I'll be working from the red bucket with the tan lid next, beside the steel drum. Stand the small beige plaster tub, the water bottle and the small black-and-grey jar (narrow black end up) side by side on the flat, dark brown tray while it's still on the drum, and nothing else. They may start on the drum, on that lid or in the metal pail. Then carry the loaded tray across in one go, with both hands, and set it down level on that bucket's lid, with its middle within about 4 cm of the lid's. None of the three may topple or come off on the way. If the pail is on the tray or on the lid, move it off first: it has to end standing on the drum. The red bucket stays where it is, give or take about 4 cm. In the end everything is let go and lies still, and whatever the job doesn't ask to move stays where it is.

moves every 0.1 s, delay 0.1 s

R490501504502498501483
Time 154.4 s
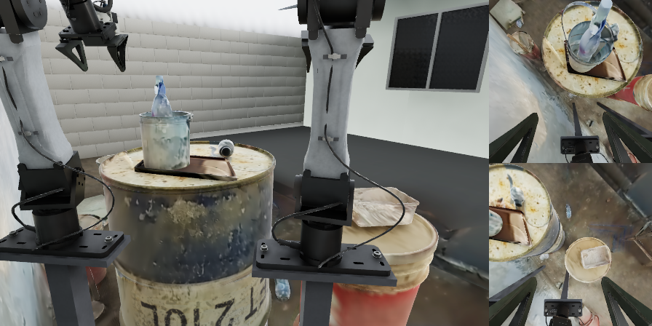C515 R547493422504588546599501490092 L416493433505587549599500489092

R481502509505496501483
R469502514508494502491
R462500514511493503500
R468497509510496503500
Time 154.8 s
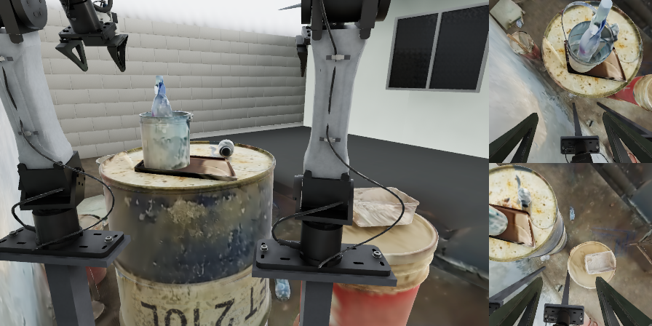C515 R541495426500586550600502497076 L416493433505587549599500489092

R468498508509496504500
R466498511510496504500
R461500514511494505500
R473499507507497504500
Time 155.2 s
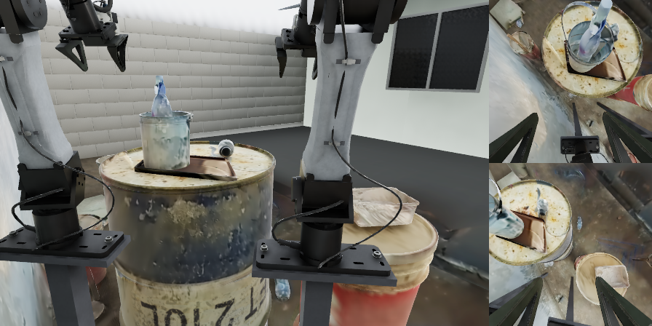C515 R529496431492580559600505506076 L416493433505587549599500489092

R474499507507497504500
R469498511509496504500
R462499513511494504500
R474499507507497503500
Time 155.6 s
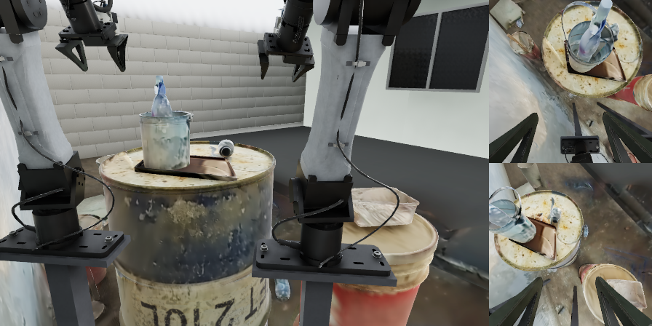C515 R518497436485574565599507515076 L416493433505587549599500489092

R476499507507498503500
R471497511509497503500
R463498513511494504500
R475499507507497503500
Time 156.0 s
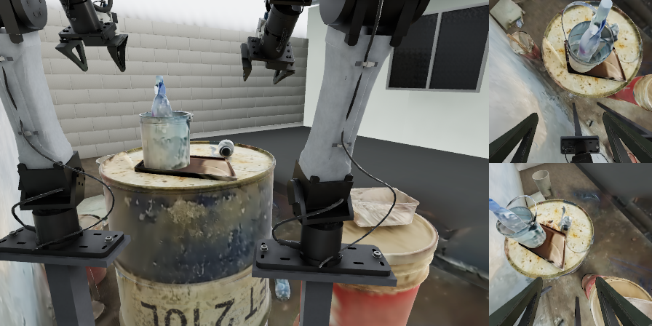C515 R507498440478567571597508523076 L416493433505587549599500489092

R476502508506497503500
R471501513508496503500
R463503515509494503500
R474507510504496502500
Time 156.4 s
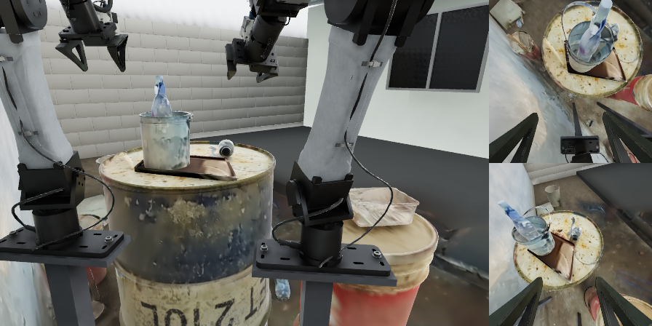C515 R497497444470558576595509531076 L416493433505587549599500489092

R474509510504496502500
R470505514507495503500
R461506516508493503500
R473509510504496501500
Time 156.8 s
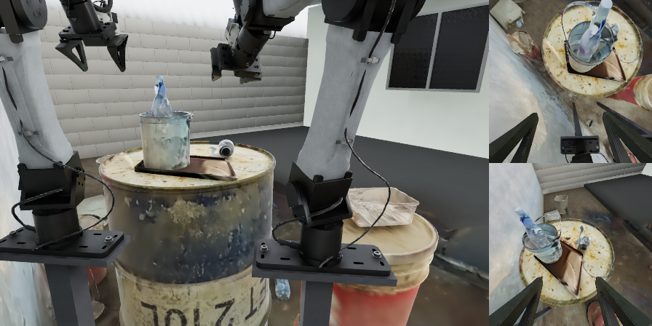C515 R487498449463550578592508538076 L416493433505587549599500489092

R473509510504496501500
R470504513507495502500
R462505516509493502500
R473510510505495500500
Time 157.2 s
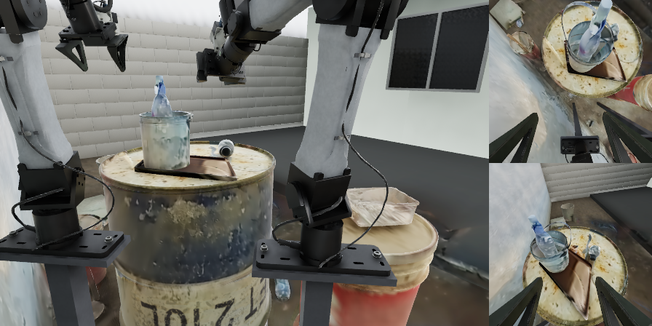C515 R476499453456541580589508545076 L416493433505587549599500489092

R472511509505494500500
R468506512508493501500
R461506514509491501500
R471510509505493499500
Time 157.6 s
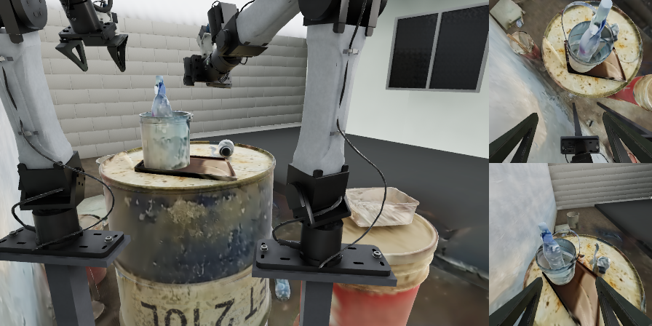C515 R466500458450533580586506551076 L416493433505587549599500489092

R473506508505493500500
R473498508507493501500
R471497507507492501500
R473496507506493501500
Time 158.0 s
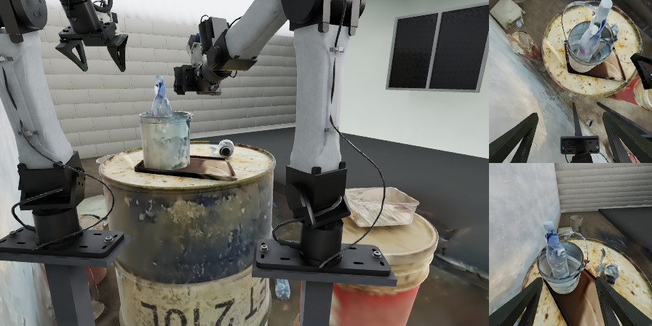C515 R459505461446530579583504556076 L416493433505587549599500489092

R478489505506494502500
R481485505507495502500
R482484504507495502500
R482486504506495502500
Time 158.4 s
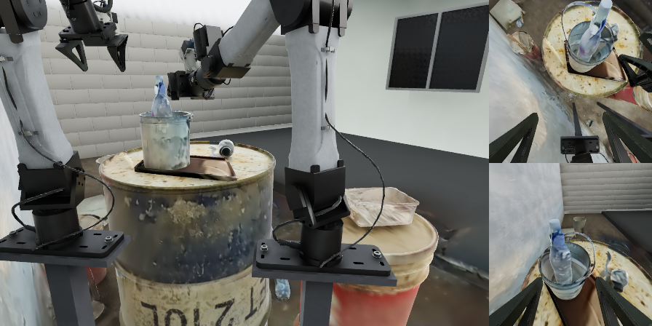C515 R454507463443527578581502559076 L416493433505587549599500489092

R482488504505495502500
R483488504505496502500
R483487504506496502500
R484487503505496502500
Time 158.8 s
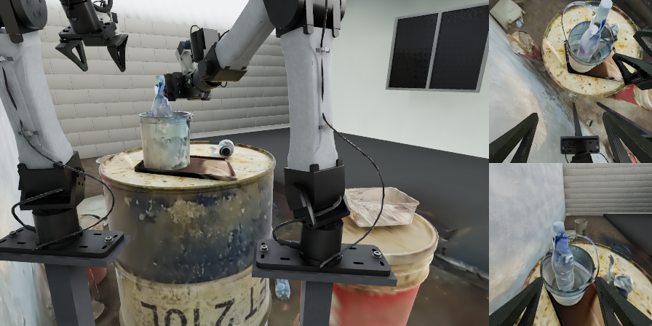C515 R451507464441525577580501561076 L416493433505587549599500489092

R487487502504496502500
R489486501504497502500
R491486501504497502500
R491486501504497502500
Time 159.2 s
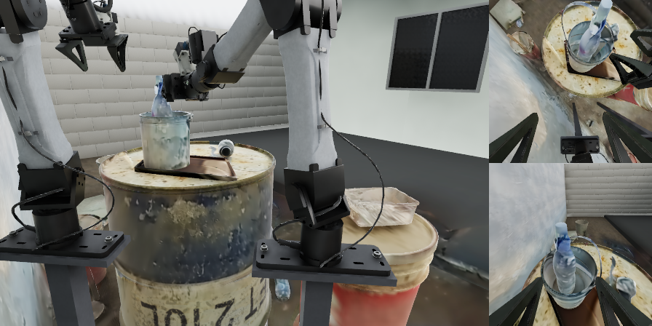C515 R450507465440524576579501562076 L416493433505587549599500489092

R491486501504497502500
R491487501504498502500
R493490500503498501500
R495495499
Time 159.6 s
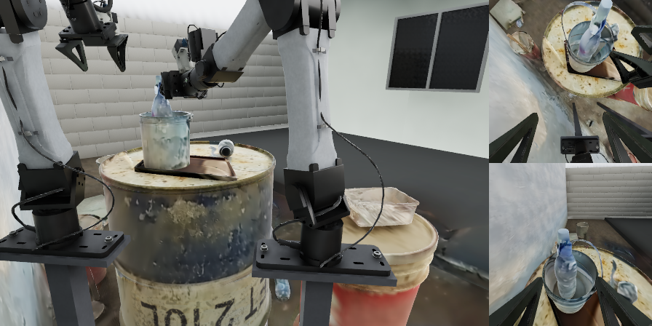C515 R448505465439521576578501563076 L416493433505587549599500489092

R498497500
hold
hold
hold
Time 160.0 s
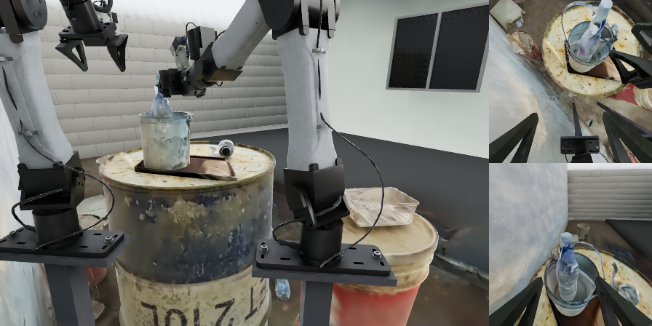C515 R448503465438520576577500564076 L416493433505587549599500489092

hold
R495501505
R489501509
R482503517
R478505521
R477507525
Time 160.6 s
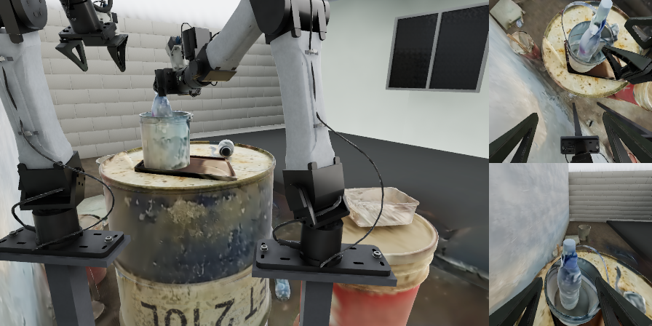C515 R442503469437519575576500565076 L416493433505587549599500489092

R478509527
R482508525
R487508523499503499500
R492506517499503500500
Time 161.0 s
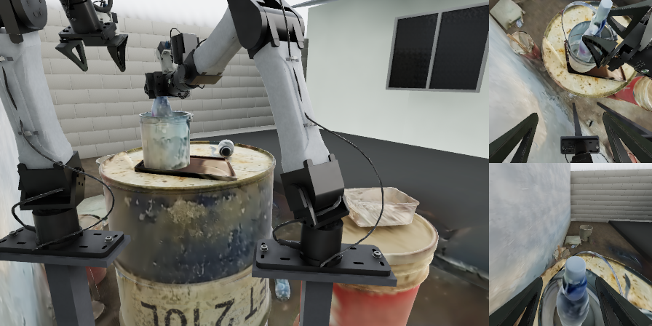C515 R434505477435519574575500566076 L416493433505587549599500489092

R496504513499503500500
R500504508498503499500
R502503505498503499500
R503503503499503500460
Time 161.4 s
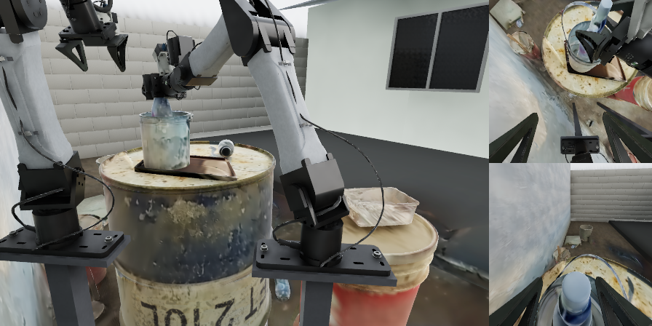C515 R431506480436520574575500566076 L416493433505587549599500489092

R503504503499503500460
R503505502499503500460
R503505502499503500464
R503505502499502500470
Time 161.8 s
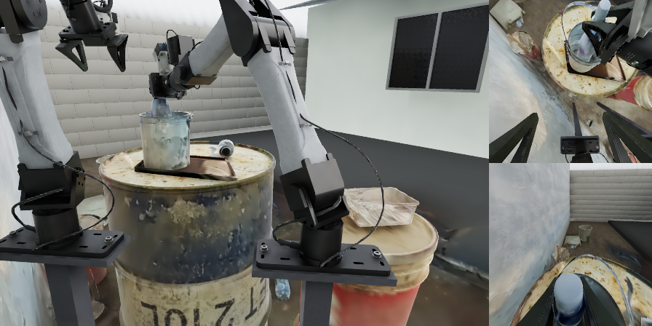C515 R431505480436520575576500565031 L416493433505587549599500489092

R502505502499502500471
R502505501499501500471
R502504501
R502504501
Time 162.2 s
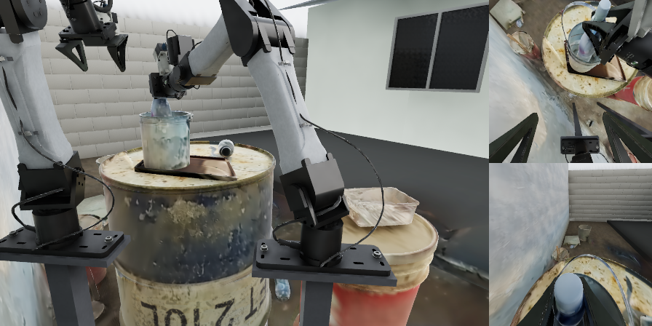C515 R431506480437520575577500564030 L416493433505587549599500489092

R502496500
R502487500
R502473499
R502458499
R502441498503500502490
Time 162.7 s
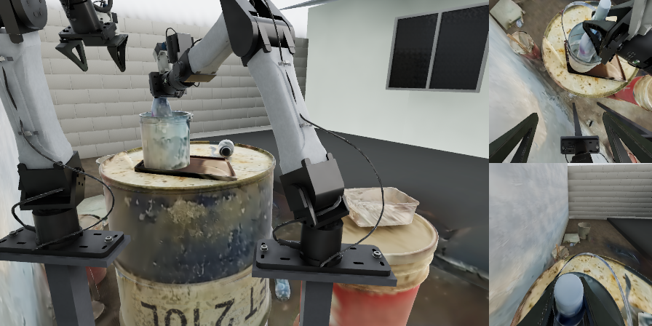C515 R432506480438524575577500564030 L416493433505587549599500489092

R502424497506500505490
R502428497509499506490
R503424495509499507490
R505424492508499506490
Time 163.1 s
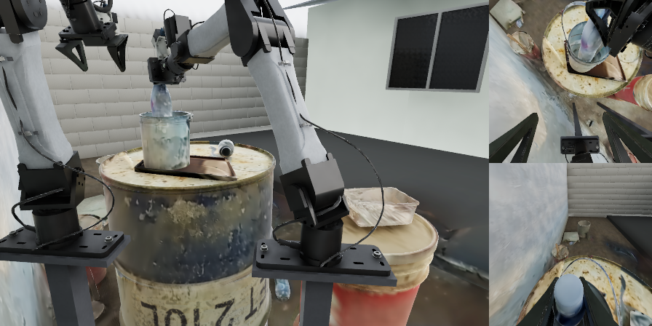C515 R432497481439526575578500563030 L416493433505587549599500489092

R506413491509499507490
R505422492510499508490
R506425490510499507490
R507432489507499505490
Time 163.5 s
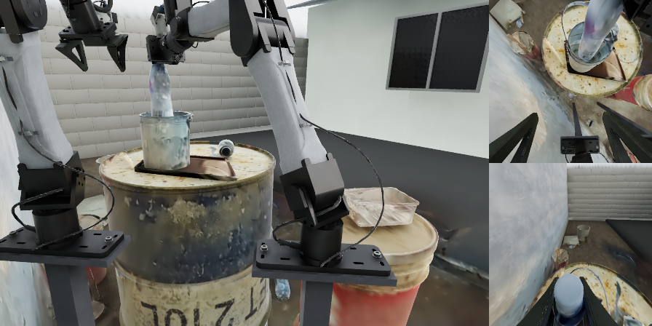C515 R432482480438523575578500563030 L416493433505587549599500489092

R508426489508499506490
R507427489510499507490
R507435489509499507490
R506454491506499505490
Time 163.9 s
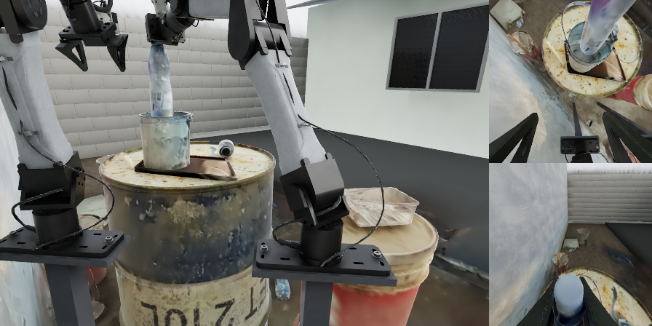C515 R433468479438519576578500563030 L416493433505587549599500489092

R504467493505499504490
R504475493504499503490
R504476493504499503490
R505473492505499504490
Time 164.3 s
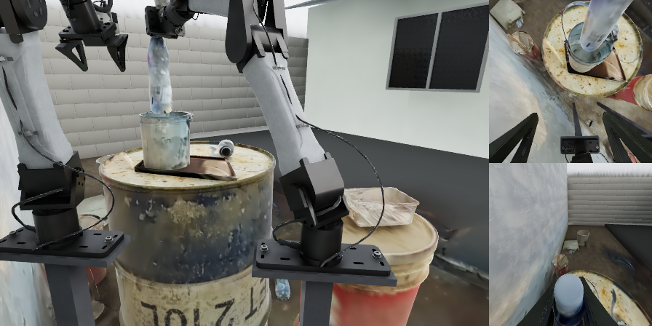C515 R433465479438519576578500563030 L416493433505587549599500489092

R506470491505499504490
R506471491505499504490
R505474492505499504490
R504482493503499502490
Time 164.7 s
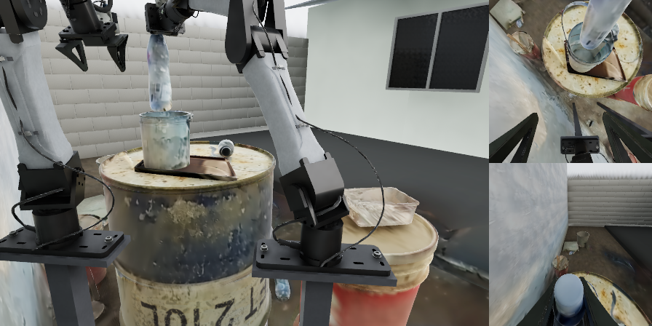C515 R433463479438516576578500563030 L416493433505587549599500489092

R504485494
R504486494
R504488494
R503491495
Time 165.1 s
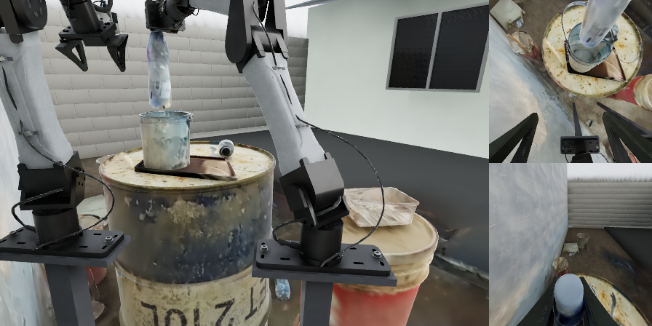C515 R433460479438515577578500563030 L416493433505587549599500489092

R502494496
R501498498
hold
R499504501
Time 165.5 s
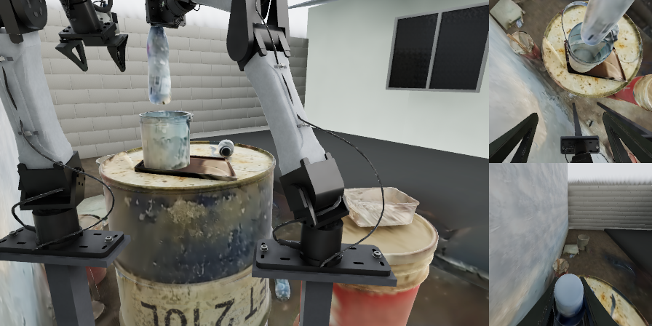C515 R434457477437513577577500564030 L416493433505587549599500489092

R499504501
R499504501
R500503502
R500503502
R509501504499502500490 L502505506503498500460
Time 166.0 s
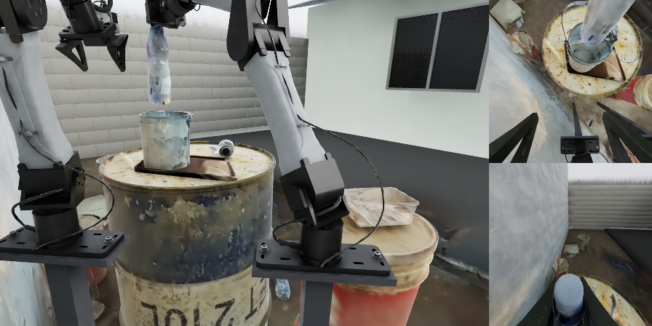C515 R434458477437513576577500564030 L416493433505587549599500489092

R518499507499504500490 L503509513505495500460
R530497510499506499490 L505516518508492501471
R543495514499508499490 L507516519510489501489
R538496513499507500490 L505511511508490501495
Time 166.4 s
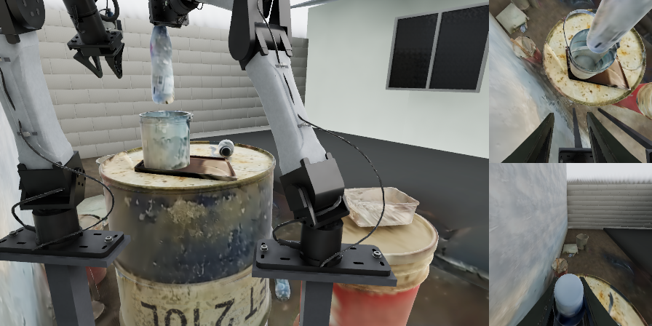C515 R438457479439513578579500562030 L418497440503584555600501493045

R538500511498507499490 L502511512508488500500
R537506510497507499490 L502513517510487501500
R539510511496507498490 L504516519510487501500
R544512512497508499490 L504518518510486501500
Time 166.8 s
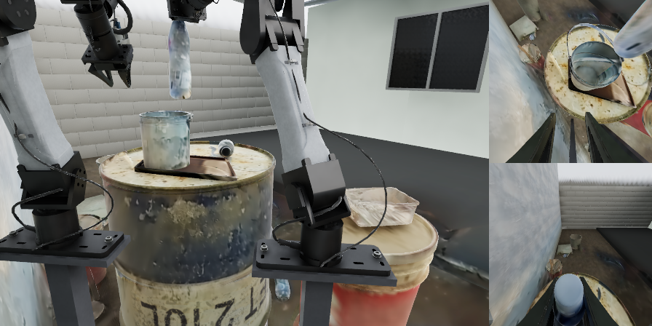C515 R451454482445513582583500556030 L420503447498577563600502502043

R546513511497508499490 L502517520511485501500
R543513508498507499490 L501517519511485501500
R542514506498507500490 L500516517510485501500
R542516504498506500490 L500517516508486501500
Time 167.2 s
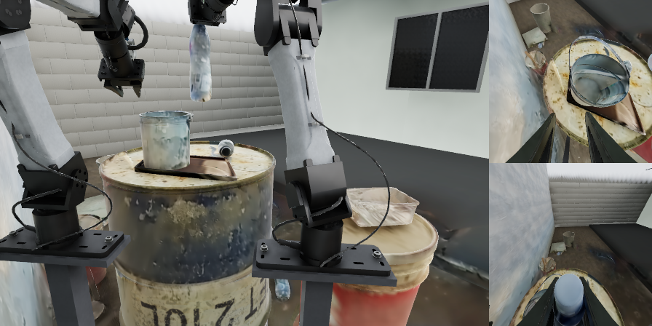C515 R465456485453516587588500548030 L422509456489568573599501513043

R542519503498506499490 L500518516507487501500
R543522502498506499490 L499517514506488501500
R542524501497506499490 L499515511505490502500
R541525501497506499490 L499512510504491502500
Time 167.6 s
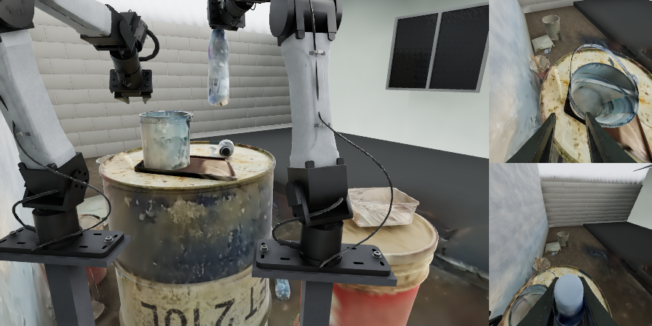C515 R480459485459516590591501541030 L424514462481561577597500524043

R540527500498506499490 L498508506502494501500
R540528498498506499490 L498505502501495501500
R539530497497505499490 L498502500501497501500
R538531496497505499490 L499502500
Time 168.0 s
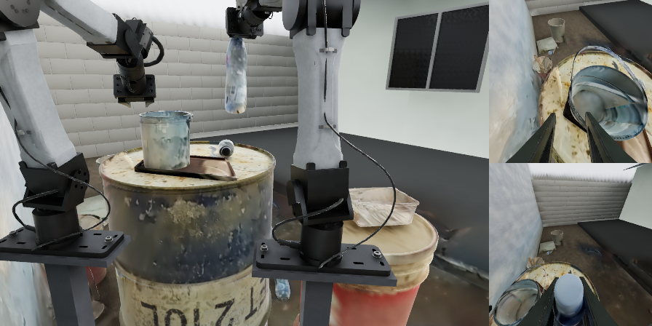C515 R493465484466517592594501535030 L423516464477559577596500529043

R538532495497505499490 L500503499
R536532494497505498490 L500502499
R524525497498504498490
R521523498498503498490
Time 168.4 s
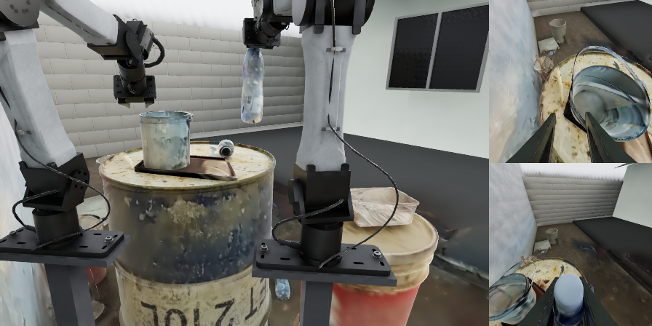C515 R505472481472518594596501529030 L423516464476559577595500530043

R520523498498503499490
R523524498498503499490
R521523499498503499490
R514519499498502499490
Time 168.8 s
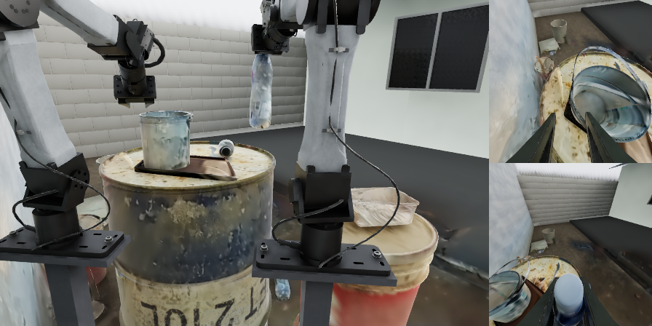C515 R512476480475518595597501525030 L423516463475558577595500530043

R511518499497501499490
R510516500
R512516500498502499490
R512517500
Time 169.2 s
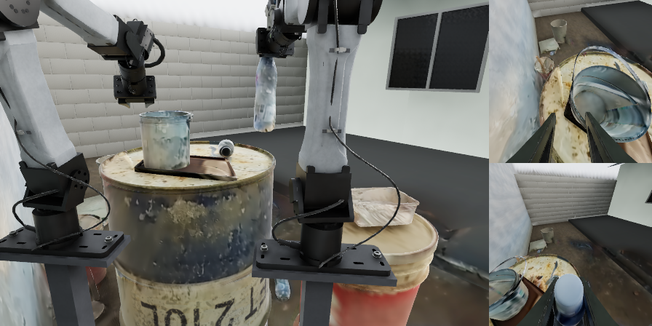C515 R515478479476519595597502524030 L423516463475558577595500530043

R511518500
R512517500
R510516500
R507514501
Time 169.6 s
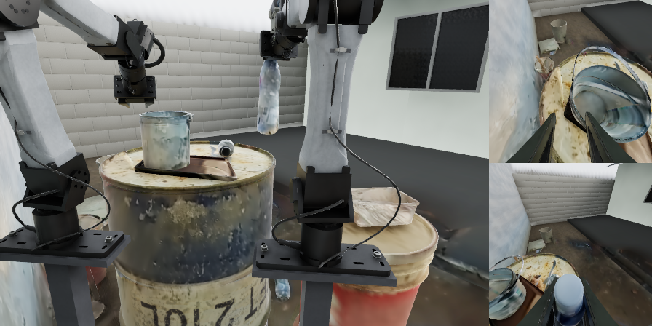C515 R517480479477519595597502523030 L423516463475558577595500530043

R504512501
R503512502
R504512502
R504512502
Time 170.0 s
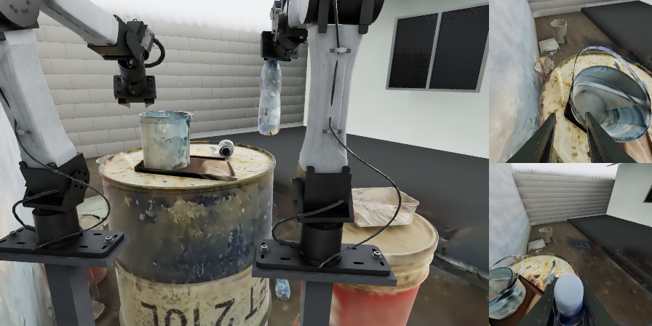C515 R518480479477519595597502523030 L423516463475558577595500530043

R504511501
R502507502
R501504502
R500503501
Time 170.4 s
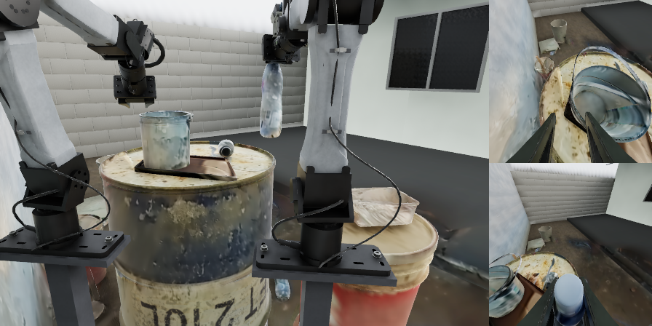C515 R519482479478520595597501523030 L423516463475558577595500530043

R500503501
R500503501
R500503501
R500503501
R500503501
R500502501
R500502501
R500502501
R500502501 L500503506500498500500
R500502501 L499507512500497500500
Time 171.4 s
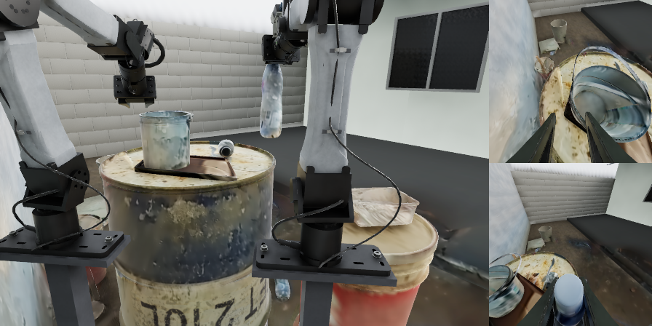C515 R519482479478520595597501523030 L423516464475558577595500530042

R500502501 L497512519500495500500
R500502501 L494511522500494500500
L493504517501495500500
L492497517503495500500
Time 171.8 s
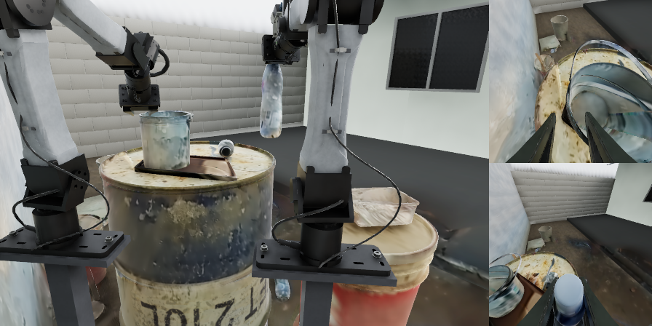C515 R519482479478520595597501523030 L424523468474560575595501532042

L492494517503496500500
L491496518503496500500
L490496516503496500500
L489495513502496500500
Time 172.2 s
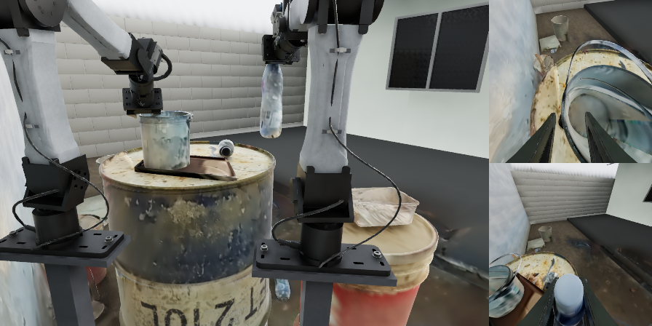C515 R519482479478520595597501523030 L424525472473560576594501533042

L489496511501497500500
L489496512501497500500
L489498512501497500500
L489499513
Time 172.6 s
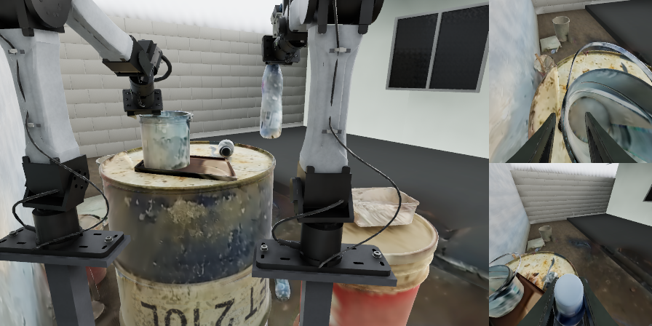C515 R519483479478521595597501523030 L423525474472559576594500534042

L491498510
L491497508
L492497506
L492497506
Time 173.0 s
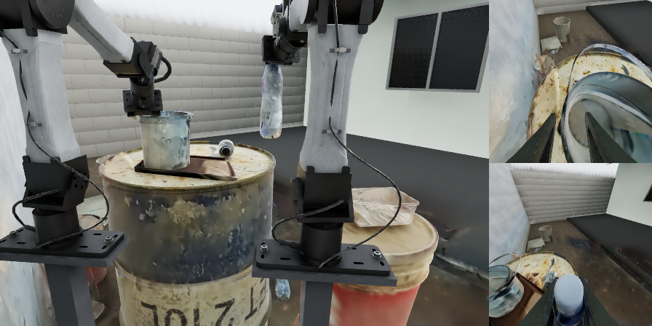C515 R519483479478521595597501523030 L422526475472559576594500535042

L492497506
L492497506
L494496504
L497496503
L500495502
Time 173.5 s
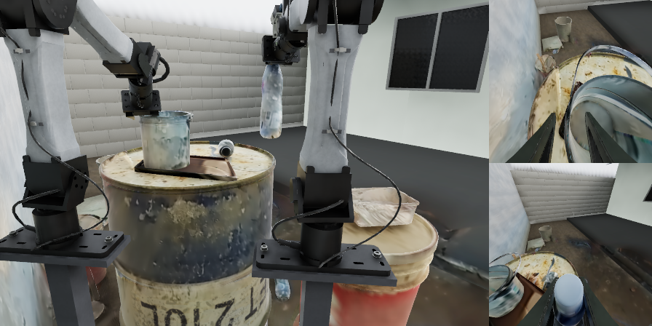C515 R519483479478521595597501523030 L420526476470559575593500537042

L500496501
L501497500
hold
hold
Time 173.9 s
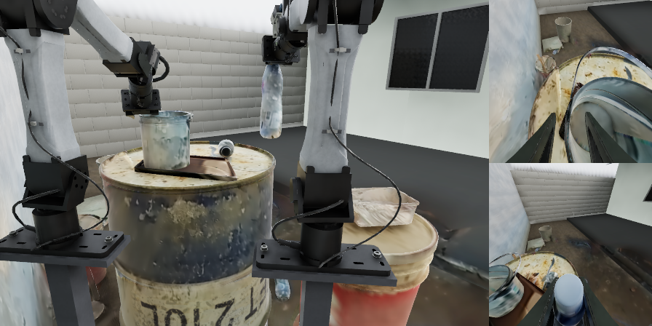C515 R519483479478521595597501523030 L420525477470559575593500537042

L500498500
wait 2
L500499500501500500460
L500499500501500500460
L500499500501500500482
L501499500501500499487
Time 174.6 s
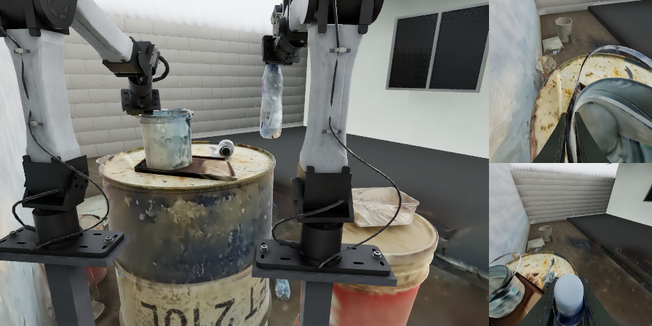C515 R519483479478521595597501523030 L420525477470559575593501537014

L502499500501500499487
L501499500501500499487
L501491500
L501482500
L501469500
L501456501
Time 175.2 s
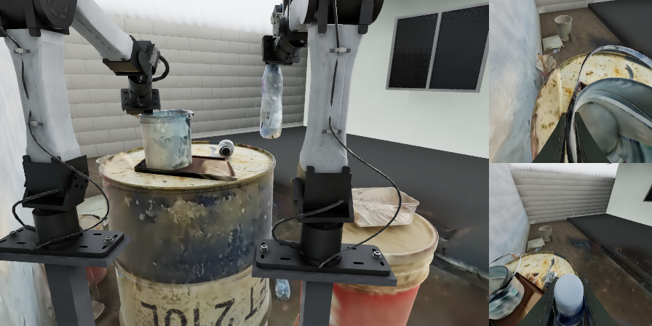C515 R519483479478521595597501523030 L420525476470561573593502536014

L501449504506500499490
L501447506508500499490
L501457504508500499490
L500467503507499499490
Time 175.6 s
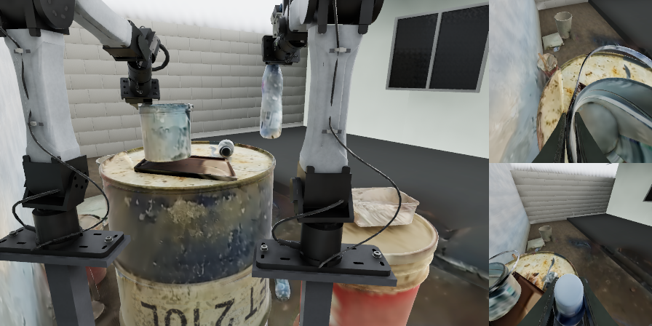C515 R519483479478521595597501523030 L420518476470563572593503535014

L500474501506499499490
L500475501506499499490
L500475501507499499490
L500475501507499499490
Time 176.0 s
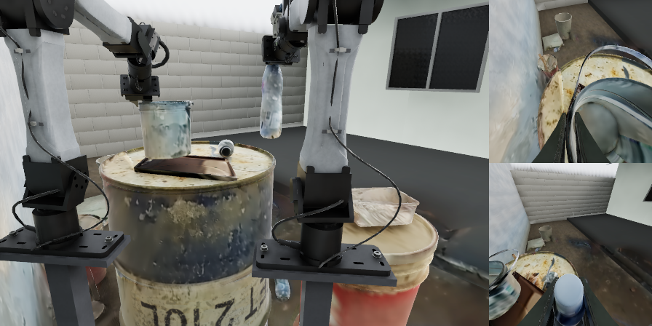C515 R519483479478521595597501523030 L420516476470563572593503535014

L500477501506499499490
L500481500505499499490
L499488499503499499490
L499498499
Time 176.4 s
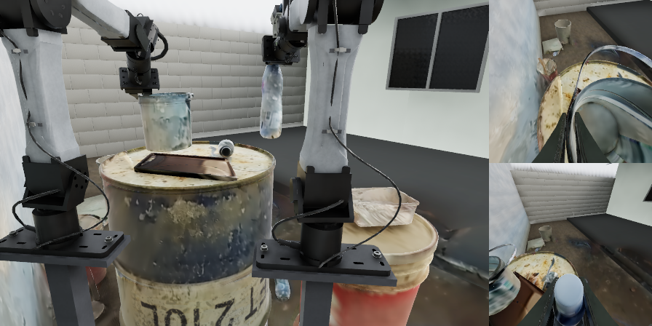C515 R519483479478521595597501523030 L420511477471559575593501536014

L499502500
L499504500
L499503500
L500503500
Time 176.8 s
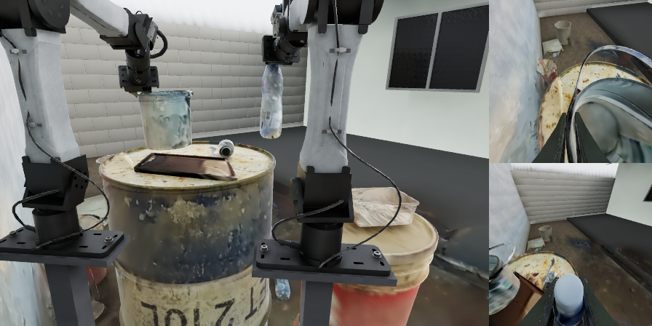C515 R519483479478521595597501523030 L420510477471559576593500536014

L500503500
L500503500
L500503500
L500503500
L500503500
L500503500
L500503500
L500503500
L500503500
L500502500
L500503500
L503503510500501501490
L506503520500502501490
L510503534500504501490
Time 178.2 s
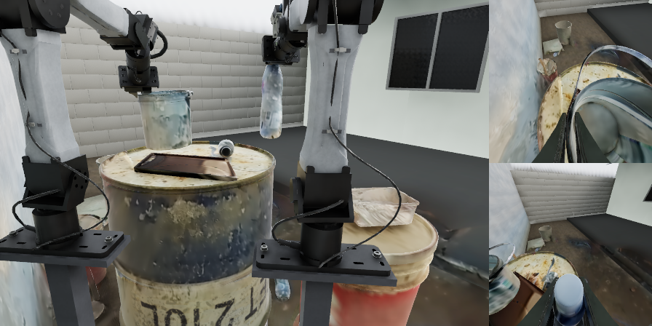C515 R519483479478521595597501523030 L420510477470559575593500536014

L512501543501506502490
L511498536501506501490
L513498536501507501490
L515498539501507501490
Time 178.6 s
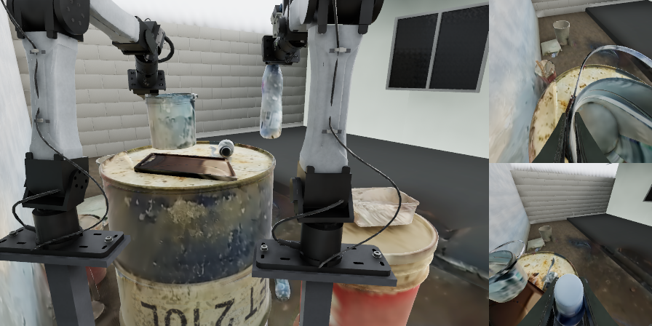C515 R519483479478521595597501523030 L422512488471559576594501534014

L516499544501508502490
L516503545500508502490
L516504544499509502490
L516503540499509501490
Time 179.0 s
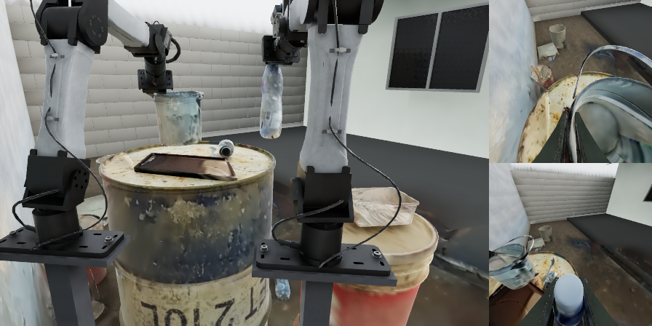C515 R519483479478521595597501523030 L426512502474557578595502530014

L517502541499509501490
L517502542500509501490
L515502536500508501490
L515506534500508501490
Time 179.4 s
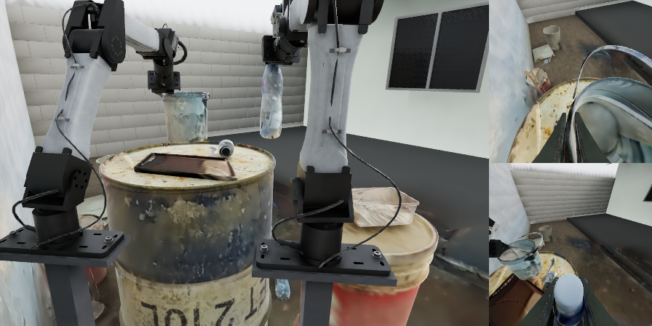C515 R519483479478521595597501523030 L430512516478557579597503525014

L515508535500508502490
L514512535500508501490
L513518530499507501490
L511523522499506501490
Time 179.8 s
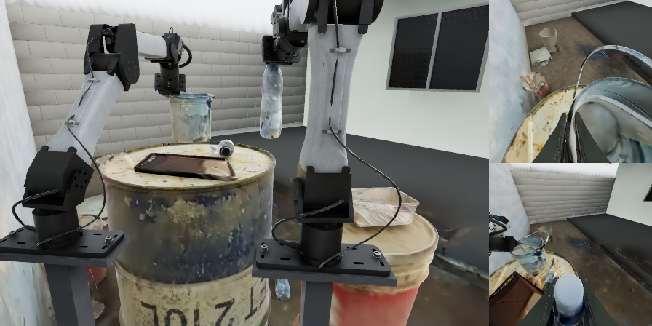C515 R519483479478521595597501523030 L432514527480557580598504522014

L509523516500505501490
L507518511500504500490
L506514509500504500490
L506515507499504500490
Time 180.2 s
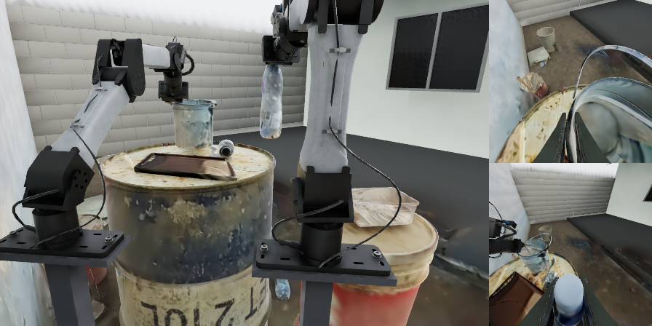C515 R519483479478521595597501523030 L433520531481557580598505520014

L506515508500504500490
L506514507500504500490
L506512505500504500490
L505517504498503500490
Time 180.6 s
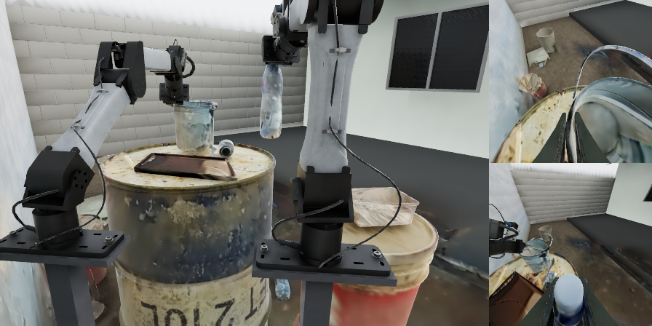C515 R519483479478521595597501523030 L434522533481556581598504520014

L505522504497503501490
L505525504497503501490
L505523503497503500490
L504519502497503500490
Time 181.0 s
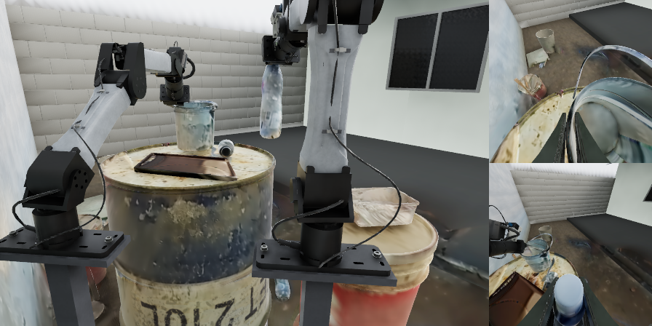C515 R519483479478521595597501523030 L434523534481555581598504520014

L504519501496503501490
L504518501496503501490
L504518501497503500490
L504516501497504500490
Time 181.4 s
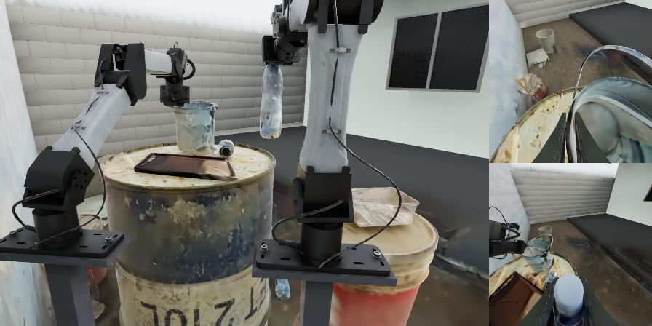C515 R519483479478521595597501523030 L434524534481555581598504520014

L504513500497503500490
L504510500498502501490
L502507500
L500505500
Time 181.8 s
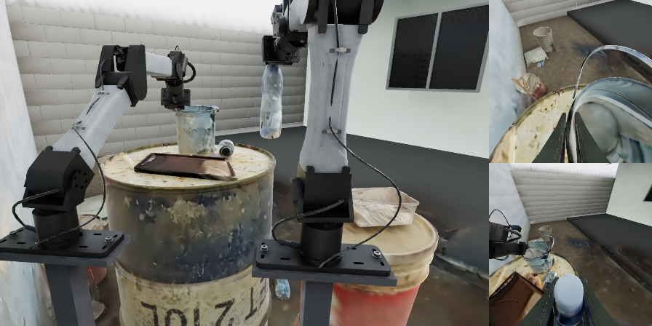C515 R519483479478521595597501523030 L435527534483557580598505517014

L499502500
hold
hold
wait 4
L500502499500500499515
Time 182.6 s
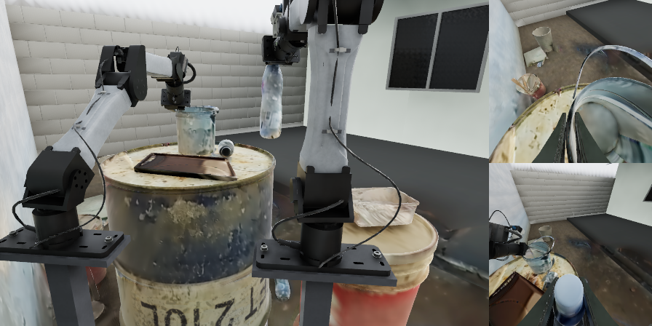C515 R519483479478521595597501523030 L435527534483557580598505516014

L500502499499500499515
L500502498499500499512
L500500497
L500501497
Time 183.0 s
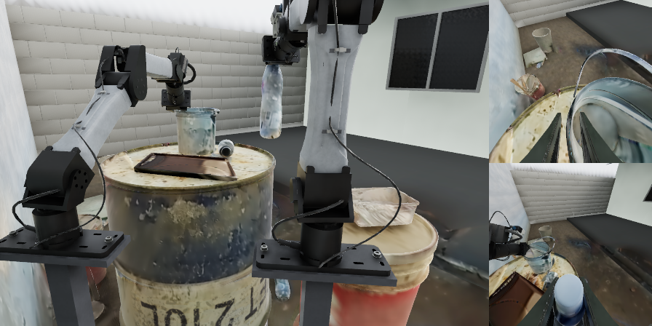C515 R519483479478521595597501523030 L435527535484556581599504517027

L500500498
L499491498501500500500
L499481498504500500500
L500464498508500500500
L500448499512500500500
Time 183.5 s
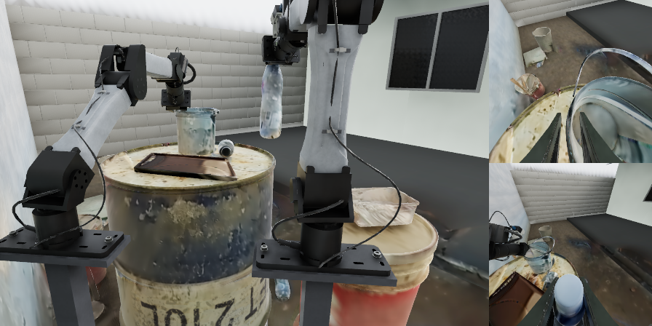C515 R519483479478521595597501523030 L435527534484556581598504517027

L500433500516500499500
L499423500518500499500
L498429499517500499500
L498438499515500499500
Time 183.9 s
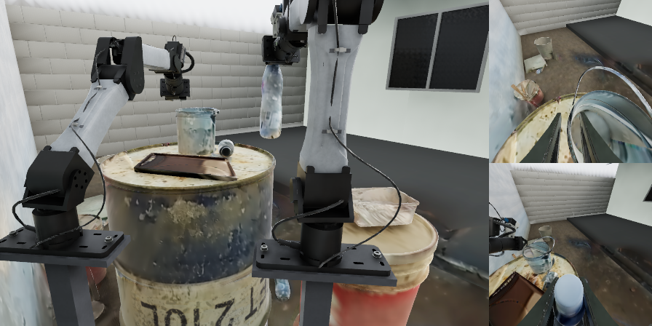C515 R519483479478521595597501523030 L435514534485548587599500517027

L504456490511500500540
L511469482508501500540
L518479470505501501539
L525484465505501501521
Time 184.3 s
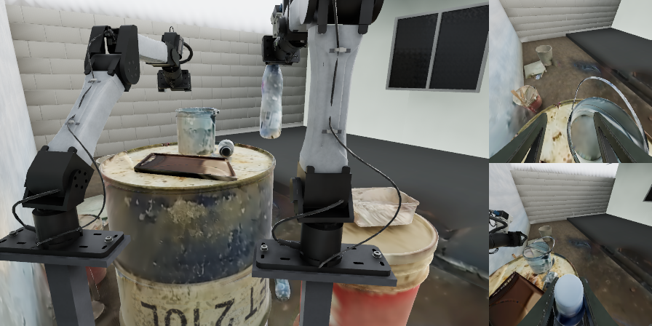C515 R519483479478521595597501523030 L436507531486542590599498517072

L523486469504501500510
L521488469504500500500
L519489469504499499500
L521491465503499499500
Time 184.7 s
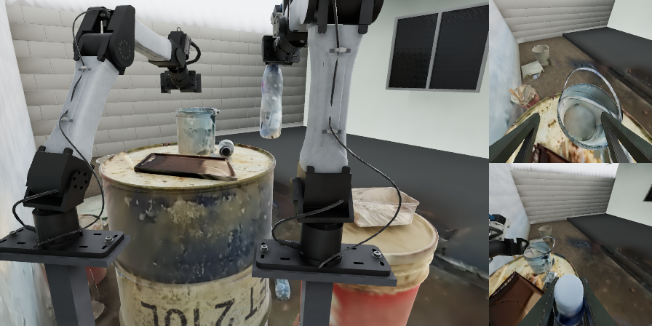C515 R519483479478521595597501523030 L445509521489542590599499513087

L517487475504499499500
L517489476504499499500
L518494475503499500500
L523500470501499500500
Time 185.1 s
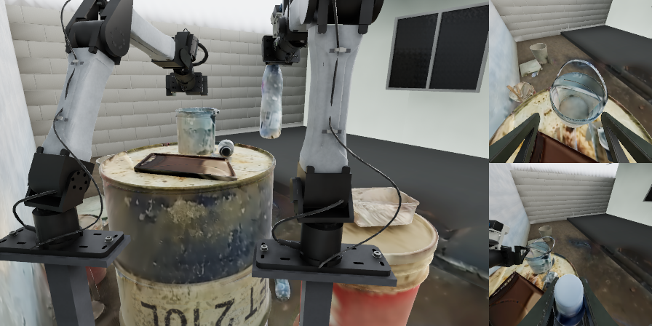C515 R519483479478521595597501523030 L451511512490543590599499512087

L527504473501500500500
L527507477501500499500
L524509480500499499500
L522514484500499500500
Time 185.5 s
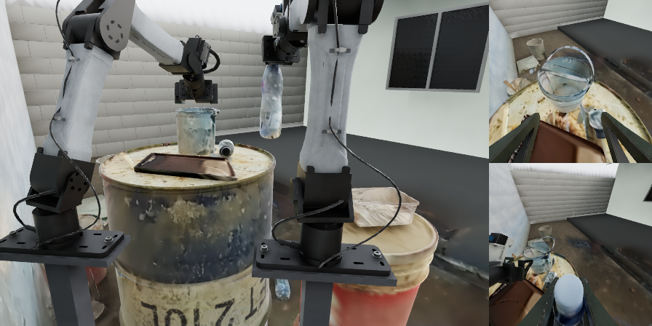C515 R519483479478521595597501523030 L461518503492547588600500508087

L523517488500499499500
L523522490499499500500
L515517495
L515527498499499500500
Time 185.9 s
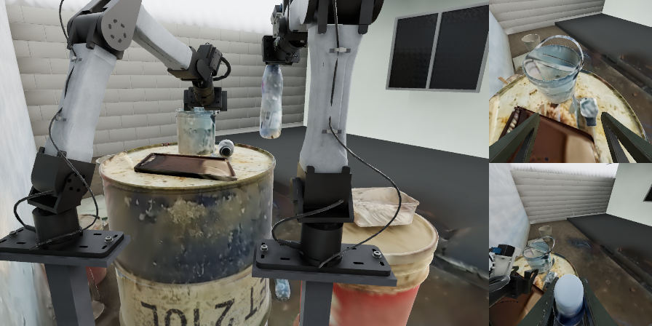C515 R519483479478521595597501523030 L469522498494550587600500507087

L517539500498499501500
L521550498496500502500
L517543497496500502500
L515537497497500502500
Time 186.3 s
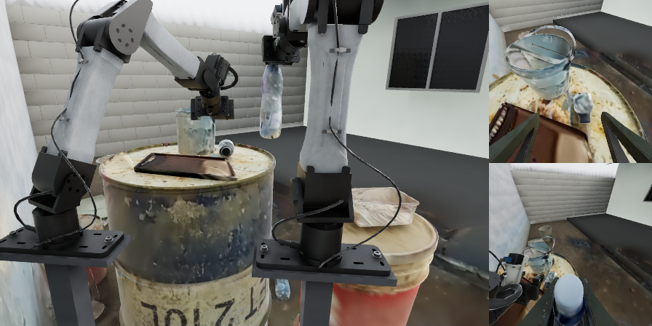C515 R519483479478521595597501523030 L475531497496551586600499505087

L513530500498500501500
L514530500
L514531499
L511524500499500501500
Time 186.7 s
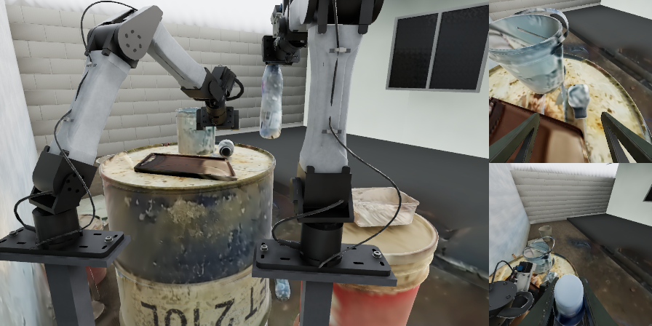C515 R519483479478521595597501523030 L479539497497554584600499504087

L508520500
L506518500
L507519500499499501500
L507521499
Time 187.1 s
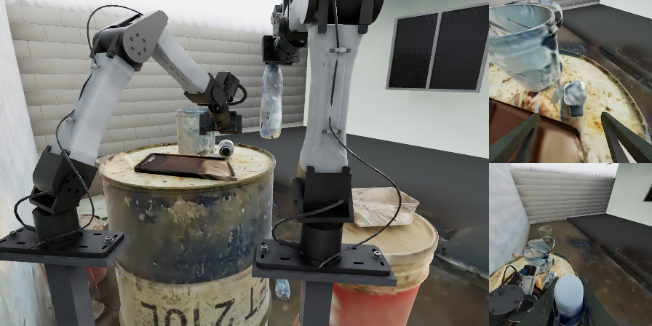C515 R519483479478521595597501523030 L481542497498554584600499503087

L507521500
L507519500499500502500
L507516501
L506512501
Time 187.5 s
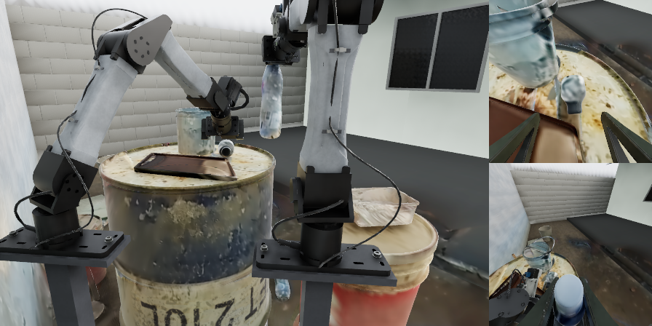C515 R519483479478521595597501523030 L482546496498556583600499503087

L505509502
L504508502
L503508503
L504508502
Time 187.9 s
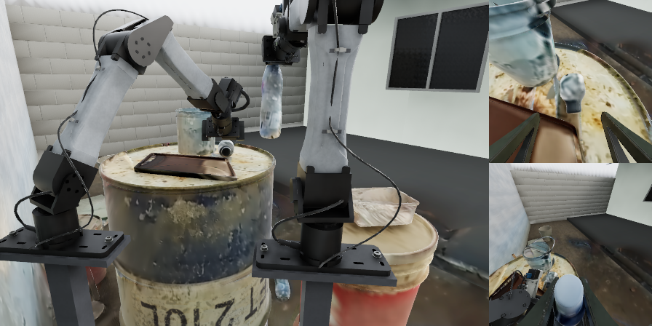C515 R519483479478521595597501523030 L483547496498556583600500503087

L503507501
L502502501
L501497502
L500496503
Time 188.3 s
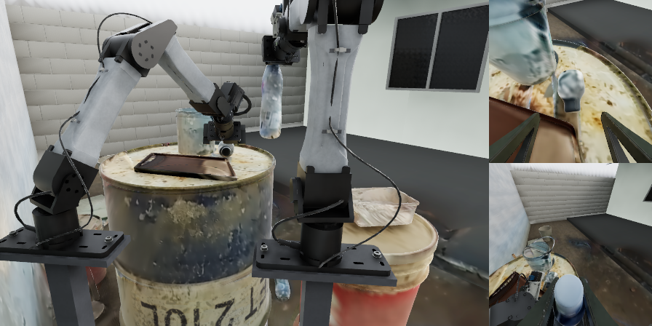C515 R519483479478521595597501523030 L483550496497557582600501503087

L500497502
L501497502
L501497502
L501498502
L501498502
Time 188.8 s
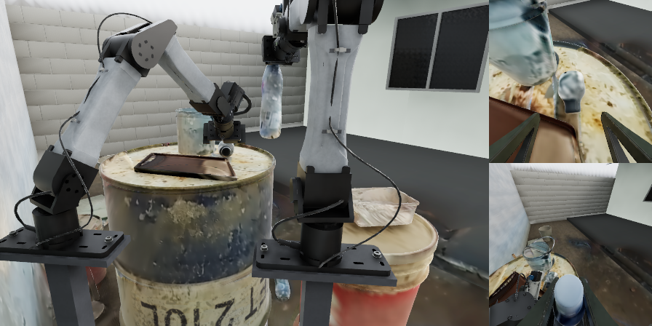C515 R519483479478521595597501523030 L483549496497556583600501503087

hold
hold
hold
L500504508500499500500
L501509515500497500500
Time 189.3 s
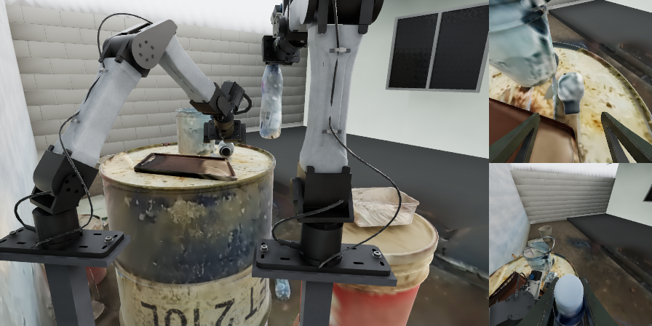C515 R519483479478521595597501523030 L484549497497555583600500503087

L499517525499496500500
L496523530499496501500
L494523531499497501500
L489522530498497501500
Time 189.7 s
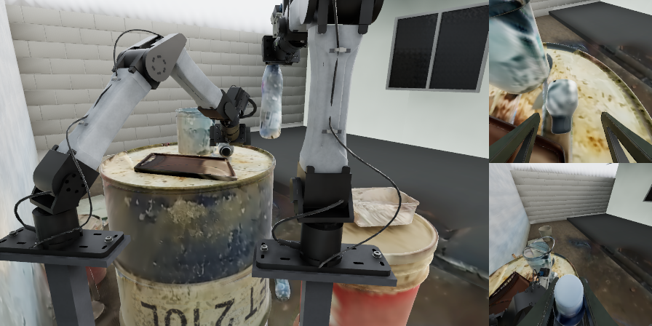C515 R519483479478521595597501523030 L488553504496555584600500505087

L488515524
L490510518
L493506510
L495504504
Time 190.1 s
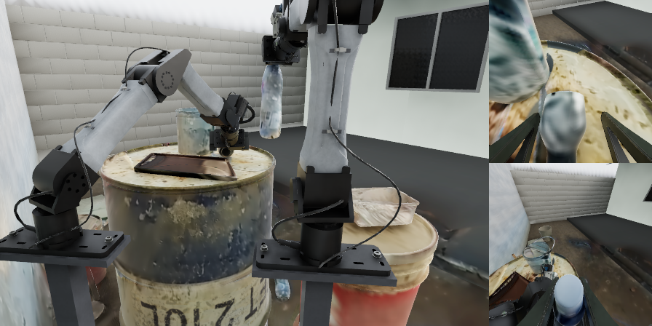C515 R519483479478521595597501523030 L486558512493555583600500508087

L495504502498501501460
L494504501498501501460
L495504501498501500460
L495505501498501501460
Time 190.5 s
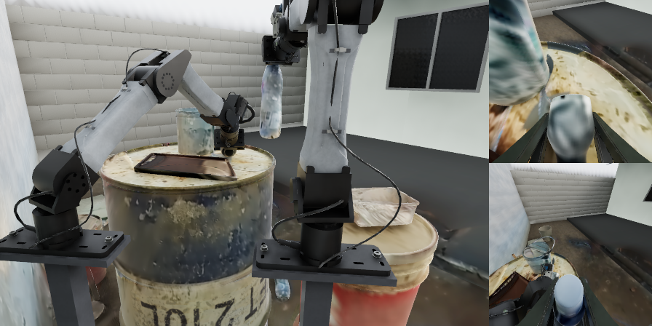C515 R519483479478521595597501523030 L485558512493554584600500508057

L495505501498501501460
L495504501498501501460
L495504500
L496504500
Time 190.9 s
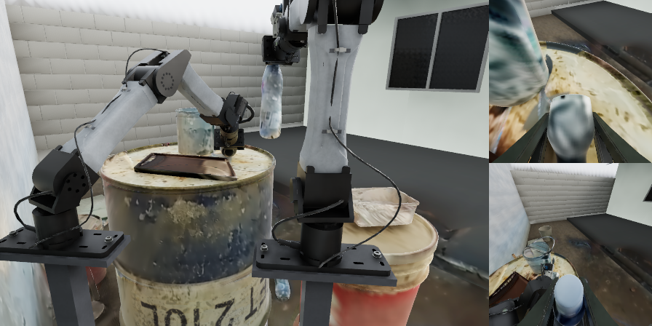C515 R519483479478521595597501523030 L485558512494555583600500507057

L496496499
L496487499
L496472499
L496457499
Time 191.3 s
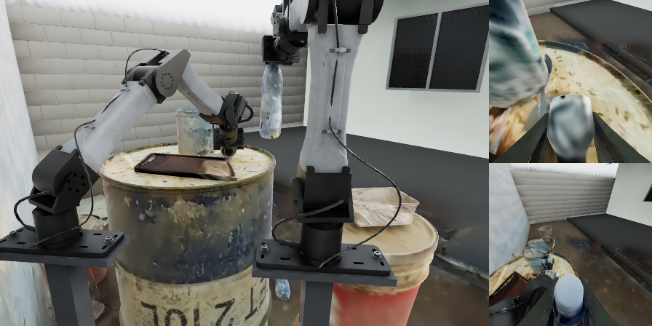C515 R519483479478521595597501523030 L485558512495557582600500506057

L497442500503498499490
L499429502506498498490
L502422505509499496490
L505423507512499494490
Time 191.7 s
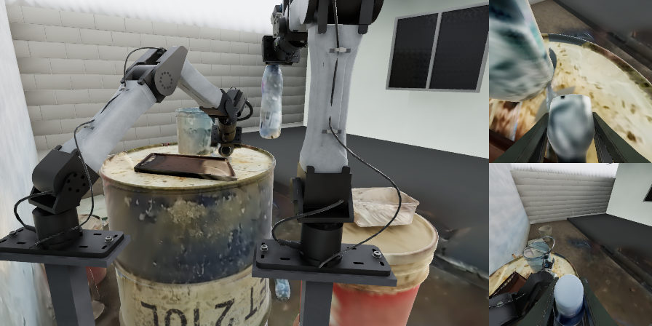C515 R519483479478521595597501523030 L483556510491564576600506506057

L506421506512499494490
L505432504511499495490
L505440504511499495490
L505446503510499495490
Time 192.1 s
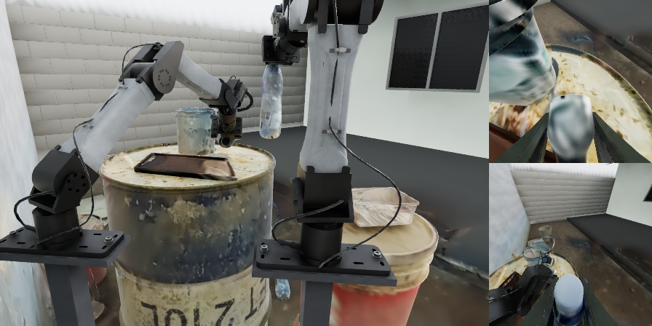C515 R519483479478521595597501523030 L483549511492563577600505506057

L504447503510499495490
L504447503510499495490
L504448503510499495490
L504451503509499496490
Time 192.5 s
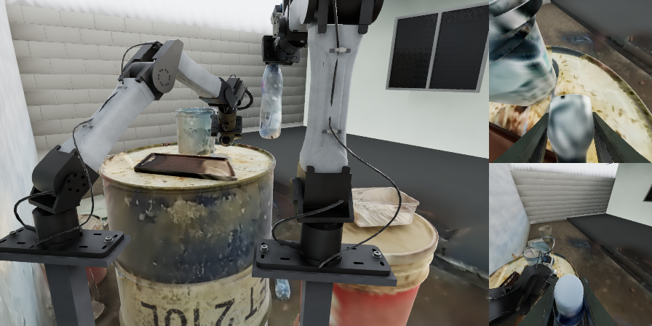C515 R519483479478521595597501523030 L483547512492562578600505506057

L504460502508499497490
L502477500505499498490
L501497499
L501509499
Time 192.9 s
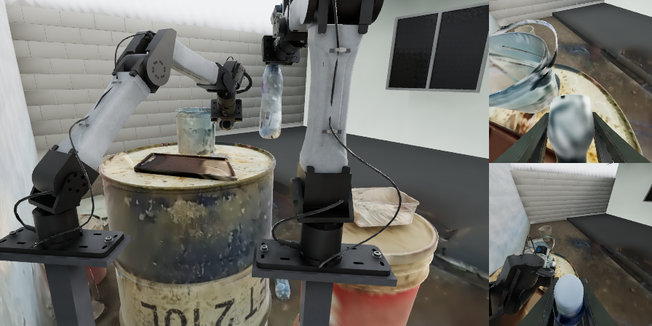C515 R519483479478521595597501523030 L483533513494555583600500507057

L501512499
L500512499
L500512499
L500512499
L500512499
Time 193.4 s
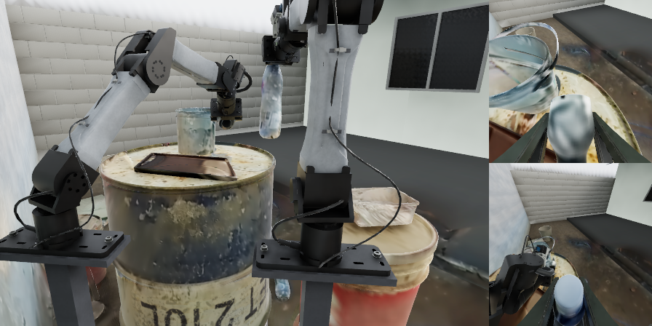C515 R519483479478521595597501523030 L483533513494554584600500508057

L500512499
L500512499
L500511499
L500511499
L500510499
L500509499
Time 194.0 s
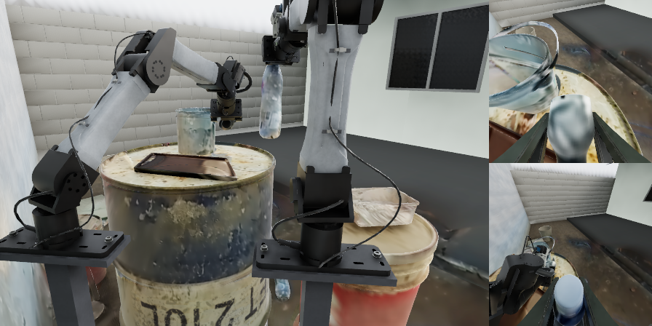C515 R519483479478521595597501523030 L483533513494555583600500508057

L500507500
L501504500
hold
hold
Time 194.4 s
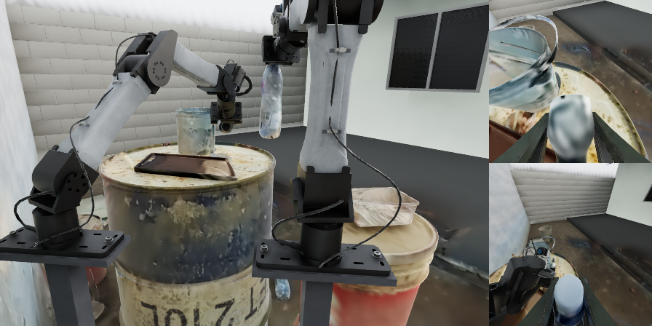C515 R519483479478521595597501523030 L483536513493556583600501508057

L500498500
hold
L498499497498498498490
L496499494497495495490
L493499489495492491490
L491495487494489488490
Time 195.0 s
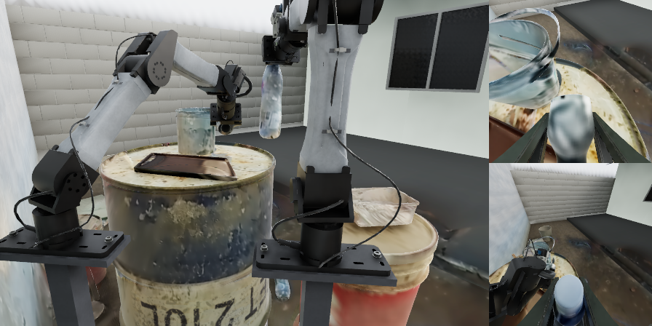C515 R519483479478521595597501523030 L482538511492559580599499511057

L488492483493486484490
L488485482494484481490
L488478482495483478490
L488472481496482477490
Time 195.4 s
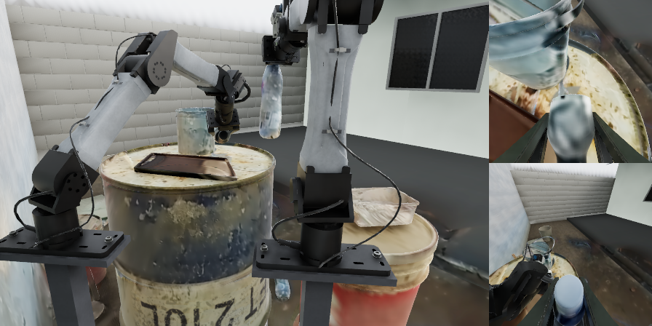C515 R519483479478521595597501523030 L479545505487570570597493525057

L487466482497481476490
L484465482496481476490
L482468484495480476490
L481472485495480476490
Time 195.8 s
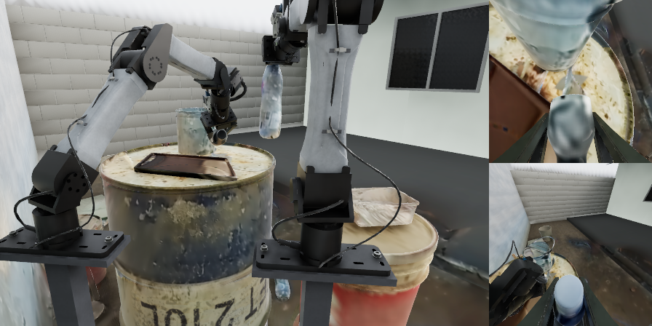C515 R519483479478521595597501523030 L476545498488579560588480543057

L482474487495480476490
L482474488494481477490
L481474489493481477490
L481474492494481477490
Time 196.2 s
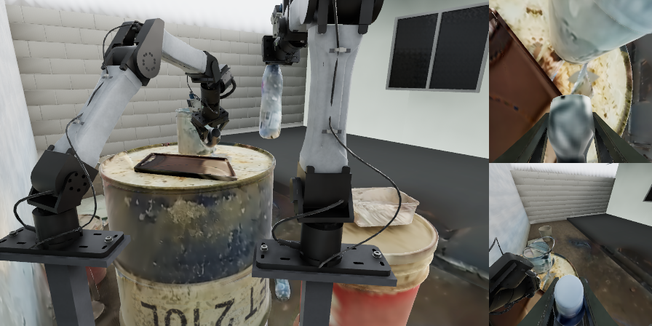C515 R519483479478521595597501523030 L470545493491587549573472562057

L483471496495481476490
L484467497496481476490
L485464498497482476490
L486464498497482476490
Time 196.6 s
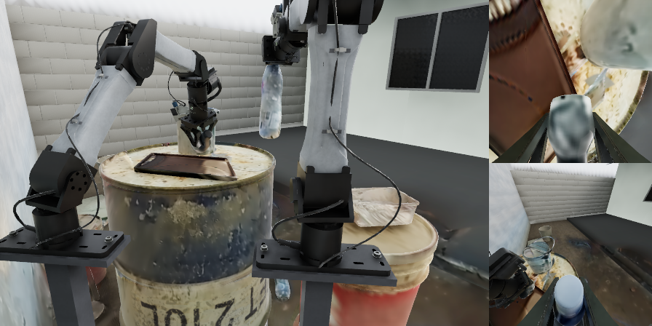C515 R519483479478521595597501523030 L462548489498593536553471579057

L486463498496482476490
L486464499496482477490
L486465502497482477490
L486469503496482477490
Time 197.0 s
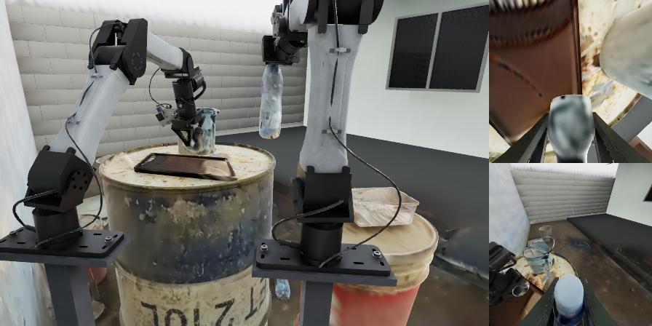C515 R519483479478521595597501523030 L456547488508596527531472591057

L486472503495483477490
L486476506494483477490
L486482506493483477490
L486490507492483477490
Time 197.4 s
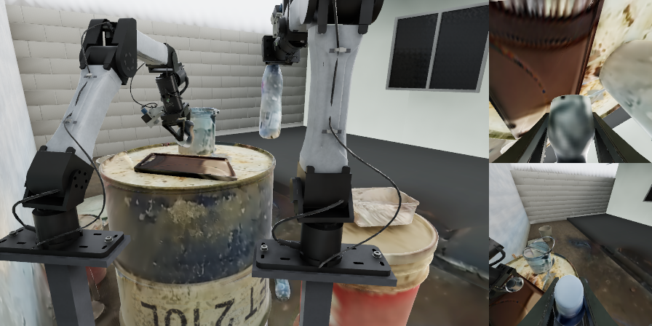C515 R519483479478521595597501523030 L449543488520595524507475596057

L486498505489483477490
L486499504489483477490
L487498506490484477490
L488495506491484478490
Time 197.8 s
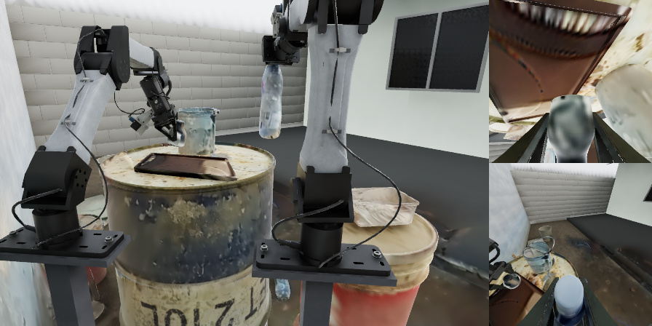C515 R519483479478521595597501523029 L442545490533592519485485598057

L491498505492487480490
L494502504493489482490
L498507503495492486490
L500510502497495489490
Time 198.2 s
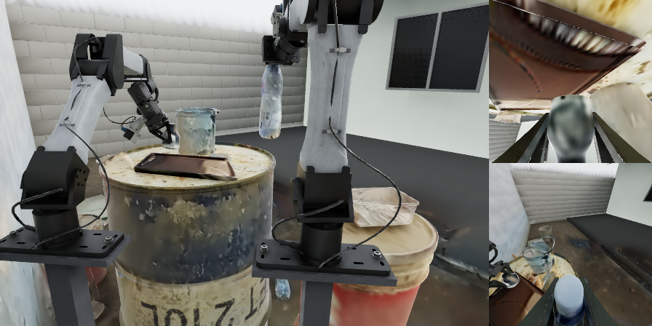C515 R519483479478521595597501523029 L437549492544588517470497595057

L502508500498497491490
L502511496497498492490
L502511497498499493490
L501510496498499494490
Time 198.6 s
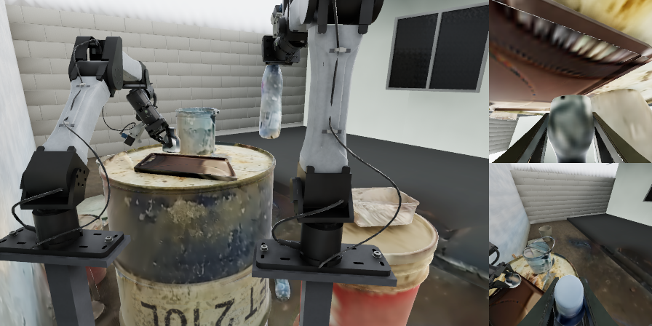C515 R519483479478521595597501523029 L437553493547586518467498594057

L501507496498499495490
L500503496498499495490
L500502497499499495490
L500504498499499495490
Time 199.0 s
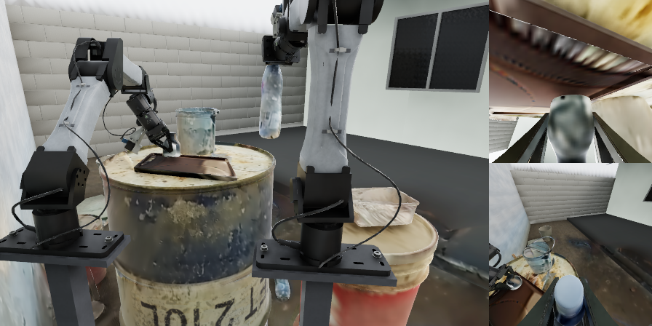C515 R519483479478521595597501523029 L437556492547586517467499594057

L500505497498499495490
L500502498499499495490
L500501498499499495490
L500500496498499495490
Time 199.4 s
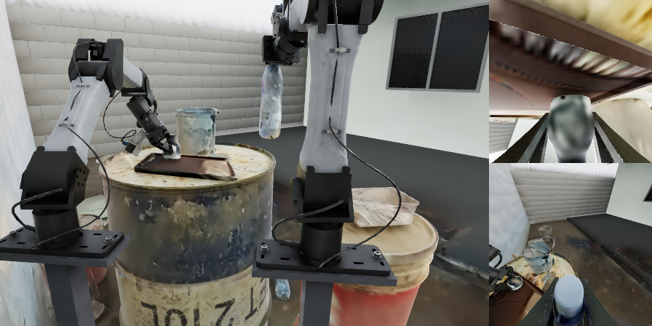C515 R519483479478521595597501523029 L437558492547586518467499594057

L501498497498499495490
L501497497498500495490
L500498497499500496490
L500498499499500497490
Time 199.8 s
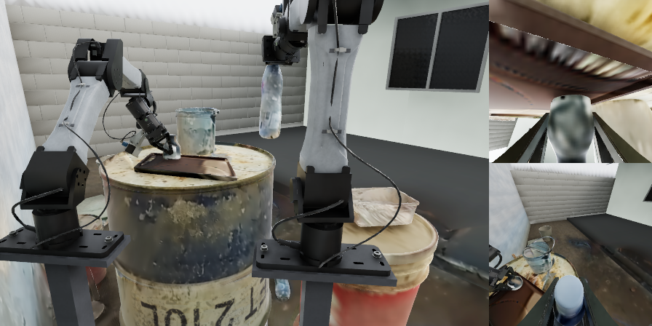C515 R519483479478521595597501523029 L437558492549585518466500594057

L501499498
hold
hold
hold
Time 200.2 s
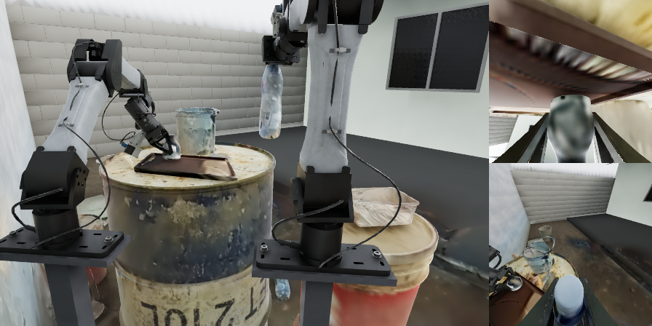C515 R519483479478521595597501523029 L437558492551584517466502594057

L500499502
L500498502
L500498502
L500497503
L500497502
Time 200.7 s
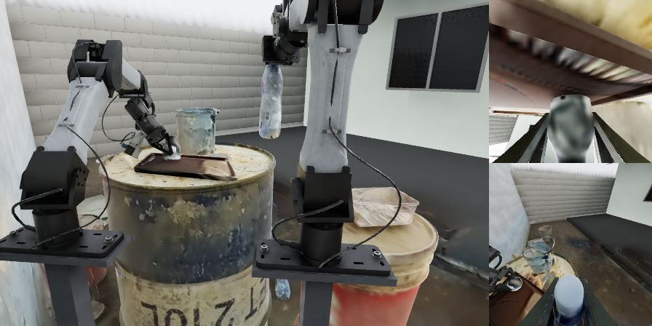C515 R519483479478521595597501523029 L437558491551584516466502594057

L500498502
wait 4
L500502500
L500505500
L500504500500500500529
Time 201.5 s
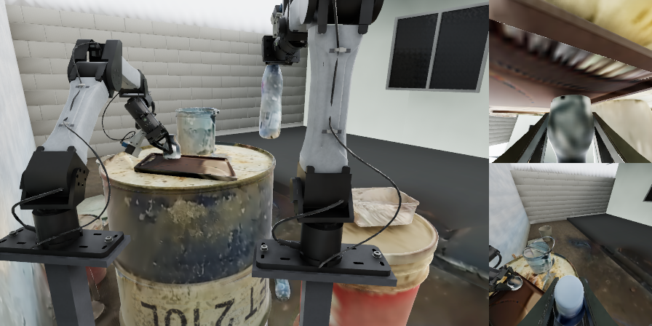C515 R519483479478521595597501523029 L437557492551584517466502594057

L500505498500500500529
L500505499500500500523
L500505498
L500505496
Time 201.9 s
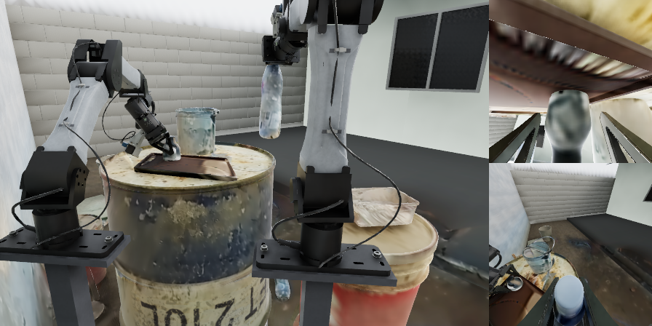C515 R519483479478521595597501523029 L437557493551584518466501594085

L500505496
R493501500 L497499495499501500500
R485501499500498500490 L493491494500502501500
R476502499500497500490 L488479494502503501500
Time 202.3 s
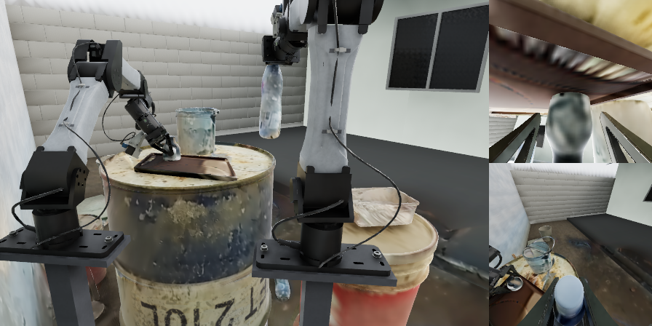C515 R519483479478521595597501523029 L437558492551584517466501594085

R467504498500495500490 L483469495505504502500
R458505498500494500490 L479459500509506502500
R455508498500493500490 L478451503513508503500
R467510499499496500490 L484454505514508503500
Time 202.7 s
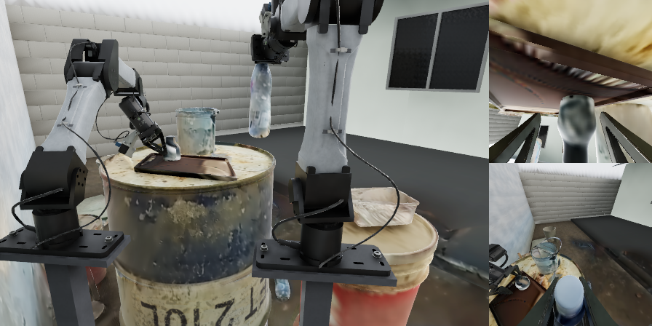C515 R508482478472519594596500529029 L433556488551585512469505595085

R468513500498496500490 L486459504515510504500
R465515500498496500490 L487462503515513505500
R468513500498496500490 L488466503514511505500
R464513499498495501490 L486469505516513507500
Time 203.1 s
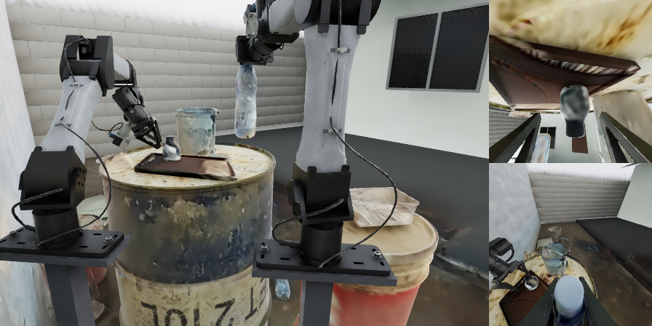C515 R497483477466518592594499535029 L429550488551585514478497598085

R462512499498495501490 L485473504517516508500
R468510499498496501490 L486474503516514508500
R464509499498495501490 L485474503517515509500
R462505499499495501490 L483474503518517510500
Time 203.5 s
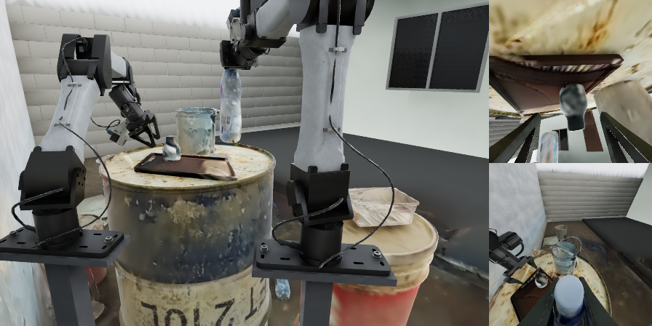C515 R486486476459520589591499542029 L426549488550585516492486599085

R467501500500496501490 L485476501515515509500
R463497500501496502490 L484478501515516509500
R462491500503496503490 L484479501516517510500
R467488500503497503490 L486478502515514509500
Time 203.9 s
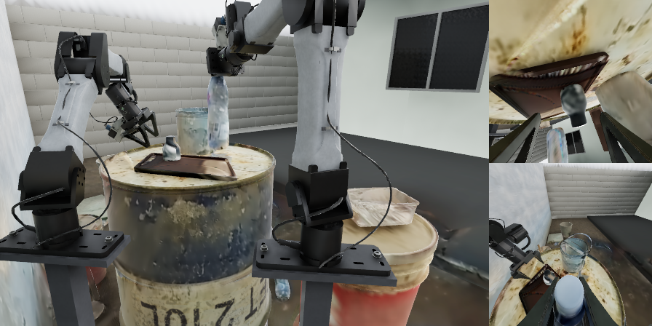C515 R475491475454523586588499547029 L423548489548586518507476597085

R464491499502495503490 L487479501515516510500
R461493500502495502490 L487480501515518511500
R466493500502496502490 L488482501513515510500
R462494499502495502490 L488483501513516511460
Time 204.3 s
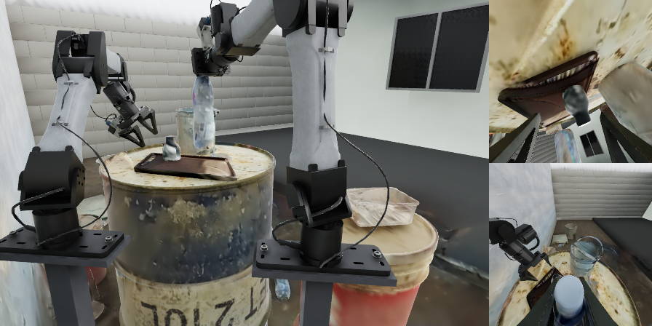C515 R464491475449522583585499552029 L421547489546587519524467592085

R460493499502495503490 L488483501513518512460
R466491500502496503490 L489483501512515511464
R463493498502495503490 L489483502512517512482
R460493498502495503490 L490484501513519512492
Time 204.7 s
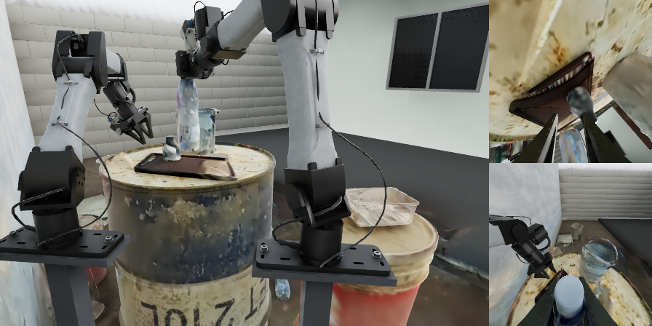C515 R453493474444522580582499558029 L420548489543588519540463584032

R467492499502496503490 L491483503512516511500
R467495498501496502490 L492485502512517512500
R468497499501496502490 L492486502512520513500
R469500499501496503490 L492487501513523514500
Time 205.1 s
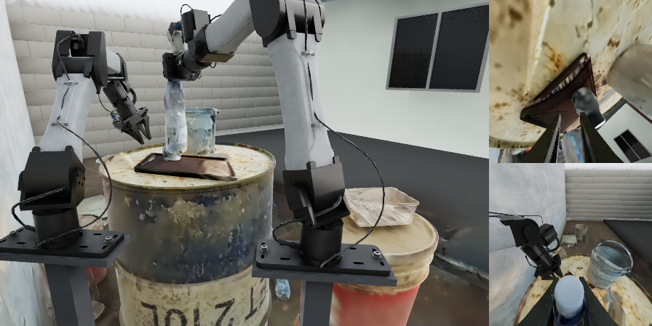C515 R443494474439521577578499562029 L418548488540590519555461574028

R471505497501496502490 L493487502514525515500
R479508498501498502490 L493488502514525515500
R486509499 L493490501513526516500
R491511499 L495492499512527515500
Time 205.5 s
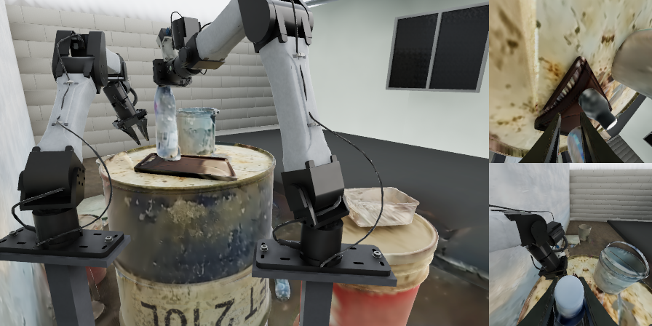C515 R436497474436520575576499565029 L416549489534592519573461556028

R494518498 L498493500511527515500
R494527497 L500495500511528515500
R494530497496500499490 L501495500510527514500
R494525497496500499490 L501493499508521512500
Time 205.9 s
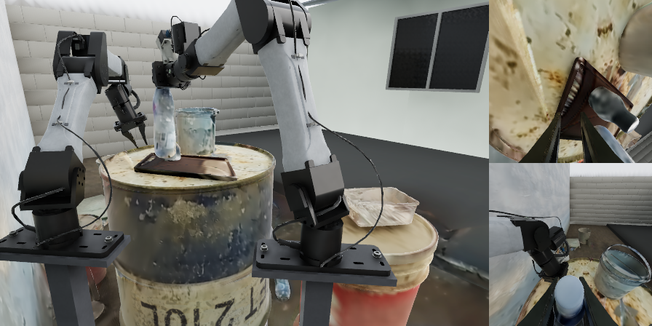C515 R436499474436516575576499565029 L415553489529594518588466533028

R495520496 L500492500508519510500
R495517496 L500492500507518510500
R495516496 L501491500506516509500
R495517497 L501491501506515509500
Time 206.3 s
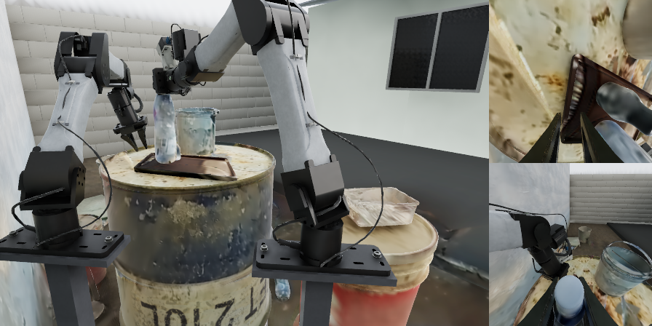C515 R436502474436517575576499565029 L414555489526595517594472516028

R494518497 L502492501506514509500
R495518497 L501492501505511507500
R495518496 L502490500504508505500
R495516496 L501488500504505504500
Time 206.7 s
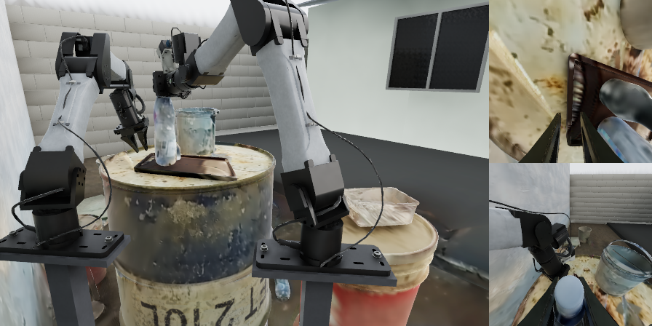C515 R436504474436517575576499565029 L414556489523596517597476505028

R495513496 L501488501504503504500
R495511497 L502488500503503504500
R495511497 L502486501504502503500
R495511496 L502485501504502503500
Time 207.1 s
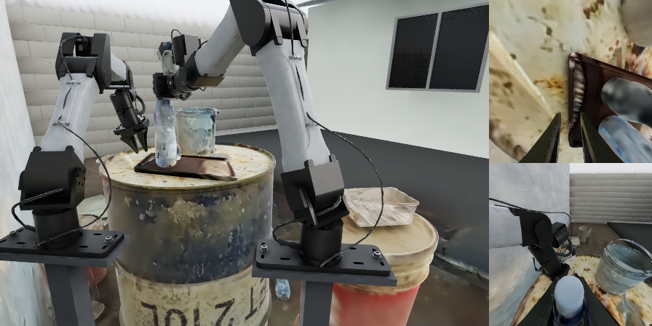C515 R436505474436518575576499565029 L414557488522596517597477503028

R495511497 L501487501503501502500
R495509497 L500493501
R496509497
R496508498 L500503500
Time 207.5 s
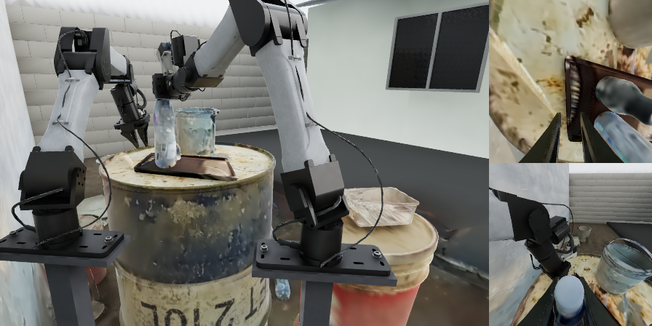C515 R435506474437517575577499564029 L415553489520596520598479501028

R497508498 L500502500
R497508498 L500502500
R497508498 L500502500
R498508498 L500502500
R498507498 L500502500
R498507498 L500502500
R498507498 L500502500
R498506499
R498506499 L500502500
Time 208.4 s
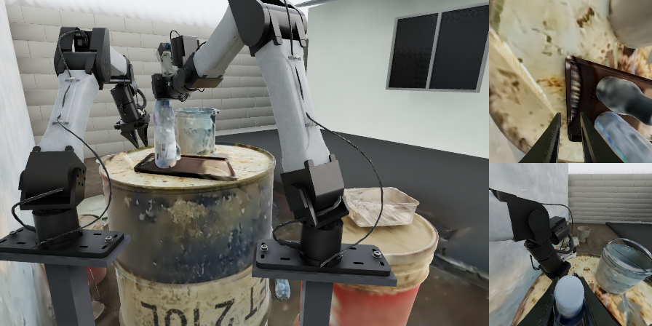C515 R435506474437517576577499564029 L415553489520596520598479501028

R498506499
R498506499
R498506499
R498506499
R498505499
R498505499
R498505499
R498505499499499500540
R498505499499499500540
R499505499499499499540
R507492505503502499519
R510477506507503500513
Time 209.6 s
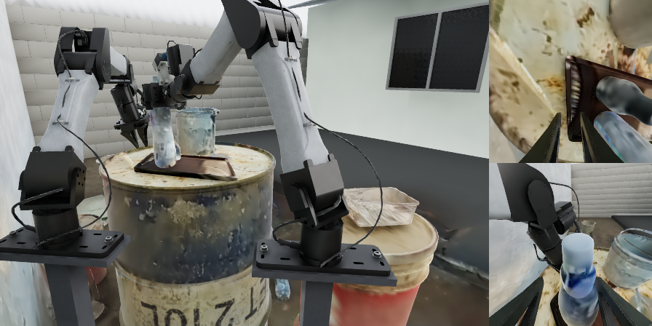C515 R432513471435523572575504566077 L415553489520596520598479501028

R510476506507503500505
R508477505507502500500
R506477503506502501500
R506478503506502501500
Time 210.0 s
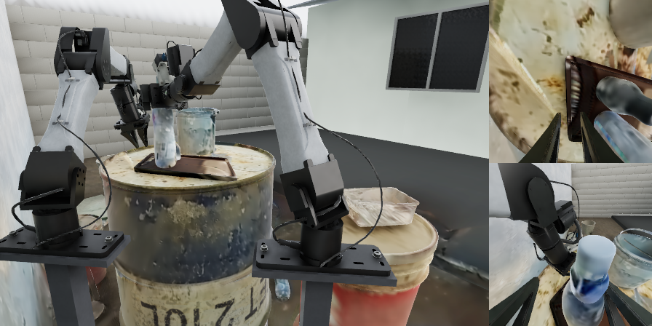C515 R432513471435523572575503567086 L415553489520596520598479501028

R510476497505502501500
R514477491504501501500
R521481483
R525491476
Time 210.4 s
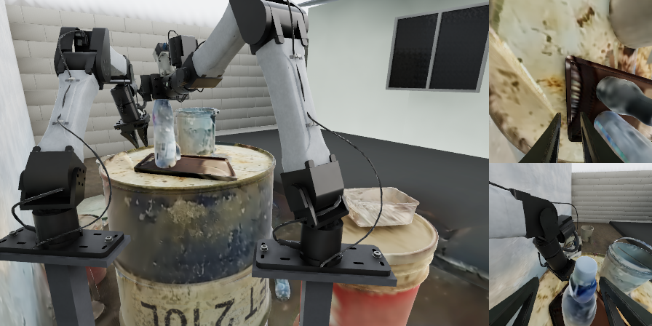C515 R435505470435517574575500566086 L415553489520596520598479501028

R528499473497502499500
R530503471495504500500
R523507480495504500500
R527513483493507500460
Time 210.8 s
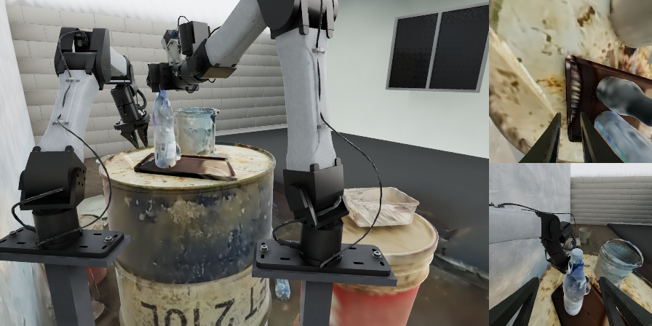C515 R443498461436515575576499565086 L415553489520596520598479501028

R532521483490510501460
R528524486490510501480
R531522488490513503500
R535528488488516503500
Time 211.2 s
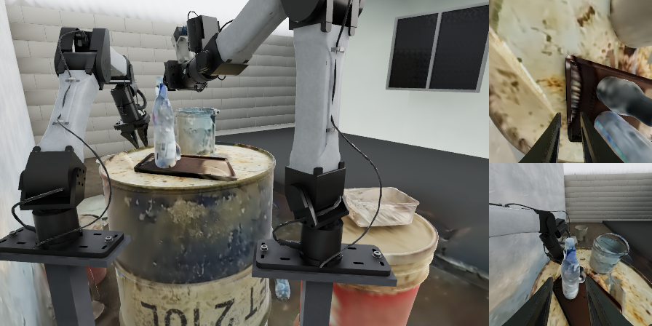C515 R452499455441517579580502560046 L415553489520596520598479501028

R533530489488516503500
R535529489488517504500
R537530488487519504500
R533530488488517504500
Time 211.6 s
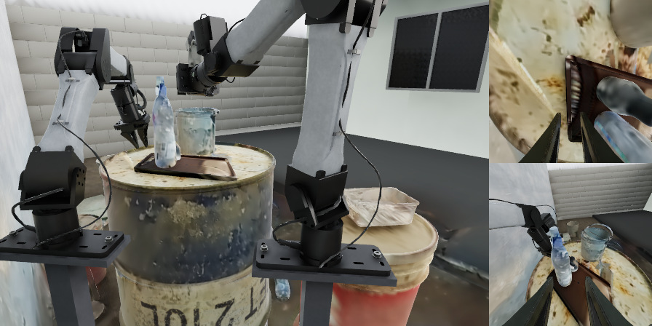C515 R462503451453523585588508547046 L415553489520596520598479501028

R535529488489518505500
R537531486488519505500
R534531487488517504500
R535529487489518505500
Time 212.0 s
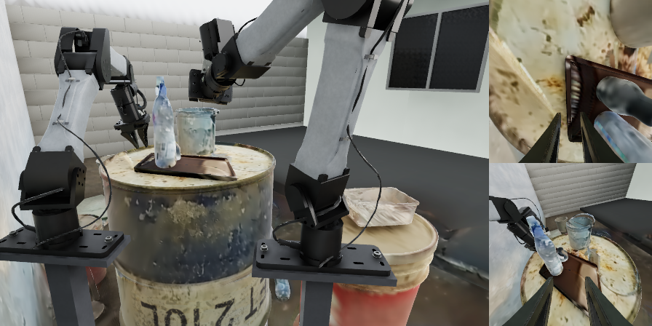C515 R473508447467529590594514530046 L415553489520596520598479501028

R537530486488519505500
R534530487489518504500
R536528487490519505500
R539530486489520505500
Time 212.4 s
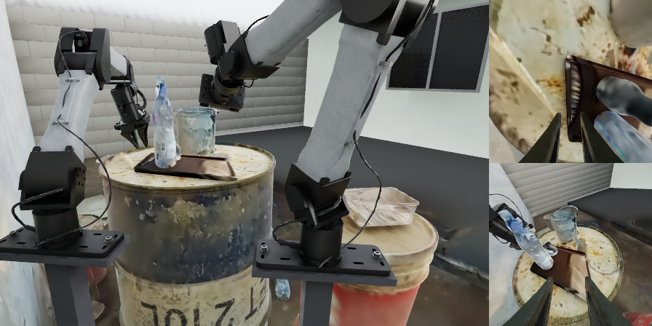C515 R483513443480536591597519514046 L415553489520596520598479501028

R537529487490518504500
R538528487490519505500
R540530485490520505500
R536528487491519504500
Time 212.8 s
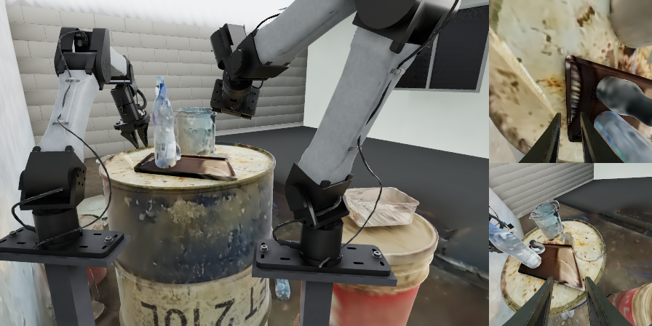C515 R494518438494544590597523496046 L415553489520596520598479501028

R537527486491519505500
R539529485490520505500
R536528485491518504500
R536527485491519504500
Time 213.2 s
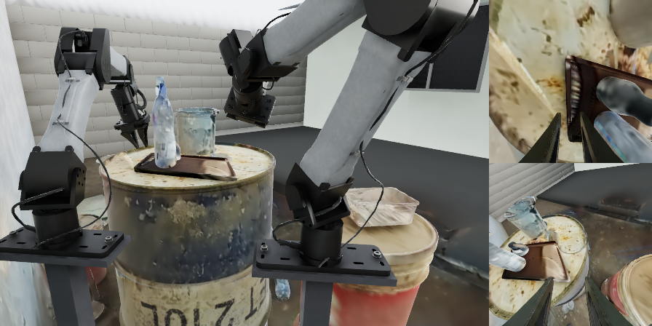C515 R505523434507551586594525477046 L415553489520596520598479501028

R538529483490520504500
R535527484491518504500
R536527484491519504500
R538528482490519504500
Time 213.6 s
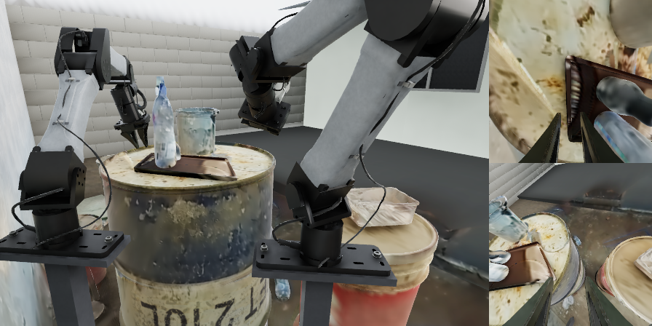C515 R516527430519558579588525460046 L415553489520596520598479501028

R534527483491518503500
R534528482491518504500
R536529481490518504500
R532528481490517504500
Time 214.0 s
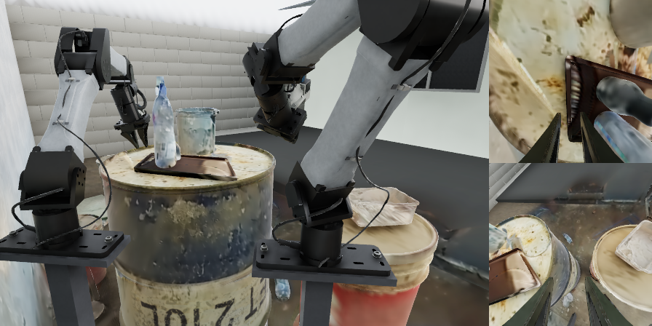C515 R528532426531565570578524442046 L415553489520596520598479501028

R530528481490516505500
R532529480489517505500
R529529480489515504500
R529530479488515505500
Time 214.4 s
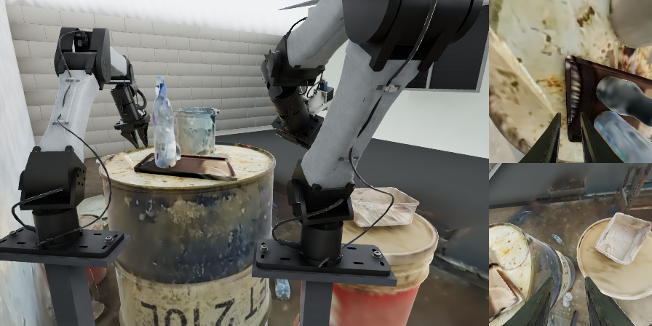C515 R539536422541570559565522428046 L415553489520596520598479501028

R531533478487516505500
R528532479487515505500
R527533478487515505500
R529533477487516506500
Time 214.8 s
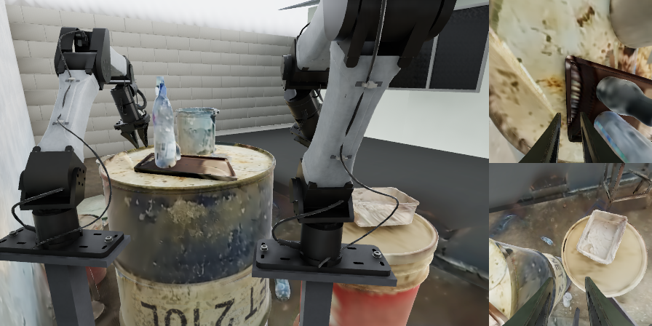C515 R550541417547575546552519416046 L415553489520596520598479501028

R526532478487514506500
R526533477486514506500
R527532477486514506500
R525529478487513506500
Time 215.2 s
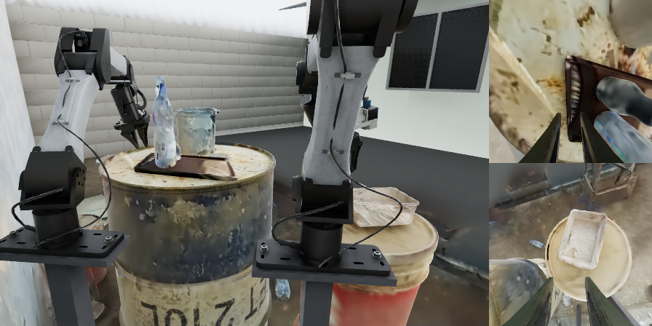C515 R561547412550581531535513407046 L415553489520596520598479501028

R521525482489511505500
R517520486491509505500
R515517489492508504500
R513513493494506503500
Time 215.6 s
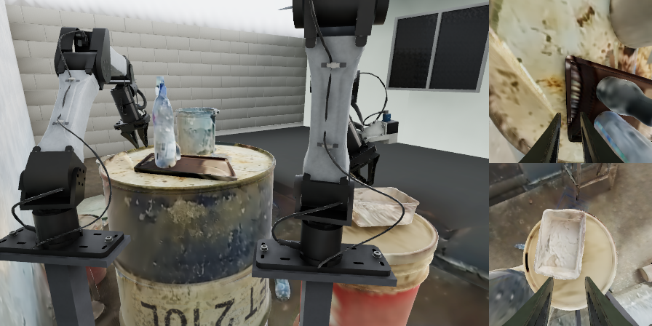C515 R569553406550585516522505403046 L415553489520596520598479501028

R510510497495504502500
R508509497496504502500
R507508498496504502500
R508508497496504502500
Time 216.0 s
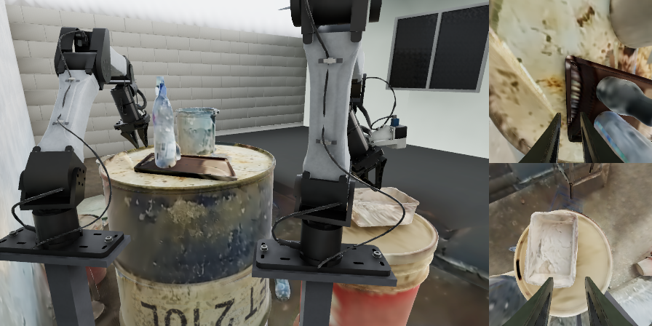C515 R572554405550586511517502401046 L415553489520596520598479501028

R508509497496504503500
R508509496496504503500
R506509498496503502500
R503508499496502502500
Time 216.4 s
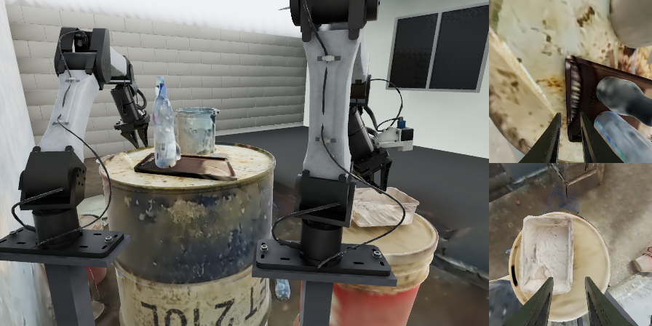C515 R575555403549587507512501401046 L415553489520596520598479501028

R502507500497501502500
R502506499497501502500
R501506499497501501500
R500506500
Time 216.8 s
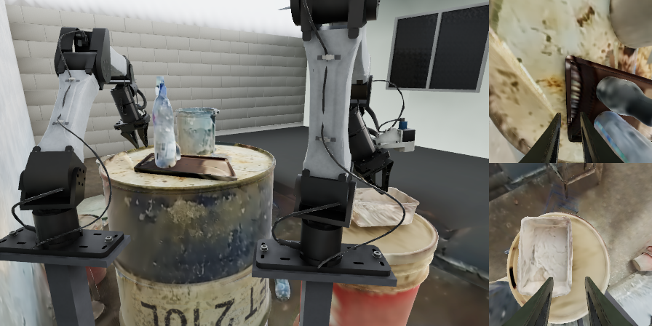C515 R575556403549587506512500401046 L415553489520596520598479501028

R500506500497501502500
R500504500
R500502500
R499502498
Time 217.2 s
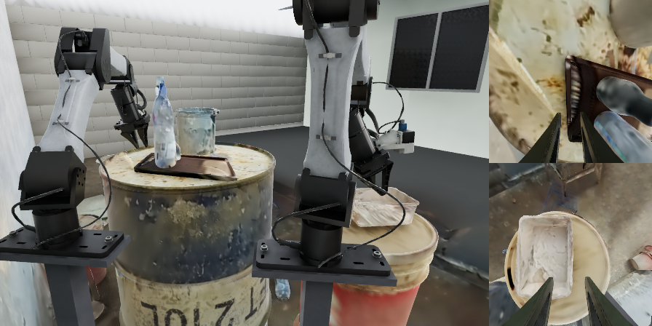C515 R576557404549587504512499401046 L415553489520596520598479501028

R499502498
R499501498
R499501498
hold
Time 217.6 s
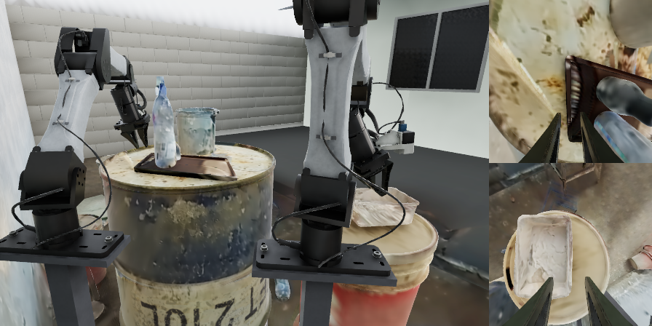C515 R575557403548588504512498401046 L415553489520596520598479501028

hold
hold
R504506501
R507513502
R512521503
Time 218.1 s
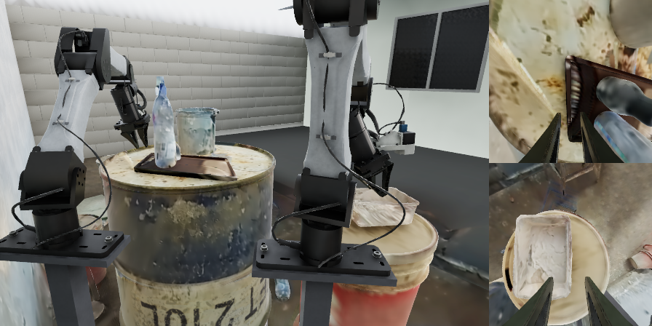C515 R576558404548588503510498401046 L415553489520596520598479501028

R512526500
R507524495497498501500
R503524492496497502500
R503521494497497501500
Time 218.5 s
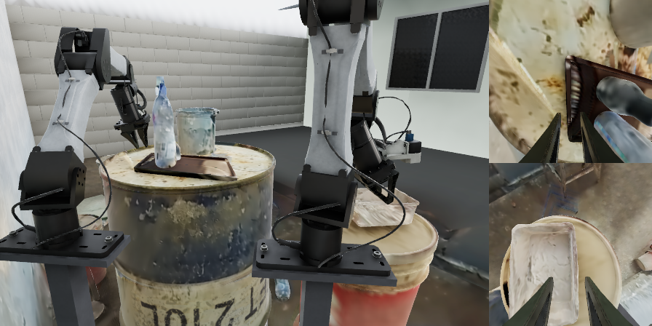C515 R581563406549587505508501400046 L415553489520596520598479501028

R503521494496497501500
R501520493496497502500
R500516493496497502500
R499514493497497501500
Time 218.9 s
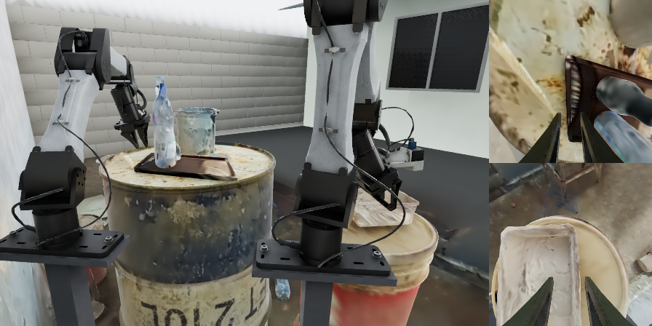C515 R584567406549587505508501400046 L415553489520596520598479501028

R499514494497497501500
R499515493497497501500
R499516493496497502500
R498513493496497502500
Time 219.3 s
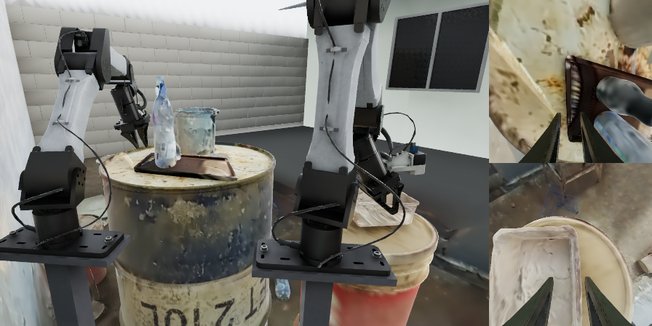C515 R585570407549587505508501400046 L415553489520596520598479501028

R497510493497497501500
R497507495498497501500
R496507494498497501500
R496507493497497501500
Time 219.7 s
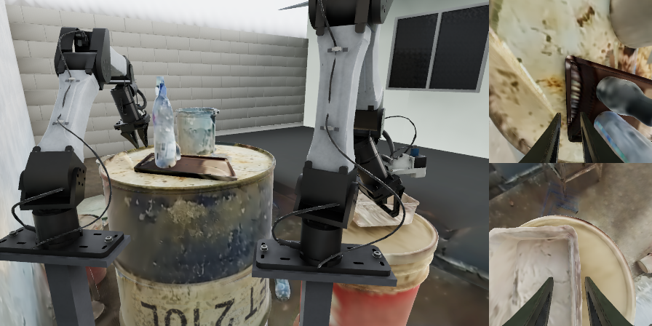C515 R585571407549587505508501400046 L415553489520596520598479501028

R495507493497498501500
R496505495
R498503497
R499502499
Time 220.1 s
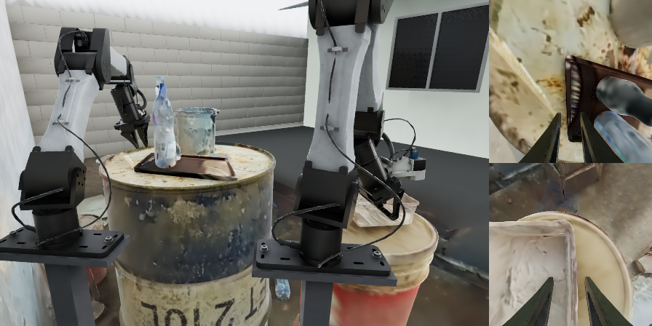C515 R584572405548588504510499400046 L415553489520596520598479501028

hold
hold
hold
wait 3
R499501499500500500460
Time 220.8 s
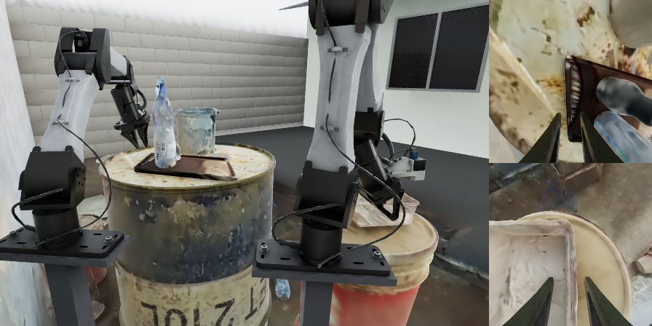C515 R584572405548588504510499401046 L415553489520596520598479501028

R499501499500500500460
R499501498499500500478
R497501500500499501493
R497501500500499501494
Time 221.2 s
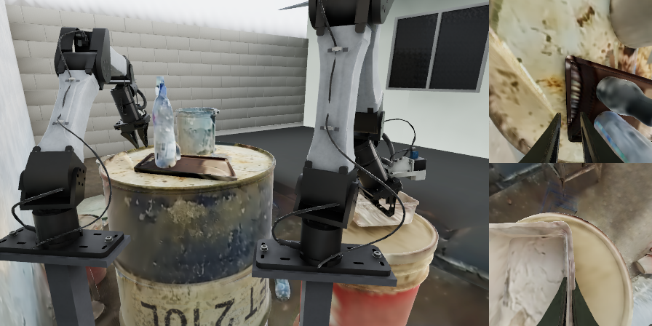C515 R585572405549587504510499400007 L415553489520596520598479501028

R498501499500499501494
R498492499
R497484499
R498469500
R499458499
R503444504
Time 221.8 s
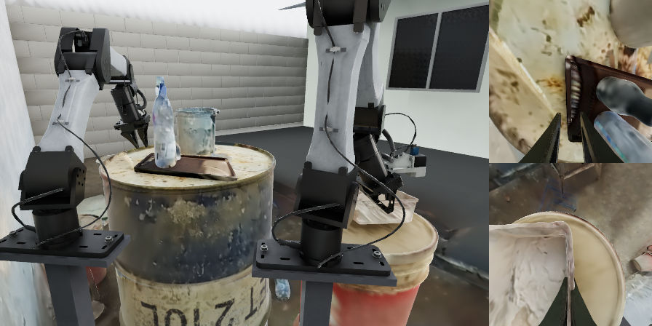C515 R583569403546589501510495401005 L415553489520596520598479501028

R509431514507500495500
R515422523511500492496
R520432528515501489496
R518433525514501489496
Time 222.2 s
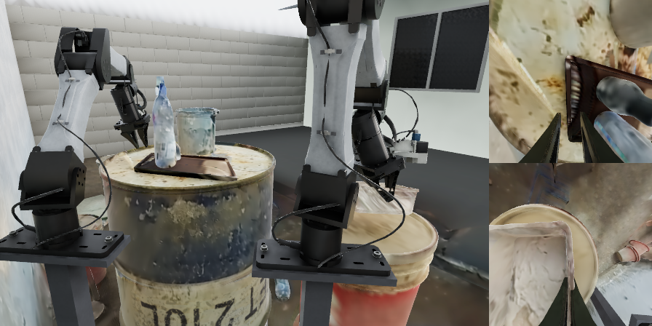C515 R580559399540591494512488401005 L415553489520596520598479501028

R513440517511501491496
R512439515511501492496
R514446518513501490496
R514454518513501490496
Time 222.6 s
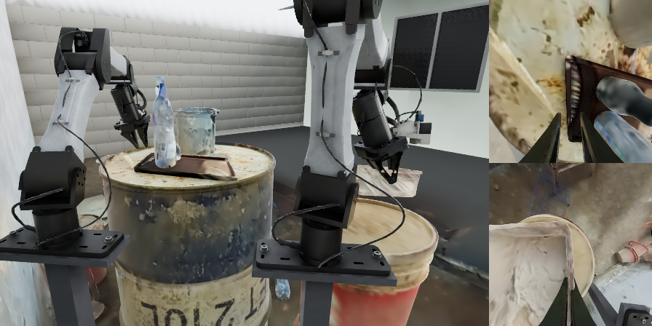C515 R581550401541591494512489401005 L415553489520596520598479501028

R512462515511501491496
R511465514510501492496
R511465514510501492496
R512465514511501492496
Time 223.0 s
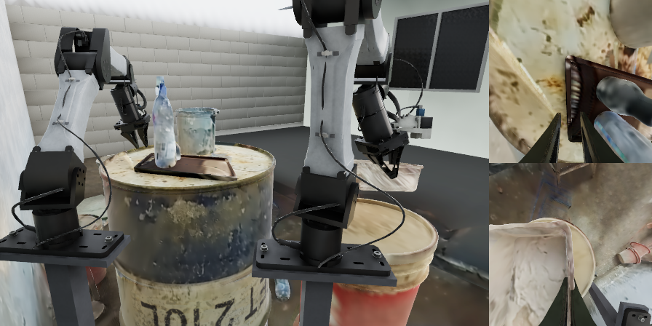C515 R582548401542591496512490401005 L415553489520596520598479501028

R510469513510501492496
R507478508507501494496
R504490504503501497496
R503498500
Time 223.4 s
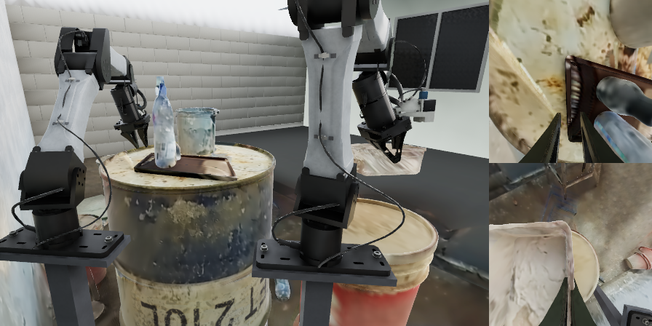C515 R584540405547588504512498401005 L415553489520596520598479501028

R502499500
hold
R493500506500498499496
R484500512501495499496
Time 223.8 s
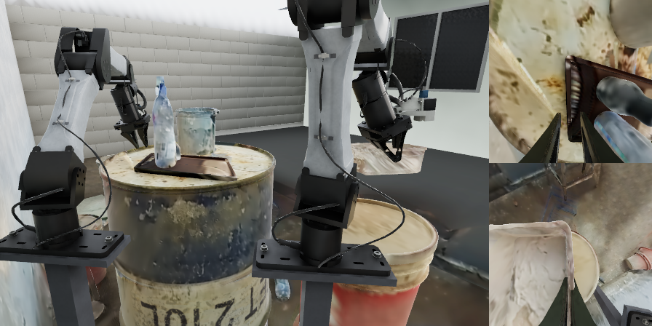C515 R584540405547588503511498401005 L415553489520596520598479501028

R473500519501491500496
R464502522501488501496
R470502516501491501496
R470502514500491501496
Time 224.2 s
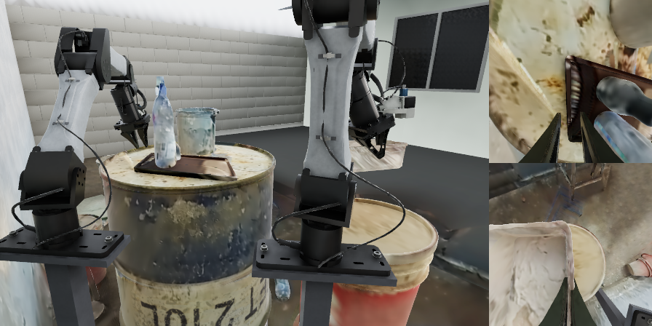C515 R576539412548587510523499403005 L415553489520596520598479501028

R467503514500491501496
R462504518500489501496
R461504520500488501496
R462504520499489501496
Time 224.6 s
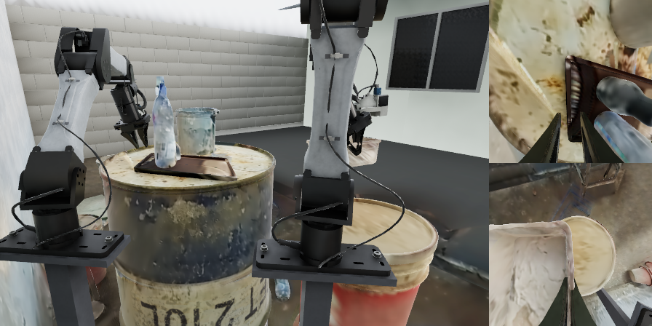C515 R565539418546587517535500407005 L415553489520596520598479501028

R462504521499489501496
R475505514499493500496
R476507514498493500496
R473507516498492500496
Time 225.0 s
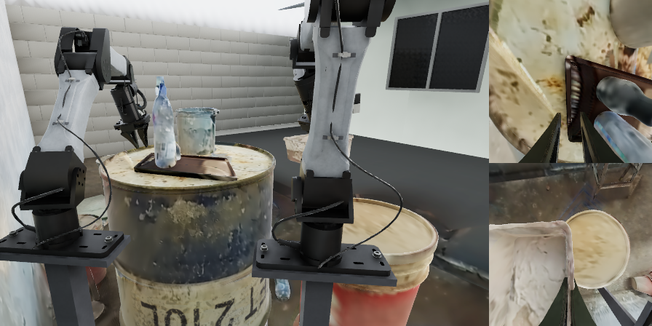C515 R554538424543587524547501412005 L415553489520596520598479501028

R465507522498489500496
R474507516498492501496
R475506517498492501496
R471507519499491500496
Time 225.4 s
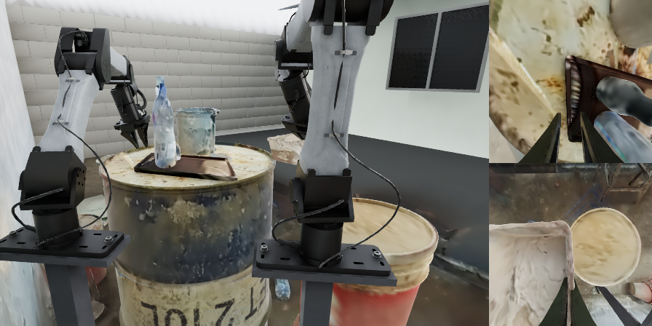C515 R545539430540587528557501418005 L415553489520596520598479501028

R463507524499488500496
R473507516498491500496
R474507516498491500496
R471507519498490500496
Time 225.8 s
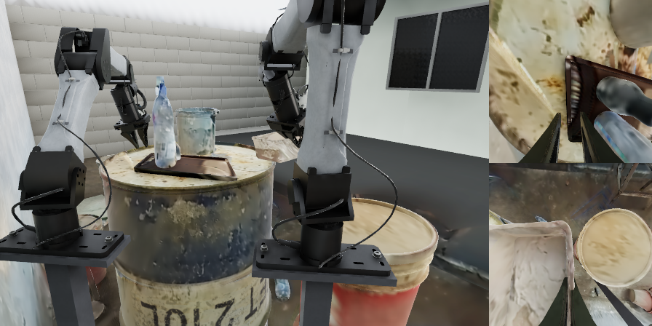C515 R535539436536587533566501425005 L415553489520596520598479501028

R462508524498487500496
R472508517498490500496
R472508516498489500496
R469508517498488500496
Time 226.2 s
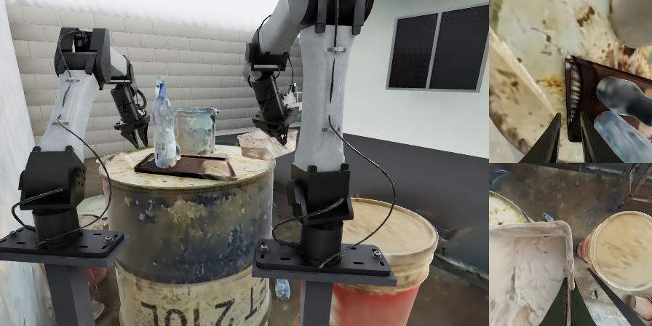C515 R526539442533587537573502431005 L415553489520596520598479501028

R461508523498485500496
R470508516497488500496
R470508516497487500496
R468509518497486500496
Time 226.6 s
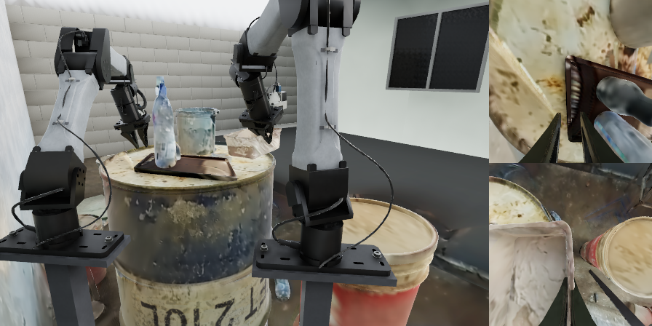C515 R516539448528587541580502440005 L415553489520596520598479501028

R462509522497484500496
R457510523497482500496
R456510523497482501496
R458510522497482501496
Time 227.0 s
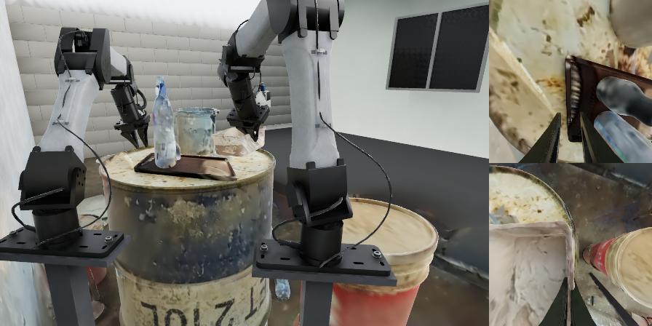C515 R506539456523586545587502451005 L415553489520596520598479501028

R458510522497482501496
R457510522497482500496
R458510520498482500496
R457512520497482501496
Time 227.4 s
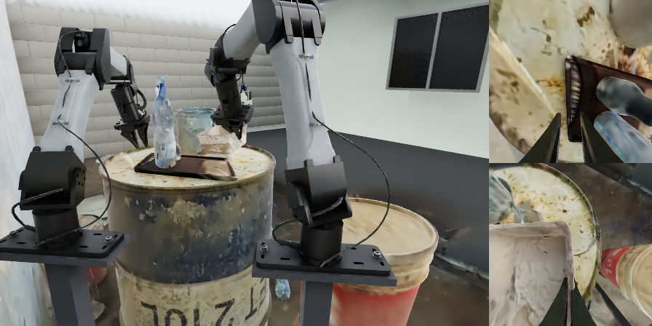C515 R494539464516586548594502465005 L415553489520596520598479501028

R457514520497481501496
R461518517497483501496
R466522512497485501496
R473526506496489501496
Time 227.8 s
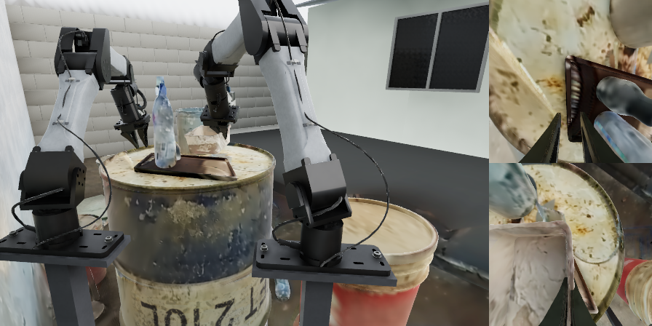C515 R484541471509586551598502478005 L415553489520596520598479501028

R478527503496492501496
R482527501497494501496
R484525500497495502496
R486523498497495501496
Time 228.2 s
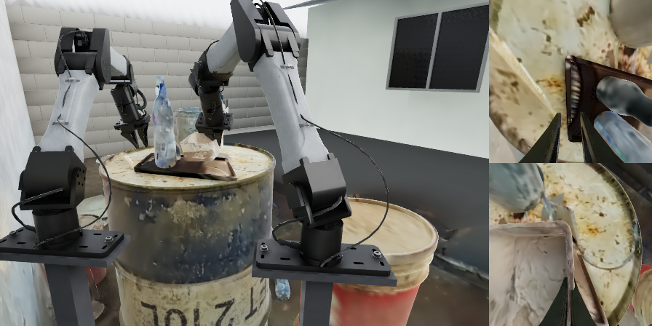C515 R479547473507586551599502483005 L415553489520596520598479501028

R489524495496496501496
R490526494496496501496
R491528493495496500496
R493529490494496500496
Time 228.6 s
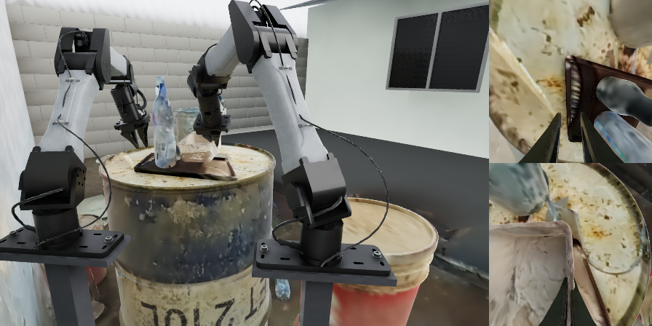C515 R478547475506584553599504484005 L415553489520596520598479501028

R494532489493496499496
R494533489493496499496
R494530488493496499496
R495528488493496500496
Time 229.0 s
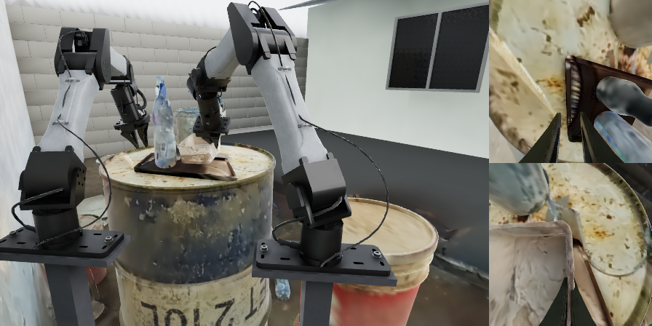C515 R477549475506585553599504484005 L415553489520596520598479501028

R495525488494496500496
R495524489494496500496
R495523488494496500496
R495523489494496500496
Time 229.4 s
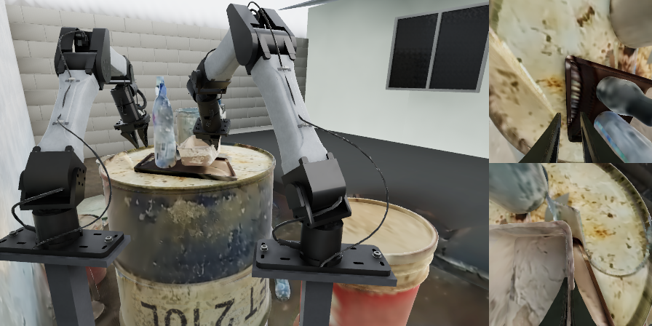C515 R477551475505585553599504484005 L415553489520596520598479501028

R495520490494497500496
R495513493496498500496
R497507496
R497507496
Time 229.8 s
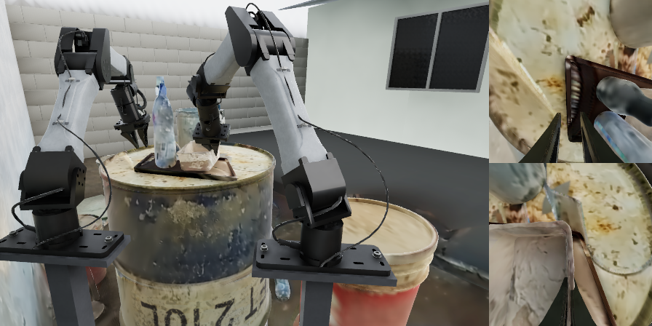C515 R477554473505586550599503486005 L415553489520596520598479501028

R497507496
R497506497
R498506497
R498506497
R498506497
R498506497
R498505497
R498505497
R498505497
R498505497
R498505497
R499505498499499500532
R498505498499499500532
R500502498499500499520
R510498503
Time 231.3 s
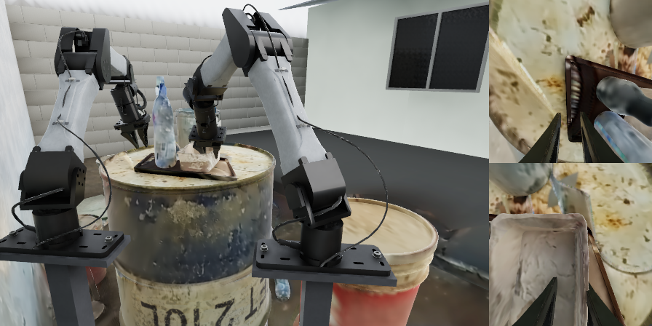C515 R474556472502587549599504488035 L415553489520596520598479501028

R511498504
R510498504
R509490503
R507482502
R505468504
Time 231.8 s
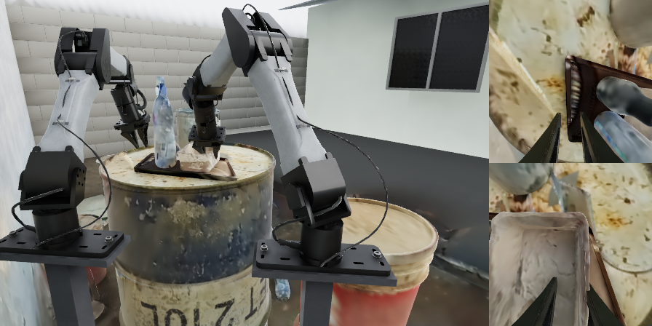C515 R474556471503588547599503489035 L415553489520596520598479501028

R504456507503501501500
R501445511506501502500
R501440512507501503500
R502443511507501503500
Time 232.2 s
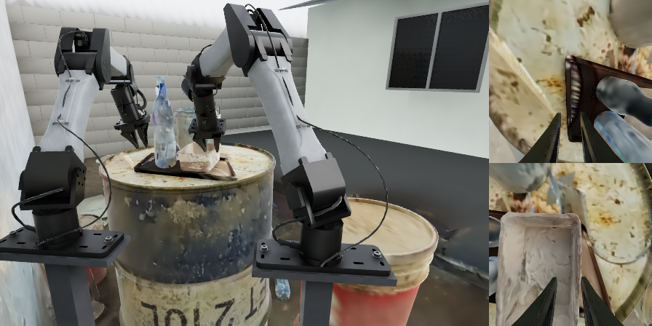C515 R475549469506590543599499488036 L415553489520596520598479501028

R502446511508501503500
R505461506504499503493
R509473502501497503493
R514482497497495503495
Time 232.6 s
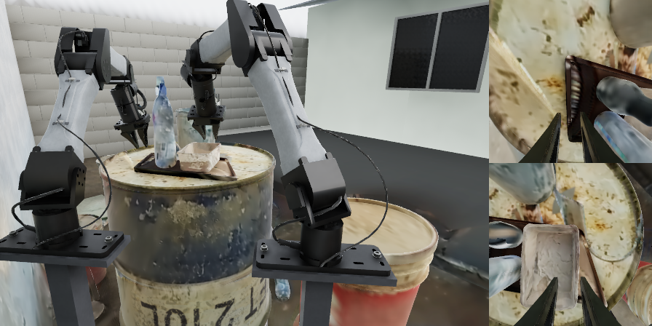C515 R474541470505590543599500489031 L415553489520596520598479501028

R516485494495492502500
R518488489492489503500
R519490486490487503500
R520493483489485503500
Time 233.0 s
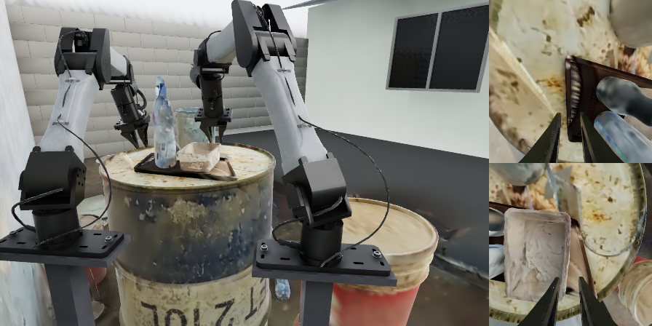C515 R480544466503595531600499495029 L415553489520596520598479501028

R520494482488484504500
R518498483489484504500
R515500486491486504500
R510499490494488503500
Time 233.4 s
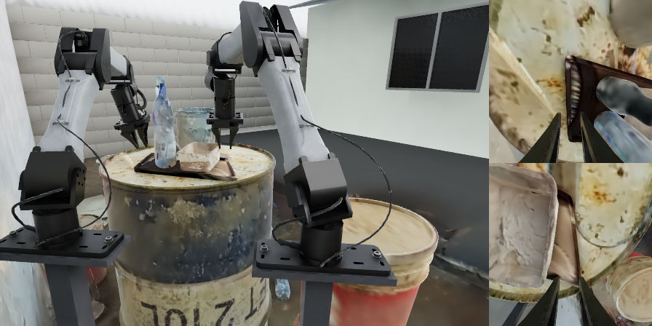C515 R486547460498599515600501507029 L415553489520596520598479501028

R508501491495490502500
R507503493496492502500
R508505494496494501500
R508504496496495501500
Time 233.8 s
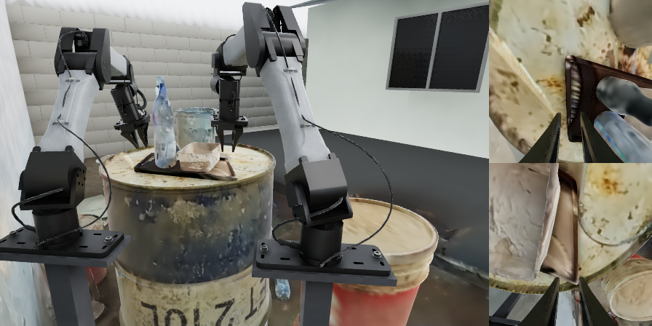C515 R488548457495600508599503516029 L415553489520596520598479501028

R507506497497496501500
R506508499498497501500
R506509499
R505510500498498500500
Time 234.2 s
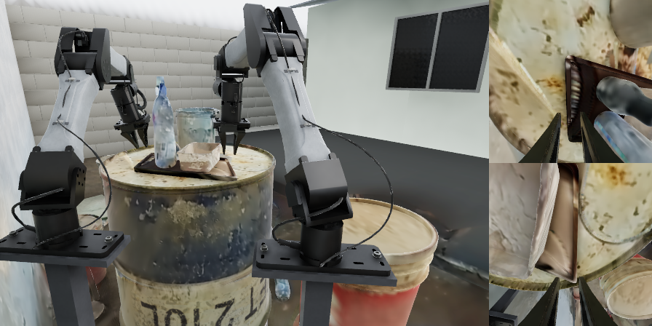C515 R489550456495600504598504519029 L415553489520596520598479501028

R505507501
R504505502
R504502503
R504501503
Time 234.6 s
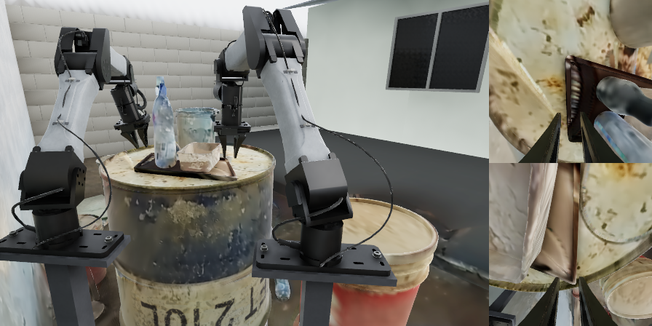C515 R489552455496600502598504519029 L415553489520596520598479501028

R504501503
R504501503
R504501502
R503500501
hold
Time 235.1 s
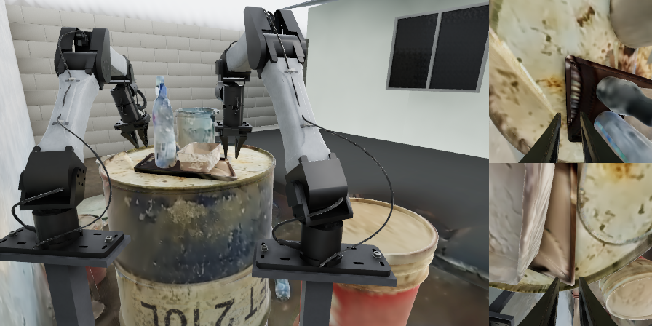C515 R490553456495600503598504520029 L415553489520596520598479501028

hold
hold
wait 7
R500504501 L501506501
R501510502 L501511501
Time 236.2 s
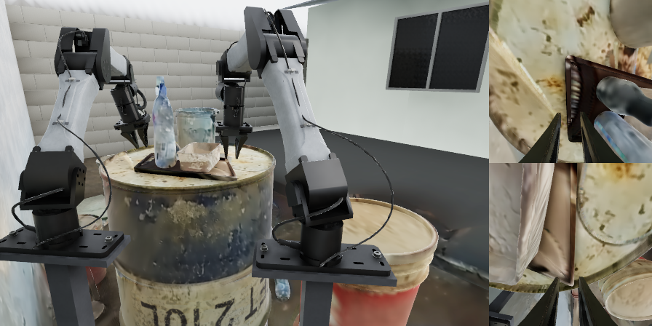C515 R490553456495600503598504520029 L415553489520596520598479501028

R501517501 L501519502
R502520500 L503526498498499500500
R502518499 L503526496497499499500
R501517499 L504526495496499499500
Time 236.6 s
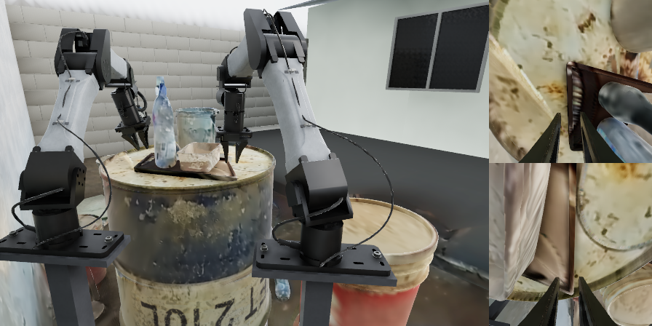C515 R490557457494600504598505520029 L414556491520595523598480501028

R501516499499501499500 L504523497497499499500
R501517499 L505522497497499500500
R501516498 L505521496496499500500
R501513499 L505519495496500500500
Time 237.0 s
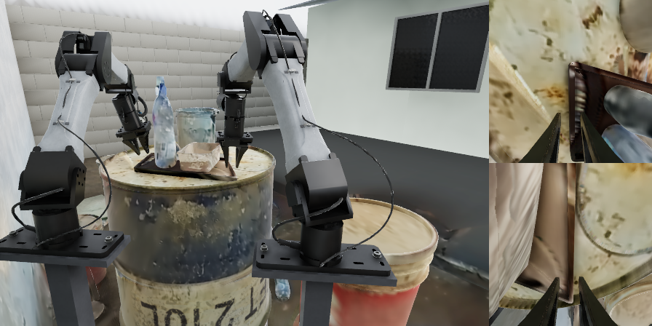C515 R490560457494600505598505520029 L414559491520595523598479501028

R501513499 L505519496497500500500
R500513499 L506519497
R501513499 L506519496497500500500
R501511498 L506517495496500500500
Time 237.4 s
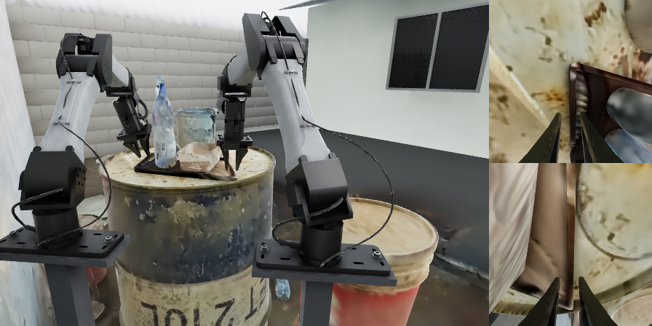C515 R490563457494600505598505520029 L415562492520595523598479502028

R501509498 L505515495496500500500
R500507498 L504513495497500500500
R500507499 L504511495
R501506499 L504510495
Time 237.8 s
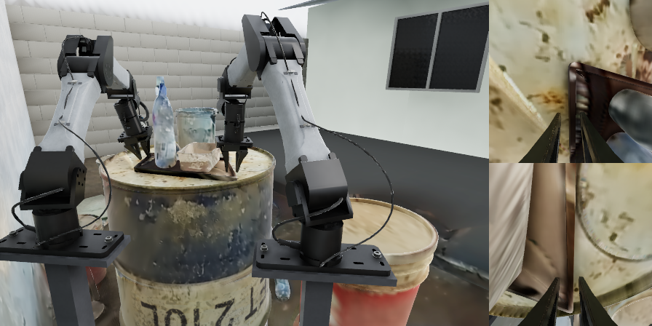C515 R490563457494600505598505520029 L415563492520595522598479502028

R500506499 L504510495
R500505499 L503507497
R500505499 L502505498
R500505499 L500504498
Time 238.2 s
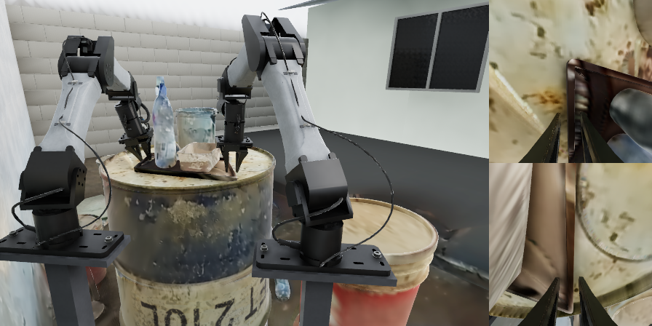C515 R490564457494600505598505520029 L416565491520596521598479502028

R500505499 L500504498
R500505499 L500506498
R500505499 L500507498
R500505499 L500508498
R500505499 L500509498
R500505499 L500509498
R500505499 L500509498
R500505499 L500508498
R500505499 L500508498
R500505499 L500509498
R500505499 L500508498
R500505499 L500508498
R500505499 L500508498
R500505499498500500487 L500508498498500500487
R500505499498500500487 L500508498498500500487
R502505500499501499493 L499509498498500501493
R504505500499501497500 L498509498
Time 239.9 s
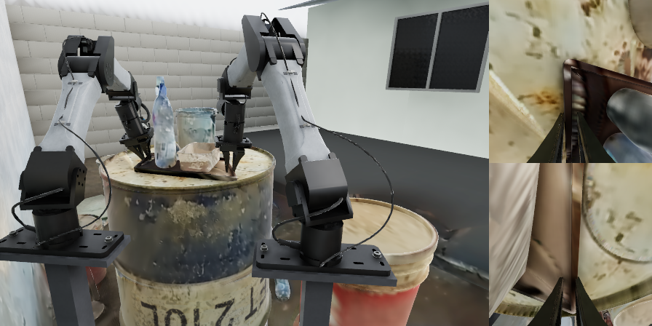C515 R489564457492600504598508520018 L417564491522595521597477502019

R504505500499501497500 L498509498
R504505500 L498509498
R504505500499500497492 L498509498498500502490
R504505500499500497492 L498509498
R503505500499500498495 L498509498498500501492
R501505499 L499510498
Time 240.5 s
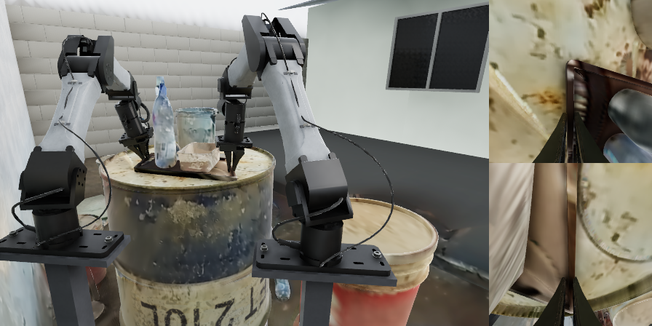C515 R490564457493600504598506519011 L416564491521595522598478503013

R501505499 L500510498
R501505499 L500510498
R501505499499500498489 L499510498498501501487
R501505499499500498489 L499510498
R500505498499500499495 L501510497498501500491
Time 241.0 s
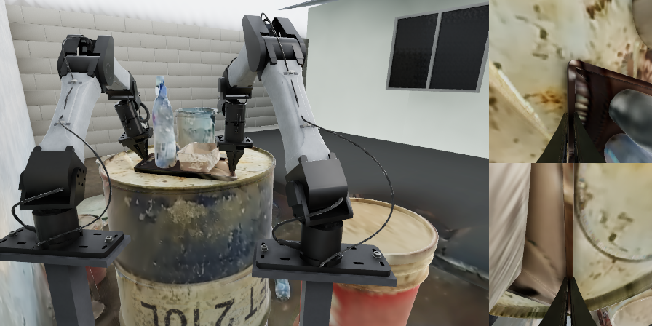C515 R491564457494600504598505519006 L416564491520596522598479503009

R500505498499500500495 L501510497498501500491
R500505498499500500495 L501511497498501500491
R499499499 L501502499
R499492500500499500495 L500495500499501500491
R498486501 L499489501
R497481504 L499483503
R496473505 L498475505
R495466506503500501495 L497468506
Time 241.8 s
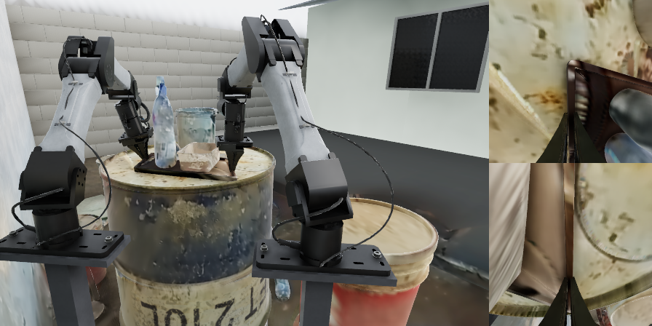C515 R491563457495600502598505520006 L416564491520596520598480502009

R495462507504500501496 L497463507503500499491
R494458510506500501496 L496458510506499499491
R494457513508500502496 L496456513508499498491
R494456515510501502496 L496453516509500498491
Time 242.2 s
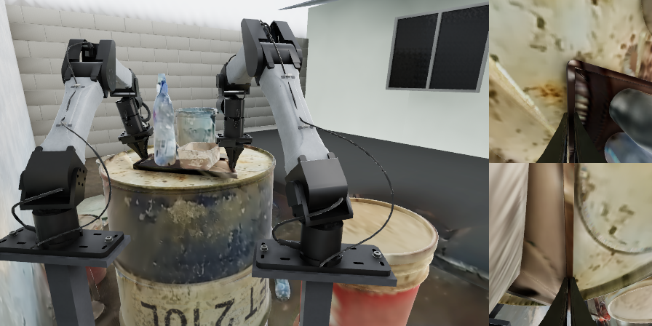C515 R491561455496600496598504520005 L416563489519597513598481503009

R495459516511501503496 L496454517511500498491
R495462516511501503496 L497457517511500498491
R495464514510501503496 L499460514511500498491
R495464514510501503496 L499460515511500498491
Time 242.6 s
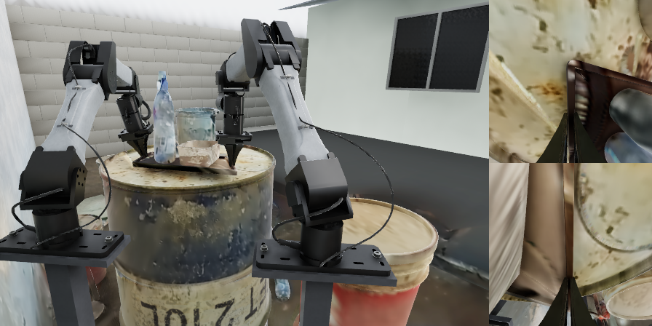C515 R491559456497600496598504520005 L415561489518598512598481504009

R495464513510501503496 L498461513510500498491
R495465513510501503496 L498461513510500498491
R496468512509501503496 L500464513510501498491
R497472508508501503496 L500469510509501498491
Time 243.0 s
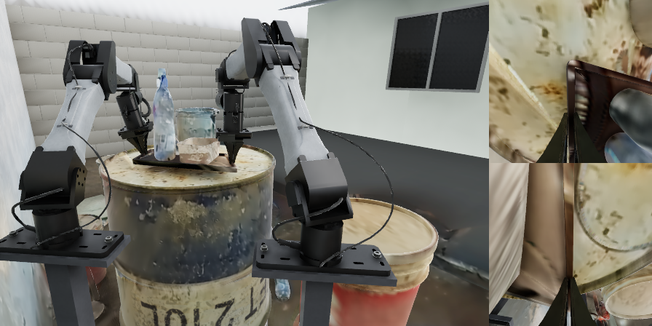C515 R491557457497600498598503520005 L415559491518597514598481503009

R497476505506501503496 L500475506507501498491
R497479502505501503496 L500478503505501498491
R496482502504500503496 L499481503505500499491
R496487502503500503496 L499486502504500499491
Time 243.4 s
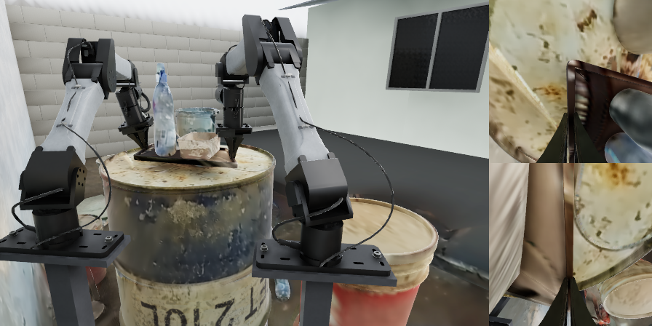C515 R491553459498600502598502520005 L416554492519596518598480502009

R495493501501500503496 L499494501
R495499500 L499502500
R496502499 L500506500
R496502499 L501507500
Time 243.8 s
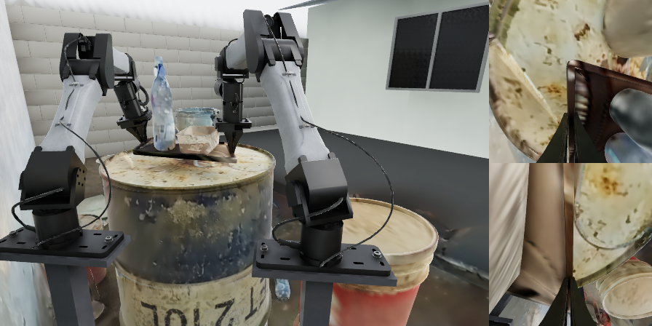C515 R490550459497600505598502520005 L415550493519596522598480502009

R496503499 L501507500
R496502499 L501506499
R497503499 L501506499
R497503499 L502506499
R497503499 L502506499
R498503499 L502506499
R504503494 L508506493
R511503489 L515506488
R520503482 L522503481
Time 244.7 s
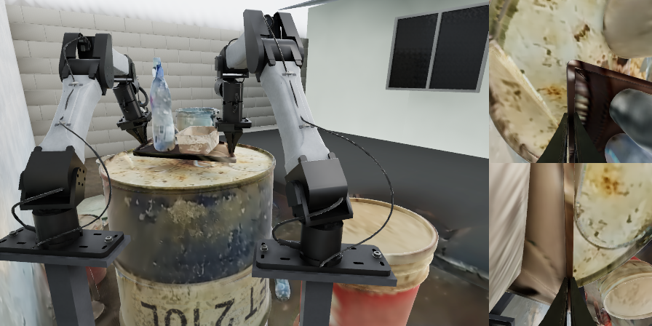C515 R490551459496600504598503519006 L415552493521595522598479501009

R526498480 L525494478
R536493480 L535486477
R541492479503498500495 L539483476
R543495476503498500495 L541486474
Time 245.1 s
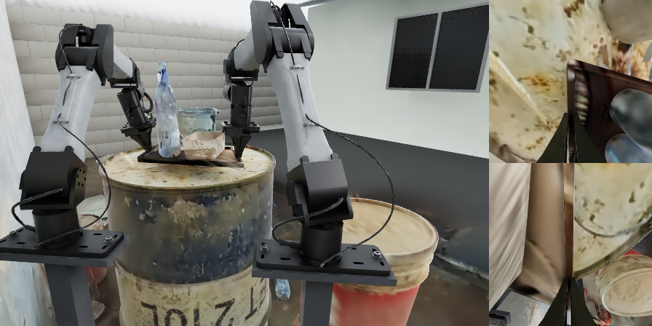C515 R497552452495600502598505519006 L422555486521596521598478502009

R543498475 L542491472
R536501478 L535495475498498502492
R536503479 L534497474498497502492
R537504479 L534497474499497502492
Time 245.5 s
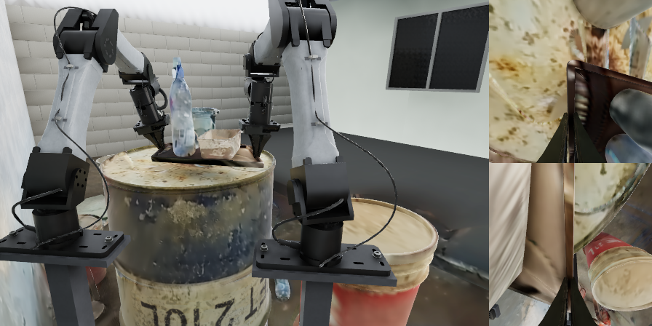C515 R509550445494600503598505519006 L435552480522595522597478501009

R536503479 L533497474498497502492
R538502478 L536497474498497502492
R539503478 L537497474499497502492
R536504479 L534499474498497502492
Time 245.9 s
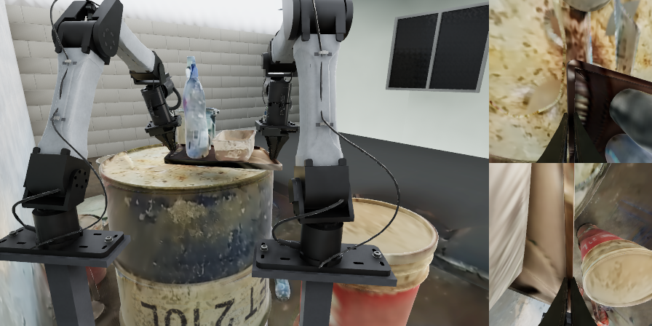C515 R521549439494600504598505519006 L446552473522595522597478501009

R537505479 L534500474498497502492
R538506479500497500495 L535500474498497503492
R535506479 L533501474498497503492
R536506478 L534500474498497503492
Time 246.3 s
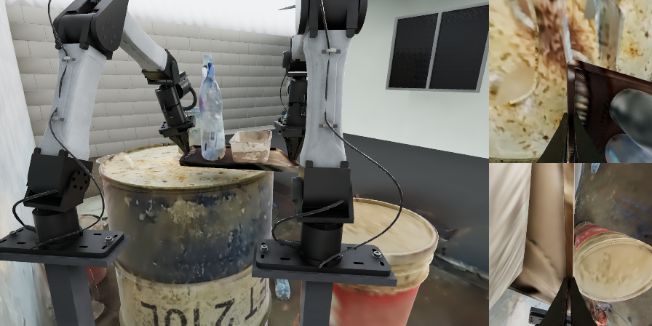C515 R533549433494600504598505520006 L458551467522595523597477502009

R537506477 L534501473498497503492
R534507478 L532501474498497503492
R535507478499497500495 L533502473498497503492
R535507477499497500495 L533502471498497503492
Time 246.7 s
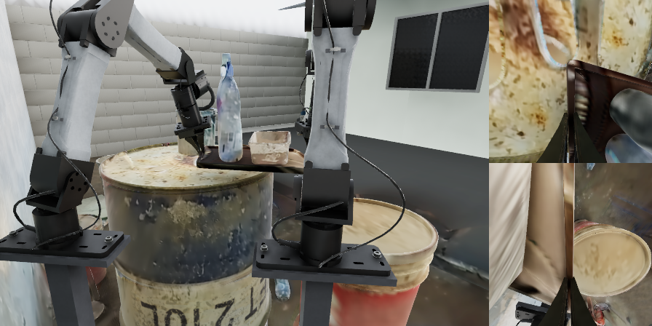C515 R545548428494600505598505520006 L470551462522595523597477502009

R533508477499497500495 L531503472498497503492
R534508475499497501495 L532503471498497504492
R535508475499497501495 L533503471498497504492
R532508476498497501495 L531503473498497504492
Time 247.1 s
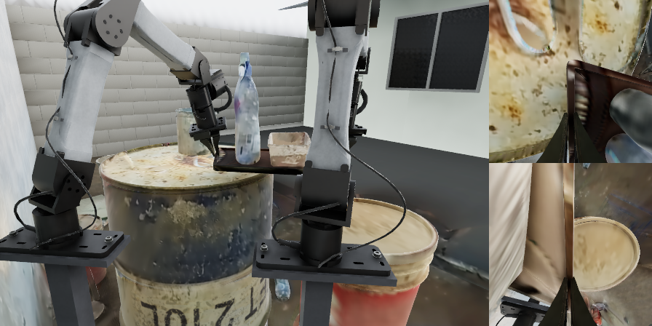C515 R557548423494600505598505521006 L481551455522595523597477503009

R532509476498498501495 L532503474498498504492
R533510476 L533504476499498504492
R530510479 L531504479499498504492
R532512479 L534507479499498504492
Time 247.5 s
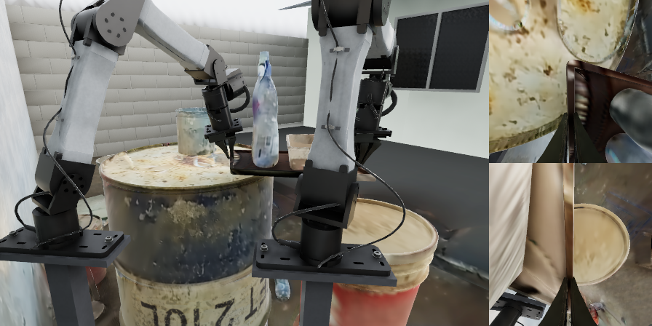C515 R568548417494600506597505523006 L492550448521595524597477504009

R535515478498499501495 L536510479498498504492
R530515482498498502495 L531512482498498504492
R531519484497497502495 L532515481498497504492
R533522484497497502495 L533518481498496504492
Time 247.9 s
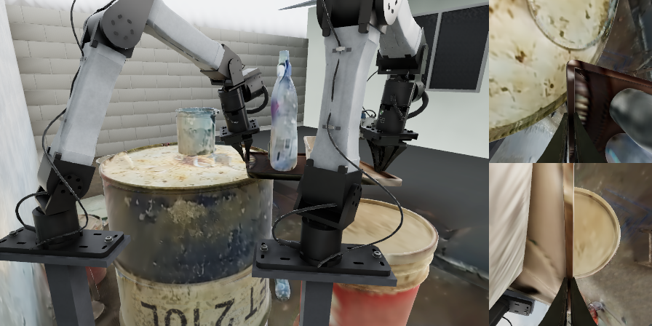C515 R578548410494600507598504522006 L503551442522595523597477503009

R526521487497497503495 L526516485499497504492
R527524485498497503495 L527519483499497504492
R529526485498498503495 L529520483500497504492
R533531482498498503495 L535524482501497504492
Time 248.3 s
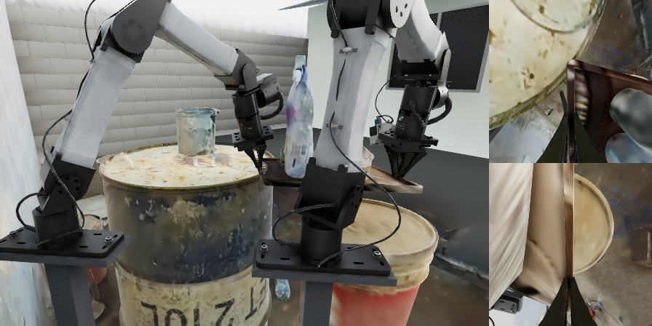C515 R587551406494600506597504523006 L511554437521595522597477505009

R534534480498498503495 L535528480501497504492
R530536481498498503495 L532529481500497504492
R527535482498498503495 L529529482501498504492
R524535484498498503495 L526528485501498504492
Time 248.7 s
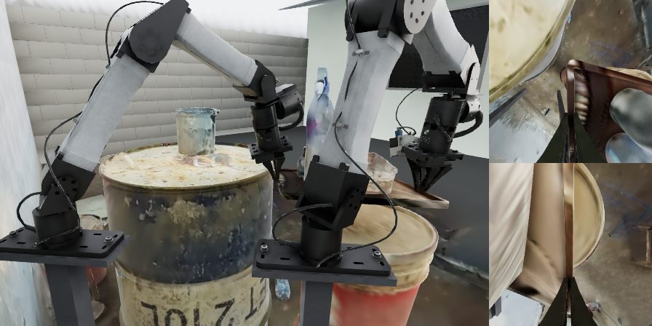C515 R598558401494600507597504524006 L522561431521595522597477505009

R522535484498499503495 L524528486501498504492
R518535486498499504495 L521528488502498504492
R515535487498499504495 L518528489502498504492
R508528490498499504495 L511521493502498504492
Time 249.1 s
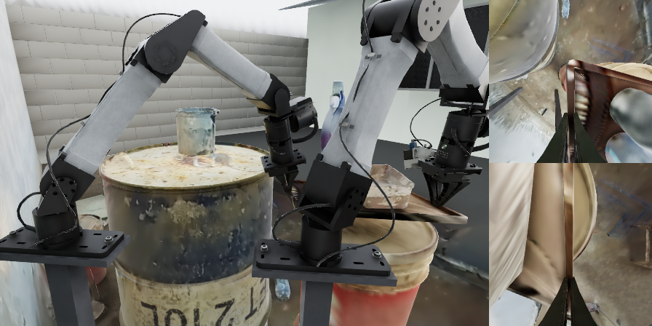C515 R606564398495600507597503525006 L529568427521595521597477506009

R504528490497500504495 L508520494502499505492
R503527491498500504495 L507520496503499504492
R503527492498500504495 L507519496503499504492
R500528491497500504495 L505520496503499505492
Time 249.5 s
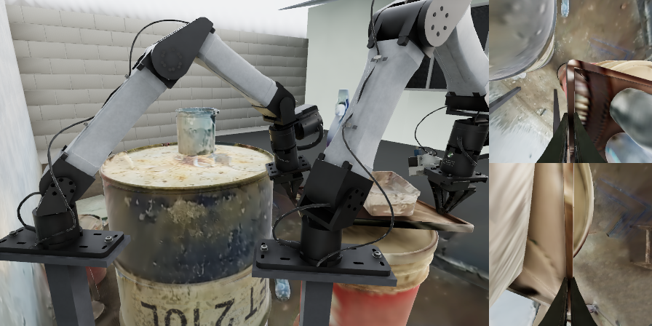C515 R608568397495600507597503525006 L532572426521595521597477507009

R498527491497500504495 L503519497502499505492
R498526492497500504495 L503518498503499504492
R496527491497500504495 L501519497503499505492
R495528490497501505495 L500520496502499505492
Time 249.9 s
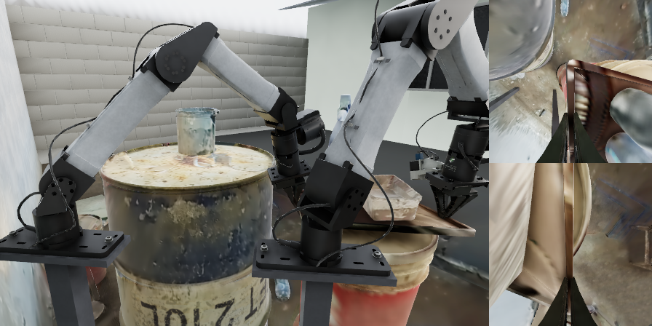C515 R610570397495600508597502526006 L533574426522595521597476507009

R494527489496501505495 L499518496502500505492
R492529488496501506495 L498519496502500506492
R492530488496501506495 L497520495502500506492
R491529488496501506495 L497519496502500506492
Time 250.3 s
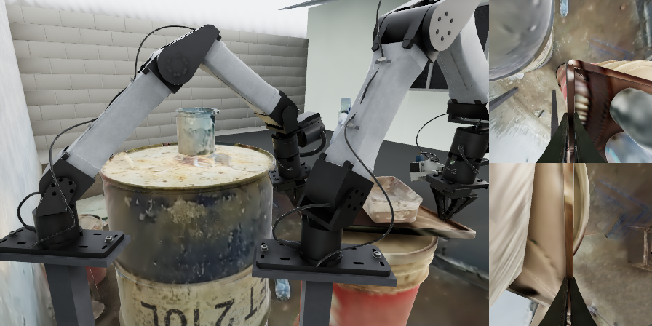C515 R611572398496600509596502526006 L534576426522595522597476507009

R491526487495501506495 L496517495502500506492
R490524487495501506495 L496515495502500506492
R490524487495501505495 L496515495502500506492
R490524487495501505495 L496515495502500506492
R490524486495501506495 L496515495502500506492
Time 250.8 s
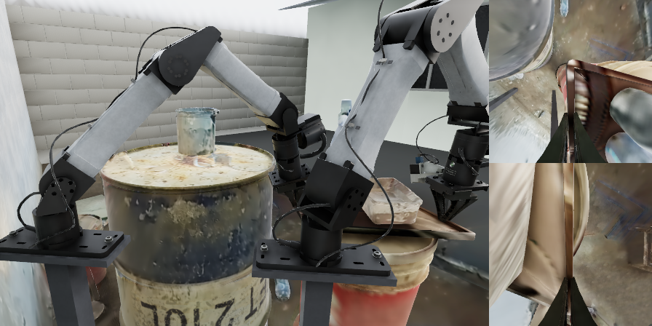C515 R611573398496600509596502527006 L534577426522595522597476508009

R490521486495502505495 L496513496502500505492
R491514489496502504495 L497508498502500504492
R491509491496501503495 L497506499502500503492
R492508492496501503495 L497506499501500503492
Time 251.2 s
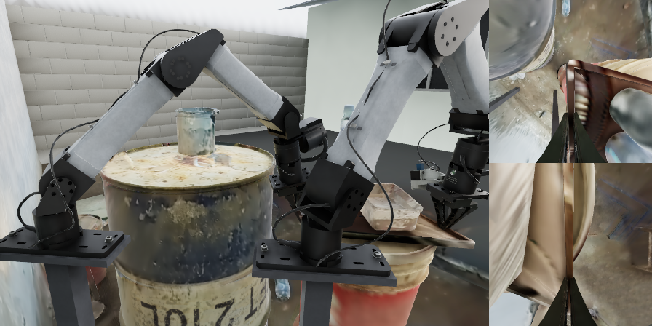C515 R611577397494599509596504526006 L534578425520595522597478508009

R492507493496501503495 L497506499
R494506494496501502495 L498506499
R495505495496500502495 L498506499
R495504495496500501495 L498506499
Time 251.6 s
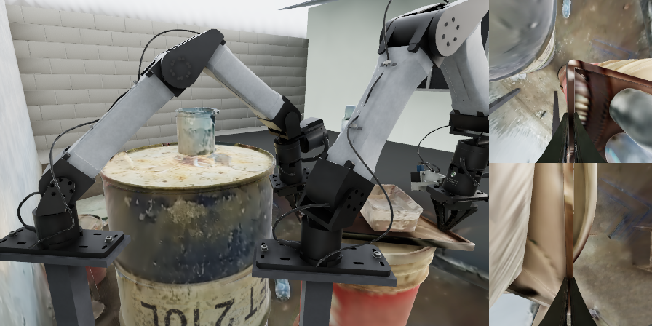C515 R610578396493599509597504525006 L533578425519595523597479507009

R496503496497500501495 L498506499
R496503496497500501495 L498506498
R497502496 L498506498
R497502496498500501525 L498506498499500501522
R497502496498500501525 L498506498499500501522
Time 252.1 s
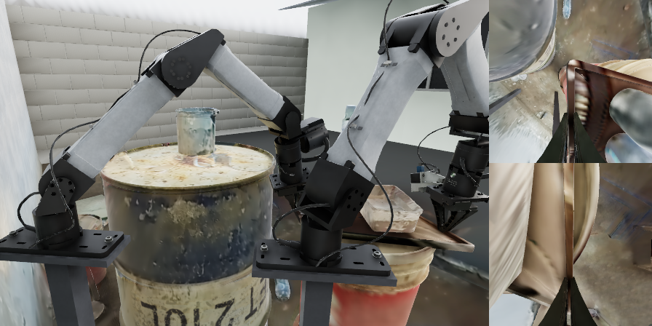C515 R610578396493599508597505524009 L533578425518595524598480507011

R499502498499499500517 L499505499499500501516
R503500502501497499500 L499504500
R503500502501496499500 L499504500
R503500502501496499500 L499504500
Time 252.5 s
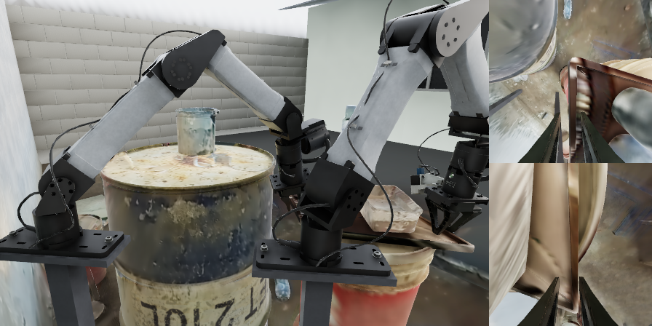C515 R609578394491599505597507521029 L533579425517595524598481507029

R503495503501497499500 L499498500
R503489503501497499500 L499492500
R504480503 L499483501
R509471505502498497500 L500472502
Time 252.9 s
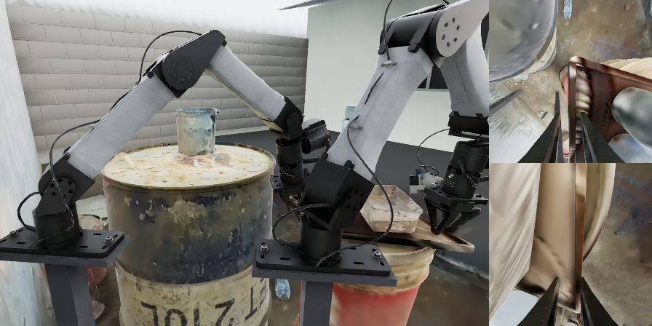C515 R608578394490599504597509523029 L533579424517596523598481506029

R513460508502499497500 L499461506
R517452510503499496500 L499450510502498496500
R523447513505499493500 L495442511503498495500
R530446515506499491500 L493432513504498493500
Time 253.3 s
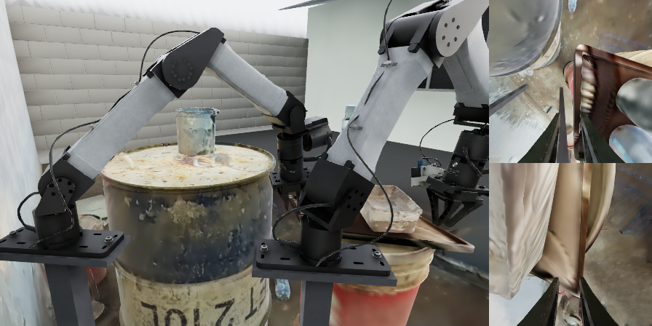C515 R607571393484599501596515523030 L531576422511598519599487506029

R529449514506499491500 L493429514505498491500
R528454513506499491500 L492433514505499491500
R520468510505499493500 L493449513504499492500
R514478508504499494500 L493464513504498495500
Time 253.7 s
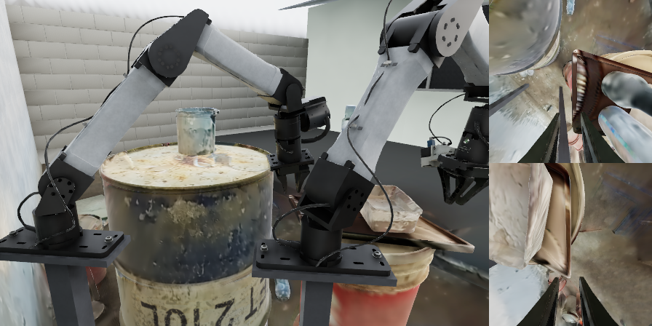C515 R613560396488599502597511523030 L530564421515597520599484505029

R509484506504499496500 L492473513503498496500
R509485506504499496500 L491476513503498497500
R509486506504499496500 L491476513503498497500
R509486506504499495500 L491476513503498497500
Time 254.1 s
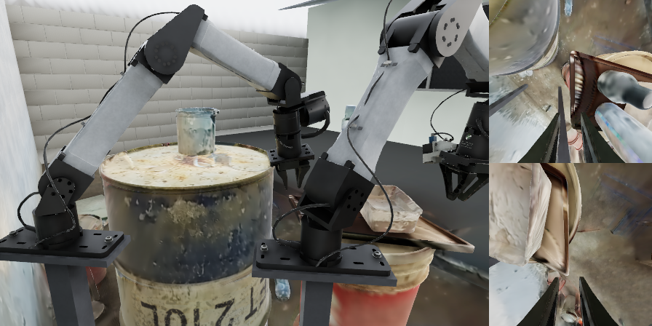C515 R614559396489599503597510524030 L530562421516597520598483505029

R507489505503499496500 L493477512503498497500
R504491504503500498500 L494482507502498497500
R504491504503500498500 L496492503
R502493502 L497500500
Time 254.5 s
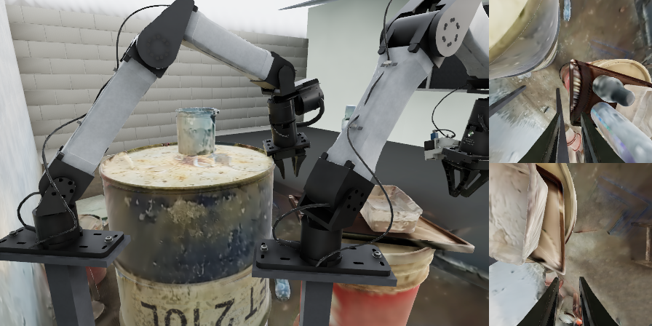C515 R616557398491599504597508525030 L528556424519596522598479506029

R500495501 L499504501
R500496500 L500503501
R500496499 L500503501
R500498499 L500503501
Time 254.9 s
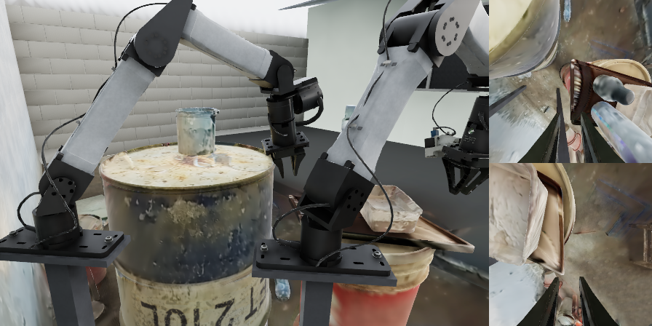C515 R616556398492599506597507525030 L528555424519596522598480506029

L500503501
L500503501
L500503501
L500503501
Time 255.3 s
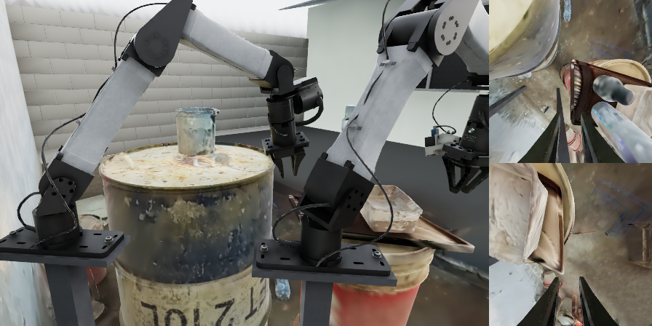C515 R616556398492599506597506525030 L528555424519596522598480506029

L500502500
L500503500
L500503500
L500502500
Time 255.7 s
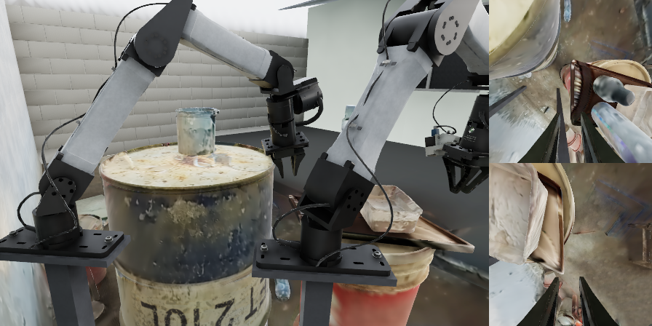C515 R616556398492599506597506525030 L528555424519596522598480506029

hold
hold
hold
hold
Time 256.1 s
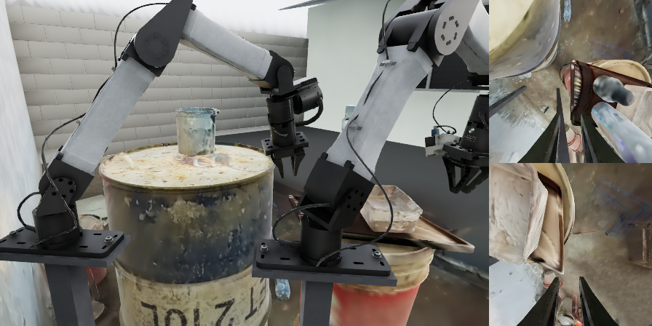C515 R616556398492599506597506525030 L528555424519596522598480506029

hold
hold
hold
hold
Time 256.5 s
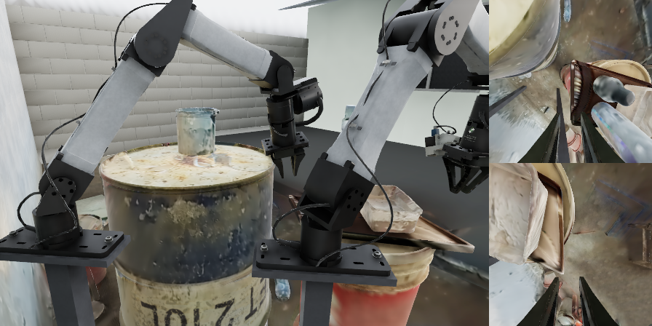C515 R616556398492599506597506525030 L528555424519596522598480506029

done
